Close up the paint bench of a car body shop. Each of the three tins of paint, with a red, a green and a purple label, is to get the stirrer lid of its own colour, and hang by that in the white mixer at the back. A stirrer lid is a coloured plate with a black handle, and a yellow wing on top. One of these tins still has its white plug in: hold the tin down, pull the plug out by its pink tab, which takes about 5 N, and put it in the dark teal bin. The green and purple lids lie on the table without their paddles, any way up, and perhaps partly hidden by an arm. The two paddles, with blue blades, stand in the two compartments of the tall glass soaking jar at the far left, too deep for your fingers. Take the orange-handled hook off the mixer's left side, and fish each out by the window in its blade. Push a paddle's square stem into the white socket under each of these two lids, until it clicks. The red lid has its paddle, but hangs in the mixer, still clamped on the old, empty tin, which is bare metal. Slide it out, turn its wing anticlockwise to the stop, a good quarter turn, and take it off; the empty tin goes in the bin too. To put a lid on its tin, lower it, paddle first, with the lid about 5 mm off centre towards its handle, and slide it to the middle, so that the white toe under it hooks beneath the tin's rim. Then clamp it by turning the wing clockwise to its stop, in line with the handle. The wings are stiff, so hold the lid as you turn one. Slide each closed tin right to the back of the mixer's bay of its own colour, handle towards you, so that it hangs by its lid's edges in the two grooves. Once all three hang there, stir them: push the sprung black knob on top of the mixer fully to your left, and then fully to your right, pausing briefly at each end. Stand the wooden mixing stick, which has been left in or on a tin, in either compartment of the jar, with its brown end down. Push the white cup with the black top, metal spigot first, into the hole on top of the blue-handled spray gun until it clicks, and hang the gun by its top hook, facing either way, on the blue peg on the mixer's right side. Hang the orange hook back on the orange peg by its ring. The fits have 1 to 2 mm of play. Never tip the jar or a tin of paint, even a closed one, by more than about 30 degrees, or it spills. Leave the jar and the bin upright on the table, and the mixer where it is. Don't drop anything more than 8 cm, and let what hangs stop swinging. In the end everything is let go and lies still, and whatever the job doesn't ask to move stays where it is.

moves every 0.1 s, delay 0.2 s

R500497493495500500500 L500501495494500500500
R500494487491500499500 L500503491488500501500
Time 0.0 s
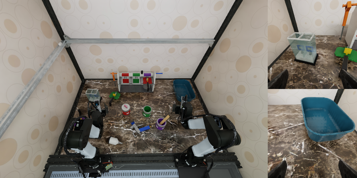C550 R596704378521546586598490482093 L430691371475517595597510524093

R497478477487499499500 L501491484485500501500
R495464472485497499500 L503485480483500501500
R486458461482492501500 L506484476481502500500
R479463449478487502500 L509489473478504499500
R472475434472482503489 L510498466473506497500
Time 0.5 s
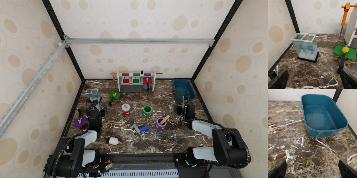C550 R595692372519553583598489485093 L431682366476523594597511522093

R468482426469479503489 L513503460470508496500
R467480422468477504479 L516503454467510495491
R467476419468477504484 L519503448466511495491
R470472424472479503477 L521500441463513494482
R472470430476480503485 L522498434461513493486
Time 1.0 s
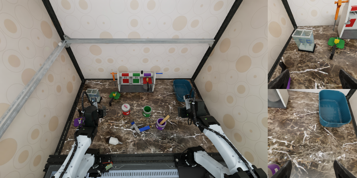C550 R583673348496574567599494513064 L436673352486551585599510510081

R478475445482484502483 L521492432461513492477
R483477459487488502491 L521487431462513492484
R488482477494492501492 L518486444469512494481
R492483490499495501500 L515487457476510495489
R496489497 L510490475487507497490
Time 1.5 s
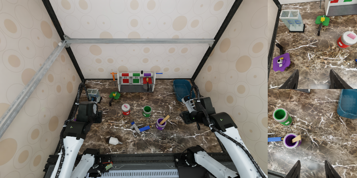C550 R575662333483582554595499531042 L442663334503578563600502494047

R497492498 L507488490496505499495
R498494498 L504491496499503500500
R498494498 L503492498
R498493498 L502493498
R498493498 L501494498
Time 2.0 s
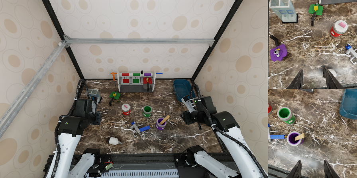C550 R575661333482582554595499532041 L444661331506582557600499490040

R498494498 L501494498
R498497499 L501494498
L501495498
L501497499
hold
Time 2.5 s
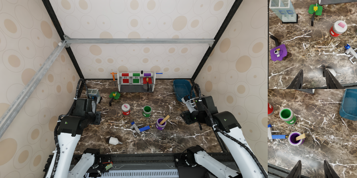C550 R574660333481582554594500533041 L444659331506582557599500490040

hold
hold
hold
hold
R485495513507492506500 L502497517506499499500
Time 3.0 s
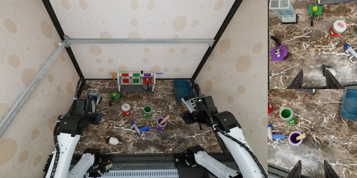C550 R574660333481582554594500534041 L445659330507582557599500489040

R469490525514484511500 L503494534511499499500
R450485539523473517500 L506494558517497498500
R438485547529465520500 L507497574520496498500
R431485550533460523508 L508502584521495498500
R430483552536458524508 L506502589523494497500
R432483549536459524509 L506500589524494497500
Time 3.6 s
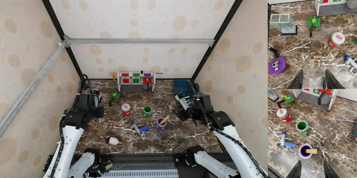C550 R555659345446562557577509564046 L448661351508574567599500489040

R436481544537460524505 L505498587525494497500
R443485538533463523507 L505497586525493497500
R449487532531466522500 L505499584524493498500
R460493526524473517505 L505500582523493498500
R469499519517479513500 L504498580523493497500
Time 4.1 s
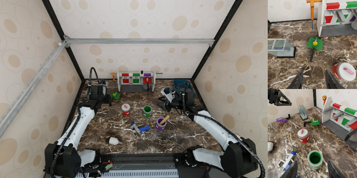C550 R534663362414533540544506590057 L451667380506562578600500492040

R482499512511488508500 L504493580523494497495
R489498508506493504500 L504485582525494497495
R495493504505497502500 L504482577524494497500
R497493502504498502500 L503485570522494497500
R498495500503498501500 L502487555517495497500
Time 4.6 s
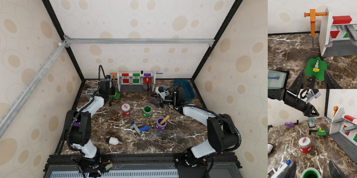C550 R527667369407523529530503595059 L454677408503550586600501496036

R499497499503498501500 L501489543514495498500
R499497499 L499489528510496498500
R499498499 L498491518508497498500
L497491511506497498500
L497490508506497499500
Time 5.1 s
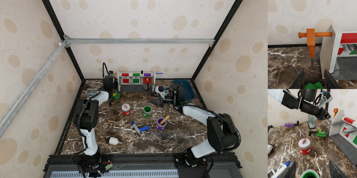C550 R526666369407522528529502596059 L456680423502543590600501498036

L497489507506497499500
L497489506506497498500
L497490506505497498500
L497490506505497498500
L497491505505498499500
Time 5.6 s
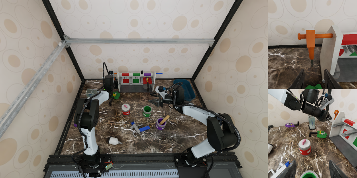C550 R526666369406521528528500596059 L455679424501542591600500498036

L498494503503498499500
L498497501
hold
hold
hold
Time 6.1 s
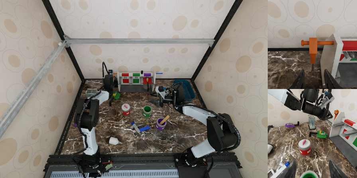C550 R526666369406521528528500596059 L455677425500538593600499501036

hold
L500504507
L499506515
L499508524
L498510528
L498510525
L498511522498501501500
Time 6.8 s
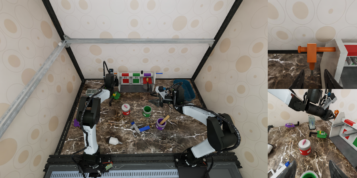C550 R526666369406521528528500596059 L456678433500536593600499501036

L496511513
L496510508
L498509502497501501500
L499507500497501501500
L500506499497501501500
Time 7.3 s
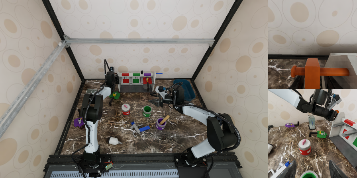C550 R526666369406521528528500596059 L455680439498535594600499502036

L500506499497501501500
L500506499497502501500
L499506498497502501500
L500506498497501501500
L500505498
L500504499
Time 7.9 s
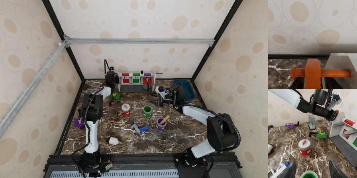C550 R526666369406521528528500596059 L455680439499536593600499502036

hold
hold
hold
hold
hold
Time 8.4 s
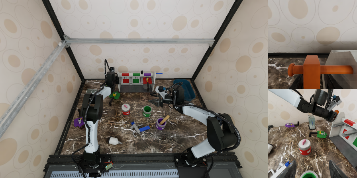C550 R526666369406521528528500596059 L455682439499538592600500501036

L499499500501500500465
L499499500501500500465
L500499500501500500487
L500499500501500500488
L500499500501500500488
L500499500501500500488
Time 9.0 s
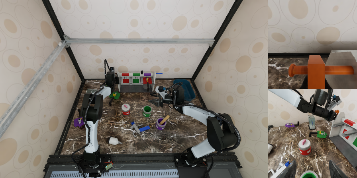C550 R526666369406521528528500596059 L455681439499538593600500501014

hold
hold
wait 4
L500497500501500500490
L500492500503500500490
L500490501504500500490
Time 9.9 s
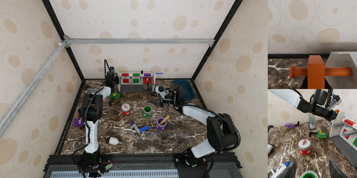C550 R526666369406521528528500596059 L455681439499536593600500501014

L500490500504500500490
L500492499
L499494498
L498496498500500500490
L497499498499500500490
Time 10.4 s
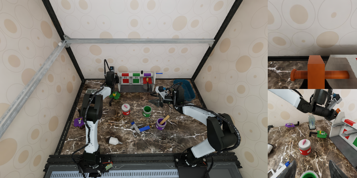C550 R526666369406521528528500596059 L455679440499534594600500501014

L496500498
L494501497498500500490
L496501497
L498501497
L499501497
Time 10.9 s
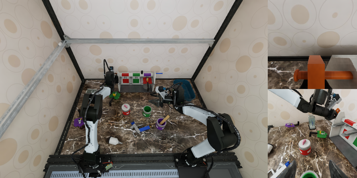C550 R526666369406521528528500596059 L454679440499534594600500501014

L500501497
L500501497
L500501497
L500501497
L500501497
L500499498
L499497498
L500495499
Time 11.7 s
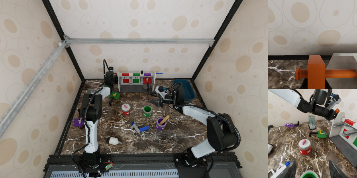C550 R526666369406521528528500596059 L454681439499536593600500501014

L500494499
L499494500
L500493500
L500493500
L500494500
L500494500
L500496500
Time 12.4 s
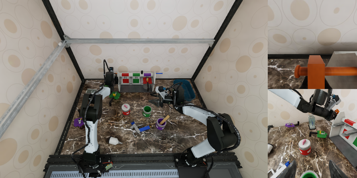C550 R526666369406521528528500596059 L454681439499536593600500501014

L500498500
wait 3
L496500500
L492500500
L486500500500501500490
L483498501
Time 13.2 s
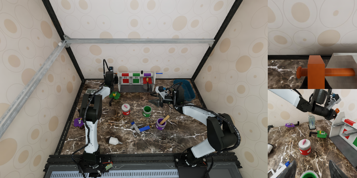C550 R526666369406521528529500596059 L452680439499536593600500501014

L481498500
L481498500
L485498500
L488498500501501500490
L495498500
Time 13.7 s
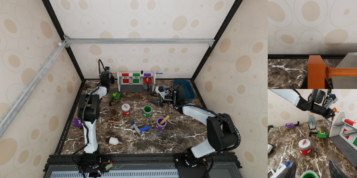C550 R526666369406521528529500596059 L444680439499536593600500502014

L500498500
L503497501
L503496501
L502496501
L502497501
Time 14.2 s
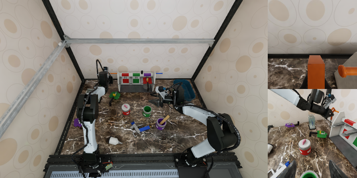C550 R526666369406521528529500596059 L442681439499537593600500501014

L501497501
L501498501
hold
hold
hold
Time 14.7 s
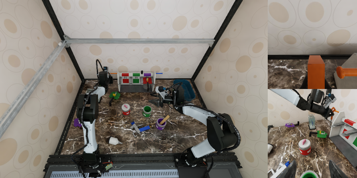C550 R526666369406521528529500596059 L443680439499536593600500501014

hold
L496490493499501500490
L493480486497502500490
L489466474495504500490
L484458464492504500490
L480456457490505500490
L480459453488506500490
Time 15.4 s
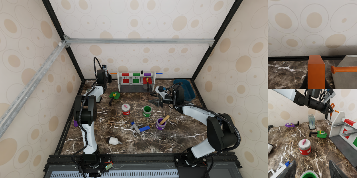C550 R526666369406521528529500596059 L439664432502534594600500498014

L478470451489507500490
L477476450491508499490
L474493448496509500490
L473510445499509500490
L477529454497507500490
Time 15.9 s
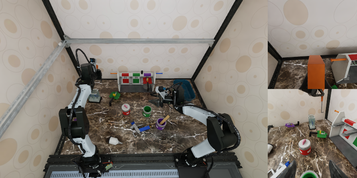C550 R526666369406521528529500596059 L426644411506534594600501493014

L481530468497506500490
L487522484498503500490
L492516491497501499490
L497509498
L499506500
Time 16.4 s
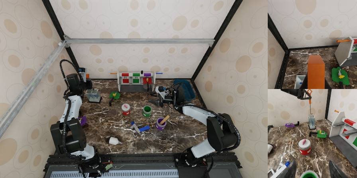C550 R526666369406521528529500596059 L417652399507537593600500492014

L501507501
L501507501
L501507501
L501507501
L500507501
L500507501
L500507501
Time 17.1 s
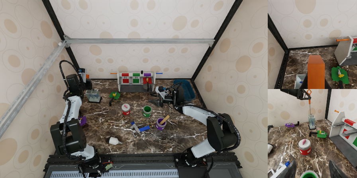C550 R526666369406521528529500596059 L418652399508537593600500491014

L499507501
L499507501
L499507501
L499506501
L499506501
L500504500
hold
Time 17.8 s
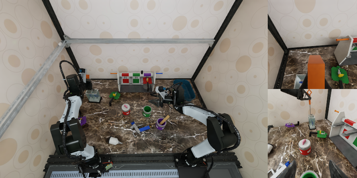C550 R526666369406521528529500596059 L418653399509538592600499491014

hold
hold
L498506501502499501490
L497512502504499502490
L496521501506499502490
L495521501508499503490
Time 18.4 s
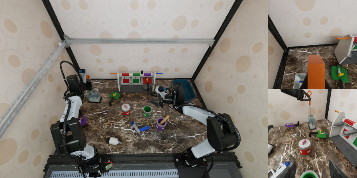C550 R526666369406521528529500596059 L418658398509539592600499491014

L495520502508499503490
L496520503507499503490
L497519504505499502490
L497518505504499502490
L498514504502499501490
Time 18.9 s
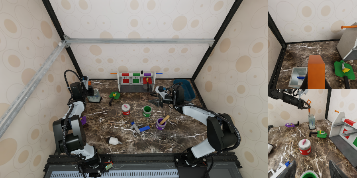C550 R526666369406521528529500596059 L417671397508538592600500491014

L498511502501499501490
L498504501
L498500501
L498499501
L498499502
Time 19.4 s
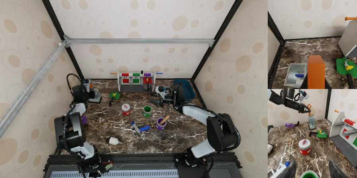C550 R526666369406521528529500596059 L417676397508539592600499491014

L498499502
L498499502
L498498501
L499497501
L499497501
L499497501
L500498501
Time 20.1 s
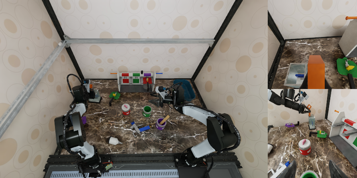C550 R526666369406521528529500596059 L417676398507538592600500492014

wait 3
L501493506501501500490
L503487512503501501490
L503488514
L502487515502501501490
L503487515
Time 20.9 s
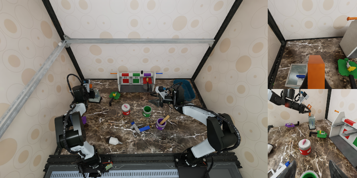C550 R526666369406521528529500596059 L417676399507538592600501492014

L502488514502501501490
L501496508500501500490
L500501503
hold
L500498502
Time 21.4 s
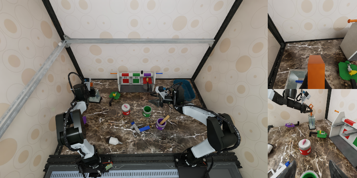C550 R526666369406521528529500596059 L417676402507538592600501492014

L501498502
L501498502
L501498502
L500498502
L501498502
L501497502
L501496502
L501496501
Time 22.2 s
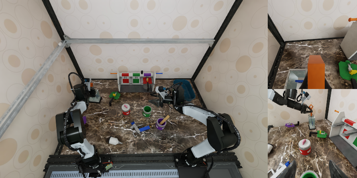C550 R526666369406521528529500596059 L417676402507538592600501492014

L501496501
L500496501
L500496501
L500497501
hold
hold
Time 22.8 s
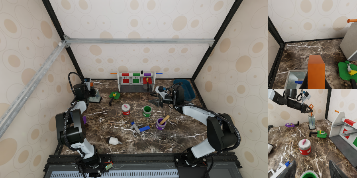C550 R526666369406521528529500596059 L417675402508537592600501491014

hold
R487498499501495502500 L501497499499500499490
R475496499502490504500 L501494499498501499490
R453497496503481507500 L502486497496501498490
R437491493505475510500 L502480495495500498490
R427492487507471512500 L503468491494500498490
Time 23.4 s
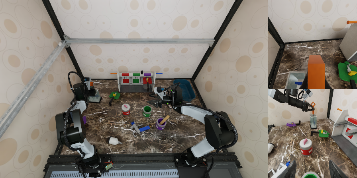C550 R518670368404520518519503598059 L417673403509539592600500490014

R426495481507469512500 L503458487493500498490
R433500477506471511500 L503445486495500498490
R440504476505474510500 L504440485495500498490
R455504478504479508500 L509442482495503498490
R465503481503484507500 L514446480494506498490
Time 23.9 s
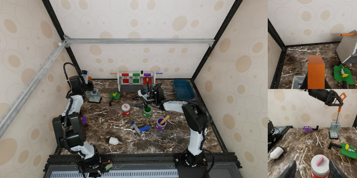C550 R492676362402511486486502599059 L418655403509540591599499490014

R478500488502490505500 L531454469495517498490
R486498493502494503500 L546459458496527498490
R492495497502496502500 L558470447498535498490
R494493499502497502500 L563475442499539498490
R495493499502497502500 L565487440501540499490
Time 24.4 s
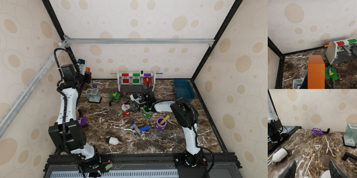C550 R483681357404508474474501597059 L428633396528540587595499470014

R496495498501497502500 L564495439502540499490
R496496498 L564505439501540499490
R496496498 L564514438499540499490
R497495498 L563526441498538499490
R498496499 L559534442497537499490
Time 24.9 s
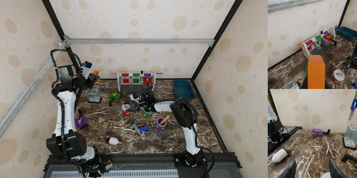C550 R482680357404507472472500596059 L451628376567536565568506427014

R499497500 L553540447497533499490
L548541451498530498490
L539540457496524498490
L532535463496520497490
L521524472494513497490
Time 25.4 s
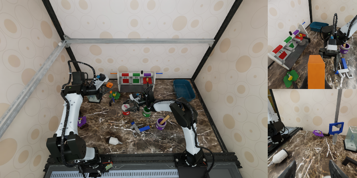C550 R482679357404506471471499596059 L469642362585538537537507407014

L514518478492508497490
L509511482492504496490
L507510484491503496490
L506509485491503496490
L506507485492502496490
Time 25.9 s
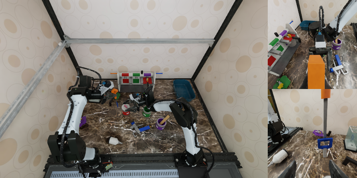C550 R482679357404506471471499596059 L472646359587539531530508405014

L506506485492502496490
L506506485492502496490
L505504487493502496490
L503502491495501497490
L501501494497501498490
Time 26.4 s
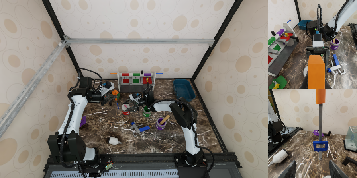C550 R482679357404506471471499596059 L473647356588538528529503404014

L501501497
hold
hold
hold
hold
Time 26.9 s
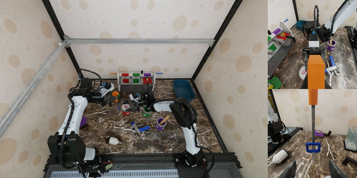C550 R482679357404506471471499596059 L474647355589538526528500404014

hold
R490501499500502499500
R480502498500503499500
R471503496500503499500
R467503494499503499500
R475502495499502499500
R484500496500501500500
R493499500
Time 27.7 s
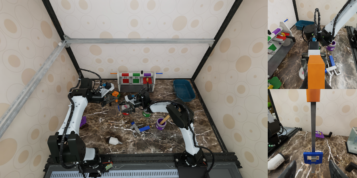C550 R472680354404507471471499596059 L474647355589538526528500404014

R497499502
R498499502
R499499502
R499498501
R499498501
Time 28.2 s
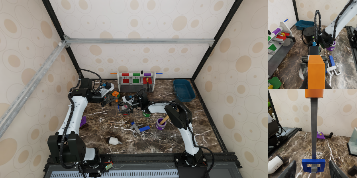C550 R470680354404507472472499596059 L474647355589538526528500404014

hold
hold
hold
hold
R500499499500500500460
R500499499500500500460
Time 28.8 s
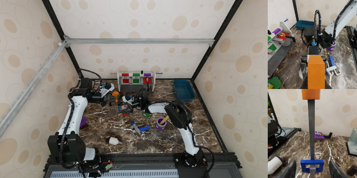C550 R470680354404507472472499596050 L474647355589538526528500404014

R500499499500500500460
R500499500500500500468
R500499500500500500468
R500499500500500500468
hold
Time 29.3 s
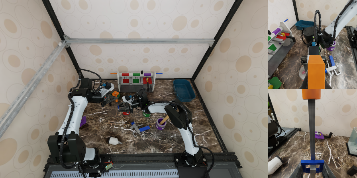C550 R470680354404507473473499596033 L474648355589538526528501404014

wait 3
L499502501502500500490
L499504502503500501490
L499507502
L500507502
L500507501
L500505501
L496500502501499500490
L492497504500498500490
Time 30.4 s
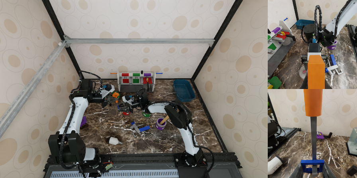C550 R470680354404507473473500596033 L474651355589538527528502404014

L488497503
L486498501
L484498498
L482498497
L482498497
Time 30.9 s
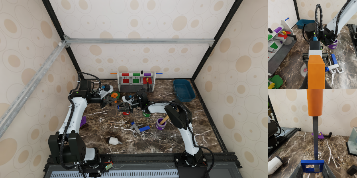C550 R470680354404507473473500596033 L470651355588537528529503404014

L484497496
L494498492497502499490
L502499489496503498490
L504498491497502497490
L502497494497501497490
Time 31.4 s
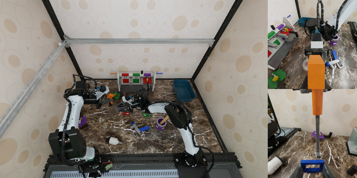C550 R470680354404507473473500596033 L466652354588539528529504404014

L502497495497500497490
L501497495497500497490
L501497495497500497490
L502497495497500497490
L501497496497500498490
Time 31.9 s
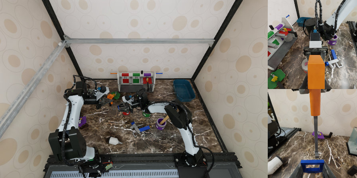C550 R470680354404507472472500596033 L466652354588539528529503404014

L501498497497500498490
L500498498
hold
hold
hold
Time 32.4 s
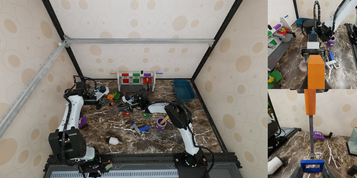C550 R470680354404507472472500596033 L466652352589538526528500404014

hold
hold
hold
hold
hold
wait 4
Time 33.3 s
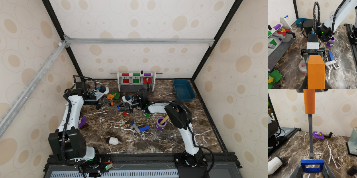C550 R470680354404507472472500596033 L466651352589538526528500404014

hold
R506507495500500491490 L490497511500493500490
R512515491500500483490 L479493522499487500490
R521514484501499475490 L461485538500476500490
R527509480503499471490 L447478549501468501490
R532506478505499467490 L435476557502461501490
R536507476505499464490 L428473561503456503490
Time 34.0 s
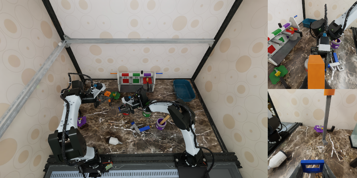C550 R474681351407523472472503596034 L457648361584536541545497411014

R544512472505499459490 L423477563505454503490
R552515469505499455490 L420480563507453504490
R562519466508499451490 L419490562508453504490
R569519465511499449490 L418502560507453504490
R571528465513500453490 L422515555505456503490
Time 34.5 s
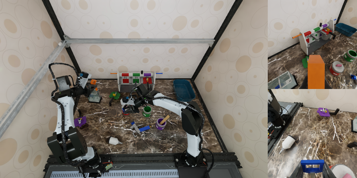C550 R484677345424561478473502596034 L432642380553536577583498444014

R571534467514501459490 L427522549504459503490
R570546467512502465490 L439520539504466503490
R569555467509503468490 L450515530504472504490
R569560467508503469490 L467509520503482504490
R567558468508503470490 L479506512502489504490
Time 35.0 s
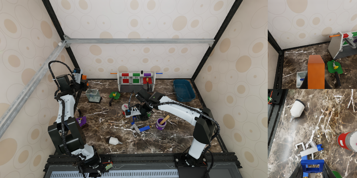C550 R508689330461592492473497596034 L411652397519539590598496482014

R566554469508504471490 L485501508503492505490
R564551469508504472490 L487497506504493505490
R555548473507503476490 L487495505504494505490
R547545475506502480490 L488495505505494505490
R532540484503501486490 L488495505505494505490
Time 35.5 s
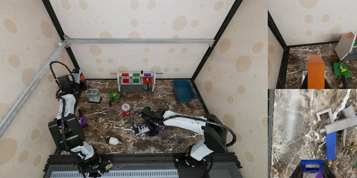C550 R527706317488599500472496596033 L409655398516540590599495485014

R521536489500501491490 L489495505505494505490
R518528493498501493490 L489497504504495504490
R521526491496500491490 L492498503503496503490
R523521490495500490490 L495497502502498502490
R522517490495500490490 L498498501
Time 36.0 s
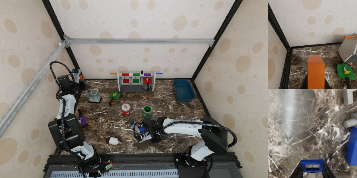C550 R531716314493600504473494596033 L407654399511538592599499489014

R522515490496500490490
R522514490496500490490
R523514490496500490490
R523514490495500490490
R520512491496500491490
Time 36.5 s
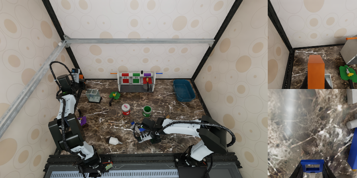C550 R532718313495600503473496596033 L406653400509537592600500490014

R514507495498500494490
R509502498499500496490
R508502498499500496490
R508502498499500497490
R508502497499500497490
R508502497499500497490
R508502497499500497490
R508502497499500497490
R508502497499500497522 L500508501501500500490
R508502498499500497522 L499514502502500501490
R508502497499500497519 L499523501504500501490
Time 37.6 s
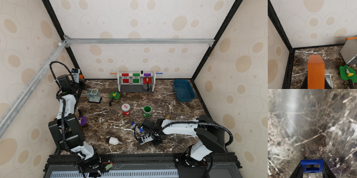C550 R534719312498600501472498596034 L406654399509537592600500490014

R508502497498500497500 L497525502505500502490
R511490494497500495500 L497525502506500502490
R514477491495500494500 L497522503506500503490
R495459494496503505500 L497519504505500502490
R471441502499507518500 L497518505504500502490
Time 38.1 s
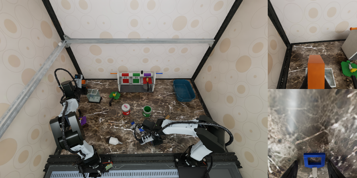C550 R538719310504600498472503596054 L407668398510538592599500490014

R438434512502512540505 L498515504502500501490
R418436517502515554505 L499513502501500500490
R420440521501515559500 L499504501
R424439526501514560500
R445436537501510557500 L499498502
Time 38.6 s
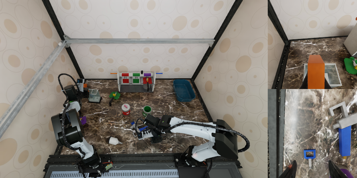C550 R520700313462592502488493599058 L407676398510539592599499490014

R459429547503507556500 L499498502
R481427561505505552500 L499498502
R496426567506503547500 L499499501
R506426571508502544500
R509427570509501541500
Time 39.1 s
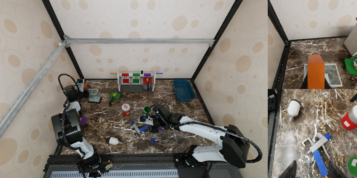C550 R516688332425565511511496599058 L407676399510538592599500490014

R509431566510501537500
R509431566510502535500
R507434557512502530500
R506440549512502524500
R502454533512501516500
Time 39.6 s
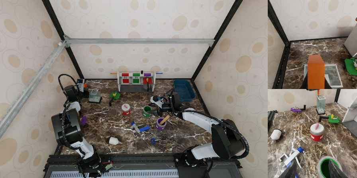C550 R525675361409533524527506596058 L407676399510537592599500490014

R501464523511500510500
R499469514511499507500
R498470511511499506500
R498470510511499505500
R498470510511498505500
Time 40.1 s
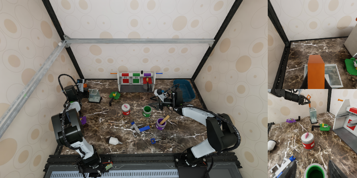C550 R526673366408527526529508595058 L407676399510537592599500490014

R498471509511498505500
R498471509511498505500
R498476507510499504500
R499483504507499503500
R499490502504500502500
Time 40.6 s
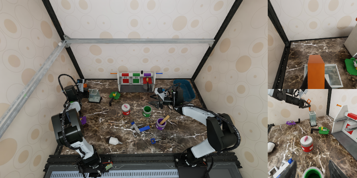C550 R526668368406522527528502596058 L407676399510537592599500490014

R500495501
R500497501
hold
hold
hold
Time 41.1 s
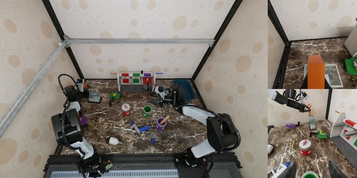C550 R526666368406520527528500596058 L407676399510537592599500490014

L500493506501500501490
L500486512503500502490
L500486515503500502490
L498484516503499502490
L499484516503499502490
L500486516502498501490
L499494510501498501490
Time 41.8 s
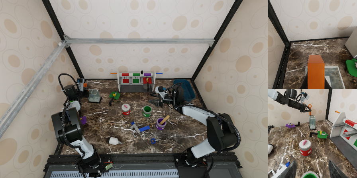C550 R526666368406520527528500596058 L406675402510537592599500489014

L497501503499498500490
L497500501
L497499501
L499499502
L499499502
L499499502
L498499502
L498499502
L498498501
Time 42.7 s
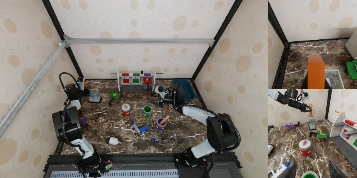C550 R526666369406520528528500596058 L406676403509537592600499490014

L499497501
L499497501
L500496501
L500496501
L500496501
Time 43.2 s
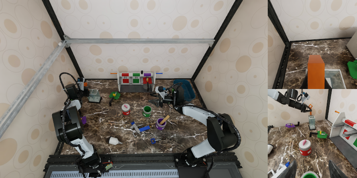C550 R526666369406520528528500596058 L406676402508538592600499491014

L500497501
L500497501
L500497501
L501497501
L501498501
hold
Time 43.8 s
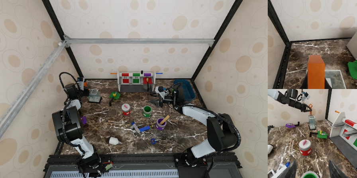C550 R526666368406520528528500596058 L406676403508538592600499491014

hold
L502498501
L503497502
L503498502
L502498501
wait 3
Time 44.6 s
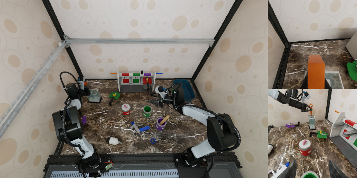C550 R526666368406520528528500596058 L407675403509538592600500491014

R490497492502494503500 L500496499499500500490
R479494485504488507500 L500492498498500499490
R466495474506481511500 L501482496497500499490
R454501464506475513500 L502474493496500498490
R456513465502476510500 L503460490496500498490
R463518469500480507500 L504449488495500498490
R477517480498487504500 L504440487496501498490
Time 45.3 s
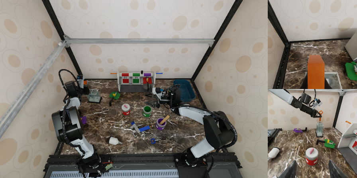C550 R514663361401509509509496600058 L406670403509541591600498491014

R486518487497492501500 L504438487496501498490
R493517492496496500500 L511442484496504498490
R496516494496497499500 L518446482495508498490
R497515495497498499500 L539455472497519498490
R497516495496498499500 L558461465499528498490
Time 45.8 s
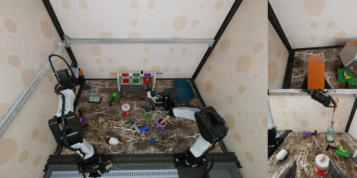C550 R508665357400505500500496600058 L407643403510541591599498490014

R497516495496498498500 L571472459499534499490
R498517495496498498500 L576475457500536499490
R498515496497498498500 L575481457502536500490
R499511497 L573487456504536500490
R500504498 L572498456504535500490
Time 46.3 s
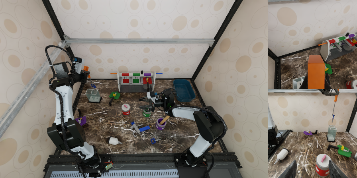C550 R508668356400506499499499600058 L429629392540540583590498457014

L571507457504535500490
L570518456501534499490
L568524457499534499490
L566525456498534498490
L565524455498533498490
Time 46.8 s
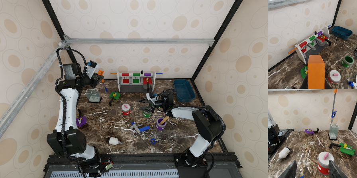C550 R507669355400507498498500600058 L456630379569538562566503425014

L565521453498533498490
L565518452497533498490
L562512453497533497490
L559511455495532497490
L549508464495527497490
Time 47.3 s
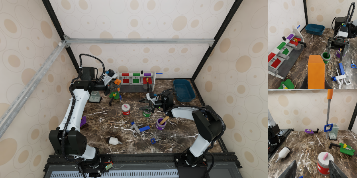C550 R507669355400507498498500600058 L482635365587539530531504405014

L541504471495522497490
L526501479496515497490
L516500486496510497490
L507501490496506497490
L504502492495505497490
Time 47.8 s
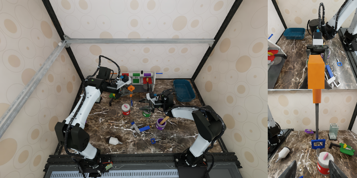C550 R507669355400507498498500600058 L498637357591540508506504400014

L503502492495504497490
L503502492495504497490
L502502492495504497490
L502502492495504497490
L502502493495503497490
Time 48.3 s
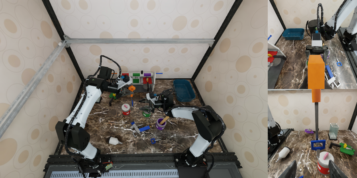C550 R507669355400507498498500600058 L498637356592539506505503400014

L501502495496502498490
L501501496498502499490
L500502498
L500503499
hold
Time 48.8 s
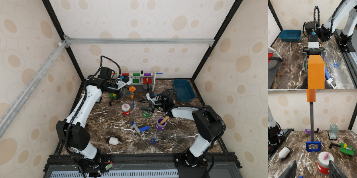C550 R507669355400507498498500600058 L499637355593538502502500400014

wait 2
R491501502499501500500
R482501503499502500500
R472501503
R466501506
R471502509500501501500
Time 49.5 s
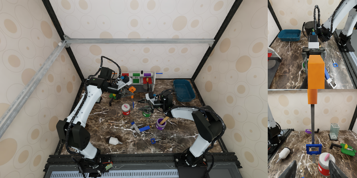C550 R503669353400507497497500600058 L499637355593538502502500400014

R479502508
R488501508
R492499508
R493499508
R494499508
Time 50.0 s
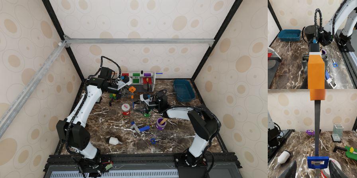C550 R498670353400508496496501600058 L499637355593538502502500400014

R494499508
R495500506
R497500504
R498499502
hold
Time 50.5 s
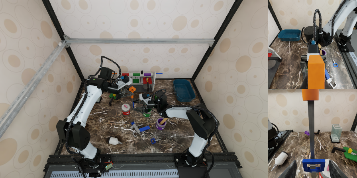C550 R496670355400507498498501600058 L499637355593538502502500400014

hold
hold
hold
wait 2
R500501499500499500460
R500501499500499500460
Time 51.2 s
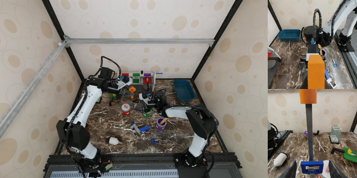C550 R496669355400506498498500600049 L499637355593538502502500400014

R501501499500499500461
R501500499500499500468
R501500499500499500468
R501500499500499500468
hold
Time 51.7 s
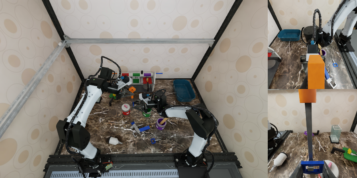C550 R496670355400506498498500600033 L499637355593538502502500400014

hold
hold
hold
hold
L499503499
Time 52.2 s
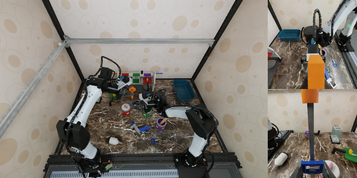C550 R496670355400506497497500600033 L499637355593538502502500400014

L499507498502499499490
L499511498
L499509499
L500503501
L500504502
L497500503
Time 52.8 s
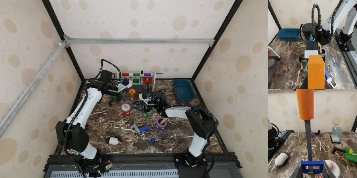C550 R496670355400507497497501600033 L499641354593537503502501400014

R500498500 L493497504499498500490
R500498500 L490499505
R500497500 L488501505497499501490
R500498500 L484501504
R500498500 L482501502497500501490
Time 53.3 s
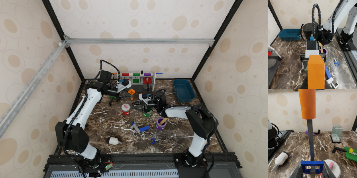C550 R496670355400507496497501600033 L496641355593537504504502400014

R500498500 L483501500
L485499498498502499490
L494497496498503498490
L500496495498504497490
L503495495497503497490
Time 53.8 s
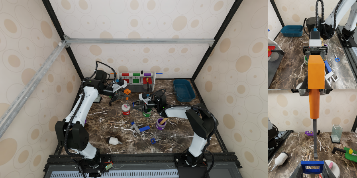C550 R496670355400506497497500600033 L491643356592540505505502400014

L502494498497502497490
L502494499497502497490
L502494499497502497490
L502494499497502497490
L501496499498501497490
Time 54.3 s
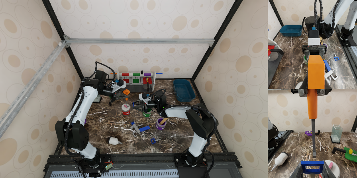C550 R496670355400506497497500600033 L491643355592539504503501400014

L501497499
hold
hold
hold
hold
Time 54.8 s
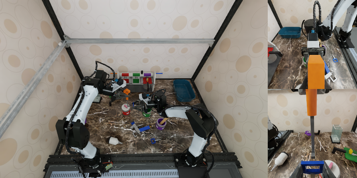C550 R496670355400506497497500600033 L491642355593537502502500400014

hold
R510511501499498492490 L494504512500497501490
R519523502498496484490 L488507523501495501490
R529524503498494479490 L478510543501491500490
R537521503498493477490 L469512558502487500490
R539519501498492477490 L463512570504484500490
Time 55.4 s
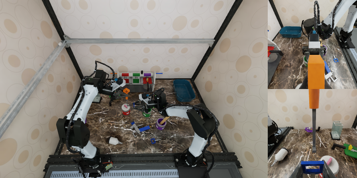C550 R501673358402519496496499600034 L487644362592537507508498400014

R539519497497492477490 L461512575504482501490
R541520495496491476490 L458509578505478501490
R543524496495491474490 L455509581505474501490
R550531500495491470490 L450508582505468502490
R557539500494491466490 L446506584506463502490
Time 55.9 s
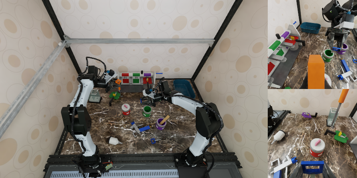C550 R513671366409540495491492599034 L473649387589536527530497405014

R568544501494491461490 L440507583505457502490
R576544501496490458490 L436511581504453501490
R581547502498491458490 L431516579502449501490
R584549502500492458490 L427518577502447501490
R583553497500494461490 L427519573503445501490
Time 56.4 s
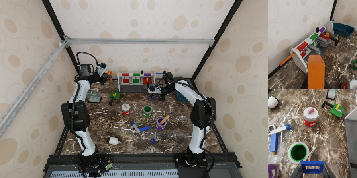C550 R536680377434575498483488598034 L453654413568536564569498428014

R581554496501495464490 L428519569504443501490
R580556491500496465490 L443522558508443501490
R580555488500496466490 L456522547512443501490
R577547488502496468490 L487522530513454502490
R575539489504496469490 L506525518511464502490
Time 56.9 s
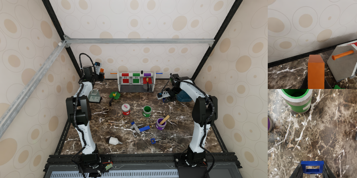C550 R569701380476597503475491596033 L435672436517541590599497483014

R562533488503497475490 L514519509507478503490
R550531488502497480490 L517510505504487503490
R529531488499498488490 L510497504505493503490
R513531487496499495490 L506492504505495502490
R504524484494499499490 L497491504505495502490
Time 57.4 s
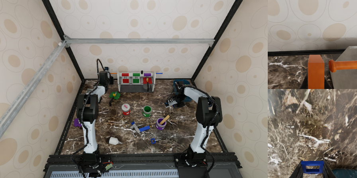C550 R588714378500600509472491596033 L447682437505543590600498496014

R501523479490500500490 L494491504506494502490
R501521476489500500490 L494491504505494502490
R501519476489500500490 L493491504505494503490
R501518476489500500490 L494491504506494503490
R501517477489500500490 L494491504505495502490
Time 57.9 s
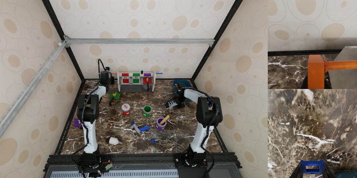C550 R588716379501599511472490595033 L447682437504543590600498496014

R501517478489500500490 L494492504505495502490
R501516478489500500490 L495493504504496502490
R501515479490500500490 L495495503503497501490
R501510483492500500490 L497498501
R501504490495500500490
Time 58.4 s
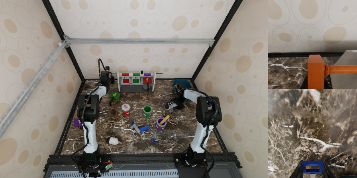C550 R588719376501600506471495596033 L446680438500539592600500500014

R501502492496500500490 L499502500
R501502493496500500490 L500503499
R501502493496500500490 L500504499
R501502493497500500490 L500503499
R500502497 L500503499
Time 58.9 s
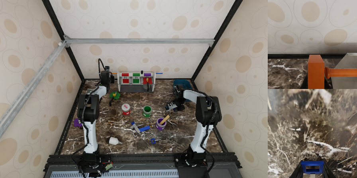C550 R588719374501600503472498596033 L446679439499538593600500501014

L500503499
L500503499
L500503499
hold
hold
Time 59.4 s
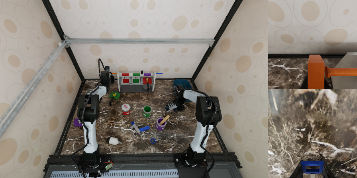C550 R588719373501600502472498596033 L446680439499538592600500501014

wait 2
L504500500
L508500500501499500490
L511500500
L515500501
L515499501
L514498501
L512499501
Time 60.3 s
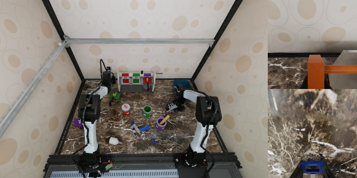C550 R588719373501600502472498596034 L450681438500539592600500501014

L513500502
L511503501
L507502502501500500490
L505502501
L504501501
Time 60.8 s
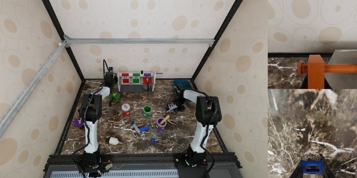C550 R588719373501600502472498596034 L453682438499538593600500501014

L504502501
L504501501
L504501501
L504501501
L504501501
L503502500
L502502500
L502502500
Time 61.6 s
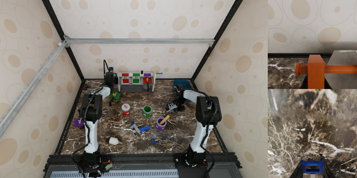C550 R588719373501600502472498596034 L454681439499537593600500501014

L501502500
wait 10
R500501499500500500522 L500501500500500500521
R500501499500500500522 L500501500500500500521
R500501499500500500519 L500501500500500500517
R500502498 L498492500
R500502498 L497484501504500500500
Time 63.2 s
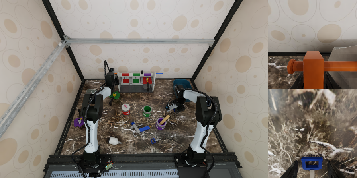C550 R588719374501600503472498596054 L455686438499540591600500501033

R500501498 L497484501504499500500
R500502498 L497484501504499500500
R500501498 L497484501504499500500
R500492493497500500500 L497479491504499500500
R500482489495500500500 L498474482505499499500
R500470489495500500500 L503474464504501500500
R499458496 L508478453502503500500
R499458509505500500500 L528488446500509501500
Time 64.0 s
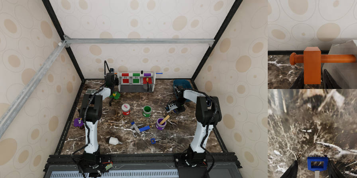C550 R588719369501600495472505596054 L454681434500539592600500501033

R499461517510500500500 L545496444499515501500
R499468517511500500500 L559504444498520502500
R499472516510500500500 L565510445496522502500
R499473515510500500500 L566512445496522503500
R499474516510500500500 L564513445495522503500
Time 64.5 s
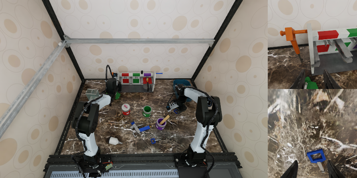C550 R589714369501600493472507596054 L471678412515540590598501483033

R499474516510500500500 L562514443495522503500
R499474516510500500500 L561516443494521503500
R499477514509500500500 L560519441493521504505
R500485508506500500500 L560521440492521504505
R500496503 L558522440492521505500
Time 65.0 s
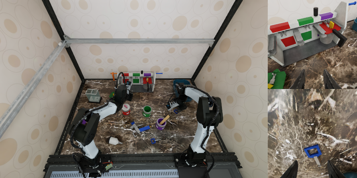C550 R588709372501600500472501596054 L499678391540543581589502454036

L556523440492521505500
R500503500 L556523440492521505500
R500503500 L556523439492521506500
R500503500 L556523440492521506500
R500503500 L557522442492521506500
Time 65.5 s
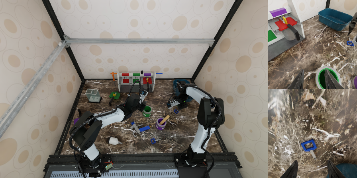C550 R588707373501600502472498596054 L525681368561547563572501430038

R501503500 L556520449493520506505
R501503500 L553520453494518506505
R500503500 L543520461495515506500
R500502500 L534519468495512505500
R500502500 L521517480496508505500
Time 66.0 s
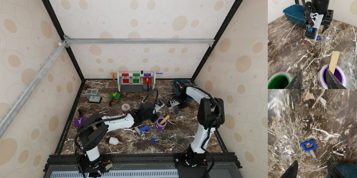C550 R588707373501600502472498596054 L548683347574551543550500414042

R500502499 L513515488497505504500
R500502499 L507515493497503504500
R500502499 L504515495498502504500
R500502499 L503516496498501504500
R500502499 L502515496498501504500
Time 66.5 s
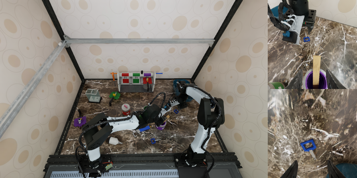C550 R588707373501600502472498596054 L554683342576552538545499411042

R500502499 L502515497498501504500
R500502499 L502515497498501504500
R500502499 L501513498498501504500
R500502499 L500508498
L500502499
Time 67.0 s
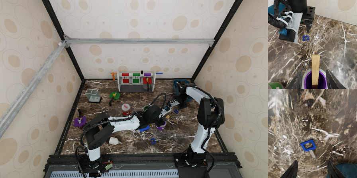C550 R588707373501600502472498596054 L554687342575555537544499410042

hold
hold
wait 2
L507504502
L513508505
L519512508
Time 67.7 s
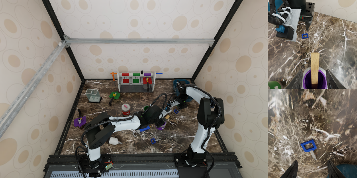C550 R589707373501600502472499596054 L555688342575556536544499410042

L521513509
L517508507
L512503506
L506498504
L504496504
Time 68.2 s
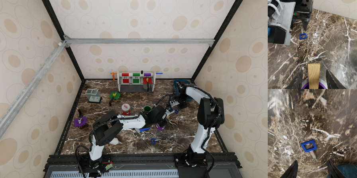C550 R589707373501600502472499596054 L561694344574558534543499410042

L504495504501499498500
L503495504
L503496503
L501498502
L500499502
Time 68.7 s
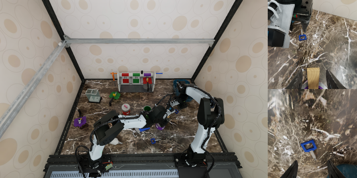C550 R589707373501600502472499596054 L562693344574557535543499410042

L500499502
L500499502
hold
hold
hold
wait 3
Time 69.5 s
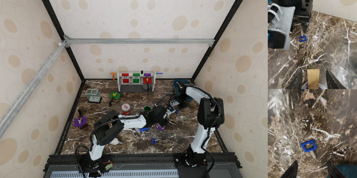C550 R589707373501600502472499596054 L562692344575557535543499410042

L499502500500499500460
L500501500500499500460
L499502500500500500481
L499502499500500500484
L499502499500500500484
L499502499500500501484
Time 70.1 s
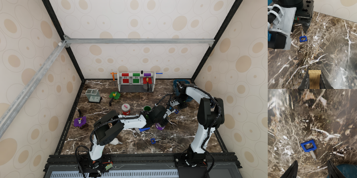C550 R589707373501600502472499596054 L562692345575556536544499410017

L499503499
L499503499
L499503499
L499503499
L499503499
L499503499
L499503499
L499503499
L499503499
L499503499
L499502499
L499502499
L499502499
L499502499
hold
L499502499
L499502499
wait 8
L499493500499500502490
L500485500498500504490
L502471501497500505490
L506456503497500505490
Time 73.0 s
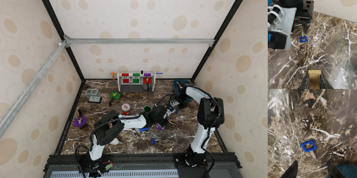C550 R589707373501600502472499596054 L562692344573559535544499410017

L508438508500499501490
L509427513502498497490
L490426519506495494490
L471424525509491491490
L448426529511488489490
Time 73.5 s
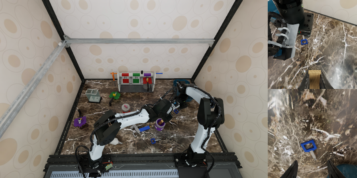C550 R589707373501600502472499596054 L564677346570562535545499411017

L432422535514485486490
L426427535515485486490
L429432534516486487490
L431437533516487487490
L431441532516487487490
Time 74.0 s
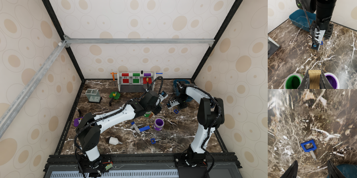C550 R589707373501600502472499596054 L539662356566555551559503419017

L429445531517487487490
L430446530518488486490
L430447528519489486490
L431448528519490487490
L431448527520490487490
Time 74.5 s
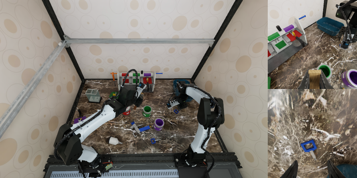C550 R589707373501600502472499596054 L504653370555543572577506437017

L432448526520491488490
L431449525521491489490
L431448525521491490490
L431449524523491491490
L430450524523491492490
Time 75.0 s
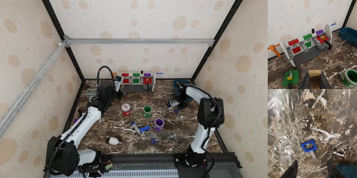C550 R589707373501600502472499596054 L474647382543531585589504454017

L429454523524490493490
L429459525524490493490
L430469525523489494490
L429474525522489495490
L435476522521490496490
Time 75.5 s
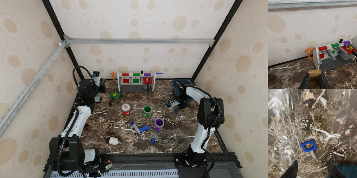C550 R589707373501600502472499596054 L438644394523514596597502477017

L439477520521491497490
L460484512518494500490
L477491506516497502490
L493493501512500502490
L499494500508501502490
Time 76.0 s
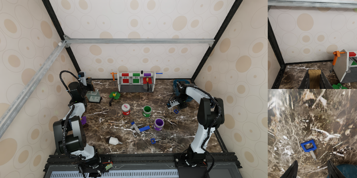C550 R589707373501600502472499596054 L417653401509507599600498491017

L500485500508501502490
L500478499509501502490
L499476500509501502490
L499476500509501502490
L499477500509501502490
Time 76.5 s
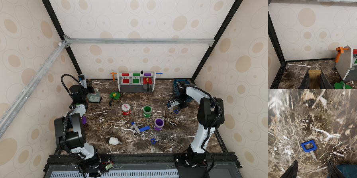C550 R589707373501600502472499596054 L418656401509507599600497491017

L499477500509501502490
L500479500508501502490
L500483500506501502490
L500487500504500501490
L500491500
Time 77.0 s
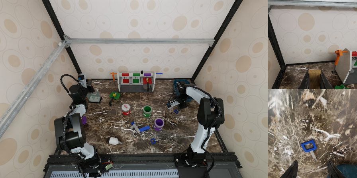C550 R589707373501600502472499596054 L418653401511502599599499489017

L499493500
L499494500
L499495500
L499495500
L499495500
L499495500
L499496500
L499497500
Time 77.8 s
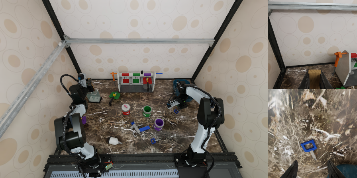C550 R589707373501600502472499596054 L418651401511500599599500489017

hold
hold
hold
hold
hold
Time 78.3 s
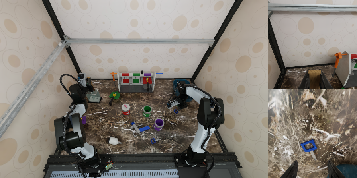C550 R589707373501600502472499596054 L418650401511499599599500489017

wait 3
L499510500
L497517500500501500490
L497530499503501501490
L497543499505500502490
L500562499
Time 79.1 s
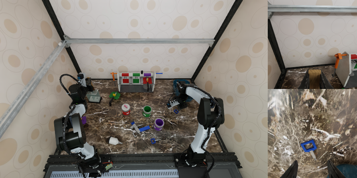C550 R589707373501600502472499596054 L417649401510496599599501490017

L502564499
L502552498500501500490
L502542497500501500490
L503533496498501499490
L503533496496501499490
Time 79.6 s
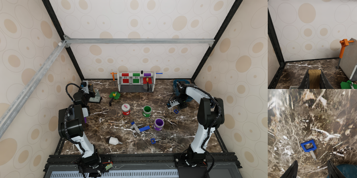C550 R589707373501600502472499596054 L416671402510498599600501490017

L503528495495501498490
L503525495495501499490
L503522495496501499490
L503522495496501499490
L503522495496501499490
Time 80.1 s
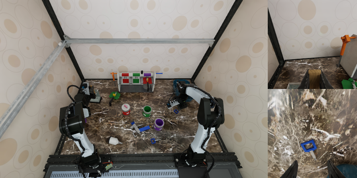C550 R589707373501600502472499596054 L416673402510499600600500490017

L503522495496501499490
L503519496496501499490
L502510497
L502502499
hold
hold
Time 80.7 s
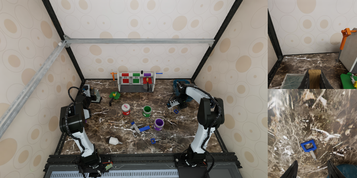C550 R589707373501600502472499596054 L417679401510502599599499490017

hold
hold
hold
R501497498499511498500 L500501500500500500532
R502495496499522496500 L500501500500500500532
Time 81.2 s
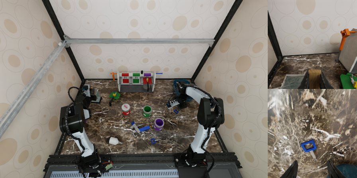C550 R589707373501600502472499596054 L417678401511502599599499489020

R503490494499536493500 L500501500500500500524
R502484494500546491500
R500479496503551489500 L500499491500501500500
R500477499506554488500 L501498482501502500500
R500479499509554488500 L501503465497504500500
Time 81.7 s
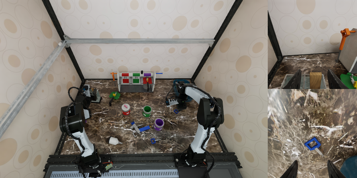C550 R589705371510599499516500599054 L417680399511503599599498489048

R501481499511554488500 L502499454495505501500
R501484501514553489500 L506497444487508502496
R501484503516552489500 L512504439479512501500
R500486505519551489500 L514509444475511501493
R500488506520551489500 L516517448473510501495
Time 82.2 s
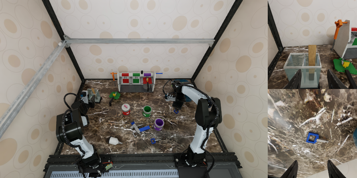C550 R589702370524597498569484570054 L417679380516514598599500484043

R499490506522550489500 L523530469475506503500
R500492505523550489500 L528536485478503505500
R500494505525549490500 L536542507484501505500
R501495504526549490500 L541542521490499505500
R501498504527548491500 L540547523490499504500
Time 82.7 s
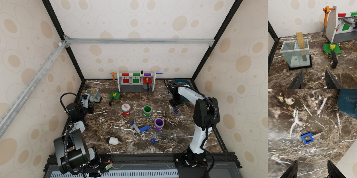C550 R587700371536593503592464516054 L429686374523535591597502474040

R500498504529547491500 L536543522491498503500
R500501506531546492500 L527529518494498503500
R499503507532546492500 L522520517496499502500
R499506509534545493500 L513507515499499501500
R499508510536544493500 L508499514500499500500
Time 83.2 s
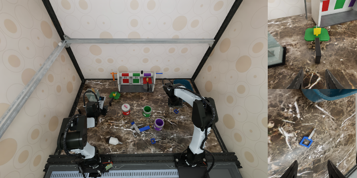C550 R586701370546588507583460461054 L445706377528550582595500468040

R499511509538543494500 L503492512
R498512510539542495500 L500490511
R498513509538538495500 L499491510
R498513509536534496500 L499491509
R499510506529526496500 L499491509
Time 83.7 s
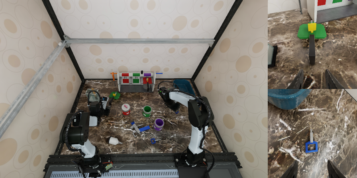C550 R584708371557581513545483413054 L447708378528552581594500467040

R500507505523519496500 L499491509
R501503504515511496500 L499492508
R501501502508504495500 L499496504
R502499502505501495500
R502497502504500495500
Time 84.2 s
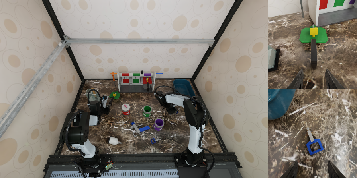C550 R583712371561578516528498404054 L447705381527550582595501469040

R503497503503500496500
R502496503503500496500
R502496503503500496500
R503496503503500496500
R502497503502500496500
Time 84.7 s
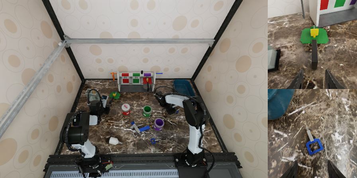C550 R583712371562577517527499404054 L447705381527550582595500469040

R501498502502499497500
hold
R500498501
hold
hold
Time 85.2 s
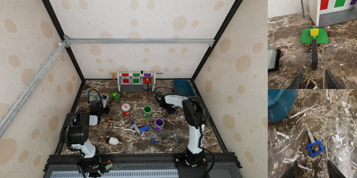C550 R583712371564574519528500404054 L447705381527550582595500469040

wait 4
R498498504501492499500
R497498508503484498500
R497496507504476496500
R495490509507471495500
R495488508507473496500
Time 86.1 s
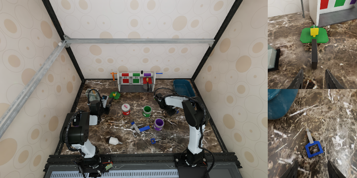C550 R585715369563573526541497409054 L447706381527550582595500469040

R495489507506477497500
R496492505504485498500
R498495501503492499500
R497495503503496500500
R497494504503498501500
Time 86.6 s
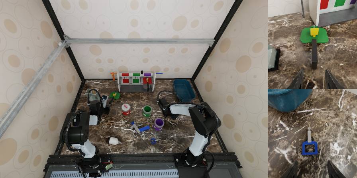C550 R585714366559570540559496420054 L447706381527551582595500469040

R496493506503498501500
R497493506503498501500
R497493506503499501500
R497493506503499501500
R497494505503499501500
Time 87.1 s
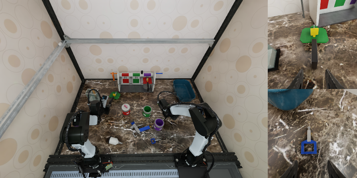C550 R585714366559570541561496421054 L447706381527551582595500469040

R497495504
R498497503
R499499502
hold
hold
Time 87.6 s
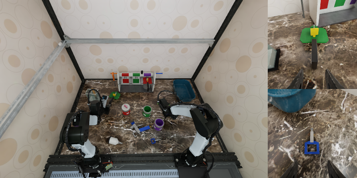C550 R585713367558570543561498421054 L447706381527551582595500469040

hold
R503505508502499501500 L503502510501500500500
R505509516504498502500 L505505520502500500500
R511515518504499502500 L508510529
R517522516 L507512534503499500500
R516524507498500500500 L504508527503499500500
R512524499495501500500 L502505519
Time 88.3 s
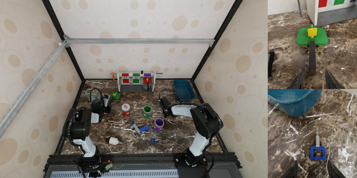C550 R587713372556567548562504422054 L450710386529552580594499467040

R506518496495500500500 L499500511503499501500
R504515496496500501500 L498499508503499501500
R503513496496500501500 L497498508502498501500
R504513496496501501500 L497498507
R503513496496501501500 L497498507
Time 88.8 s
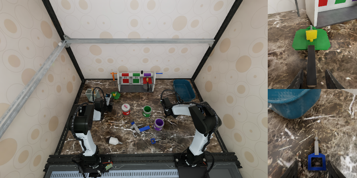C550 R589716373557567547562502422054 L451711389529551581594499466040

R503513496496501501500 L498500506
R502511496497501502500 L498500504
R501507497 L499500503
R500504498 L499499502
R499503499 L499499502
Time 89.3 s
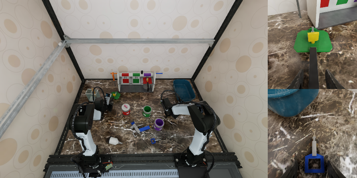C550 R590718372558568545562500421054 L451711391528551582595500468040

R499503498
R499503498
R499503498
R499503498
R499502498
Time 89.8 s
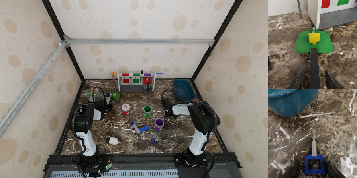C550 R590718372557568545561501421054 L450711391527550582595500468040

R499502498
R499502498
R499502498
R499502498
R499502498498499500460 L500500499500501500461
R499502498498499500460 L500500499500500500461
R500502498498499500465 L500500499500500500484
R500502498498499500468 L501500499500500500488
R500502498498499500468 L500500500500500500488
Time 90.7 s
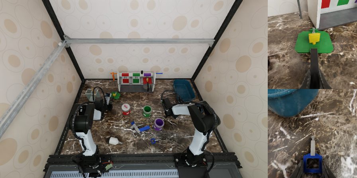C550 R590718372557568545561501421033 L450711391528550582595500468014

R500502498499499500468 L500500499500500500488
R500502498
R500502498
R500502498
R500502498
R500502498
R500502498
R500502498
R500502498
R499490496497498499490 L494497496498502499490
R498477495496496498490 L489493492496504499490
R485455501503487497490 L487484484492506496490
R473434509511479497490 L487475477489508493490
R453417518526468496490 L508460464486511486490
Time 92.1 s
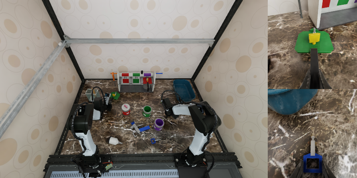C550 R588715370554571546566498425033 L446710388529553579594496467014

R438411521535460496490 L529450453484514481490
R432414518538456496490 L544444448483515478490
R431413518539456498490 L550443447483516476490
R430412515542457500490 L554445455483515476490
R428411511544456502490 L556445462483515476490
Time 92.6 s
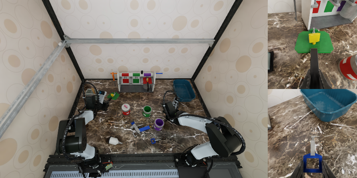C550 R569696370523554581593511466033 L452690376546554570588477459014

R428416505545456503490 L562444475484515476490
R428417500547456505490 L565443485485515476490
R430423495547456506490 L569446495487514477490
R432432490546456506490 L570451503487514477490
R441445492538461505490 L566461507487513480490
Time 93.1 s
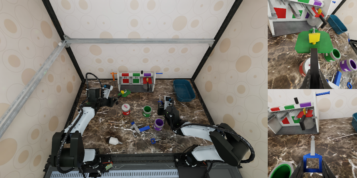C550 R542683370465521591594513533033 L478666371573545551568448448014

R450453495533467505490 L561464509489513482490
R466455507522480504490 L548467508494511485490
R475455519513491503490 L539468507497509488490
R486443523512499506490 L526475504500507492490
R494444521512504507490 L517480502502506495490
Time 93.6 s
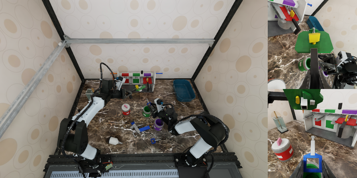C550 R526682370436511576577506564033 L499658375585537536552432449014

R501453513511504506490 L510484500503505496490
R503457510511504507490 L507487499503504497490
R502457510512504507490 L506487499503504497490
R502455510512504507490 L506487498503504498490
R502455509512504507490 L506488498503504498490
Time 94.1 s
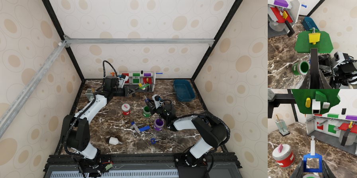C550 R525681372436512576577506564033 L501657376586536535550431448014

R501455509513504507490 L506488498503504498490
R502459508512504507490 L505490498502503498490
R502472506509503505490 L503494498
R502485503505502503490 L501498499
R501492501503501502490
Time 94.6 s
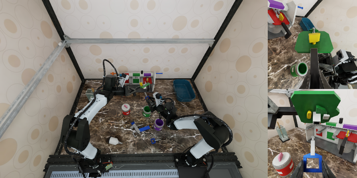C550 R525671374437502578578505563033 L502654375588534533547431445014

R501496500
R500498500
hold
hold
R500502500
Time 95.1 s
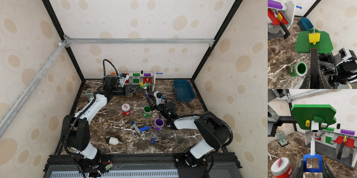C550 R525669375438499578578504562033 L502654375588533533547431445014

R500502500
R500502500
R500502500
R500502500
hold
R499502500
R499502499
R499502499
R499502499
R499502499
R500501501498500500490
R500500503497500500490
R500498504
R501494505498501501490
R501495503
R501497502
hold
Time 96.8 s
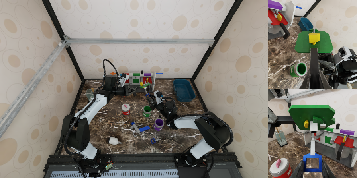C550 R525668376438499579579505562033 L502654375588533533547431445014

hold
hold
hold
R501498501
R501498500
hold
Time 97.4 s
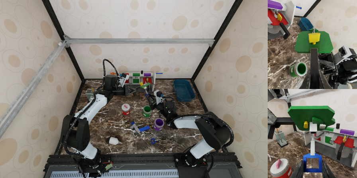C550 R525668376439500579579506561033 L502654375588533533547431445014

hold
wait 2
R499498502
R497497504
R497495505501500501490
R497496505
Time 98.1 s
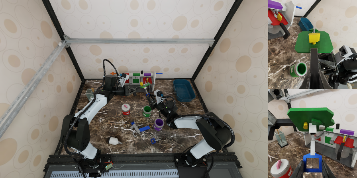C550 R525667376439499579579506561033 L502654375588533533547431445014

R498499504
R497498504
R498499504
R498500503
R498500502
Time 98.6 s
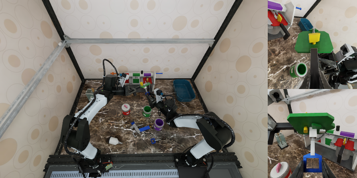C550 R524666377439500579579507561033 L502653375588533533546431444014

R499500501
hold
hold
hold
hold
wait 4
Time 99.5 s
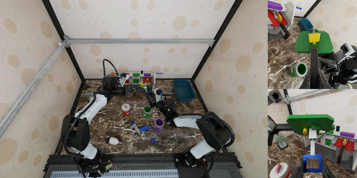C550 R524666378439499579579507561033 L502654375588533533547431445014

hold
hold
R499495502502500501490 L501504497498501500490
R498490504503500502490 L502507494496502500490
R497486505503500502490 L503510492494503500490
R497482505504500502490 L503512490493503501490
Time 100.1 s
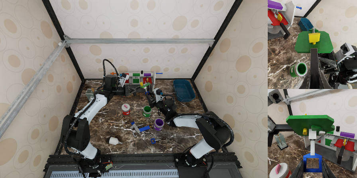C550 R524666378439498579579507561033 L502654375588533533547431445014

R497480505504500503490 L504513490493504501490
R497478505505501503490 L504514490493503501490
R497475506506501503490 L504514490492503501490
R498472505507501504490 L505513489492504500490
R499472504507501504490 L505513488492504500490
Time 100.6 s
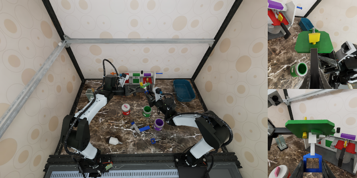C550 R523664380439499579579507561033 L502654376588534534547431445014

R499473503507501504490 L506514487492505500490
R499475502507501504490 L505512488493504500490
R499477502506500504490 L505510490494504500490
R500481501505500503490 L504507493496503500490
R500486500504500502490 L503504495498502500490
R501490499503500502490 L502501497499501499490
R501495498502500501490 L501498499501501499490
R502499497501500500490 L501496500
R502504496500500500490 L500495502502500499490
R503506496 L500494501
R503508495499500499490 L500494501
R503508495 L500494501
R503507496 L500494502
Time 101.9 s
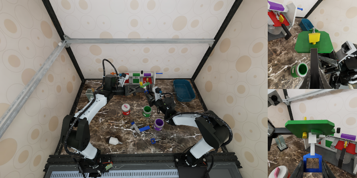C550 R523665380439499579579507561033 L502654376588534534548431445014

R503505497 L501494501
R502503497 L501495501502501499490
R502501498500500500490 L501497500
R502499498 L502498499501501499490
R502499498 L502498499
R502499498 L502498499
R502499498 L502498499
R502499498 L502498499
R502499498 L502498499
R502499498 L501498499
R502499498 L501498499
R501499498 L501498499
R501500498
R500502499
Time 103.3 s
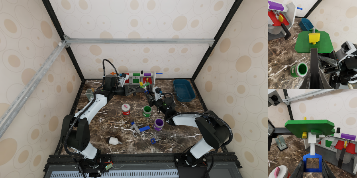C550 R523664380439498579579507561033 L502653376588533534547431444014

R500502499
R499502499
R500502499
R499502500
R499502500
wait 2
R499501500501500500516
R500501500501500500516
R500501500501500500514
L499498502
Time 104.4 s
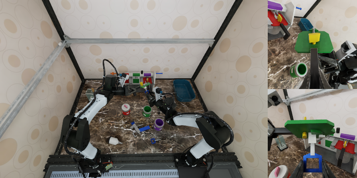C550 R523664379439498579579507561047 L502654375589533533546431444014

R500502500 L498498502
R500503500 L498498502
R500504500 L498498502
R499504500 L499498502
R504505494 L499498502
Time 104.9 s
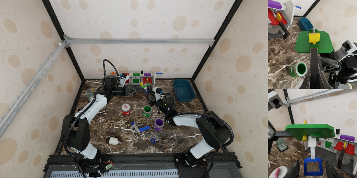C550 R523663379439497579579506561047 L502654375589533532546431444014

R508505489498500499500 L499498502
R519513477493501496500 L499498502
R527513467490502494500 L499498502
R536518461482504489500 L500502502505493505490
R541528462474506484500 L501507503510487510490
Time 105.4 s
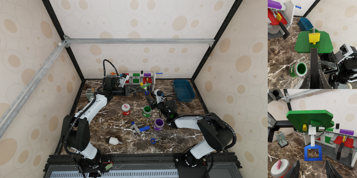C550 R528667373439503579579507561047 L502654375589533532546431444014

R542528465470507482500 L502513495517478517490
R542531465468507480500 L503515489524472522490
R537524470472507483500 L502513483528468525490
R532509474478506486500 L500509484531465526490
R521494485488505493500 L499507483531465525490
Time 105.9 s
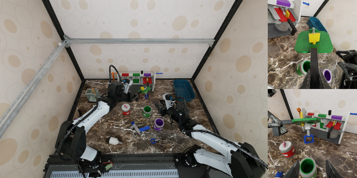C550 R543667358447531579584509554047 L508664364570545555571454447014

R512483495497504498500 L498506482530465523490
R507486499 L500506481528468520490
R505490501 L503506480527471517490
R504490501 L505513487520480510490
R504489501 L506523493513488505490
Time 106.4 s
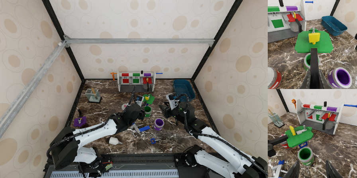C550 R546665355450537578585508551047 L517670350545542579589490455014

R504488501 L499524500506493503490
R504488501 L497519503502496502490
R503489501 L496509504502497501490
R502494501 L496504504502497500490
L496504503502497501490
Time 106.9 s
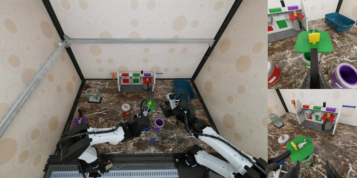C550 R547662356450535579586508550047 L520679346539540583591499458014

L496504503502497501490
L496505503502497501490
L496505503501497501490
L496504503501497502490
L496501503501497501490
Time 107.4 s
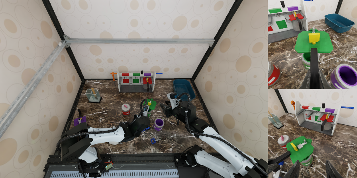C550 R547663356451536579586508550047 L520680346539539583591499458014

L497500502
L498500501
hold
hold
hold
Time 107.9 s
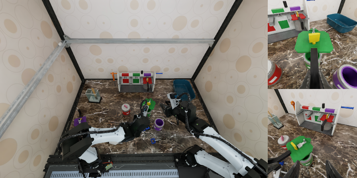C550 R547663356451536579586508550047 L519680347536539585592500461014

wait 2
R496508497494494492500 L500506500499500501490
R493515493488488484500 L501510501499500503490
R489519489481481474490 L502516502498500502490
R487524484474475466490 L503517502498500500490
R487525482471471462491 L502522499498500496490
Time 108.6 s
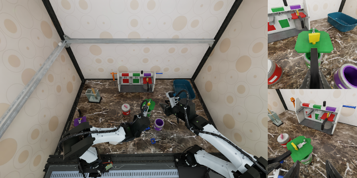C550 R546662357451546574584503554043 L519683347535540584592502461014

R488526479469469460500 L501525496497500493490
R490531478469469460500 L500522496495500496490
R489533477469469461500 L501515496494501500490
R490540478469469461500 L504504498496502499490
R493543479470470461500 L503502498497502500490
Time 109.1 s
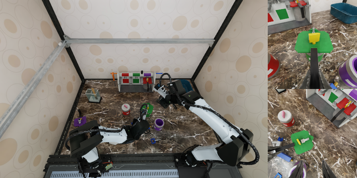C550 R536664362463585538559490580035 L518693346534544583592501462014

R495545480472473463500 L503501499498502500490
R496544480474474465500 L503501499
R498537482478479471500 L503501499
R499530484481483477500 L503501499
R500522485486489484500 L502500499
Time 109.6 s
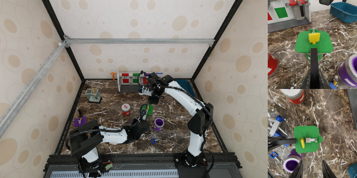C550 R527676365488599511533493594035 L518693346535544583592500461014

R499516487490493490500
R502512484492495493500 L502499500
R504509483492496494500 L502497501
R506509482492496494500 L502496501
R506509482492496494500 L502496501
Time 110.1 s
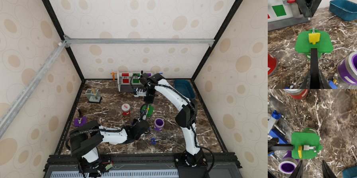C550 R524680368494600507527495596035 L518694345535546581592500460014

R506510482492496494500 L502496501
R506510481492496493500 L502496501
R506509483492496494500 L501497501
R505508487493497495500
R505506492496499497500
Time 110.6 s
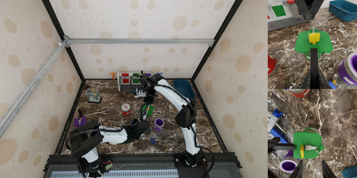C550 R525680365496600504524497597035 L519694346536546581592500460014

R503502496
R501500498
R501498499
R500498499
R500498499
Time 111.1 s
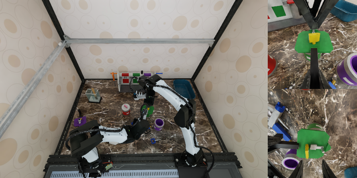C550 R526682363500600500523500597035 L519693346536546581592500460014

R500497500
R499496501
R499496501
R499495501
R499495501
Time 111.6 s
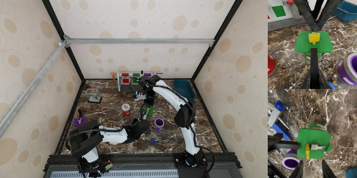C550 R526683363500600499523501597035 L519693346536546581592500460014

R499495501
R499496500
R499498500
hold
hold
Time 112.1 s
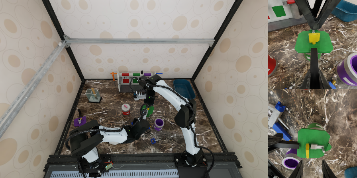C550 R526682363499600500523500597035 L519693346536546581592500460014

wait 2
L500503500499499501490
L500506501
L500508501499499502490
L499510502499499503490
L499511502499499504490
L500511502499499504490
L500509501499500503490
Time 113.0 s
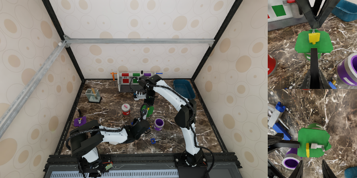C550 R526682363499600500523500597035 L518695346535547581592500461014

L500507501
L500506501
L501506501
L501506500
L501506500
L501505500
L500505500
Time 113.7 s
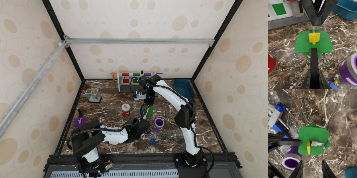C550 R526682363499600500523500597035 L518695346534547581592500461014

L500505499
L500502499
L500502499
hold
hold
L500502499
hold
hold
hold
hold
L499502499
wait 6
R498504501 L502499503503500496490
R496509502501499501500 L506497506507500492490
R497512500 L506499507509501491490
R499515497499499499500 L504499507510500491490
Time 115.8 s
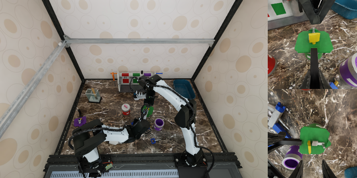C550 R525682363499600501523499597035 L519697347534546582592501461014

R501512495 L501500506509500493490
R502509496497499498500 L500502505507499495490
R503508496497499498500 L497503503504499497490
R503507496498500498500 L494504500501499500490
R500514500499500499500 L493502498
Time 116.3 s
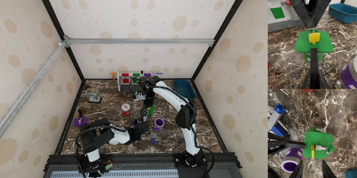C550 R525684363498600501523499597035 L521699349537539585592500460014

R497521504501500500500 L493501497
R498530503 L493501497
R498534503 L493501497
R501528499499500499500 L492501498
R504520496498500498500 L492501498
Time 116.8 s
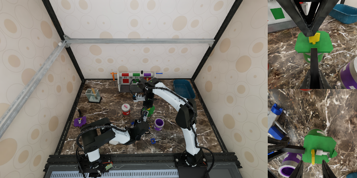C550 R525692363499600501523499597035 L521699349537538585592500460014

R504512496 L493501498
R504508496 L494501499
R504506497 L496501500
R504506496 L497501501
R504506496 L498501500
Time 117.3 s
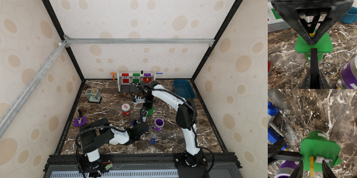C550 R524694363498600501523499597035 L520699348537539585592500460014

R504506496 L498501500
R503505497 L498501500
R502504498
R502503499
R501502499
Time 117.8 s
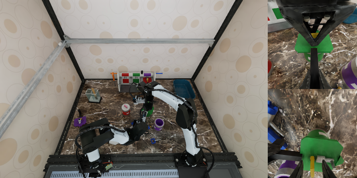C550 R525695363499600500523500597035 L519699348536538585592500461014

hold
hold
hold
R500500500500500500466
R500500501500500500466
R500500501500500500487
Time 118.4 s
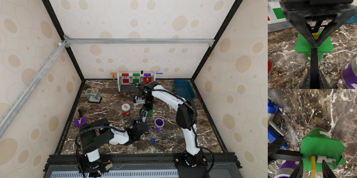C550 R525696362500600500522500597010 L519699348536538585592500461014

hold
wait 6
R500500500500510500496
R500500500500520500496
R500500500499536501496
R500500500499547501496
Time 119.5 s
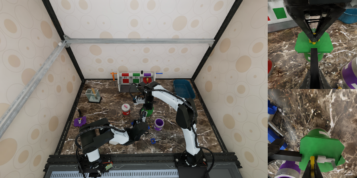C550 R525696362500600500532500595006 L519699348536538585592500461014

R500500500499557501496
R501500500499563501496
R500500500499565501496
R501500500499566501496
R501500500499565500495
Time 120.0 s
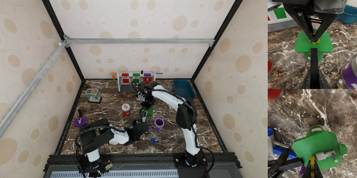C550 R525696362500600500579500561006 L519699348536538585592500461014

R501500500499564500495
R501500500499562500495
R501500500499560500495
R501500500499552500495
R501500500499545500495
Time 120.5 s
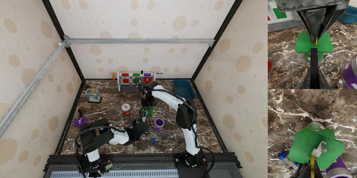C550 R525696362500600500599500486006 L519699348536538585592500461014

R501500500499533500495
R501500500500524500495
R502500500500514499495
R502500500500510499495
R501500500500510500495
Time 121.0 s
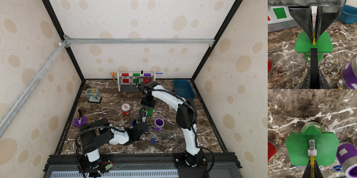C550 R525696362500600500592500460006 L519699348536538585592500461014

R501500500500510500496
R501500500500509500496
R501500500500507500496
R501500500500503500496
R501500501500498500496
hold
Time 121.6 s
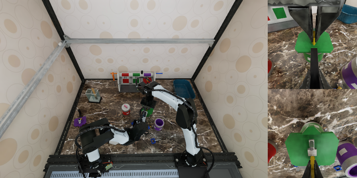C550 R525696362500600500591500459006 L519699348536538585592500461014

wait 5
R500500500500497500521
R499500500500497500521
R500500500500497500516
hold
hold
hold
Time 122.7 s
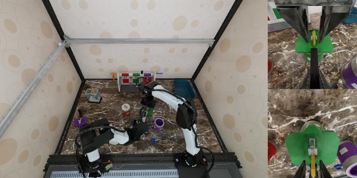C550 R525696362499600499591500459025 L519699348536538585592500461014

hold
hold
R504492497499499498500
R507484494498499497500
R509469496502496497500
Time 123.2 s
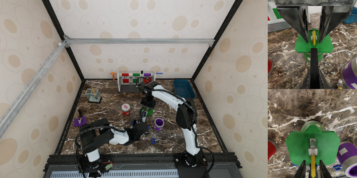C550 R525696362499600498592500461025 L519699348536538585592500461014

R512458499506493498500
R527457494516484499500
R541458489525476500500
R553461477528471499500 L498494499499500502490
R554464477529470499500 L495488498498500505490
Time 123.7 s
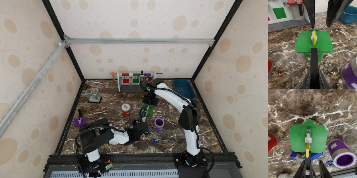C550 R535682355500600510597502478025 L519699348536539585592500461014

R548471482526473499500 L495476498498500505490
R544478483522476498500 L498465499498500503490
R533484489517482498500 L505460502501500497490
R526488492513487498500 L513455505504500490490
R515494498509493499500 L516458507506500487490
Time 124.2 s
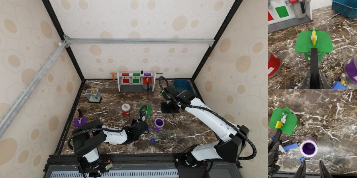C550 R556669342492593535599506509025 L515696346531547583591509461014

R509499501505498500500 L518459508507500485490
R503502505503500500500 L517459509507500485490
R500502507 L518459509507500485490
R499503507 L518459508507500485490
R499503507 L518459508507500484490
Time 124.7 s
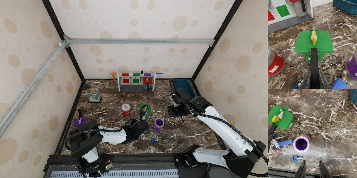C550 R559667340490592539599505513025 L515696346530548582591510461014

R499503507 L517461508507500485490
R499503507 L514468507506500486490
R498502507 L511477505505500489490
R498501506 L508485503504500492490
R498501504 L506490502503500494490
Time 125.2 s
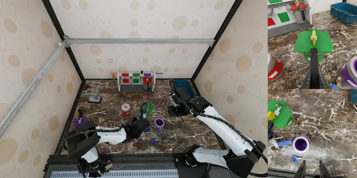C550 R559668341490591540599505513025 L518688347534542584592504461014

R499501503 L504493502502500496490
L502496502
hold
hold
hold
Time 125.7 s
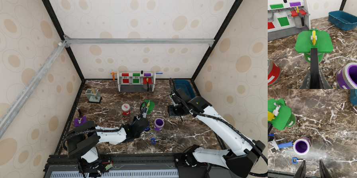C550 R559668342490591540599505513025 L519686348536538585592500461014

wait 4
L495501512500496500490
L490500524500492500490
L483499542500485500490
L478502554500481500490
L475506559499479501490
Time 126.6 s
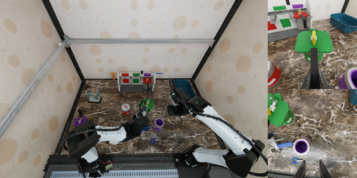C550 R559668342490591540599505513025 L517683354532536588594499467014

L472509559499478501490
L474509557498479502490
L476509555498481502490
L484511549498487502490
L490514544497492503490
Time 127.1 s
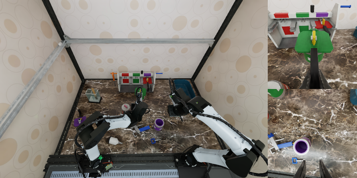C550 R559668342490591540599505513025 L508681382506534594600496495014

L495517536497497503490
L499518532496500503490
L499517522496501503490
L500515515497501503490
L500513506497501503490
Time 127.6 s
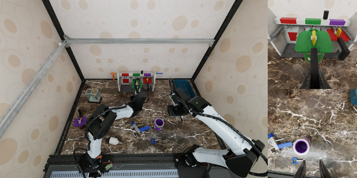C550 R559668342490591540599505513025 L506683397500533594600496502014

L501513502497501502490
L502512500497501502490
L502511500497501502490
L501511500497501502490
L501512500497501502490
L501512500497501502490
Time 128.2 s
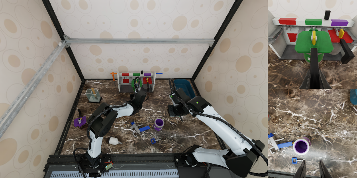C550 R559668342491591540599505513025 L506683398500533594600497502014

L500509499497501502490
L500505499
hold
hold
L499498501
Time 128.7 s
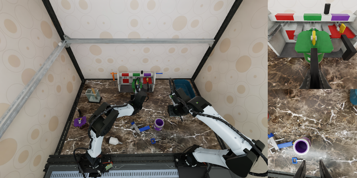C550 R559668342490591540599505513025 L506686398500536593600499500014

L499498501
L499498500
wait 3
L500502500
L499505501
L499508502499499501490
L499510502
L499512502
L499511502
L499508502
L499505502
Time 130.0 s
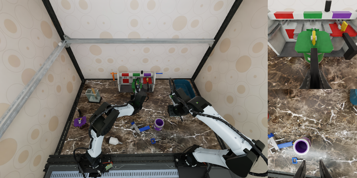C550 R559668342490591540599505513025 L506688398499538593600500501014

L499504502
L500503501
L500503501
L500502501
hold
hold
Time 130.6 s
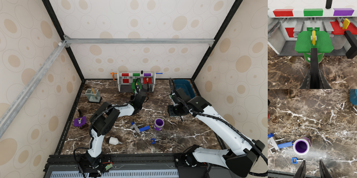C550 R559668342490591540599505513025 L506690399499538592600501501014

hold
hold
hold
hold
L499504500499500501490
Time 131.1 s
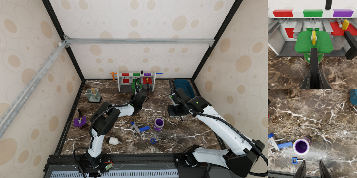C550 R559668342490591540599505513025 L506689399499537593600500501014

L499506501
L499505504
L499504507
L500501507
L501501508
L502501509
L502501509
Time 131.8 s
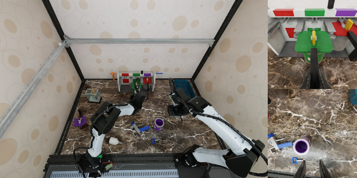C550 R559668342490591540599505513025 L505691401498537593600500502014

L500500510499501500490
L501500509
L501500508
L500500509
L500499509
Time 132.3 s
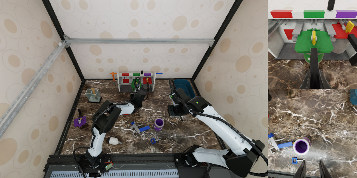C550 R559668342490591540599505513025 L505690404499536593600499502014

L501499508
L501499509
L500499509
L500498508
L500498508
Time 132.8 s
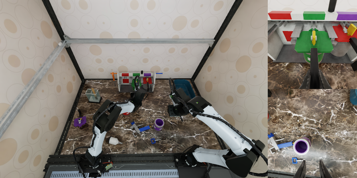C550 R559668342490591540599505513025 L505690407499536593600499502014

L501498509
L501498509
L501499509
L500499509
L500499508
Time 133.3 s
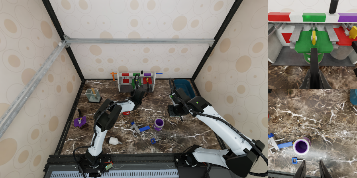C550 R559668342490591540599505513025 L505690410499536593600499502014

L500498508
L501498509
L501498509
L501499509
L500499509
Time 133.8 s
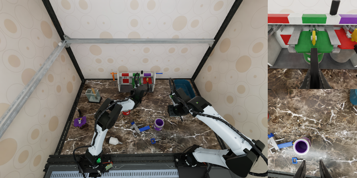C550 R559668342490591540599505513025 L505690413499536593600499502014

L500498508
L500498506
L501499503
L501499502
L501499501
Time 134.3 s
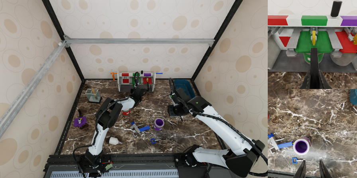C550 R559668342490591540599505513025 L505690415499537593600499502014

L501499501
hold
hold
hold
hold
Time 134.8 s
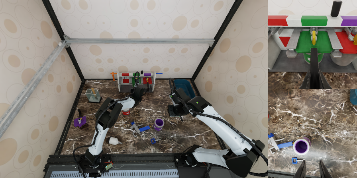C550 R559668342490591540599505513025 L505690415499537593600499502014

L500499501499501500523
L500499501499501500523
L500500501499501500519
L501507497498501501500
L502510494497502502500
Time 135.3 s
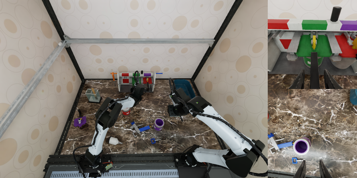C550 R559668342490591540599505513025 L505687417498535594600497503035

L502510494497502502500
L500510495497501502500
L499510495497501502500
L498505487497500502500
L497500479498499502500
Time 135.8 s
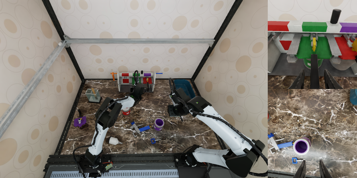C550 R559668342490591540599505513025 L505688417499535594600498502036

L496487465
L496469455501498500500
L490450449501500499523
L484442448500502499523
R487501508505497503500 L478442448500508499540
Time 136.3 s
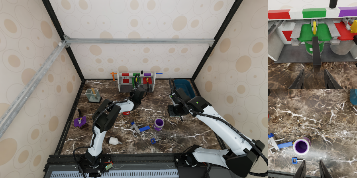C550 R559668342490591540599505513025 L504684401501540592600502498053

R474501517509494505500 L479447448500513499535
R450504527516488508500 L483461443503529497520
R432509532519482509500 L487472440507542496500
R419514533522477510500 L484490443511549495500
R413512536525475510500 L487494450515551493500
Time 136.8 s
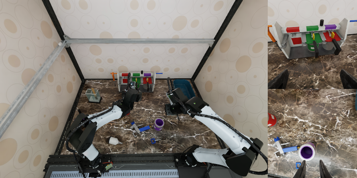C550 R548669346481586547597509522025 L494667380523537590597498476092

R411510535526474511500 L490501454516550493500
R409508533526473511500 L492505455515549493500
R412507530526473512500 L491506454515548494500
R413507526525473512500 L489507453515548494500
R418508522523474511500 L486510453514546494500
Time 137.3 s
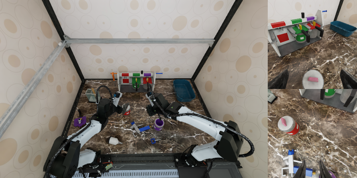C550 R515681359457571556583507555025 L478676364567527569572494431092

R423509519521475510500 L483517453512543493500
R436506515517479508505 L485520459509536493500
R446499513514483508505 L487521464505529492500
R461490508511489507500 L493516473502522494500
R473490503507493506500 L495510481501517495500
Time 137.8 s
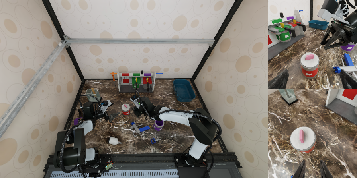C550 R494694365443563553568501573030 L467686354589519542543498410092

R483490499505495504500 L497506485501514496500
R486491499504496504500 L499507485499512495500
R488490499504496504500 L501509492499512495500
R488490499504496504500 L501509499499511494500
R488490498504496504500 L503514515500509494500
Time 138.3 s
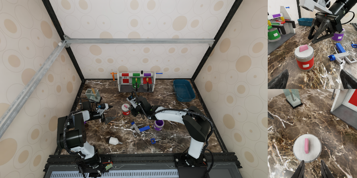C550 R492693366441561553567500574030 L464692354594520528528503404092

R488491498503496504500 L507518526500506493500
R490492498503497503500 L511517530498504493500
R492494499502498502500 L514515532497504492500
R496496500 L511507523496502492500
L507502512495501493500
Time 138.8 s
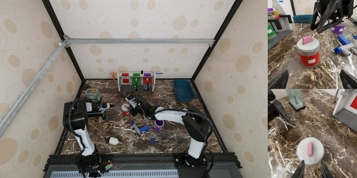C550 R489691366438558553564500576030 L465701363596520521521505402092

L505497503494501493500
L504496499494501493500
L504496498494501493500
L504495497493501493500
L504495497493501493500
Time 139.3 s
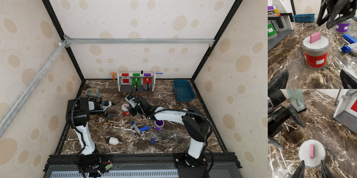C550 R488691366437557553564500577030 L466703367596520521520506402092

L504495497493501493500
L504496497495501494500
L503497497496501495500
L502498498497500497500
hold
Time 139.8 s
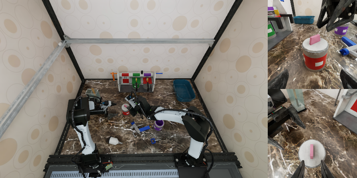C550 R488691366437557553564500577030 L467702366597516519519501402092

hold
hold
hold
hold
hold
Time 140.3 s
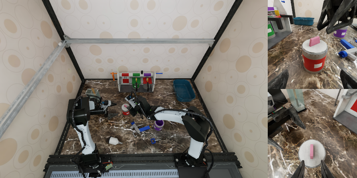C550 R488691366437557553564500577030 L467702366597514519520498402092

hold
hold
hold
hold
R495504503 L503501506503500501500
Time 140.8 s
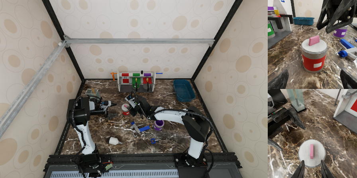C550 R488691366437557553564500577030 L467702366597514519520498402092

R490508508 L506503512504499501500
R484511512501500501500 L511504514505499501500
R481513513 L514504515506499501500
R485508511 L516502517507498501500
R488502508502499502500 L517502518507497501500
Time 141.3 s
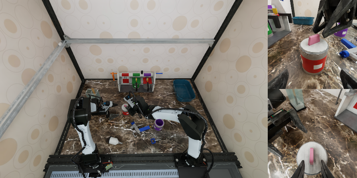C550 R485696368438559552564500577030 L471705366597513519519498402092

R493498504 L520502518505496501500
R495498502 L522503518504495502500
R497498501 L523508517502495502500
R497498501 L522510515501495502500
R498498501 L515512512500496502500
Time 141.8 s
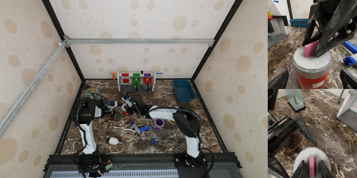C550 R483697370438558552564500577030 L482705368598512516516501401092

R498498501 L510513507499496503500
R498498501 L503511507500496503500
R498498500 L500510508500496503500
R499498500 L498510508501495502500
L498510508501495502500
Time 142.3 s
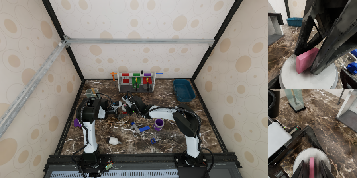C550 R482697371437557552564500577030 L486707368598512515515499401092

L498510508501495503500
L498509508501496503500
L498507507501497502500
L499505505
L499502505
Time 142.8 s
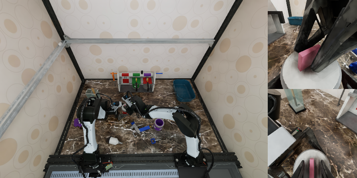C550 R482696371437557553564500577030 L486709368597514518518498402092

L499498504
L499496504
L500496503
L500497503
L500498501
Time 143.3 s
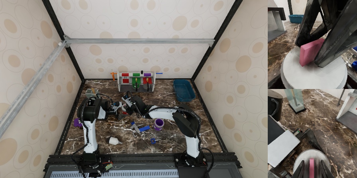C550 R482696371437557553564500577030 L486710369597514518519499402092

hold
hold
hold
R500501499499500500470 L500499499500500500460
R500501499500500500470 L500499499500500500460
R500500499500500500489 L500499499500500500460
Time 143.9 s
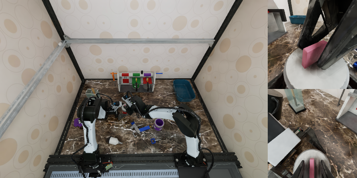C550 R482696371437557553564500577011 L486709370597514519519500402073

R501501500500501500495 L500499499500500500460
R501501500500501500495 L500499499500500500460
R501501500500501500495 L500499499500500500460
hold
hold
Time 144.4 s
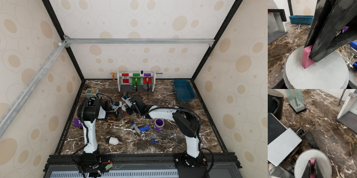C550 R482696371436557552563500577007 L486709370597514519519500402070

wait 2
L499505499497498501490
L498511499494497502490
R500495501500500501495 L498512498494497502490
R498489502501500502494 L498513498493497502490
R497485503502500503495 L498513498493497502490
R496480504503500505494 L498513498493497502490
R495474505504500506495 L498513498493497502490
R494469506505500507495 L499513497493497502490
R493464507506500508495 L499512498493497502490
R492458508507500510494 L499512498494497502490
R492454509508500510495 L498512497494498502490
R492449509508500510495 L498512497494498502490
R499450507506500508494 L498512497494498502490
R506451505504499505495 L499512497493498502490
R517454502500499501495 L499512497493498502490
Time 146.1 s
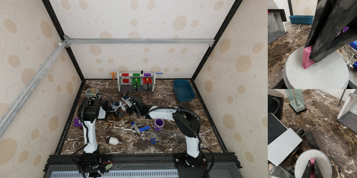C550 R482695370436556553564500577007 L486709370597514519519500402070

R527463499496499496494 L499512497493498502490
R524470503497500496494 L498512497494498502490
R517474508500500499494 L498512498493497502490
R508477508 L499507498496499501490
R503477506502499502494 L500502498498500500490
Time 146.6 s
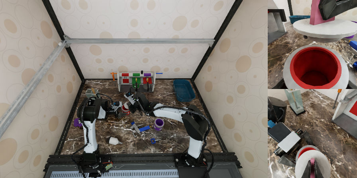C550 R488688370438560552564500577007 L486709370597514519519500402070

R501476506502499503495 L500500498499500500490
R500476506503499503495 L500499500500500500490
R500474507503499504495
R500474507503500504495
R500476506503500503495
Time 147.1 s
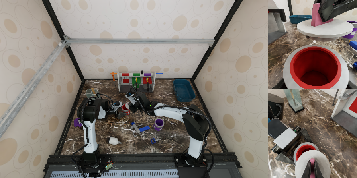C550 R489688370439561551564500577007 L486709370597514519519500402070

R500484503503500502495
R500494501
R500503500
R500505500
R500505500
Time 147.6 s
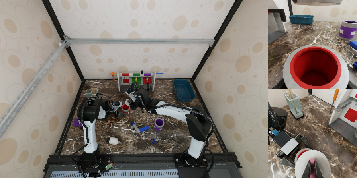C550 R489680372436556553564500577007 L486709370597514519519500402070

R500505500
R500505500
R500505500
R500505500
R500505500
R500504500
R500504500
R500504500
R500504500
R500504500
R500504500
R500504500
R500504500
R500503500
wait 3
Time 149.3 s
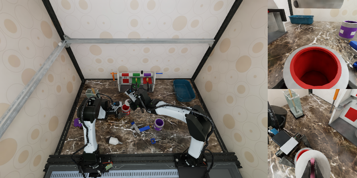C550 R489681372437557552564500577007 L486709370597514519519500402070

R511501500500498500495 L500500499500500500524
R522501501500497501495 L500499499500500500524
R543500503501496501495 L500499500500500500521
R557491503503496502494 L501496502
R567477509505497504495 L491494495501503499500
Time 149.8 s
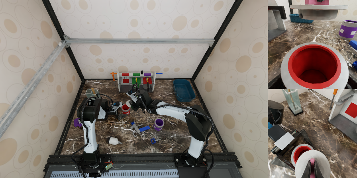C550 R498689372439562550564501577007 L486711369597516519520497402092

R568472514506498505494 L482493487499504499500
R567475522505502504494 L473488483499505498500
R567481526502504502494 L470484480499505496500
R565485527501505501494 L474482481499505496500
R565486527500506501494 L479481482499505495500
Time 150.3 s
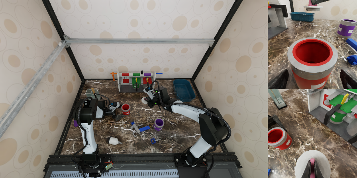C550 R530685384443559557571500570007 L477708367596518520521496402092

R563482530501506501494 L484481485500504495500
R561478534502506501494 L486481488501503495500
R559481538502507501494 L488483495502502495500
R560492540501507501494 L490483505504501495500
R559502540499508501495 L495487505503501495500
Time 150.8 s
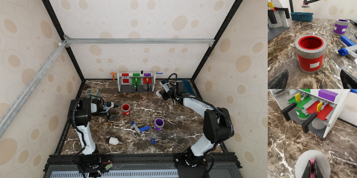C550 R557680399452557567581499559007 L469705364596519518519498402092

R558505542499509501494 L499492501501501494500
R556505545499509501495 L501495499499500494500
R555505547500509502495 L500496500498500494500
R555509548500510502495 L500496500498500493500
R554513547499510502495 L501495499498500493500
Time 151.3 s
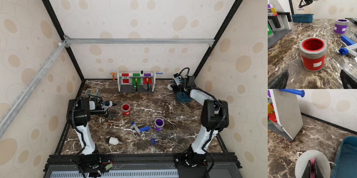C550 R586685420466557575591499542007 L468703366596519519519502402092

R551514546499510502495 L500496500499500494500
R548513545500510502495 L500498501499500496500
R538515532502508501495
R528518520503505501495
R515525509503503500495
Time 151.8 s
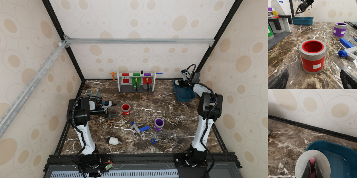C550 R606695438476557579595499530007 L468702366597514518519499402092

R507526508505501500495
R502529505504500500495
R500534503
R500530499499500501495
R499525497497500502494
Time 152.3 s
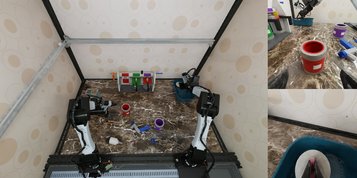C550 R608708439477556580596498529007 L468702366597514518519500402092

R500512497
R500504499
R500502499
R500502499
R500502499
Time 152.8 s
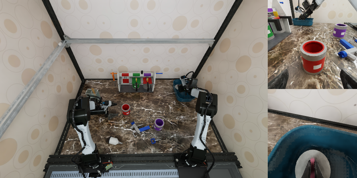C550 R608712439477557579596499529007 L468702366597514518519500402092

R500502498
R500502498
R500502498
R500502499
hold
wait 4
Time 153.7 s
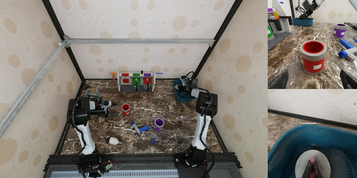C550 R608712439476557579596500529007 L468702366597514518519500402092

hold
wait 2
R500500500500500500518
R500500500500500500518
R500500500500500500514
hold
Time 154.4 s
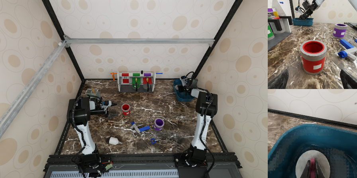C550 R608712439476557579596500529023 L468702366597514518519500402092

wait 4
R500489495
R500478491499500500500
R500463484
R500444479499501500500
R493428472506503500500
R487423466511505499500
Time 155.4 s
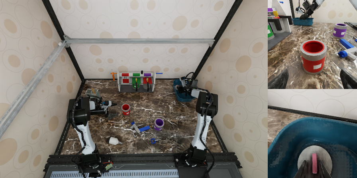C550 R608709434476560576596502528023 L468702366597514518519500402092

R474439452514508499515
R468452448517511499515
R454464449517512500508
R449465456517514500500
R446463467518516501500
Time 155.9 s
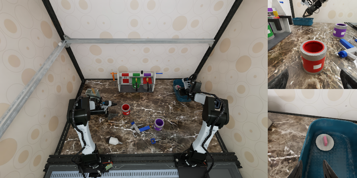C550 R595697410482554582598502521038 L468702366597514518519500402092

R445462472518518501500
R443464478518519502500
R442467479517520502500
R441470488516519503500
R441472494515518502500
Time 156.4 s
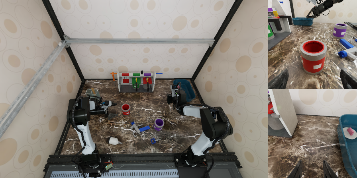C550 R563693396489544589599499512038 L468702366597514518519500402092

R443476511513516502500
R444481525511514501500
R454480530510511502500
R464480526509508501500
R478482517506506501500
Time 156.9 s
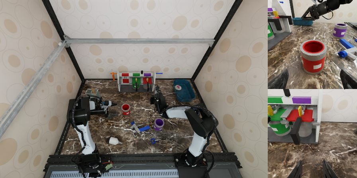C550 R536691401495534594600499506038 L468702366597514518519500402092

R485485510505504501500
R493488504503503501500
R497491501502503500500
R499491501502503500500
R499491501502503500500
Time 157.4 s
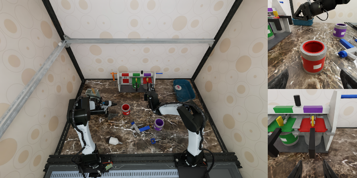C550 R531689404496531595600500505038 L468702366597514518519500402092

R499490501502503500500
R499491501502503500500
R499492501502502500500
R499494501
R500497500
R500498500
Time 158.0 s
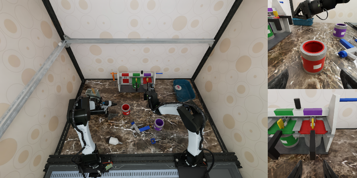C550 R531687404498529596600500502038 L468702366597514518519500402092

hold
hold
R499502510
R498506519499499500500
R497509529
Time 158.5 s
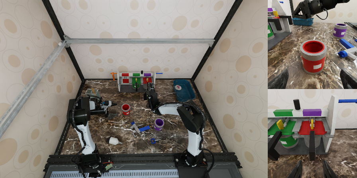C550 R531686405498529596600500502038 L468702366597514518519500402092

R498513532
R504513526
R506510518499500499500
R504507508
R502504505
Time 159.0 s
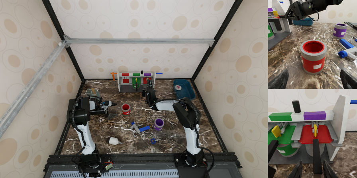C550 R529689415499529596600501501038 L468702366597514518519500402092

R502503503
R502503503
R502503503
R502503503
R502502503
R502501503
R501500502
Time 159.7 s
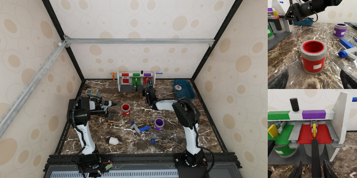C550 R529690415499530595600500501038 L468702366597514518519500402092

hold
hold
R499498500
R499498500
R499498500
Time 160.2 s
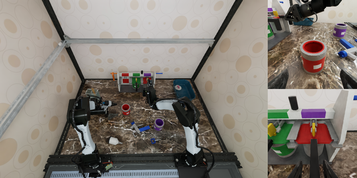C550 R530690416498530595600500502038 L468702366597514518519500402092

R500499500500500500462
R500499500500500500462
R500499500500500500485
R499499500500499500487
R498499500500499500487
R498499500500499500487
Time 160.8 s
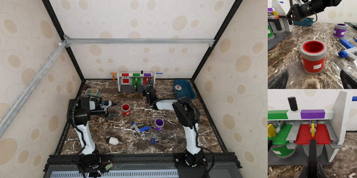C550 R530690416499530596600500501014 L468702366597514519519499402092

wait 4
R500497491501500500490 L497496501497495503500
R501494481501501501490 L493492503494490505500
R504493470 L488485494487482509500
R505492460 L484478492484476511500
R505489455 L477477478476468515500
R505486456500503500490 L472479468469461518500
R506480457500503499490 L469480457466457521500
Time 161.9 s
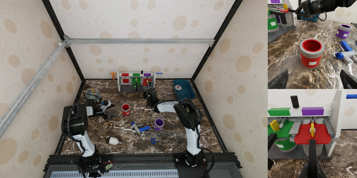C550 R530690407498530595600500503014 L464696360590528534538487409092

R506474457499503499490 L468483448463456522500
R509461460498502498490 L465486445463455522500
R513449464499503498490 L461488443463454522500
R525436462500504499490 L458477449468454523500
R533432458501504500490 L457468453474455525500
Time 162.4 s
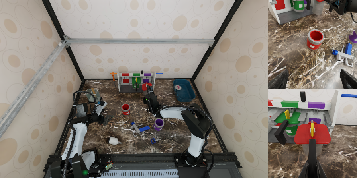C550 R530681391495537593600494508014 L453679341548566558585482450092

R534434450501502500490 L462467461480461522500
R530440444501501500490 L466467468486466520500
R509457437502497501490 L475474480492475514500
R491471434503494503490 L484479490496483510500
R471491435504491505490 L491485499500490505500
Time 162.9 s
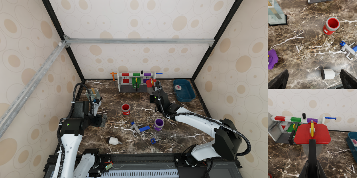C550 R536656375490534594599496512014 L446664330514582556598496481092

R462503440504490506490 L498486505503496503500
R459509444504491506490 L498488507505497502500
R459507446504492507490 L498489507506498501500
R458503448504492509490 L497491507506497501500
R456505449504492510490 L496491507505497501500
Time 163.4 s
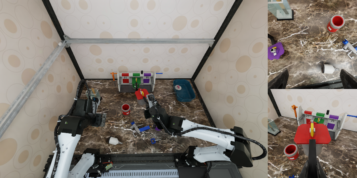C550 R513658344463534587591496541014 L446662328510584553599498486092

R454510452503491510490 L497491507505497501500
R451512454503491510490 L497491507505498501500
R449519468503492512490 L498494508504500502500
R447523480503494514490 L501497508503503503500
R451531501503497514490 L507505510498510505500
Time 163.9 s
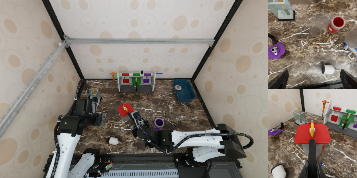C550 R492668324445533576580497559014 L445661329508584554599498487092

R454535513503498514490 L512512512494517508500
R462532518503500513490 L519523515488527511487
R468526522503502512490 L524530516483534514487
R479511520503504513490 L528534517481538515483
R486501515503504513490 L528536516479540515489
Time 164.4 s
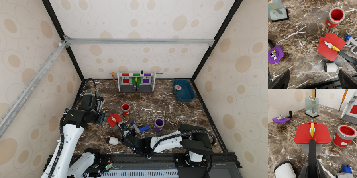C550 R476696325441536572576495564014 L450668333510591540594505467080

R496500508503504509490 L525534513479537514485
R502504505502504504490 L522530510480535512490
R504501505501504503490 L517524506483528510489
R505500505501504501490 L513520502485522509494
R506500504501503501490 L507513499490513506494
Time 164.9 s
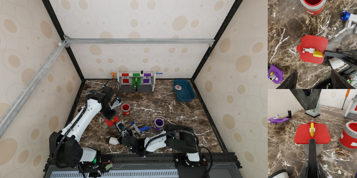C550 R471699328439531573577500564014 L462683342504600507568503426056

R506500504501503501490 L505508497493508504500
R506500504501503501490 L500505494495504503500
R506500504501504501490 L499502493496503502500
R505500504501503501490 L498502493496502502500
R506500504501503501490 L498502493496502502500
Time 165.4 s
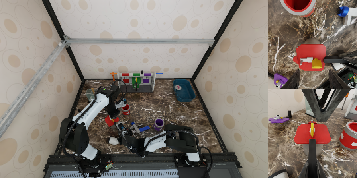C550 R471699328439530574577500563014 L464685343501600503562502422052

R505500503 L498502492496502502500
R505500503 L498503492495502502500
R504500503 L499502493496502501500
R503500502 L499502495497501501500
L500500497
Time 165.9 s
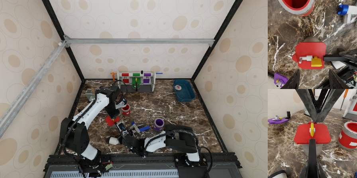C550 R473699328441529575578500562014 L464686342500600501561500421052

L500500498
hold
hold
hold
hold
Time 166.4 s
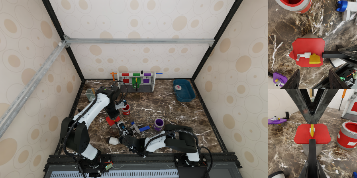C550 R473699329441529575579500561014 L463686341500600500561500420052

L501508504502499499500
L502516507504499499500
L502525506504499499500
L501531502
L499525498501499500500
L498518496500499501500
L498511497
L498508498
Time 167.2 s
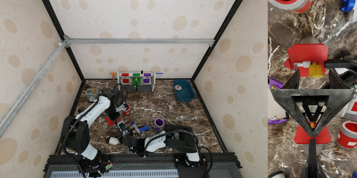C550 R473699329441529575579500561014 L464694341500600500560500420052

L498506498
L498506498
L498506497
L498506497
L499504498
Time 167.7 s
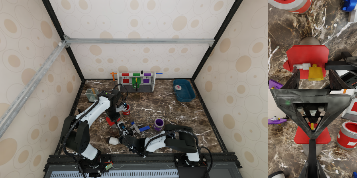C550 R473699329441529575579500561014 L463695341500600500560501420052

L500502499
hold
hold
hold
hold
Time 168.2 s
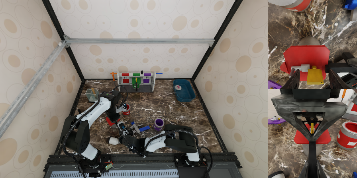C550 R473699329441529575579500561014 L463696341499600500561501421052

hold
L500499500500500500460
L500499500500500500460
L499499500500500500469
L499499500500500500478
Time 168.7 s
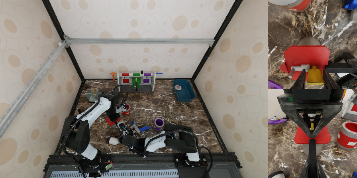C550 R473699329441529575579500561014 L464696341499600500561500421023

L500499500500500500478
L499499500500500500478
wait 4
L500499500500490500490
L500499500500480500490
L500499500500464499490
L500499500500452499490
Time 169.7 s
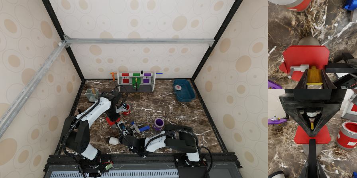C550 R473699329441529575579500561014 L464696341499600500569501427023

L500499500500442499490
L500499500500437499490
L500499500500435499490
L500499500500435499490
L500499500500435499490
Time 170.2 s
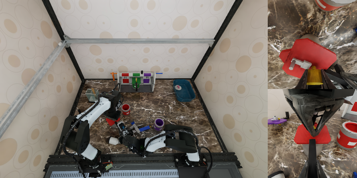C550 R473699329441529575579500562014 L464696341500600500599500486023

L499499500500436499490
L499499500500438499490
L499499499500441500490
L500499499500449500490
L500499499500456500490
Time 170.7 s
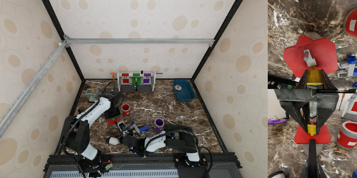C550 R473699329441529575579500561014 L464696341500600501587499550023

L499499500500467500490
L499499500500476500490
L499499500500486500490
L499499500500489500490
L500499500500490500490
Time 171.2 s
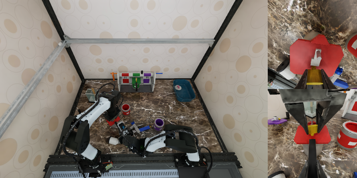C550 R473699328441529575578501562014 L463696341500600501566500575024

L501499500500490500490
L501499500500492500490
L501499500500493500490
L501499501500497499490
L501499501500502499490
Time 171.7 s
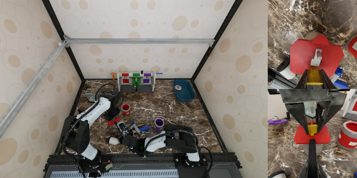C550 R473699328440529575578501562014 L463696341499600500564500577024

L501499501500504499490
L501499501500504499490
L502499501500504500490
L502499500500504499490
L502499501501504499490
L501499501501504499490
L501499501500504499490
L501499500500504500490
L501499500500504500490
L501499500500503500490
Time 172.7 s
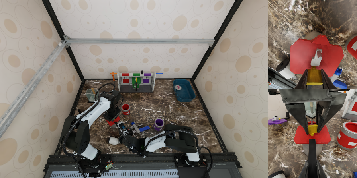C550 R473699329441529575579500562014 L463696341500600501565499576024

hold
hold
L500499500500502500521
L500499500500502500521
L500499500500501500518
L500500500
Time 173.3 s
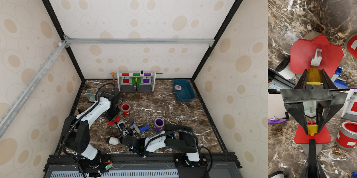C550 R473699329442529576579499561014 L464696341500600502566499575043

L500501499
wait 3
L497493496498500501500
L495485491497501502500
L492470491499507504500
L489458491502513505500
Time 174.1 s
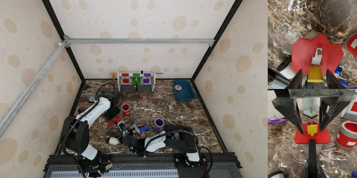C550 R473699329442529576579499561014 L463693341500600500567500574043

L481457493512526509500
L474461493520537512500
L472467489522543514500
L472472487521545515500
R500499498 L476476490520545515500
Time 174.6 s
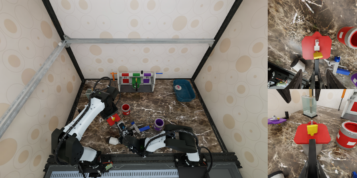C550 R473699329442529576579499561014 L458676338498598520585491551043

R501498496499500499490 L478477491520544514500
R503496494 L481478494520540512500
R505493494 L484478497520537510500
R505490494499500498490 L491484500516530507500
R505487493 L495488504513524505500
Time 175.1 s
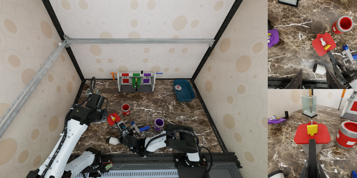C550 R474699329442531576579499561014 L447662329503587548600496501043

R503484495 L498493507509514503500
R500483498 L497497510507506501500
R498483499501500502490 L500499511505503500500
R495481500501500503490 L501500512504502499500
R494482500501500504490 L503500513504501499500
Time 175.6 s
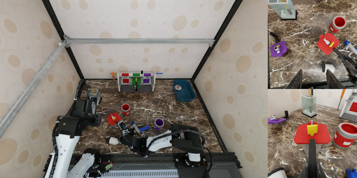C550 R475696328443533575579497561014 L444659327506584554599500489043

R494482500501500505490 L503500513504501499500
R494483500501500505490 L503500513504501500500
R495484500501500505490 L502500513504501500500
R495485500501500505490 L502499512504501500500
R495484500501500505490 L501499510503500500500
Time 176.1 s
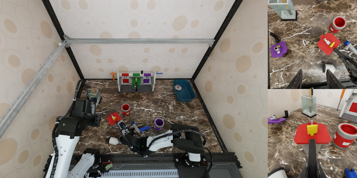C550 R475695328443533575579497561014 L444660328507583555599500489043

R495486500501500504490 L501499507
R496489500501500504490 L501499504
R497494499
R499498499
hold
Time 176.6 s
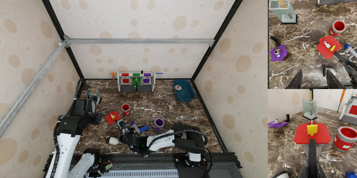C550 R474691328442531575579500561014 L445659330507582557599500488043

hold
hold
hold
hold
R501502500
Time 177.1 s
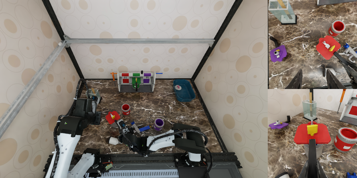C550 R474691328441530575579501561014 L445659330507582557599500488043

R501502501
R501502501
R501502500
R501503500
R501502500
R501502500
R501502500
R500502500
R500502500
R502497501500499498490
R503492501500499497490
R505483501500499495490
R506473502500499495490
R508463503500501495490
R510457505499502495490
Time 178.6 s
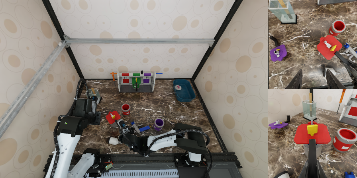C550 R475686328442531575579498561014 L445659330507582557599500488043

R524459511499507496490
R538463517500511497490
R544478532500513499490
R544490548500515502490
R534510558500513501490
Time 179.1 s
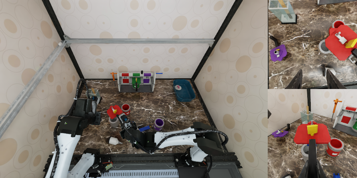C550 R483667333447528580583500555014 L445659330507582557599500488043

R521522558500510501490
R508527539500506501490
R500534522499502501490
R499536507498499497490
R500533500497498495490
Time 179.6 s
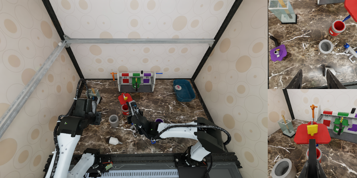C550 R492673351460526588591502541014 L445659330507582557599500488043

R500523500498498496490
R499517500498498497490
R500516501498498497490
R500516501498498497490
R500516501498498497490
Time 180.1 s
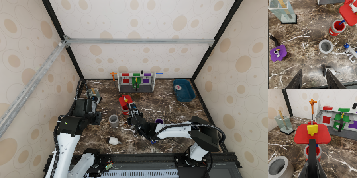C550 R492676351460527588591502541014 L445659330507582557599500488043

R499516500498498497490
R499515500498498497490
R500509500
R500503500
hold
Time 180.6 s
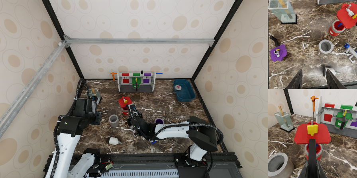C550 R491680350458530586590500544014 L445659330507582557599500488043

R501499502
R501499502
hold
hold
hold
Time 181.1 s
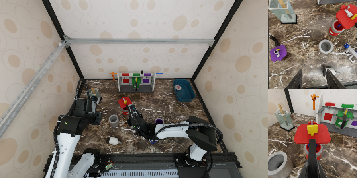C550 R492680351459530586590500543014 L445659330507582557599500488043

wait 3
R499504500500501499490 L504500507496490497500
R499509501499501498490 L509500515492480495500
R499516501 L525501526484471493508
R498520502498501500490 L535503532479464493508
R501525500497501502490 L544509537475461493505
R503530498495501503490 L546515537474461494500
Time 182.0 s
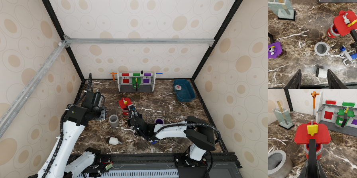C550 R491685351459532586590498543014 L457660341503591542599493508051

R505526497494501501490 L544526535475464494500
R503519498494501498490 L543533532477468493500
R502509499496500499490 L538541525478473494500
R502506500497500499490 L535541521479477494500
R501505500497500499490 L527534514482482496500
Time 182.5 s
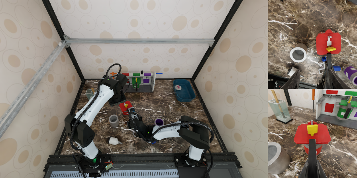C550 R492692350460536584590499543014 L477672361499599515589494546051

R501504500 L521527509485486497500
R501504499 L512517502489492499500
R501504500 L506511499492497500500
R501502500 L500506494493499501500
L498505491494499501500
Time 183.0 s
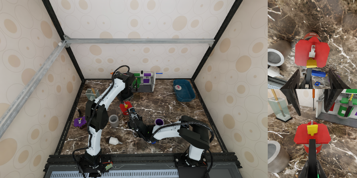C550 R493693350460538584590499543014 L485680369502600506582495557051

L497505489494499502500
R499497501 L496505489494499502500
R498496501 L496505488494500502500
R498496501 L496505489493500502500
R498496501 L496505490494500502500
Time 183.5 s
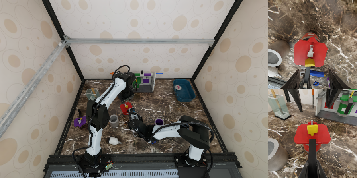C550 R493694350461539583590499543014 L485680369502600505582495557051

R499497500 L497504492495500501500
R499498500 L498502496
R499498500 L499501498
R499498500
R499498500
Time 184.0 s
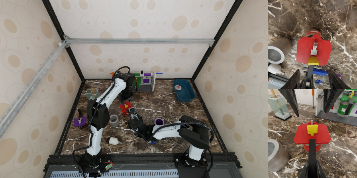C550 R493694350461539583590499543014 L485681367501600500582499557051

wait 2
R500502500
R500505500500500499490
R500507500
R499509500500500498490
R499510500
R499511500499500498490
R499508500
R499505500
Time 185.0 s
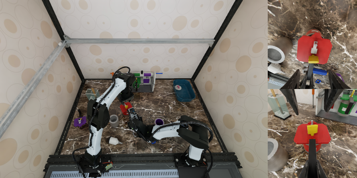C550 R493695350461540583590499543014 L485681367501600500582499557051

R500506500
R500506500
R500506500
R500506500
R500505500
R500505500
R501505499
R501503499
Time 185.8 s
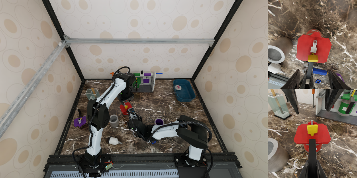C550 R492696350461539583590499543014 L485681367501600500582499557051

R501502499
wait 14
R499499503503500503490 L501505502501500500500
R496497505507500507490 L502510503502499500500
R495499506508500508490 L502511503
R496499507509500508490 L502508503
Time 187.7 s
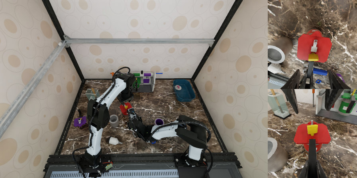C550 R492697351460537584590500543014 L484684366500600498582501557051

R498503506507500504490 L502501503503500499500
R501507505505500501490 L501496502
R502505503503500500490 L501493502503500499500
R502504502 L501492502
R503502500 L502500505504500498500
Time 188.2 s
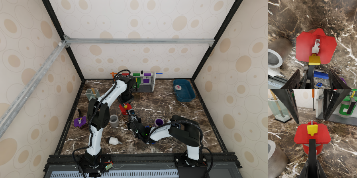C550 R491699352459531586591501542014 L484687366500600498582502558051

R504501499 L504507509505500498500
R504501499 L504515508506500498500
R504501499 L504518509506500497500
R504501499 L502513504504500498500
R504501499 L501504502503500499500
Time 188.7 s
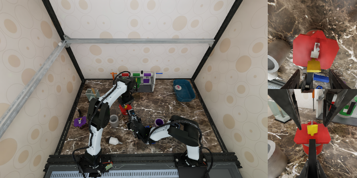C550 R491699352459531586591501542014 L485695366499600497582502558052

R503501500 L501496503504500499500
R502501500 L501493503504500499500
L501492502503500499500
L501492502503500499500
L501492502503500499500
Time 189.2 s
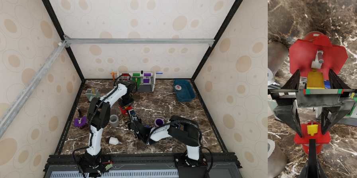C550 R491699352459530586590501543014 L485698366499600497582502558052

L501492502503500499500
L501492502503500499500
L500492502503500499500
L500493501
L500495500
L500498500
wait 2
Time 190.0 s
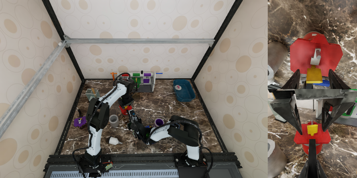C550 R491699352459530586590500543014 L485695366501600500582500558052

hold
L500501500500500500460
L500501500500500500460
L500501500500500500468
L500501500500500500478
L500501500500500500478
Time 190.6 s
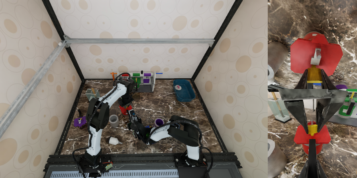C550 R491699352459530586590500543014 L485695366500600500582500558023

L500501500500500500478
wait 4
L500501500500510500490
L500501500500520500490
L500501500499536501490
L500501500499548501490
L500501500499558501490
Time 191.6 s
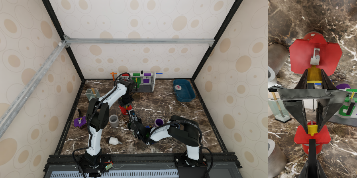C550 R491699352459530586590500543014 L485695366501600500591499542024

L499501500499564501490
L499500500499566501490
L499501500499566501490
L499500500499565501490
L499500500499565501490
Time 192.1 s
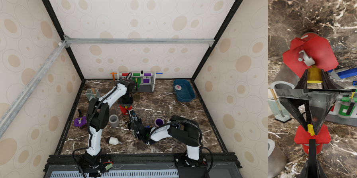C550 R491699352459530586590500543014 L485695366500600500598500478024

L499500500499563501490
L499500501499561501490
L499500501499552501490
L499500501499545501490
L499500501499534501490
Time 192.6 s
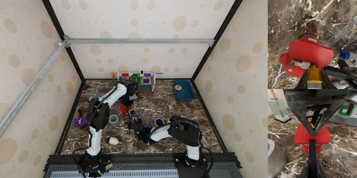C550 R491699352459530586590500543014 L485695366500600500560500420024

L500500501499525501490
L500500501499515500490
L500500501499511500490
L500500500499511500490
L499500500499511500490
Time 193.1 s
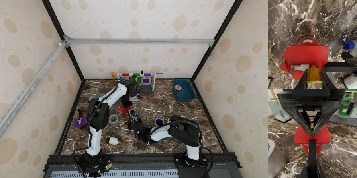C550 R491699352459530586590501543014 L485695366500600500542500409024

L500500501499510500490
L500500500499508500490
L499500501499503501490
L498500500499498501490
L498500500499497501490
L498500500499496501490
L498500500499497501490
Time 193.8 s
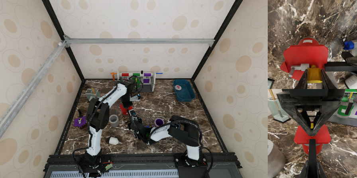C550 R492699352460530587591500542014 L485695366501600500540500408024

L498500500499497501490
L498500500499497501490
L498500500499497501490
L499500500499497501490
L499500500499497501490
L499500499500497501490
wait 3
L499500499500498500521
L499500499500498500521
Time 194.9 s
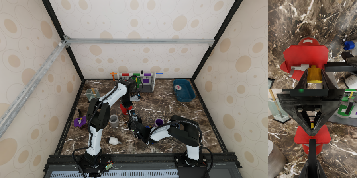C550 R492699352460530587591501542014 L485695366500600500540500408024

L499500500500499500518
L502500502
L504500502
L504500502
L504501502
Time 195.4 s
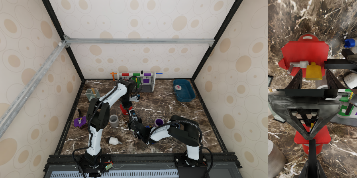C550 R492699352460530586591500542014 L484695365497600498542500409043

L503500502
L501491497499499499500
L498481492497499500500
L493464491501493498500
L491450492506487495500
L477448482515474488500
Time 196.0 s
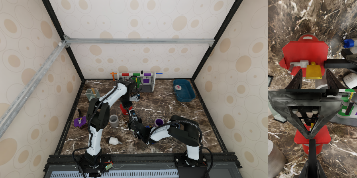C550 R492699352460530586591500542014 L484693365498600498543499410043

L465450474523463482500
R502492499500500498490 L452457460523458482500
R504485499499500496490 L452460462523458482500
R504473498498500495490 L456464466521460483500
R504463499499500496490 L455469465519461484500
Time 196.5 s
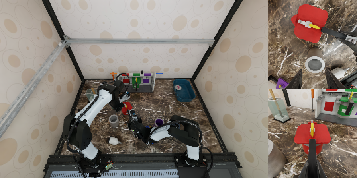C550 R492698352460533586590498543014 L466674347510596525579507439043

R499458502501501502490 L457472466517464486500
R494454506504502508490 L459473467516467487500
R491456508506503511490 L467478475513474490500
R491458508507503512490 L473484480510480493500
R491458508507503513490 L483491489506488496500
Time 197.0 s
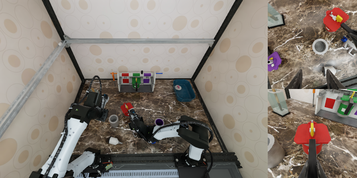C550 R494696350461540583589492545014 L449662332510585552598501479043

R491458508507503513490 L489495495504493499500
R491458508507503513490 L495498500502497500500
R491458508507503513490 L498499503
R492460508506503513490 L498499504
R494465507506503512490 L499499504
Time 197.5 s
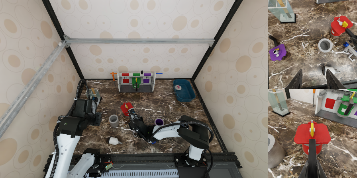C550 R493693351460538584589494545014 L445660329508582556599500487043

R496475506505503509490 L499499504
R499487504503503506490 L499499504
R500495502501502503490 L499499504
L499499504
L500498504
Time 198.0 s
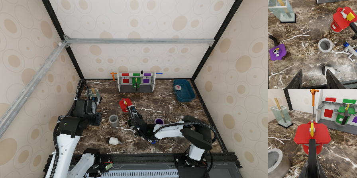C550 R492686352460531586590499543014 L445660329508582556599499487043

L500498504
L500498503
L499498503
L499499501
L500499501
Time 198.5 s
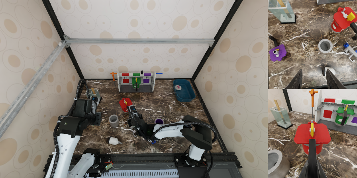C550 R492686352460530586591500542014 L445660330508582557599500488043

hold
hold
hold
hold
R499503511500505499490
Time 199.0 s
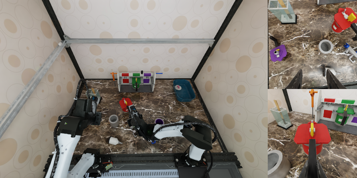C550 R492685352460530586591500542014 L445660330507582557599500488043

R498504522500510498490
R494506538499518497490
R496515549498523495490
R497523554496526492490
R499526554496526491490
R497524551496523491490
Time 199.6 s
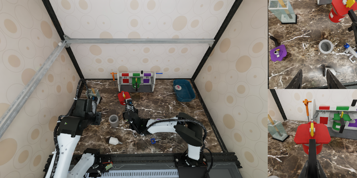C550 R484680369478526594597506521014 L445660330507582557599500488043

R496522548496519492490
R498522544496513492490
R499523541496507492490
R502526535496503492490
R502527531496500491490
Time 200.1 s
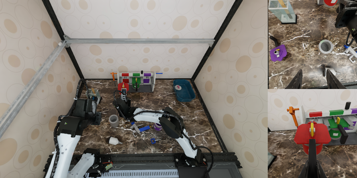C550 R479678390495525597599510503014 L445660330507582557599500488043

R502527521496499491490
R502526513496499492490
R501525505496499492490
R500523502496498493490
R499522500496498493490
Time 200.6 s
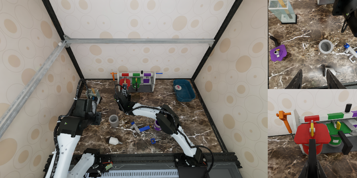C550 R481680398498524597600509500014 L445660330507582557599500488043

R498522500496498493490
R498522499496498493490
R498522500496498493490
R499521499496498493490
R500516499497499495490
R500508499498499497490
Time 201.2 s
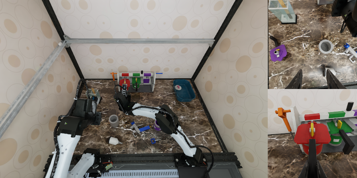C550 R480684398497527596600505501014 L445660330507582557599500488043

hold
hold
R501498500
R501498500
R501498500
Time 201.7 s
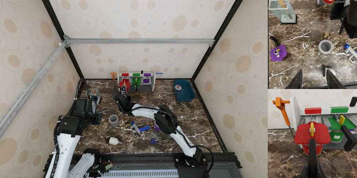C550 R480686397497528596600503502014 L445659330507582557599500488043

R501498500
R501498500
R501498500
R501498500
R501498500
R501498500
hold
R501498500
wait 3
R501502501
R501505502500501499490
R502507502
R502510503
R502512504499501498490
R501513504
R501513503
R500513502
R499513501
R499513501
R499513501
R499513501
R499512501
R499508501
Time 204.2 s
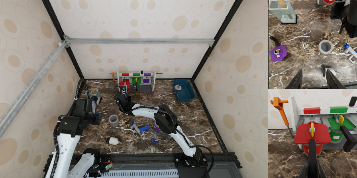C550 R481687398498529596600502502014 L445659330507582557599500488043

hold
R499497501
R500497501
R500497501
R500497501
R500497501
R500498501
hold
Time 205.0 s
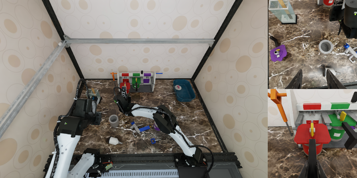C550 R480690398498529596600501501014 L445659330507582557599500488043

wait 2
R500503500
R500506500499501499490
R500506503
R500504506
R502503506
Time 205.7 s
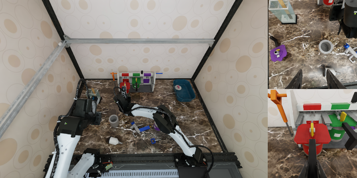C550 R480690399499529596600501501014 L445659330507582557599500488043

R503503507
R502503507499499499490
R501503506
R500503506
R500502508
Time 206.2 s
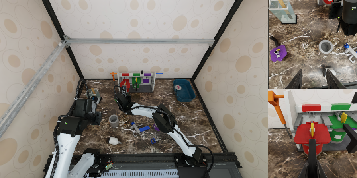C550 R481690402499529596600501500014 L445659330507582557599500488043

R500502508
R500501508
R500501508
R500501507
R500501508
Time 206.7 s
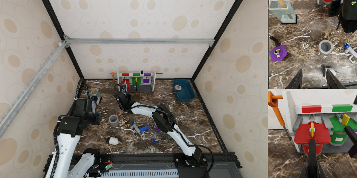C550 R480690405499529596600501501014 L445659330507582557599500488043

R500501508
R500501507
R500500508
R500500508
R500500507
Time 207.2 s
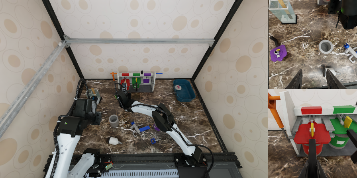C550 R480690408499529596600501501014 L445659330507582557599500488043

R500500508
R500500508
R499501508
R500501508
R500500508
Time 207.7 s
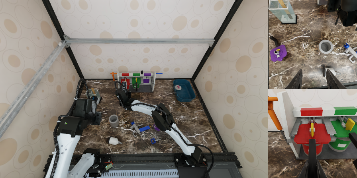C550 R480690411499529596600501501014 L445659330507582557599500488043

R500500507
R500500508
R500500508
R499500508
R500500505
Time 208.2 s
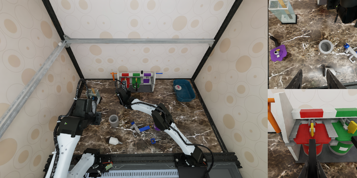C550 R480690414499529596600501501014 L445659330507582557599500488043

R500501502
hold
hold
R500501501500499500523 L495501499500507500500
R500501501500499500523 L491501498500513500500
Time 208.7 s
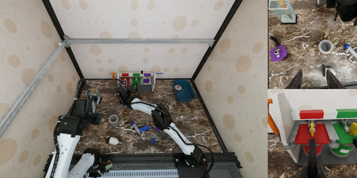C550 R480690415499529596600501500014 L445659330507582557599500488043

R500501500500499500519 L477500498501515500500
R500504499 L471498499503518500500
R498501488498499499500 L463497500504515500500
R497496478499500500500 L461497501504514500500
R501490462 L467498501503511500500
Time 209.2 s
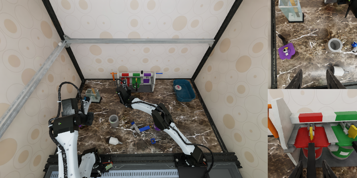C550 R481688416499527596600502500036 L429660329505582557599501490043

R503479448500502502500 L473498501502508499500
R501469433499500503540 L486499502502505498500
R500466425498499504540 L492498501502502498500
R492478420493495502538 L500497501502502498500
R486494418487493500518 L503497502502502497500
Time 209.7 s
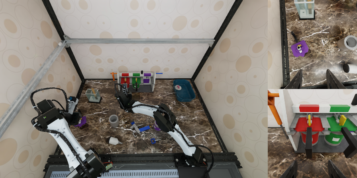C550 R482686398498531595600500502075 L414660329505583555599501490043

R482507417484491497509 L506498502502503497500
R484516415481490494500 L507499501502503497500
R491518413481490492500 L507499501502503497500
R497514412481491492500 L507499501502503497500
R505507411482492493500 L506499501502502497500
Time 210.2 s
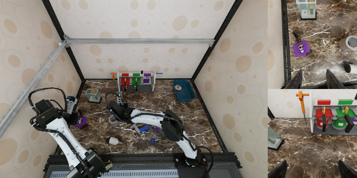C550 R471682364485545588599502516092 L414660330505583556599501489043

R511504411482493492500 L504500501
R514505419483493493500 L502500500
R514509426485493492500
R501520456489494496500
R489531482493494499500
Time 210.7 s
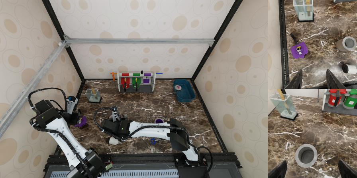C550 R468682333476560576596502529092 L415659330508582557599499488043

R488536505496496499500
R490543516499498497500
R501547515498500492500
R509544509498500489500
R510533500498499490500
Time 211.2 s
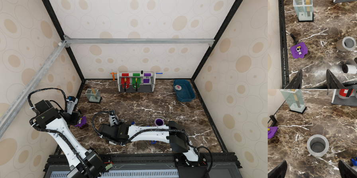C550 R463688335471561574595507531092 L415659330508582557599499487043

R509526496498499491500
R508524495498499492500
R509524496498499492500
R509524496498499492500
R509524495498499492500
R508522496498499492500
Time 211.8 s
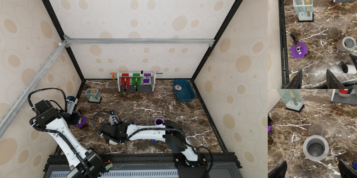C550 R464691336473562574595505531092 L415659330508582557599499487043

R506516497498500494500
R505508498499500496500
R503502499
R502499499
R502498500
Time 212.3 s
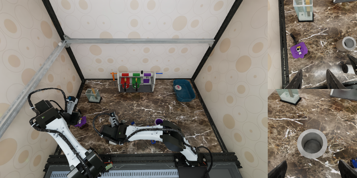C550 R465696335476564573595500531092 L415659330508582557599499487043

R501498500
R500498500
R500498500
R500497500
R500497501
R500497500
R500498500
R500498500
R500498501
R500497501
R499497500
R499497500
R499497500
R494503508500499502500
R489508515501498502500
R484515521501497503500
R482524527501497502500
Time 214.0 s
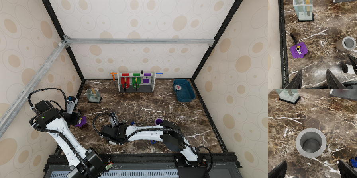C550 R465696336475564573595501531092 L415660330508582557599499487043

R483530526
R484529523499498500500
R486518516499498500500
R487509511
R489504506
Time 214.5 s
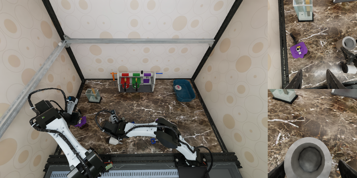C550 R464706345477564573595499531092 L415660330508582557599499487043

R490503504
R491504503
R492504502
R492504503
R492505503
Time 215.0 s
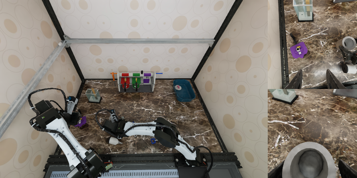C550 R463705346476564573595500532092 L415660330508582557599499487043

R493504502
R495502501
R497500500
R498498500
hold
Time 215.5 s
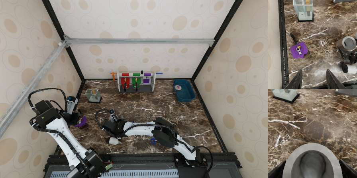C550 R461707346475564572594500533092 L415660330508582557599499488043

hold
hold
hold
R500500500500501499460
R500500500500501499460
R501501500500501499460
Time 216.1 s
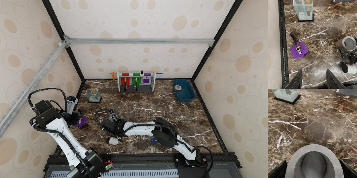C550 R460706347474564572594501533072 L415660330508582557599499488043

R503501499500501499460
R503501499500501499460
R503501499500501499460
R503501500
R503501500
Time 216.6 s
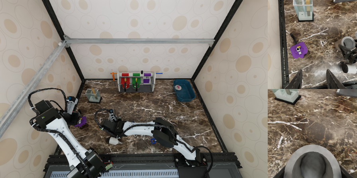C550 R460706347474564573595501533070 L415660330508582557599499488043

R503501500
R503501500
R503501500
R502501500
R502501500
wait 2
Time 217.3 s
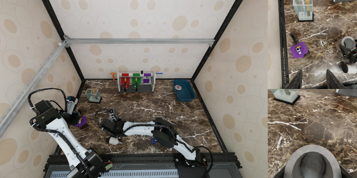C550 R460706347475564573595501532070 L415660330508582557599499488043

R505489499500500498490
R509477500499500496490
R517458503499500495490
R523441507499499496490
R533428517501499502490
R538417527503499509490
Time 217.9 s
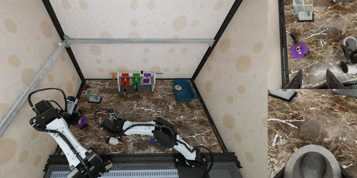C550 R466705346482568571595492531070 L415660330508582557599499488043

R549428534505500513490
R555446537505500513490
R558466537505499511490
R556475536504498509490
R555474536505497509490
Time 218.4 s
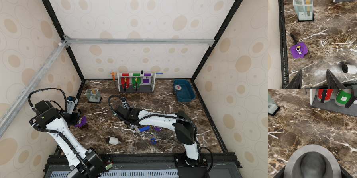C550 R494688360486568572597493525070 L415660330508582557599499488043

R553468536506496510490
R552466536507496510490
R552466537507496510490
R553468537508495509490
R554471537508495508490
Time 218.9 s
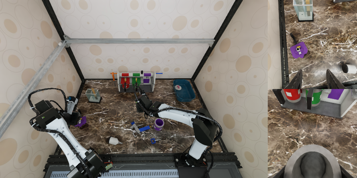C550 R522686373490570571598494520070 L415660330508582557599499488043

R554471537509495507490
R553470538509494507490
R553469539510494507490
R554468539511494507490
R554468540511494506490
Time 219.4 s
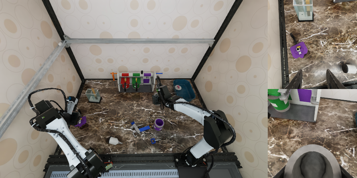C550 R553685387494572569599496513070 L415660330508582557599499488043

R554465541512494505490
R554462545513494504490
R555464548513495503490
R556471547511495502490
R557476545510495502490
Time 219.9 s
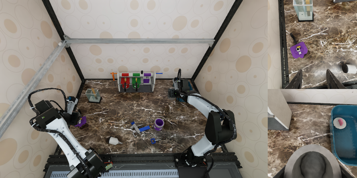C550 R587682401497571571600499505070 L415660330508582557599499488043

R555482547511495501490
R554487548513495501490
R541500544516496499490
R530509541519496498490
R514514533518495498490
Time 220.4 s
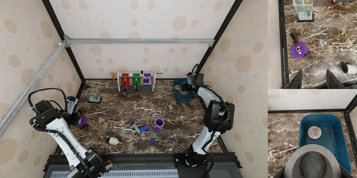C550 R611687413500571570600500499070 L415660330508582557599499488043

R503518527517495498490
R497517520515494499490
R495514518514495499490
R495506515512495499490
R494500513510495500490
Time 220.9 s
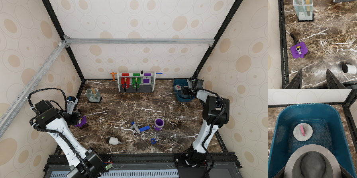C550 R616705416502570571600500498070 L415660330508582557599499488043

R494496510508495500490
R494496509507495500490
R494496508507495500490
R494496508507495500490
R493496508507495500490
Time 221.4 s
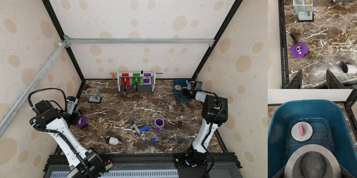C550 R616706417502568573600499498070 L415660330508582557599499488043

R493495507506495500490
R494495507506495500490
R496495506505496500490
R497495505504498500490
R499495503
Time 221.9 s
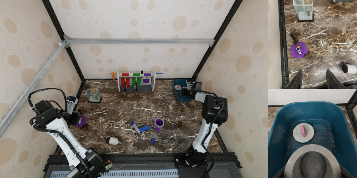C550 R615706418499565576600500502070 L415660330508582557599499488043

R500495502
R501495502
R501495502
R501495502
R501495502
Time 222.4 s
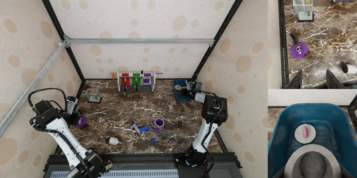C550 R615706418498564577600500502070 L415660330508582557599499488043

R501496502
R501496501
R501496501
R501497501
R501497501
R501497501
R501497500
R501497500
R501498500
R501497501
R501497501500500500518 L489506510501495502500
R501497501500500500518 L478511520502489504500
R500498501500500500516 L466523534503483505500
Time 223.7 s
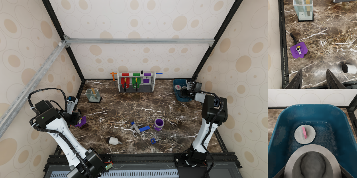C550 R615705419499564577600500502070 L415660330507582557599499488043

R500498500 L458529545504479506500
R500492496498500501500 L454538552505476506500
R499485492 L452540556506475507500
R498473485496500501500 L453541556506475507500
R497463480495499502500 L454539555505476507500
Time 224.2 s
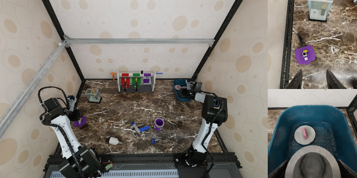C550 R615704418499564577600500502086 L403679344493584554599501511043

R498460481495499501500 L459537550504479506500
R498463484496499501500 L464535545504481505500
R499475489498499501500 L472529535503486504500
R500485493499499501500 L480524528501489503500
R500496494 L488515518500494502496
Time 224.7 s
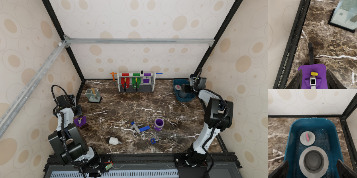C550 R614687415499562578600499502086 L393696358482586549595502531043

R500499495 L494509512500498502500
R500499496 L495500510501499503500
R500499496 L495496510502500503500
R499499496 L496496509502500503500
R500498496 L496496509502500503500
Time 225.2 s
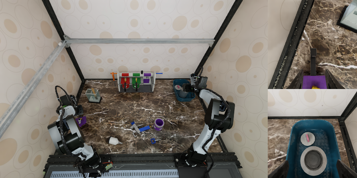C550 R614686415499563578600499502086 L392702360481587545594502535040

R500498497 L496495509502500503500
R500497498 L496495508502500503500
R499498499 L496495507502500502500
L496495506
L497495505
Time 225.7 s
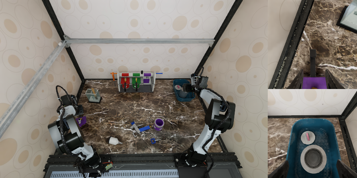C550 R615686414498564577600500503086 L391702362480587546594503534040

L498497503
hold
hold
hold
L496507508502500501500
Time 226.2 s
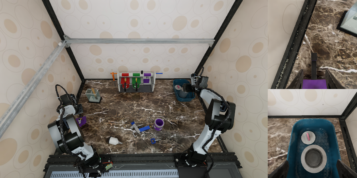C550 R614686414498564577600500503086 L391701363479586547594504535040

L492513517504499502500
L490521521504499502500
L491524521504499501500
L494520512502500500500
L498515505500500500500
L500507501
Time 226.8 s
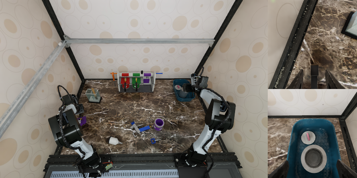C550 R614686414498564577600500503086 L388710369479585548594504535040

L501503500
L501503499
L501503498
L501503498
L501503497
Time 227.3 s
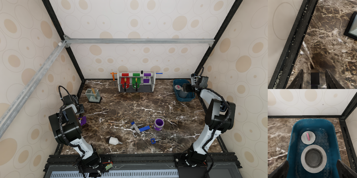C550 R614686414498564577600500503086 L388711369478585549594504535040

L501503497
L501503497
L501503497
L502503497
L501503497
L502503497
L501503497
L501503498
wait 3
L500500500500500499460
L500500500500500500460
L500500500500500500485
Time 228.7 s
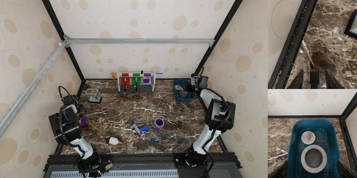C550 R614686414498564577600500503086 L388711369479585548594504535016

L500500500500500500488
L500500500500500499487
L500500500500500499487
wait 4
R486506487490502507500 L504491497498501498490
R472510474480503514500 L507482494496501497490
R452507457468506523494 L515465497500505497490
R434497447461507528494 L521448501506508499490
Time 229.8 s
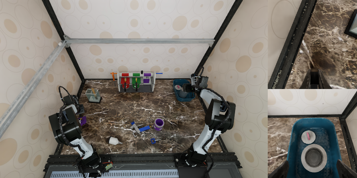C550 R611689411495571571600507500085 L389711368481587545594502535014

R421485442458508532490 L542435510521518503490
R416481437455508534493 L560431517533526507490
R416481437454508535490 L576444512535531507490
R417486439453507535493 L579454508534531506490
R417494442451506535490 L576454508534530506490
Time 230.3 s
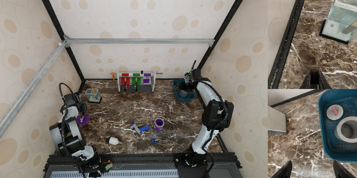C550 R586677399474585545593535489072 L406696368491576565599499515014

R416496443450505535494 L575450508536529506490
R416490446451505535491 L575445507537529506490
R416483449453505535493 L575443506538528506490
R418478454455505535490 L575442504539527506490
R419477457456504535493 L575440502540527505490
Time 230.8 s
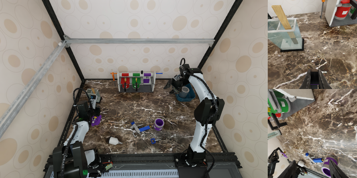C550 R555669386441580510574558465056 L438687366518551584597503477014

R425479461458503532491 L575439500541527504490
R430480466460502530494 L575436498543527503490
R443486471466501524493 L576437496543527503490
R454494476471501519500 L576439493542528502490
R472503481478500511500 L575442490541527502490
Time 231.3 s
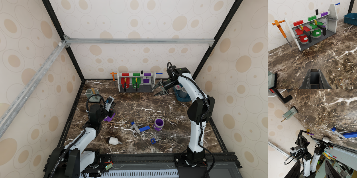C550 R526661374416552484550562440042 L474675365554519582579522443014

R483504484485499506500 L574443488541527501490
R492499488490499504500 L571443490539526499490
R495499489491499503500 L566440494538525498490
R496498489492499503500 L553443496533520496490
R496498489492498503500 L542451496527516496490
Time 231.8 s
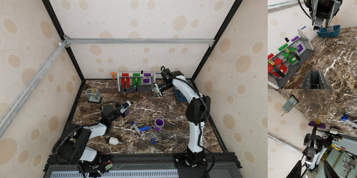C550 R521663372414547480547559434041 L500672362579504562555541427014

R496498488492498503500 L526461497519510496490
R496497488492498503500 L516468499514505496490
R497498489492498502500 L508471499512502496490
R498500492494499501500 L505472500511501496490
R500501496496499500500 L503472500510501496490
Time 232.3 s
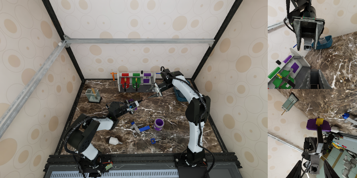C550 R520662370413544478546558433041 L511667361586497550545550426014

R500502499 L503472500510501496490
R500503500 L503473500510501496490
R500503502 L502473501510500496490
R500503503 L502476500509500496490
R500503503 L501482499507500497490
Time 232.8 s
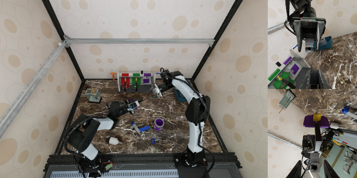C550 R520661368413543475547555431041 L512664362587495550545552427014

R500502503 L500488498504500498490
R500500502 L499493499
L499495499
L499496500
L499497500
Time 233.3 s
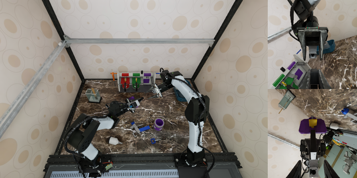C550 R520662369413543475547555431041 L512661362587490549546555430014

hold
hold
hold
hold
hold
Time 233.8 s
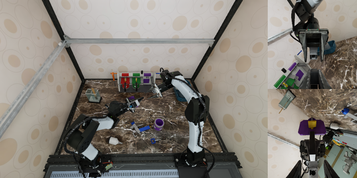C550 R520662369413543475547555431041 L512659361586489549546555431014

R491503502501501501500
R481506504502502502500
R473509500501502503500
R470509496500502503500
R478502492500501502500
R487494490501500502500
R496489493
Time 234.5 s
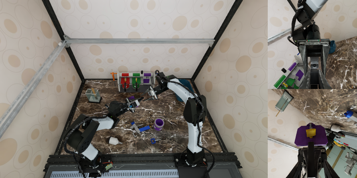C550 R511670368413542474547553429041 L512659361586489549546555431014

R500489494
R501490495
R501490495
R501490494
R502490494
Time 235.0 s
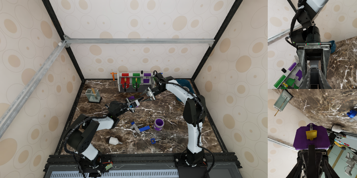C550 R510669368413542474547554430041 L512660361587489549546555431014

R501491495
R500493497
R500498499
hold
R499502499
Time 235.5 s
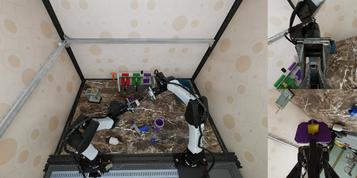C550 R510666366412541475546555430041 L512660362587490549546555430014

R499502500
hold
hold
hold
R500501501500500500460
R500501501500500500460
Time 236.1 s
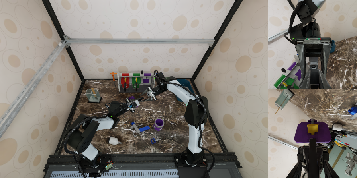C550 R510666366412541475546555430041 L512660362587490549546555430014

R500501501500500500483
R500501501500500500487
R500501501500500500487
R500501501500500500487
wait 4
L500500500500500500522
L500500500500500500522
L500500500500500500517
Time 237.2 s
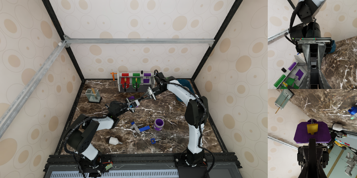C550 R510666366412541475546555430014 L512659362586489549546555431025

L500502499
L500503499
L500503500
L500503500
L500503500
L492504493499501500500
L485506486499503501500
L473521475493502504500
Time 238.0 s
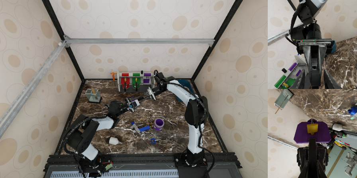C550 R510667366412541475546555430014 L512659361587489548546555431034

L465535468487500507500
L470563454475497517512
L478586444464494525512
L485592439460492529516
L486595439459490531510
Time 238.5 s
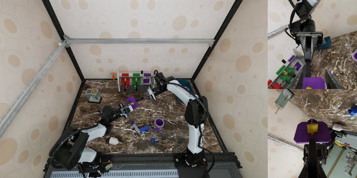C550 R510667366412541475546555430014 L501668344586505550541549423048

L495590447461489530505
L502585452463488528500
L519581458464490526500
L531570465467491524500
L540557475471492521500
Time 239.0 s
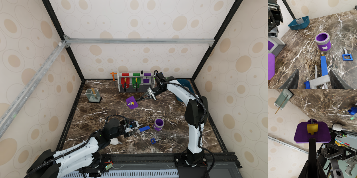C550 R510667366412541475546555430014 L507689321580543541531528409055

L545547479474494518500
L537535485480495514500
L529530486483497513500
L515522491490498509500
L508516494495500507500
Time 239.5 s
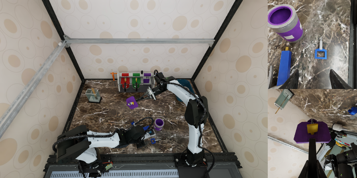C550 R510667366412541475546555430014 L526707312567571522527505404055

L500513496497500506500
L498511497498500505500
L497510497498500505500
L496511497498500505500
L496511497498500505500
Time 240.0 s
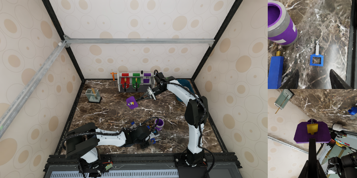C550 R510667366412541475546555430014 L529708311565573520527502404055

L496511497498500505500
L496509497498500504500
L497506498
L499502499
hold
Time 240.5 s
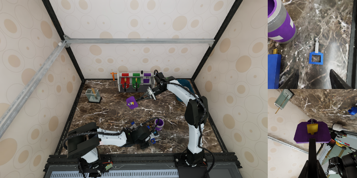C550 R510667366412541475546555430014 L528710311562576519527502404055

hold
hold
hold
L508505499500505498500
L516510499499509496500
L522516501499510496500
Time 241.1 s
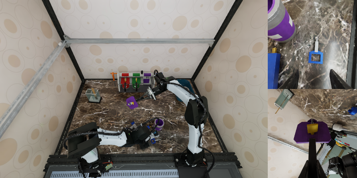C550 R510667366412541475546555430014 L528711310562576518527501404055

L525515504500509495500
L520509506501505495500
L513504505502502496500
L504504503
L500504502
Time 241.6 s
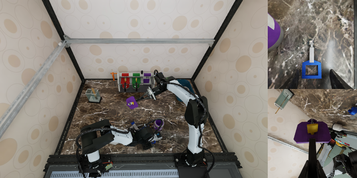C550 R510667366412541475546555430014 L535718310564576512519499402055

L498504502
L498504501
L498504501
L497504502
L497504501
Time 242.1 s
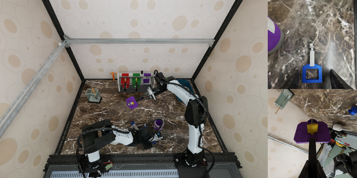C550 R510667366412541475546555430014 L536718310565575512519499402055

L497504500
L496504500
L496503500
L496503499
L496503499
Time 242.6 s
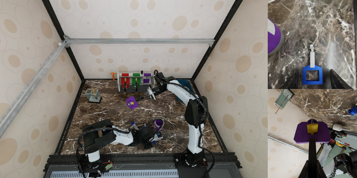C550 R510667366412541475546555430014 L536718311565575512519500402055

L496503499
L496503499
L496503499
L496503499
L497503499
L497503499
L497503499499499502460
L497503499499499502460
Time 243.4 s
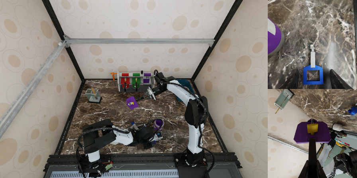C550 R510667366412541475546555430014 L536718311565575512519500402046

L497503497499500502464
L497503497499500502468
L497503498499500502468
L497503498499500502468
L497503498
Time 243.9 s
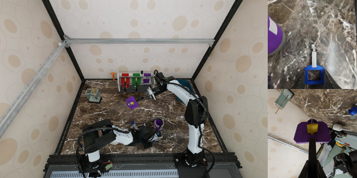C550 R510667366412541475546555430014 L536718311565575513519500402033

L497503498
L497503499
L497503499
L497503498
L497503498
L497503498
L497503498
R502499503510499499490 L493494498498499503490
R505497507520498498490 L489485498498499504490
R509493513536497496490 L483466506500495498490
R512488517547496495490 L482448516504492489490
R515479518556496495490 L475432534510486473490
R516474518560496495490 L471424546516483462490
R516473519560496495490 L466426552518481458490
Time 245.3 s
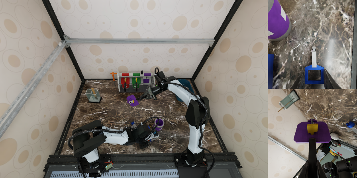C550 R512665369415551488551576460014 L522710314565573519529499404033

R515473522560496495490 L471421554520482456490
R515473523560497495490 L480411562523483455490
R516472523560498495490 L483404567526483454490
R516470521557498496490 L488404574527483456490
R515467521554499497490 L490406576527483458490
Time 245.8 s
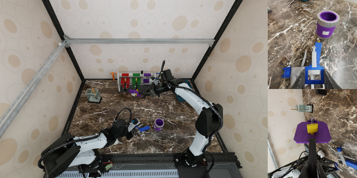C550 R517658372416553514555582517014 L502696337575542551558495419033

R513471518545500498490 L494413577526483462490
R512476514536501499490 L497412578526482463490
R510482510524502499490 L502413575526484468490
R509486507515504500490 L502421570523485473490
R507487506511504500490 L504431552517490483490
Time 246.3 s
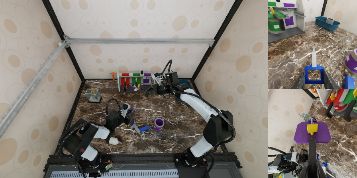C550 R520654375416546528554569548014 L498688364567518572574482435033

R507488505509504501490 L507441538511495491490
R506487506509504501490 L508441524512498493490
R506487506509505501490 L506441516514499494490
R506486506509504501490 L503445511515499493490
R505486505509504501490 L502448509515499493490
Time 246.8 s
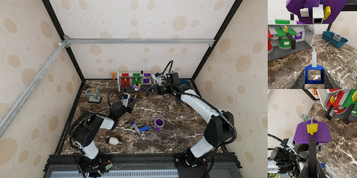C550 R521655375416546529554568549014 L500681375564513576576479439033

R504487505508504501490 L502450508515499493490
R503491505506503501490 L502450508516499493490
R501496504503502500490 L502449508516499493490
R500501503 L502448508516499492490
R500502501 L502452507515499493490
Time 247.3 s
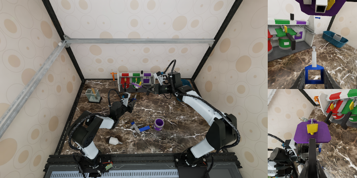C550 R522651376416542535555565553014 L500680375564513576576479439033

R500502500 L500464504512499494490
R500502500 L500478502509499497490
R499502500 L499489501505499498490
R499502500 L500494500503500499490
R500502500 L500497500
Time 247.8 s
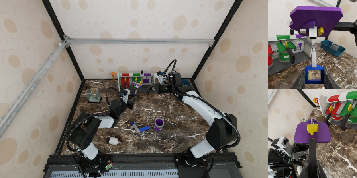C550 R522651376417542536556564553014 L501669377564500577576482437033

R500502500
hold
hold
hold
hold
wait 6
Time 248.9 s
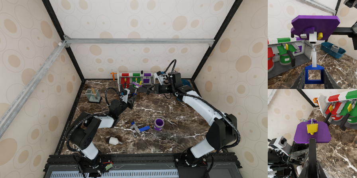C550 R522651376417543536556565552014 L501668377564499577576482437033

hold
hold
hold
hold
hold
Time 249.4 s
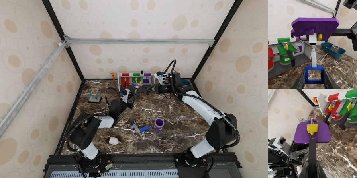C550 R522652376417543536556565552014 L501668377564499577576482437033

L500505501497500502490
L500507502495500504490
L500503503496500504490
L500497502499500503490
L500496501
L500498500
hold
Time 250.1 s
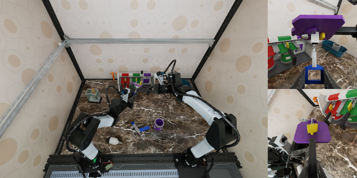C550 R522651376417543535556565552014 L501668378563503577577483438033

hold
L500498499
L501498498
L501497499
hold
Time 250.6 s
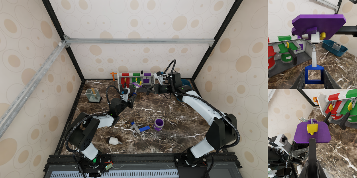C550 R522651376417543535556565552014 L501668378563504577577483438033

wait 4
L501498501
L502496503
L502495504
L502495504501500499490
L502497503
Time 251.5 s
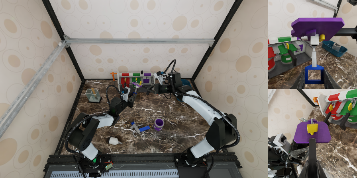C550 R522651376417543536556565552014 L501667379563503577577484438033

L502497503
L501498502
L501499502
hold
hold
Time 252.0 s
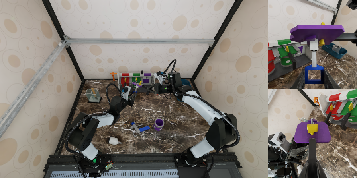C550 R522651376417542535555565552014 L501665380563502577576484438033

R499505497497499499490 L501497502501499499490
R499509493495498499490 L501492504
R498511491494498499490 L501488505502499499490
R497514489493497499490 L500484506503498498490
R497516488492497498490 L501481506505498498490
R498518487491497498490 L500477506506498497490
R498517488491497498490 L500475506506498497490
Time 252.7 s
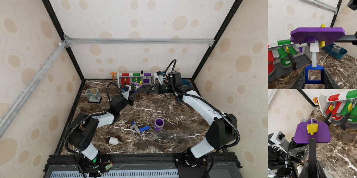C550 R522651376417542535555565552014 L502664381564503577576484438033

R497517489492497498490 L499474506507498496490
R497517488492497498490 L499473506507498496490
R496518488491497498490 L499472505508498496490
R496517488492497498490 L499473504508498495490
R496516488493497498490 L498474503508498495490
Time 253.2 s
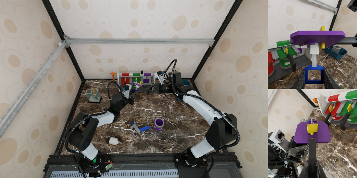C550 R523651377417542536555565552014 L503663382564504577576484437033

R497513491494498498490 L498477503507498496490
R497510494496498499490 L498481502506498496490
R498507496498499499490 L498485501505498497490
R499503497499499499490 L497489500504498497490
R499501499501500500490 L496494499503498498490
R500498501502500500490 L496498498502498499490
R500496502503501500490 L496502497501498499490
R500495503503501500490 L495506496500498500490
R500495503503501500490 L495508496
R500495502503501500490 L495510496
R500494503503501500490 L495509496
R501493503504501501490 L496507497
R501495502503501500490 L496505497
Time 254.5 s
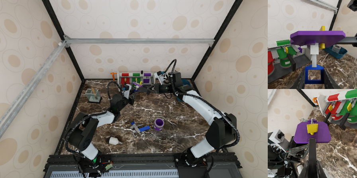C550 R523651377417543535555566551014 L503664381564504577576484437033

R500496501 L496503498
R500498501502500500490 L496501499501498499490
R500499500 L497499499
L497499499
L497499499
L497499499
L496499499
L497499499
L497499499
L498501499
L498501499
hold
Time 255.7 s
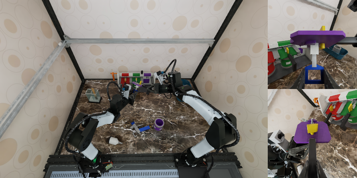C550 R522651376416542535555565552014 L502664381563503578577484438033

R502499501
R502499501
R502498501
R502499500
hold
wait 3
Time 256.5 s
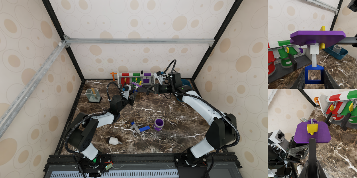C550 R522651376416542535554565553014 L502663381563502578577484438033

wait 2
L500505499
L500509498498501501490
L499511497
L500512498497501502490
L501511498497501502490
R500498501 L501510498497501502490
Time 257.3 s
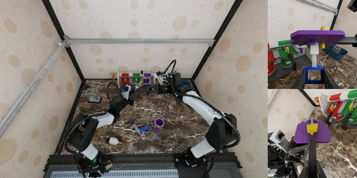C550 R522651376416542535555565553014 L502664380563502578577484438033

R500498501 L501510498497501502490
R500498501 L501510499497501502490
R500498501 L501510499497501502490
R500498502 L501510499497501502490
R500498501 L501510499497501502490
R500498501 L501509499497501502490
R500498502 L501509499498501502490
R500498502 L501508499
R500497502 L501508500
R500497502 L500507500
R500497502 L500507500
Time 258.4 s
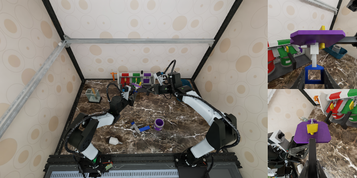C550 R522652375416543534555565552014 L502665380563503577577484438033

R500497502 L500507500
R500497502 L500507500
R500497502 L500506500
R500497502 L500506500
R500497502 L500506500
R500497502 L500506500
R500497502 L500506500
R500497502 L500505500
R500497502 L500505500
R500497502 L500506500
R500497502 L500505500
R499497502 L500505500
R500497502 L500505500498500500516
R500497502 L500505500498500500516
R499497502 L500505500498500500514
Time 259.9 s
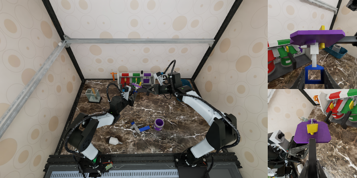C550 R522652375417543534555565552014 L502665380563503577577484438033

R497502496497498500490 L501488502503500498500
R496509491494497499490 L502473503508500495500
R497510490494497499490 L502472503508500495500
R497511491494497499490 L501472503508499495500
R498510493494498499490 L501474503508500496500
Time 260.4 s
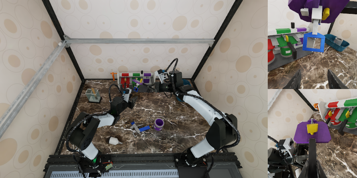C550 R523648378417540539556563554014 L501673379563512577577482439047

R498508494495498500490 L497477496506500496500
R498506496497498500490 L492482489505500497500
R498504497 L484490479
R498504499 L479503472499501501500
R499504500 L482512476497501502500
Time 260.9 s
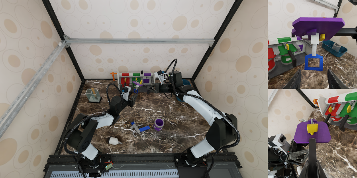C550 R523650377417542536555565552014 L500663378563502578577484438047

R499504500 L488513484496501502500
R499503500 L495518491495501503500
R499502500 L498522494494501503500
R500502500 L499522495494501503500
L499521495494501503500
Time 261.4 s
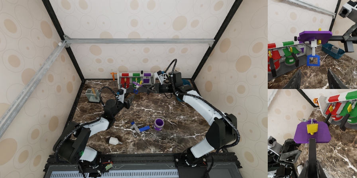C550 R523650377417542536555565552014 L495661373563499578577484438047

L499521495494500503500
L499521495494500503500
L499518496495500503500
L500512498496500502500
L500507499
L500504499
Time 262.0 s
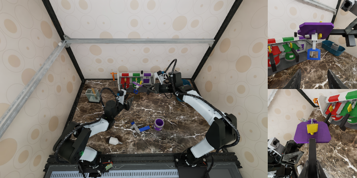C550 R523651377417542536555565552014 L495665371563504578577483439047

L500502500
hold
hold
hold
hold
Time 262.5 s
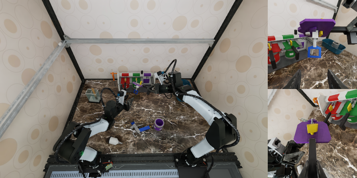C550 R523651377417542535555565552014 L494666371563505578577483439047

R506502493506498498490
R512504485511496496490
R524509469518493494490
R534503459525491493490
R542501449531490493490
R546503447533489492490
R545511443531487492490
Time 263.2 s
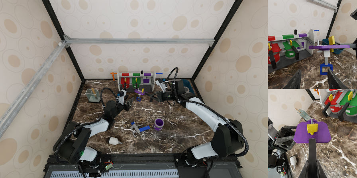C550 R531660364417545535555552565014 L494666371563505578577483439047

R544516441528486491490
R541521439525486492490
R539523435522486492490
R533521439519487494490
R527519443516488495490
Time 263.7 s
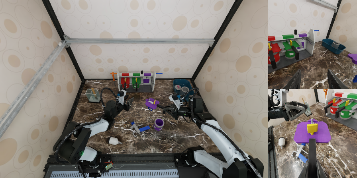C550 R551667342418539541551517584014 L494666371563505578577483439047

R520517455512490497490
R516516463508493499490
R510521476503496501490
R505525485500498502490
R499522489495499505490
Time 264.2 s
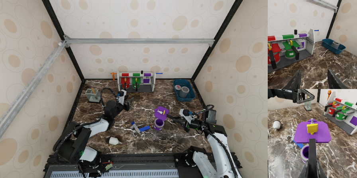C550 R564674331420538547548491587014 L494666371563505578577483439047

R497515492492500506490
R497505494493501506490
R498501495493501506490
R497500494493501506490
R497500493493501507490
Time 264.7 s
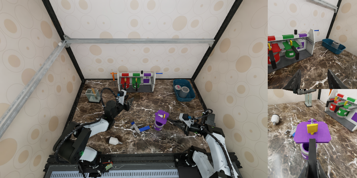C550 R564679330420538546547491588014 L494666371563505578577483439047

R497500493493501506490
R497500493492501507490
R497499493493501506490
R497499494494500505490
R498500495496500504490
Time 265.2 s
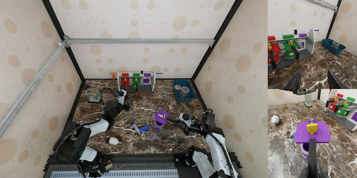C550 R564679329420538546548494588014 L494666371563505578577483439047

R499500497498500502490
hold
hold
hold
hold
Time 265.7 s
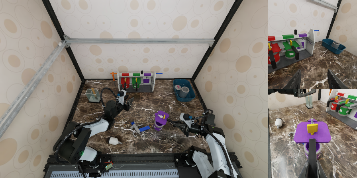C550 R563679328418537545548499588014 L494666371563505578577483439047

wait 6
R501504503497500500490 L503510497495496504500
R502508505494500501490 L506521493489491508500
R503512507493500502490 L516531482482487515500
R504513508493500501490 L521536473478483519500
R504516506498500498490 L527536464476482522495
R504519504503500495490 L527539459475480524495
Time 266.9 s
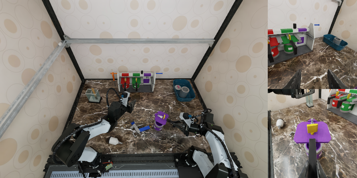C550 R564683329417538541548510587014 L505671364557522580582484446047

R504524499508500490490 L527539456474481525495
R504527496512501485490 L527542456474481526500
R504521496508501487490 L524545457474482527500
R504515498502501490490 L522546455475483528500
R504508503499501493490 L519540458478486526494
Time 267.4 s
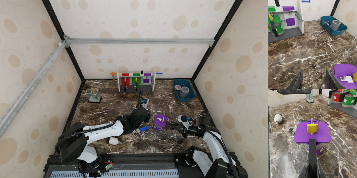C550 R563691327420541544548501588014 L529675346541553574590489458041

R504507502498500495490 L517534461480487524494
R503505502499500495490 L511528470485490520500
R503504502500500496490 L508522476488492516500
R503503502500501495490 L502518485493495512500
R503502502500500495490 L502513491497498509500
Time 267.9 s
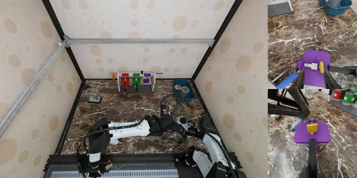C550 R564692327420542543548501588014 L547680334528571564594493466036

R503502502500500496490 L496514495498499508500
R502500502 L492514496499499508500
R501499502 L489515496499499508500
R501497502 L489515496499499508500
R500497502 L489515496499499508500
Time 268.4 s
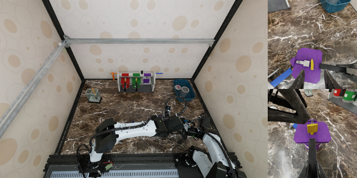C550 R564694327422546543548500588014 L550680333528572564594493466036

R500498501 L489515496499499508500
L490514497499499508500
L491511499499499507500
L493507500500499505500
L496501501
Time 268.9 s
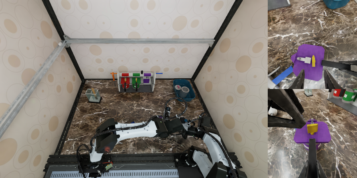C550 R565693328422546543548499588014 L548683332524574562594498467036

L499498502
L500498501
L501498501
L501498501
L501498501
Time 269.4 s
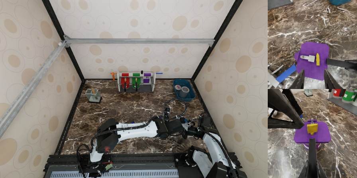C550 R565693328422546543548499588014 L547684332521575563594500467036

L501498500
L501498500
L501498500
L501498500
L501498500
L501498500
L501498500
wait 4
R500503500498500502490
R499506501495500503490
R499508501493500504490
R499507501494500504490
R499506501495500504490
R500507500494500502490
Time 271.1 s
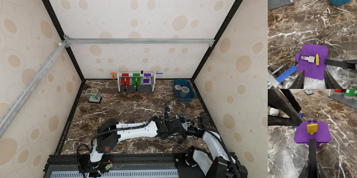C550 R564695328420546540548507588014 L547684332522575563595500467036

R500505500496500501490
R501503500
R501503500
R501503500
R501503500
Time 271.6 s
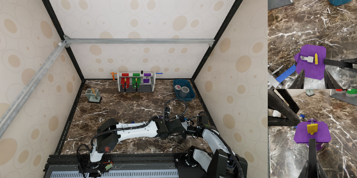C550 R564696328419545537547512588014 L547684332522575563595500467036

R501503500
R501502500
R501502500
R501502500
R501502500
R501502499
R501502499
R501502499
R502502500
R502502500
R501502500
R501502499
R501502499
R501502499
R501502499
R501502499
R500502499
R500502499
R500502499
R501502499
R500503502505501499490 L502504500500500499500
R500503505509501498490 L503508500
R498505505512502498490 L502512500
R498505505512502499490 L499516499
R497504506511502501490 L496518498
R496503507509501503490 L493519498499500504500
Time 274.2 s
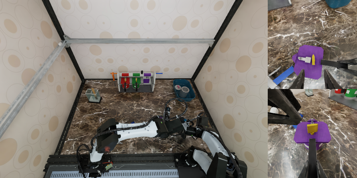C550 R564697328420543543548502588014 L549683332525573564594497467036

R495505505505500504490 L493516498499500504500
R495507501503500504490 L493514498499500504500
R496506500501499503490 L497519503499501503500
R497505499 L500523508
R499503498 L503529514500501502500
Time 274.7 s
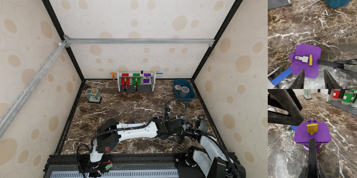C550 R563699329419538545549500587014 L549684332525573564594496467036

R500501496 L505535517499502503500
R500501496 L499540516498501506500
R499501496 L494540511497500508500
R499501497 L493534504497501508500
R499501497 L494528500497501507500
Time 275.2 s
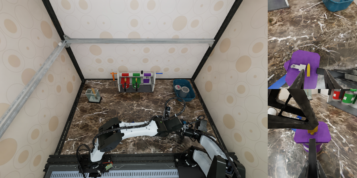C550 R563699329419538545548500587014 L551688338526571565595495468036

R499501497 L494526499497501506500
R499501497 L494526499497501506500
R499501498 L494526499497501506500
R499500498 L493526499497501506500
R499500498 L494523498497502506500
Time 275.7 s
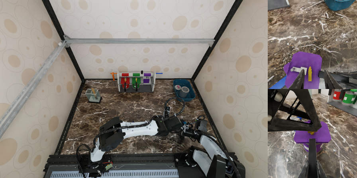C550 R563699329419537545548499588014 L551689338525571565595496468036

R499501498 L496514499498501504500
L499504501
hold
hold
hold
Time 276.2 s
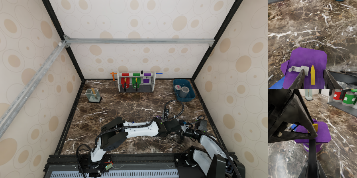C550 R563699329419537545548499588014 L549695337522574563594500467036

hold
hold
L500499500500500500465
L500499500500500500465
L500499500500500500487
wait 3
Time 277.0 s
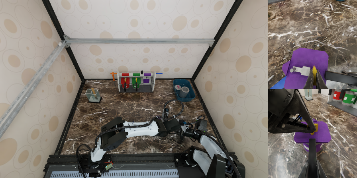C550 R563699329419537545548500588014 L549695337522574563594500467006

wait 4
L508497498500511499495
L515495498501522498495
L519494494502539498495
L523492490504552497495
L521493485504563497495
L519494481505570497495
L513497478504572497495
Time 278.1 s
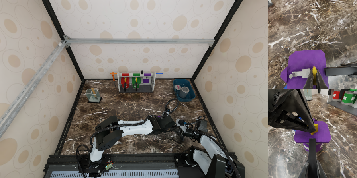C550 R563699329419537545549501587014 L550695337542575551576501435006

L507500474503572497495
L502501472501570497495
L496503471499568497495
L493503472497565498495
L489503473495562499495
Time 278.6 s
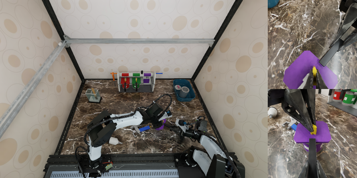C550 R563699329419537545548498588014 L550695336566575503502502400006

L489503476495553500495
L489502480495545501495
L491502485495533501495
L493502489496525501495
L497501494497515500495
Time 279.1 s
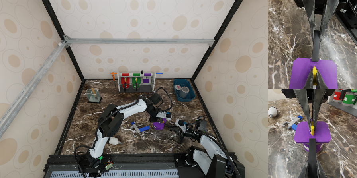C550 R563699329419537545548499588014 L550695336558576470453501412006

L501500498499510498495
L500501497500508498495
L500501497501507497495
L501500498501505497495
L502500499502504496495
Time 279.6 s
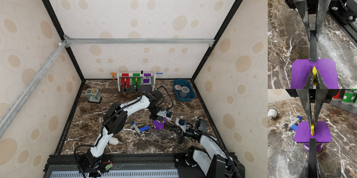C550 R563699329419537545549502587014 L550695336555576465448498415006

L504500501502500496495
L505500502502496496495
L502500500501496496495
L500501498501496497495
L500501499501497498496
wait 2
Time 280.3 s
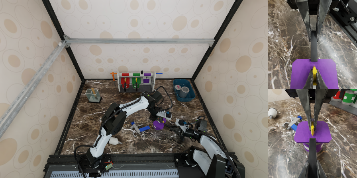C550 R563699329419537545548500588014 L550695336557575467450500413006

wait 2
L500501500500499499521
L500501500500499499521
L500500500500499499515
L499498499
L500496499
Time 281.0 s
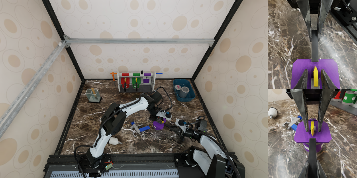C550 R563699328419537545548500588014 L550696336558575468451501413025

L499496498
L499495498
L499495498
L490488500499501501500
L481481500
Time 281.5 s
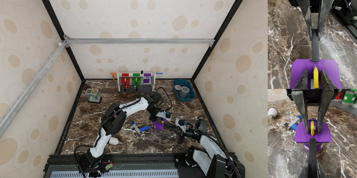C550 R563699328419537545548500588014 L550696336558575468451500413025

L465473500500501503500
L454467501501500504500
L437476491503497506532
L425490481504495509532
R498490497497500501490 L418501471503495511531
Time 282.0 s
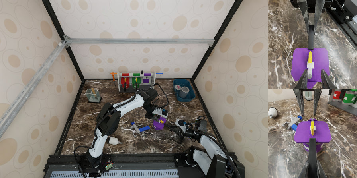C550 R563699328419537545548500588014 L538686337558576471454501411041

R497481493494500502490 L420501473504496511516
R498468493494500502490 L422505476504496511508
R498457496497500502490 L422510475503496512500
R499456504504499502490 L422519474503497512500
R499457513512498502490 L423525473503498512500
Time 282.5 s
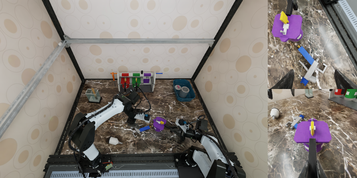C550 R563697325420544542550508586014 L505685326552583480463501407072

R499465514513498504490 L424530473503499511500
R498469513513498504490 L426533473502500511500
R498470513513498505490 L432534474501501510500
R498470513514498505490 L437533474500502510500
R498469513514498505490 L449527477499502508500
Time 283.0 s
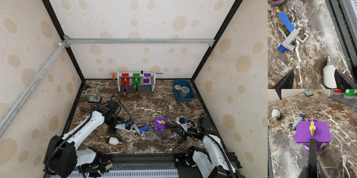C550 R563694325421546541550508586014 L473696316543590491473503404072

R498469513514498505490 L459522480498502507500
R497471512513498505490 L474514485497501504500
R496477509510497505490 L484510488495500503500
R495483504507497506490 L492506490494501502500
R495488501504497505490 L496504490494501502500
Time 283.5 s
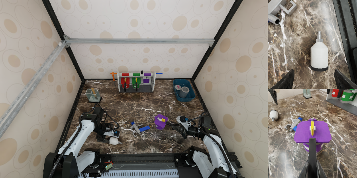C550 R564689328422543545551501586014 L460702313539592496478506403072

R496493499502497504490 L497504489494502502500
R497496499501498503490 L497504489494502501500
R498498499 L497504489493501501500
L498504490493501501500
L498503491494501501500
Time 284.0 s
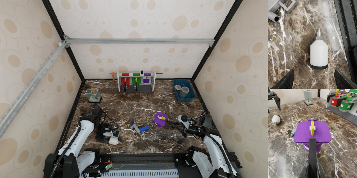C550 R563686329419537545549500587014 L460703312539592495477505403072

L499502493496501501500
R500502499 L499501496
R500502499 L500501498
hold
hold
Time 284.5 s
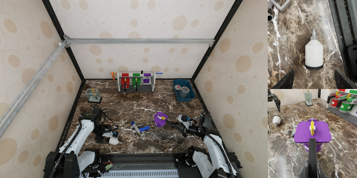C550 R563685329419537545548500588014 L459703311538592491476500403072

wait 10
R501497512499507500490
R502492524498514501490
R502486538499523501490
R504479548501530502490
R503470560503538505490
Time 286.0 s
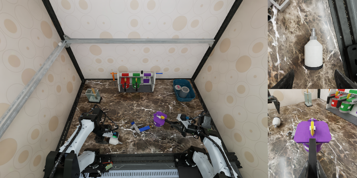C550 R560683332421537549553502585014 L459703310538592491476500403072

R503462569506545508490
R499459574509549508490
R499456578511551508490
R498457580513552507490
R496448583517552508490
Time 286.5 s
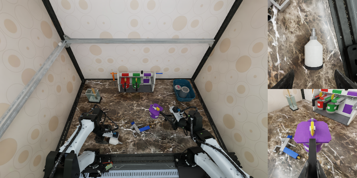C550 R550684344436544564573507568014 L459703311538592491477500403072

R492446584521551510490
R490446582524550512490
R488455579523548512490
R488464574521546511490
R489467571520540511490
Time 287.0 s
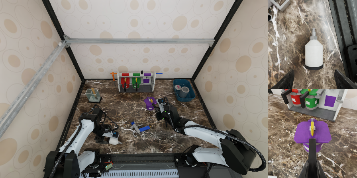C550 R536690367473551582595499532014 L459703311538592491477500403072

R489469568519535510490
R494466561518524510490
R498464555517516509490
R507463541516513508490
R512463534516512507490
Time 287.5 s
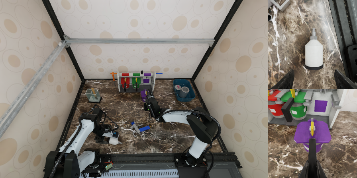C550 R527694384489549587599498514014 L459703311538592491477500403072

R513464527515512506490
R511464523515511506490
R509463521515511506490
R510462520515511506490
R510462521515511506490
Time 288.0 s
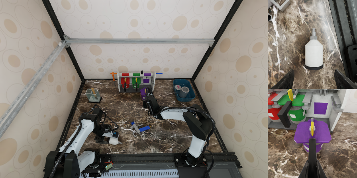C550 R527695388489548587599499513014 L459703311538592491477500403072

R510462521515511506490
R510464519515511506490
R510471515512510504490
R510480509509508503490
R508486506507506502490
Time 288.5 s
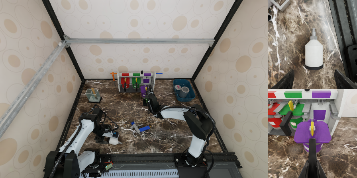C550 R528688392492541591600502508014 L459703311538592491477500403072

R506491504505505501490
R504495501503503501490
hold
R500502498
R499504498
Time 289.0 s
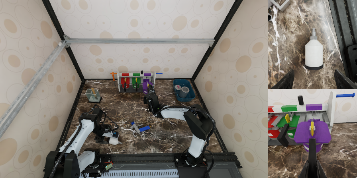C550 R530684394496535594600504503014 L459703311538592491477500403072

R499504498
R499504498
R499504498
R499504498
R500504498
R500504498
R500504498
R500504498
R500503499
R500502499
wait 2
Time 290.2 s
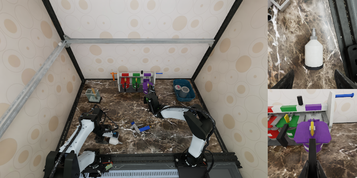C550 R530685393496535594600503503014 L459703311538592491477500403072

R500502504
R501503508499500499490
R501503511
R502502514
R501498515501501499490
R499493515
R497490512
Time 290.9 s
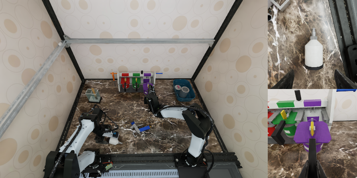C550 R531689395497538593600502502014 L459703311538592491477500403072

R496489510
R497489508
R497490508
R497490508
R497490508
R497491507
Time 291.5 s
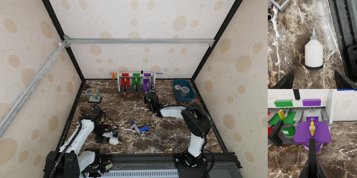C550 R531688397497537593600502502014 L459703311538592491477500403072

R498494504
R499497502
R500500500
hold
hold
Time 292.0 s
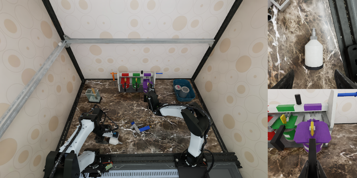C550 R530687398497536593600502502014 L459703311538592491477500403072

hold
R500503501499501500490
R501507502
R501509502498501499490
R502509502
R501506501
R500503500
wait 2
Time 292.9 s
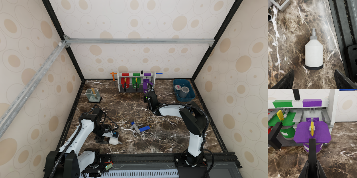C550 R531690399498538593600501502014 L459703311538592491477500403072

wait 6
R501502500
R501505501499501499490
R501505504
R501504507
R502503507
R503503507
R502503508
R501503507500499499490
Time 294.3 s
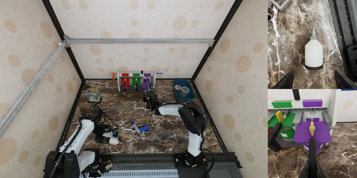C550 R530690401499537593600501501014 L459703311538592491477500403072

R501503507
R501502508
R500501508
R500501508
R500501508
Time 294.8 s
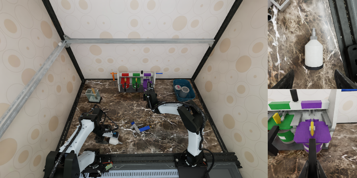C550 R530690404499537593600501500014 L459703311538592491477500403072

R500501507
R500501508
R500500508
R500500508
R500500508
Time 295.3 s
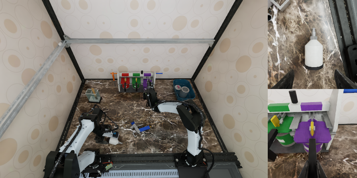C550 R530690407499537593600501500014 L459703311538592491477500403072

R500500509
R500500508
R500500508
R500500508
R500500508
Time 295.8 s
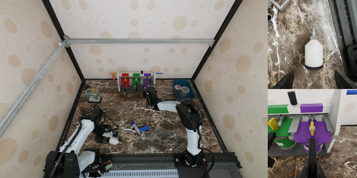C550 R530690410499537593600501500014 L459703311538592491477500403072

R500500509
R500500509
R500500508
R500500508
R500500509
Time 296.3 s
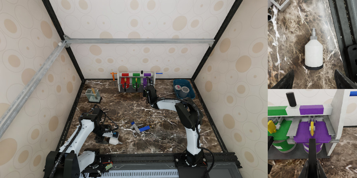C550 R530690413499537593600501500014 L459703311538592491477500403072

R500500508
R500500506
R500500503
hold
hold
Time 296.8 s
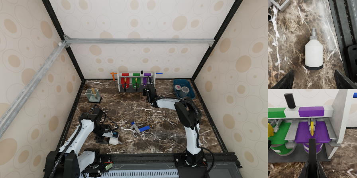C550 R530690415499537593600501500014 L459703311538592491477500403072

hold
R500501501500499500523
R500501501500499500523
R500501501500499500519
R501510497497499499500
R501514494495499498500
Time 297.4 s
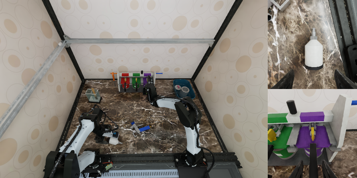C550 R530686417498533594600503501036 L459703311538592491477500403072

R501514494495500498500
R502514494496500498500
R502513495496500498500
R503507486497501498500
R503501477497501498500
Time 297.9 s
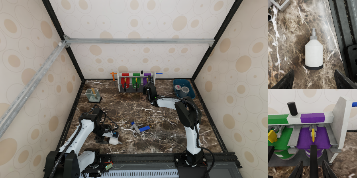C550 R530688417498535594600502501036 L459703311538592491477500403072

R503485465500501499500
R501461458504501501500
R493434467511497502514
R489423480514493501514
R483435515515492501508
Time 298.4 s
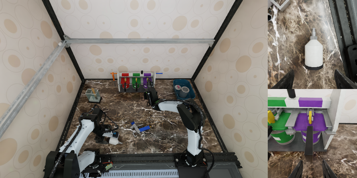C550 R530683404496537593600499505046 L459703311538592491477500403072

R477452543515491500500
R472470567514492501500
R474487577512493502500
R481500571508495501500
R483502563506496500500
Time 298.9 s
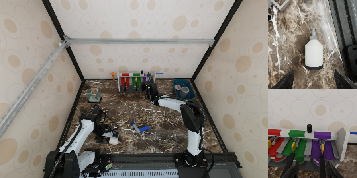C550 R522672424488523597599499513050 L459703311538592491477500403072

R486497551504497500500
R489497544
R493498537501499500500
R495501535
R497500526501500500500
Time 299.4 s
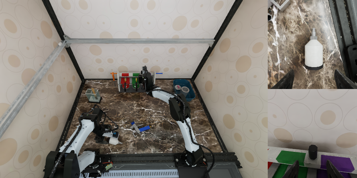C550 R517673444486518597599500514050 L459703311538592491477500403072

R499498517502501501500
R500497508
R499494505
R500493504
R500493503
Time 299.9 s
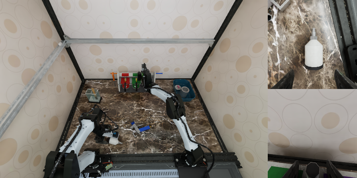C550 R517674449486518597599500514050 L459703311538592491477500403072

R500494503
R500495503
R500495503
R501497502
hold
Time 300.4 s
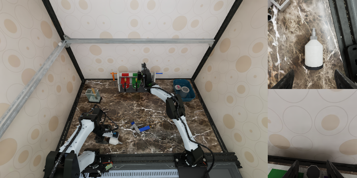C550 R517673450486517598599500514050 L459703311538592491477500403072

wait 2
R495500499500498500500
R489500497500497500500
R484500496500496500491
R480501495500495500491
R478501494500494500490
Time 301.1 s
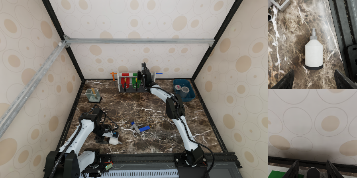C550 R516672451486516598599501514044 L459703311538592491477500403072

R474502492499493500494
R471502490499492500491
R470501490499492500494
R470501490499492500492
R466501489499491501495
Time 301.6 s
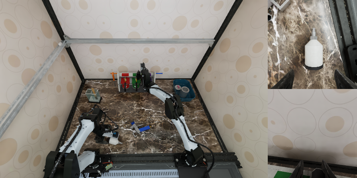C550 R514672450484516597599501516032 L459703311538592491477500403072

R465500487500491501493
R463500486500490501495
R463500486500490501500
R462500485500490501500
R463500485500490501500
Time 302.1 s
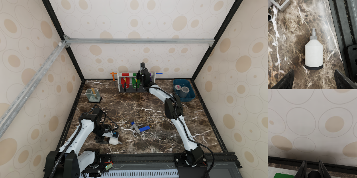C550 R514673451485516598599500515023 L459703311538592491477500403072

R463500485500489501500
R463500485500489501500
R463500485500489501500
R464500485500490501500
R466500486500490501500
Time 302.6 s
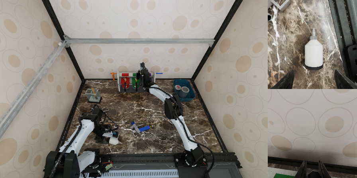C550 R513673451485516598599500515023 L459703311538592491477500403072

R468500487500491502500
R468500487500491502500
R474499488500492501500
R481498489501494501500
R486498490501495501500
R491498491501496501500
R496498492500497501500
R502498493498499500500
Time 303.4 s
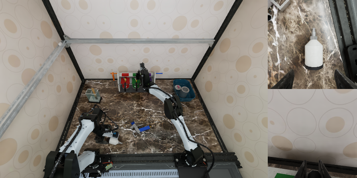C550 R513673451485514598599500515023 L459703311538592491477500403072

R507498494497500499500
R512499495497501499500
R517498496497502499500
R522497497497504499500
R526495499497505499500
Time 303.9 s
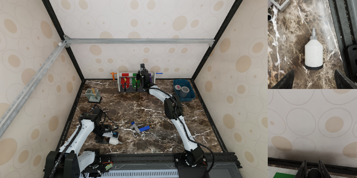C550 R514674450486514598599500514023 L459703311538592491477500403072

R530493501498506499500
R535492502498507499500
R539491504498509499500
R543491505498510499500
R547491506499511499500
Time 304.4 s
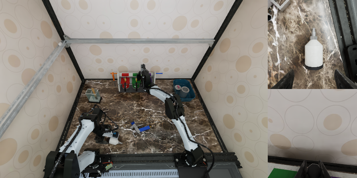C550 R515674450486515598599500514023 L459703311538592491477500403072

R552491507498512499500
R554490508499513499500
R552490508499513499500
R553490509499513499500
R552490509499512499500
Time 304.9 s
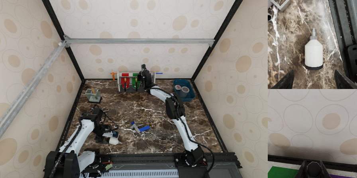C550 R516674449486516598599499514023 L459703311538592491477500403072

R552490509499512499500
R550490508499512499500
R549490508499512499500
R548490507499512499500
R544490507499511499500
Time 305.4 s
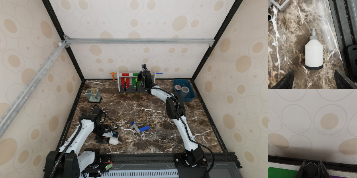C550 R519674450487517598599499513023 L459703311538592491477500403072

R537490507500510499500
R534490507501511499500
R534490507501511499500
R534490507501511499500
R536491504501512499500
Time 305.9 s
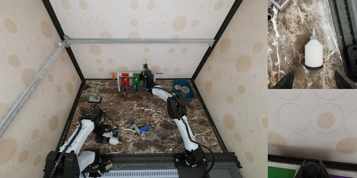C550 R520675449487518598599499513023 L459703311538592491477500403072

R538491502501512499500
R538491502501512499500
R538490505502513499500
R537490507502514499500
R538490508502514499500
R538490508502514499500
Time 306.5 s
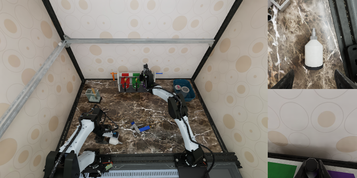C550 R520675448486519597599500515023 L459703311538592491477500403072

R538489508502514499500
R538489508502514499500
R537489508502514499500
R538490508502514499500
R538490508502514499500
R543490509502515498500
R547491511502517498500
R550491512501518498500
R554491513501519498500
R555491514502519498500
R557491515502520498500
R556490515502520498500
R556491515502519498500
R556490515502519498500
R556491515502520498500
R556491515502520498500
R556491515502519498500
R556491515502519498500
R556491515502520498500
R550491514502518498500
R544491513502516498500
R539491513502515499500
R534492512502513499500
R529491512502512499500
R523492511503510499500
R518492511503509500500
R512492510504508500500
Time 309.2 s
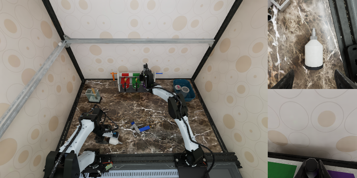C550 R520675448486521597599499515023 L459703311538592491477500403072

R507492510504506501500
R502492509505505501500
R499492509505504502500
R495492508505503502500
R493493507505502502500
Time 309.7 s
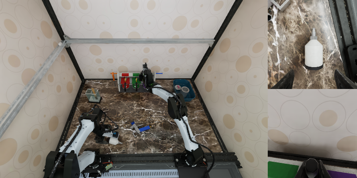C550 R519674448485522597599499515023 L459703311538592491477500403072

R492495506505501502500
R491497505505501502523
R490498504505501502523
R491496500505501502512
R491495495506500503500
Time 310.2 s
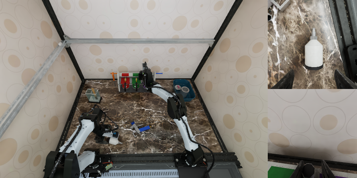C550 R519671449486519597599499514045 L459703311538592491477500403072

R494494483506500503500
R497492470505500503500
R500479455504500503500
R501475446503499503500
R507478437497497502500
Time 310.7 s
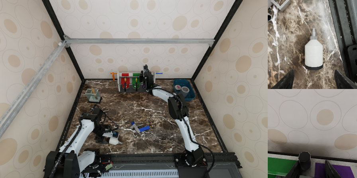C550 R523676439488522597599497512045 L459703311538592491477500403072

R513483431492495501500
R520487427487494499500
R523494424483493498500
R524500423480492497500
R527507422478492496500
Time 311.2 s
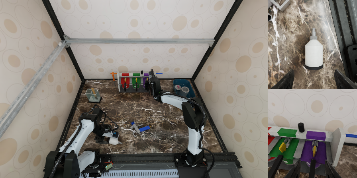C550 R534670411486536592599497516045 L459703311538592491477500403072

R529511422477492495500 L507498507499492503495
R530514421476493495500 L515496514499483506495
R532514420475493494500 L533490523500476511480
R533515419474493494500 L546484533502470515482
R534515417474493494500 L559481538505469517479
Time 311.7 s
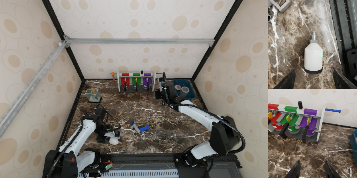C550 R547666383482554582597496523045 L464703310534594490483495402059

R535516415473492493500 L565482540506467519488
R534516415473492493500 L568489539506469520494
R533515415473491493500 L569495539507471520500
R530512421475491494500 L566505536506473520500
R527506428477491495500 L562512531505476521500
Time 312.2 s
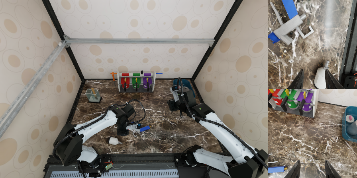C550 R564663353482572567596499528045 L493698321511599495507494400039

R519498446484492497500 L556516527504479520500
R513494460489493498500 L551518523504481519500
R506494479494494499500 L541514519504485515500
R501493492497496500500 L533511516503489513500
R497494499499497500500 L522506512503494507500
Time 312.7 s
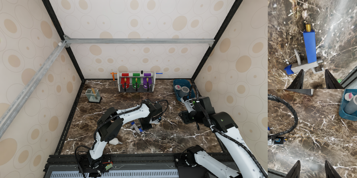C550 R575661333483581556595499530045 L523707332489599497530500405039

R494496502499496500500 L516503510503498503500
R494497502499496500500 L505501505503500502500
R494497502499497500500 L502499504503501502500
R494497502499497500500 L500499503503501502500
R494497502498497500500 L500500503503500502500
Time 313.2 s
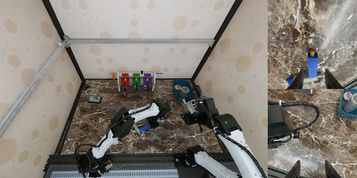C550 R575660332483581556595499531045 L528709334488599497533501406039

R495497502498497500500 L501500504503500502500
R496499502 L501500504503501502500
R497501500 L501500503502501502500
R498500499
hold
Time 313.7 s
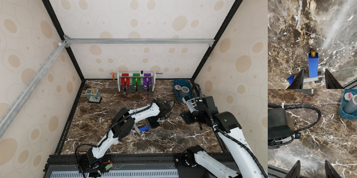C550 R575659333482582555595500532045 L528709335486599498533503406039

hold
hold
hold
hold
L502509502502499498500
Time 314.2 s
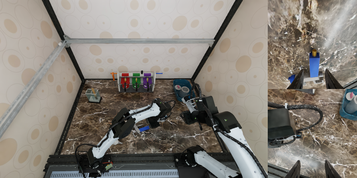C550 R574659333481582555594500533045 L528709335485599499533504406039

L504517504503499497500
L502526503503499497500
L499528502503499497500
L497522500501499499500
L496514499500499500500
L498505500
L497505499
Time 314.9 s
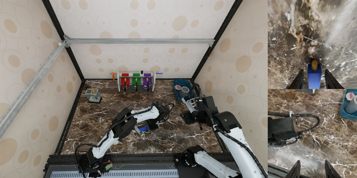C550 R574659333481582555594500533045 L527717335485599500533505406039

L496505499
L497504499
L497503499
L497503499
L497502500
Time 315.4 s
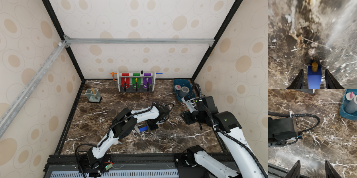C550 R574659333481582555594500533045 L527718335485599500533505406039

hold
hold
hold
L499499499500500499462
L500499499500500500462
L500499500500500500478
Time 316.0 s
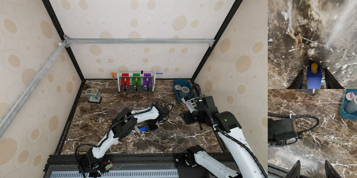C550 R574659333481582554594500533045 L526719335485599500533505406023

L501499500500500499478
L501499501500500499478
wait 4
L497487497499501501490
L492475495498501503490
R499502500504499493500 L495459497497501500490
R499503500509498487500 L498442500497502496490
R491506496515492478500 L508428509496506479490
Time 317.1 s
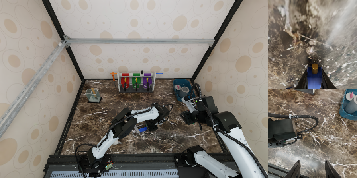C550 R574659333481582554594499535045 L525718333483598498533504406023

R488510496520489472500 L512422517495509465490
R479511492523483469500 L507421523493510455490
R475510493525481469500 L504426525493511451490
R469512495525479468500 L502437521492511454490
R465513497524477468500 L504443518493510457490
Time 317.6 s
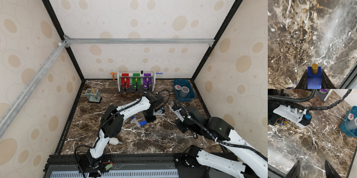C550 R560663325483575564570463561045 L524693341520598492529486405023

R461514502525475468500 L506452514495508465490
R458512505525472468500 L505458510497506472490
R455510511526469468500 L506467506500504480490
R452508514526468468500 L504473506502502486490
R451505520527467468500 L505477504503502490490
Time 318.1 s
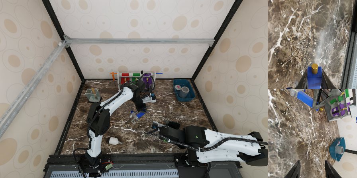C550 R541670322482564574519428567045 L520681350551585484521469407023

R450504523528467468500 L507479502504503491490
R451503528528467469500 L508479501504503492490
R453502532529469470500 L508480501504503492490
R457503533527471471500 L508480501503502492490
R459506530524472472500 L508480501503502492490
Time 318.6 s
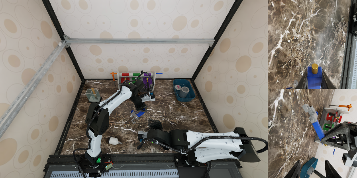C550 R522675329470552580463416540045 L520681350552584483520469407023

R469508524518477477500 L507481502504502493490
R478511520514483481500 L506483503504501494490
R491512513508491488500 L504488503503501496490
R500513509503497493500 L503493503502500497490
R505511506501500496500 L502497503
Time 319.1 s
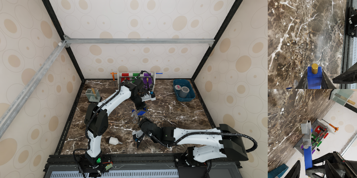C550 R509679337461545580433426509045 L522676350557581484517470406023

R507509505
R507509504
R507508504
R508508504
R508508504
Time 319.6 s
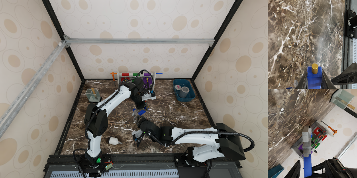C550 R509679338461546580432427508045 L522675350558580485516471406023

R507507503
R504504502
R501501501
hold
hold
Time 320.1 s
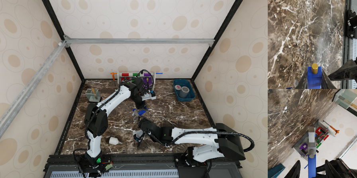C550 R510681339462546580431428509045 L522675351558580485516471406023

hold
hold
R497502507500500501500
R492504514
R489508521
R485508522499499502500
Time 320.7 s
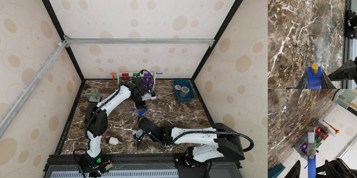C550 R511683341464546581431428510045 L522675351558580485516471406023

R486502517500499503500
R488496512500500503500
R490492506500499503500
R491491504500499503500 L499502499
R491490502500499503500 L499502499
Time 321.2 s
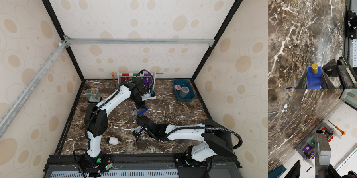C550 R510689347467548581429430512045 L522675351558580485516471406023

R492490502500499503500
R492490502500499503500 L499501499
R492490502500499503500 L499502499
R493492501 L499501499
R496496500
hold
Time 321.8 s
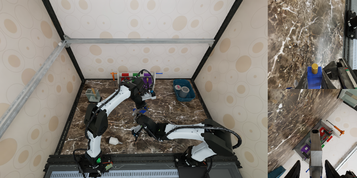C550 R508686348465547581431428511045 L522675351558580485516471406023

R501502499 L499502499
R501502499
hold
hold
hold
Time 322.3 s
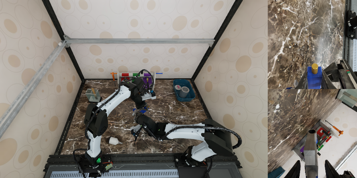C550 R507686347465547581431429512045 L522675351558580485516471406023

hold
hold
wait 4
R500500500501500500460
R500500500501500500460
R500500500501500500477
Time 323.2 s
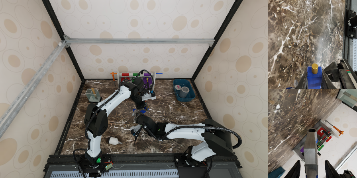C550 R508686347465547581431429512021 L522676351558580485517470406023

R500499501501500500483
R500500501501500500483
R500499500501500500483
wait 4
L500499500500500500522
L500499500500500500522
L500500500500500500518
R500498501
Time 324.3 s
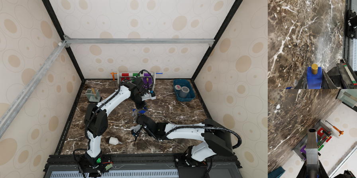C550 R508687347465548581430429512018 L522675351558580485517471406043

R500496501
R500496501
R500496501
R500497501
R500497501 L492495498498501502500
R500497501 L484488495497502503500
R500498500 L471479500499505503500
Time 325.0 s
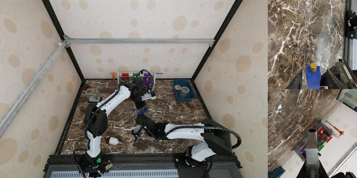C550 R508687347465547581430429511018 L521675350558580485517470406043

L461473504502507502500
L447484509509512502529
L437499510514516503529
R501494505497499503490 L435512492516518505515
R501490510495497506490 L435522475517519507500
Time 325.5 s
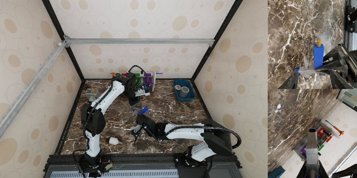C550 R508687347465547581430429512018 L506668355556582488513477404072

R505479520491496512490 L445528456516519508500
R508468527488495516490 L455528450517519508500
R510456534486495520490 L459533450516518508500
R508449537486495523490 L460538452514518508500
R505453532489496521490 L458544456511517507500
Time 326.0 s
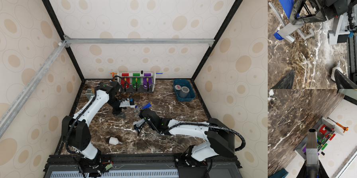C550 R515679360462550578441422521018 L481679334546588492493494400072

R504460525491497518490 L456548460510517507500
R500471514495497512490 L457547464507515506500
R498475509498498509490 L459545467505514505500
R494481503499497507490 L468538473503511504500
R493484501499497506490 L475532475500508503500
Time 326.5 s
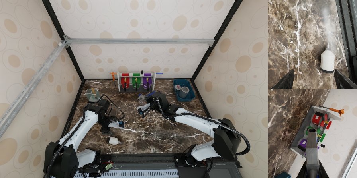C550 R520669371458548577454416527018 L466694318541591494481502402072

R493485500500497505490 L485521482498505503500
R493485500500497505490 L491514486496502502500
R493485500500497505490 L495509491496501502500
R493485500500497505490 L496507492496501502500
R494487500500498505490 L497506493496501502500
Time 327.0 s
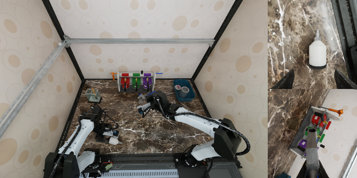C550 R520668372457548576454416528018 L460702312539592494477504403072

R496491500500499503490 L497505493496501502500
R498496499 L497505492496501502500
R499498499 L497505492496501502500
L497505493496501501500
L498503495497501501500
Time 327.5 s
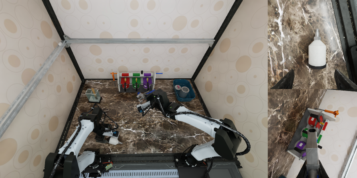C550 R518665372454547575457414527018 L459702312538592494477503403072

L499502496
L500501497
L500501497
L500500498
hold
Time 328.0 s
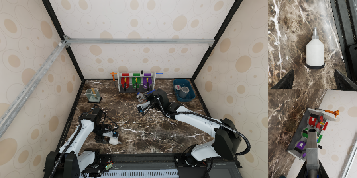C550 R518665372454547575457414527018 L459703311537592492477501403072

hold
hold
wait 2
L504507505504498499500
L508514509509497498500
L513523510511497497500
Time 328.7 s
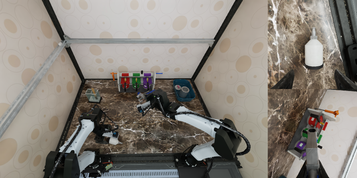C550 R518665372454547575457414527018 L459704311537592491477500403072

L517525513514497497500
L516524513511497497500
L515521512508497497500
L510513510504497498500
L506509505501499499500
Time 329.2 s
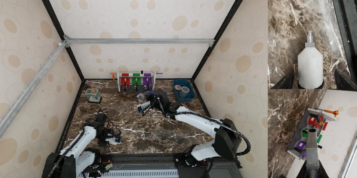C550 R518665372454547575457414527018 L463715308538592497476506403072

L504503505
L503501505
L503500505
L503500505503499499500
L503500505
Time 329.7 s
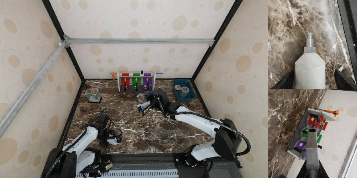C550 R518665372454547575457414527018 L464717308538592495476505403072

L503499505
L502499505
L502499504
L501500502
hold
hold
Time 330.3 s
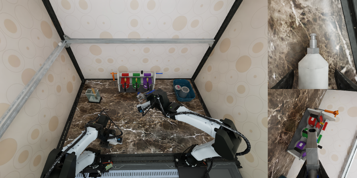C550 R518665372454547575457414527018 L465717309539592498477508403072

hold
L500500500500500500460
L500500500500500500460
L500500500500500500460
L500500500500500500460
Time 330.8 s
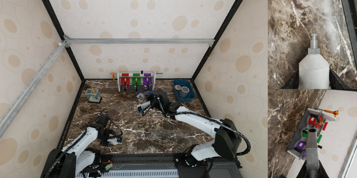C550 R518665372454547575457414527018 L465717309539592498477508403044

L500500499499500500460
L500500500499500500460
hold
L500499500
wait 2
R497494500505500504490 L501488498497498500490
R493487500509500508490 L502476496494495499490
R493492497509500508490 L510459512490483496490
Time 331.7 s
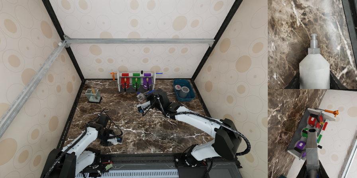C550 R518665372454546576457414527018 L465717309539592498477507403045

R494504492505499505490 L519447529487473492490
R495511492 L528443547483461487490
R497511495 L534445555479454484490
R498509496 L535447557478452484490
R499509496 L535446559478452483490
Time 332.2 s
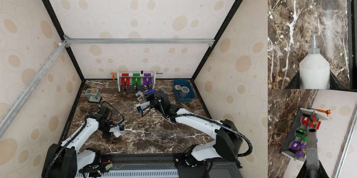C550 R517661372451537579463409520018 L470700322545589497509493401045

R499510496 L534445559479454484490
R499511496 L532446558480455484490
R499510496 L530451552482461486490
R499505498 L529456546485467488490
R499502499 L528466535490480492490
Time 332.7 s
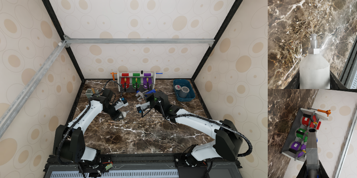C550 R517663371451538579462410520018 L481683346557582507557467425045

L526474528494491496490
L521481519499498497490
L516484514502502498490
L509487508504502498490
L507487507504501498490
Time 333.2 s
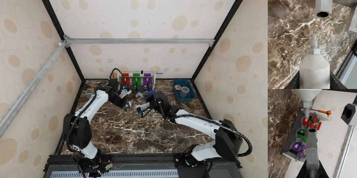C550 R516663371451537579463409520018 L489676357559581507566457438045

L505488505505501498490
L505488506505501498490
L505488506505501498490
L504488506505501498490
L504490506504501498490
L503493504503501498490
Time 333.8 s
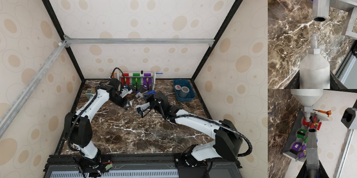C550 R516663371451537579463409520018 L490675357559580507566458438045

L502495503
L502497501
L502497501
L502498501
L501498501
L501498501
hold
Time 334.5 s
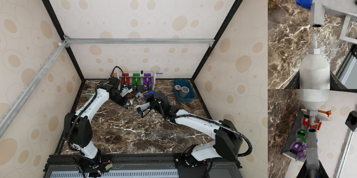C550 R516663371451537579463409520018 L491673358560580509565458436045

hold
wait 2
L501500501501501499490
L503501502501503498490
L503502503500503498490
L502503503
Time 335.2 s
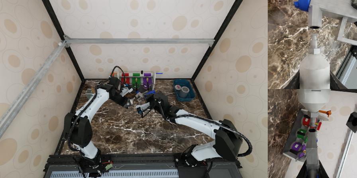C550 R516663371451537579463409520018 L491673358561579509563458435045

L501504503
L500505501
L499504501
L499504501
L499504501
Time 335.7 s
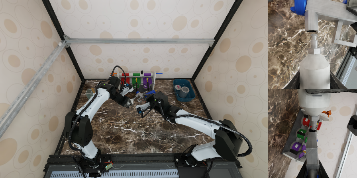C550 R516663371451537579463409520018 L493673359563578508561458433045

L499504500
L499503499
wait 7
L502501503501500500490
L504500506503501499490
L505501508504501499490
L506501510505501498490
L505501509504501499490
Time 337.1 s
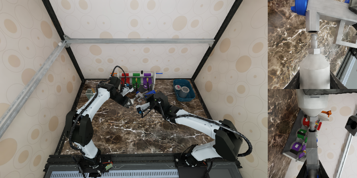C550 R516664371451537578463409520018 L493673360563577508561458433044

L504502507
L504502506
L503501505
L502500504
L502500504
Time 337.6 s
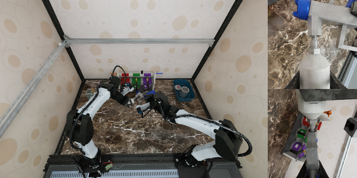C550 R517664371451537579463409520018 L493674361563577509560459432044

L502500504
L502500504
L502500504
L501500503
L501500503
L500500502
L500500502
hold
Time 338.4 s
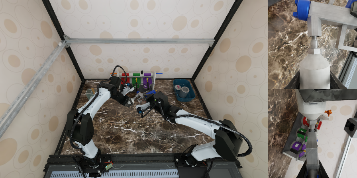C550 R517663371451537579463409520018 L494674362564576510560459431044

hold
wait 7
R497501497499498500490 L503499503500500500490
R493503494498495500490 L506497508501500499490
R491503492498494500490 L509495511502500499490
R490502491498494501490 L511492515503500499490
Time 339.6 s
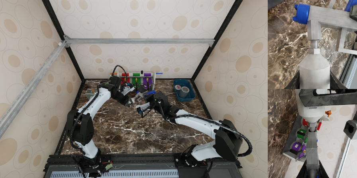C550 R516664370450538578463409521018 L495674362564576510559459431044

R489501492499494501490 L511489516505500499490
R488501491499493502490 L512488518506500498490
R488501491499493502490 L510488516506500498490
R487501491499493502490 L510488516506500498490
R486500490499492502490 L509487515507500498490
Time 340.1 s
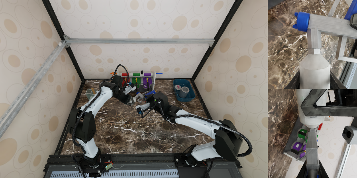C550 R517664371452539579462410521018 L497674364564577508559458431044

R485500490498492502490 L508487515507500498490
R488499492499493502490 L506488512507500498490
R492498495500496502490 L505489511506500498490
R495497498501497502490 L502491507505500499490
R498496500501499502490 L500493504504500499490
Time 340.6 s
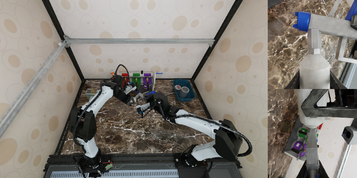C550 R517664371452539579462410521018 L497675364563577508559459431044

R500495502501500501490 L497495501502500500490
R502494503502501501490 L495497497501500501490
R502494504 L495498496
R502494504 L495498494
R502494504 L495498495
R502493504502502501490 L495497496
R502493504502502501490 L496497497
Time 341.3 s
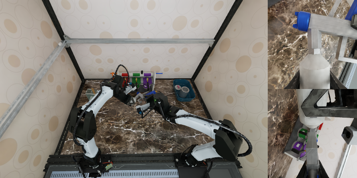C550 R517665370452539578462410521018 L497675364563577508560458431044

R501493504 L496497497
R500493503502501502490 L498495499
R499494502502500502490 L499494501503500500490
R499494502 L500494501
R499494502 L499494501
R499494502 L499494501
R499494502 L499494501
R499494502 L500494501
R499494502 L500494501
R500495502 L500495501
R500496502 L501496501
R501497501 L501497500
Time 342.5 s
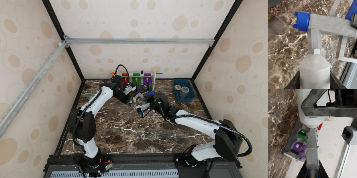C550 R516664370451538578463409520018 L496674364562578509560460431044

R501498501 L501498500
R501499501
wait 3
L498501497499500500490
L496503495498500501490
L495503494
L495505492
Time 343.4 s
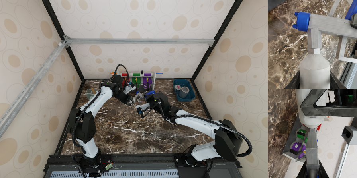C550 R516663371450537579464409519018 L496673364562578510560461431044

L495505492497500501490
R502501501 L496506493497500501490
R503501501 L497505494497500501490
R503501501 L497506494497500501490
R503501501 L497506494497500501490
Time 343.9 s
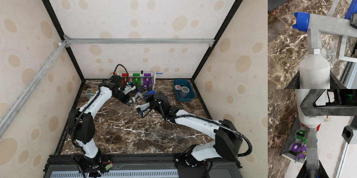C550 R516663370449536578464409519018 L496673364562577511560461430044

R503501501 L497506494496500501490
R503501501 L497505494496500501490
R503501501 L497505494496500501490
R502501501 L498505494496500501490
R502501501 L498504495496500501490
R502500501 L498504495497500502490
R502500501 L498503496497500501490
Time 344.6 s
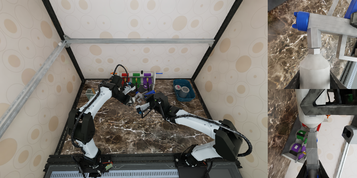C550 R516664370449537578464409519018 L495674363562577510560461430044

R503499502 L499503497
R503499502 L499503498
R502498502 L499502498
R502498502 L500502499
R502498502
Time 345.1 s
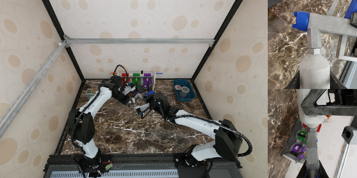C550 R515664369449538577463409520018 L495674363562578509560460431044

R502498502
R502498502
R502497502
R502498502
R502498502
R502498502
R502498502
R502498502
R501498502 L500501500499500501516
R501498502 L500501500500500501516
R501498502 L500501500500500501514
R497499498 L501498505
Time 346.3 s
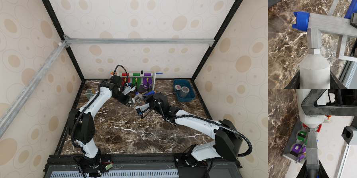C550 R517664371453537580463409520018 L494675361561579506561458432059

R492499495499495501490 L501497507504500499500
R492500495498495501490 L501496507504500499500
R492500495498495501490 L502497507504500499500
R493500496499496501490 L502497506504500499500
R495500497 L493489499501500500500
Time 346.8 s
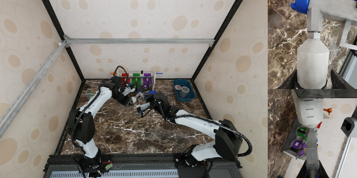C550 R517664371452537579463409520018 L494675361561579507561459432059

R498499498 L484483492499501501500
R499499500 L470469484498497504500
L460457479498493506500
L449450471503483510500
L442448467508474514500
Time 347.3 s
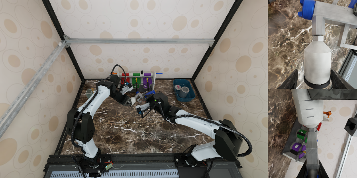C550 R516664370450537578463409520018 L486668361558581510565461435059

L440467463511469515500
L440490464512468514500
L450516470507474511500
L462523481506480508500
L479517490504488504500
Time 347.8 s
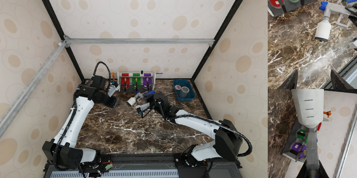C550 R516663370450537578463409520018 L467657346540584537585480452059

L489511492501493502500
R501502500 L495503498501496500500
L496501500501497500500
L496501500501497500500
L497501499
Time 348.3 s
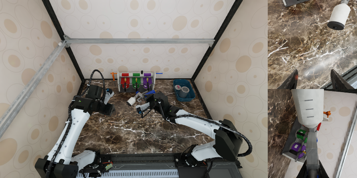C550 R516663370450537578463409520018 L463662343534585540590484459059

L497501499
L497501499
L498500500
hold
hold
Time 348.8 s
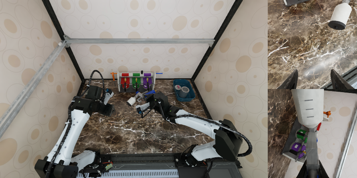C550 R516663370450537578463409520018 L462662343534585541590484460059

hold
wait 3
R509503490498503501490
R517505481496507503490
R532507469493512509490
R542509461490517515490
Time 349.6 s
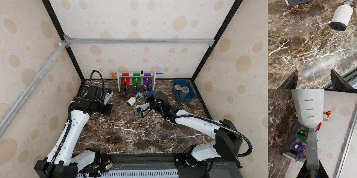C550 R518663369451537579465409521018 L462662343533584542591484461059

R548510479486523524490
R549509501482529531490
R546512525480532533490
R547516537478533532490
R545516540478533531490
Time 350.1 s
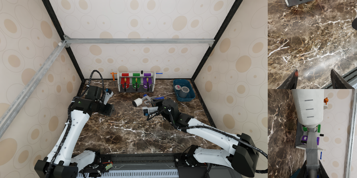C550 R535663365464537585504409541018 L462662343533584542591484461059

R540512540479532532490
R537507539481531533490
R537507537481531533490
R537509536480532533490
R537512535479532532490
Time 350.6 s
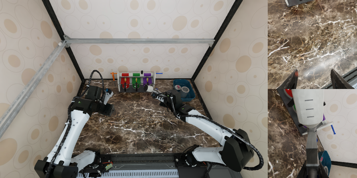C550 R551665380484547587550428548018 L462662343533584542591484461059

R537514533479532532490
R537516531478532532490
R536518531477532532490
R535519531477532532490
R529524538479530530490
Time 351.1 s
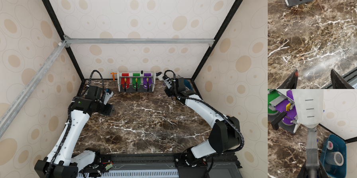C550 R569665400499563577591469527018 L462662343533584542591484461059

R525529544480528528490
R511536552485520521490
R500539556489514514490
R488537547492508508490
R482531538494505504490
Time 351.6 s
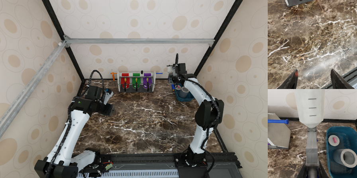C550 R577671422502573569600497500018 L462662343533584542591484461059

R476520519496503501490
R472512505497502499490
R475508497497500499490
R480506497497499498490
R492508498497500498490
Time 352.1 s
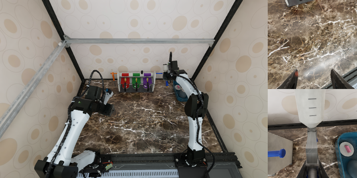C550 R568677432500574567600502498018 L462662343533584542591484461059

R499512498496501497490
R502514497496501497490
R502514497496501497490
R501513497496501497490
R501513497496501497490
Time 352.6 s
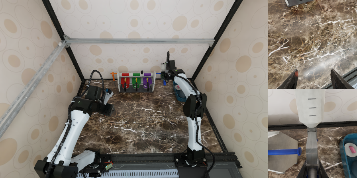C550 R566676433499573568600502499018 L462662343533584542591484461059

R501512498497501498490
R500509498
R499503498
R499501499
R499501499
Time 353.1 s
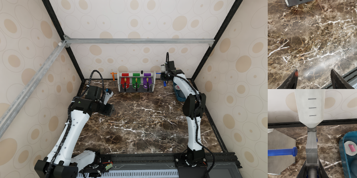C550 R566678432502575566600500498018 L462662343533584542591484461059

hold
hold
hold
hold
hold
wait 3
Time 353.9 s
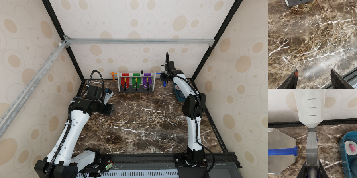C550 R566679432502575566600500498018 L462662343533584542591484461059

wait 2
R495499500
R490500499
R485500499
R482500499500500499490
R483500500
R486501501
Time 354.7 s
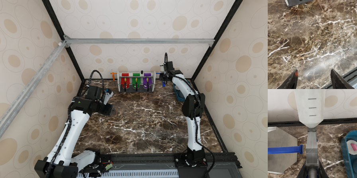C550 R561679431501575566600500498018 L462662343533584542591484461059

R490500503
R493499504
R496499504501501499490
R498499504502500500490
R498501504
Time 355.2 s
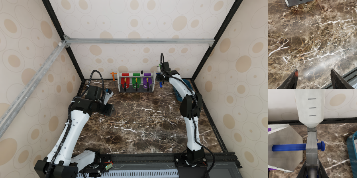C550 R557680431501576565600500498018 L462662343533584542591484461059

R498504504
R498506503
R498507502
R499505500
R499503497500500499490
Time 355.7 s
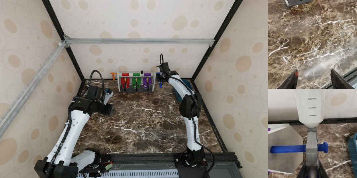C550 R557682432501575566600500498018 L462662343533584542591484461059

R499502497
R499501497
R499501497
R499501497
R499501497
R499501497
R499501497
R499501497
R499501497
R499501497
R499501498
R499501498
R500501498
R500501498
R499500498
R499500498
R500501498
hold
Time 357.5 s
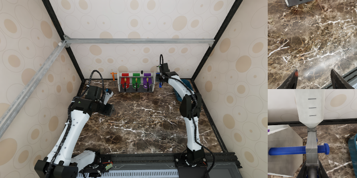C550 R557682432502574567600500498018 L462662343533584542591484461059

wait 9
R500501499499500500520
R500501499499500500520
R500501499499500500517
R501499504
R502497506503501501500
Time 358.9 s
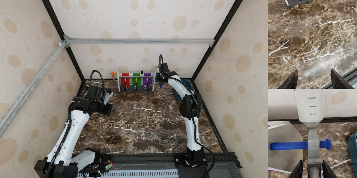C550 R556683430502576564600498499037 L462662343533584542591484461059

R502497507503501501500
R502497506503501501500
R502497506
R502491498
R501485489
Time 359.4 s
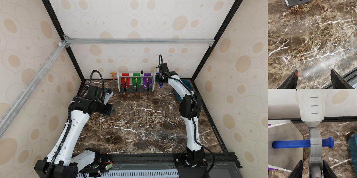C550 R556682431502576565600499499037 L462662343533584542591484461059

R502477476499501500500
R504469466
R503465463498501500500
R500469463
R499480472497501499500
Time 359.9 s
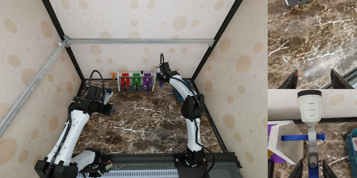C550 R557671424501574568600500499037 L462662343533584542591484461059

R499492479497501499500
R500503485496501498500
R501506487496501498500
R502505488496501498500
R501505489497501499500
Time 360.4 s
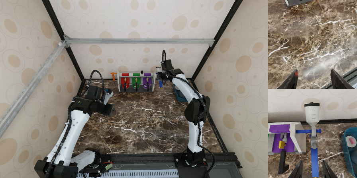C550 R556666421500573568600501499037 L462662343533584542591484461059

R501504489497501499500
R501504490497501499500
R501500492
R501499495
R501500496
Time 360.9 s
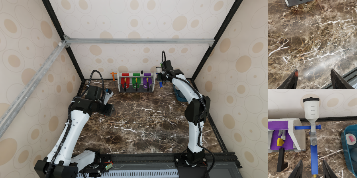C550 R556667419501575567600500498037 L462662343533584542591484461059

R501501498
R500503499
R500502500
hold
hold
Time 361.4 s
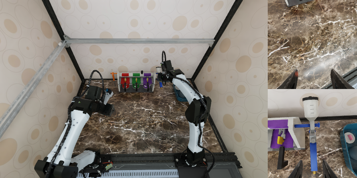C550 R557667418502575566600500498037 L462662343533584542591484461059

hold
hold
hold
hold
hold
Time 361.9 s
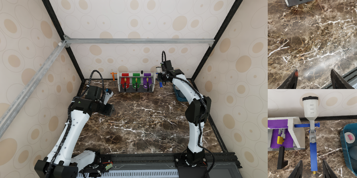C550 R557667418502575566600500498037 L462662343533584542591484461059

hold
hold
hold
hold
hold
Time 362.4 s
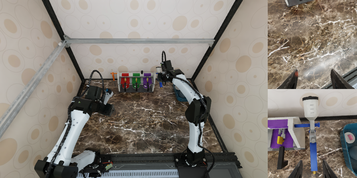C550 R557667418502575566600500498037 L462662343533584542591484461059

done
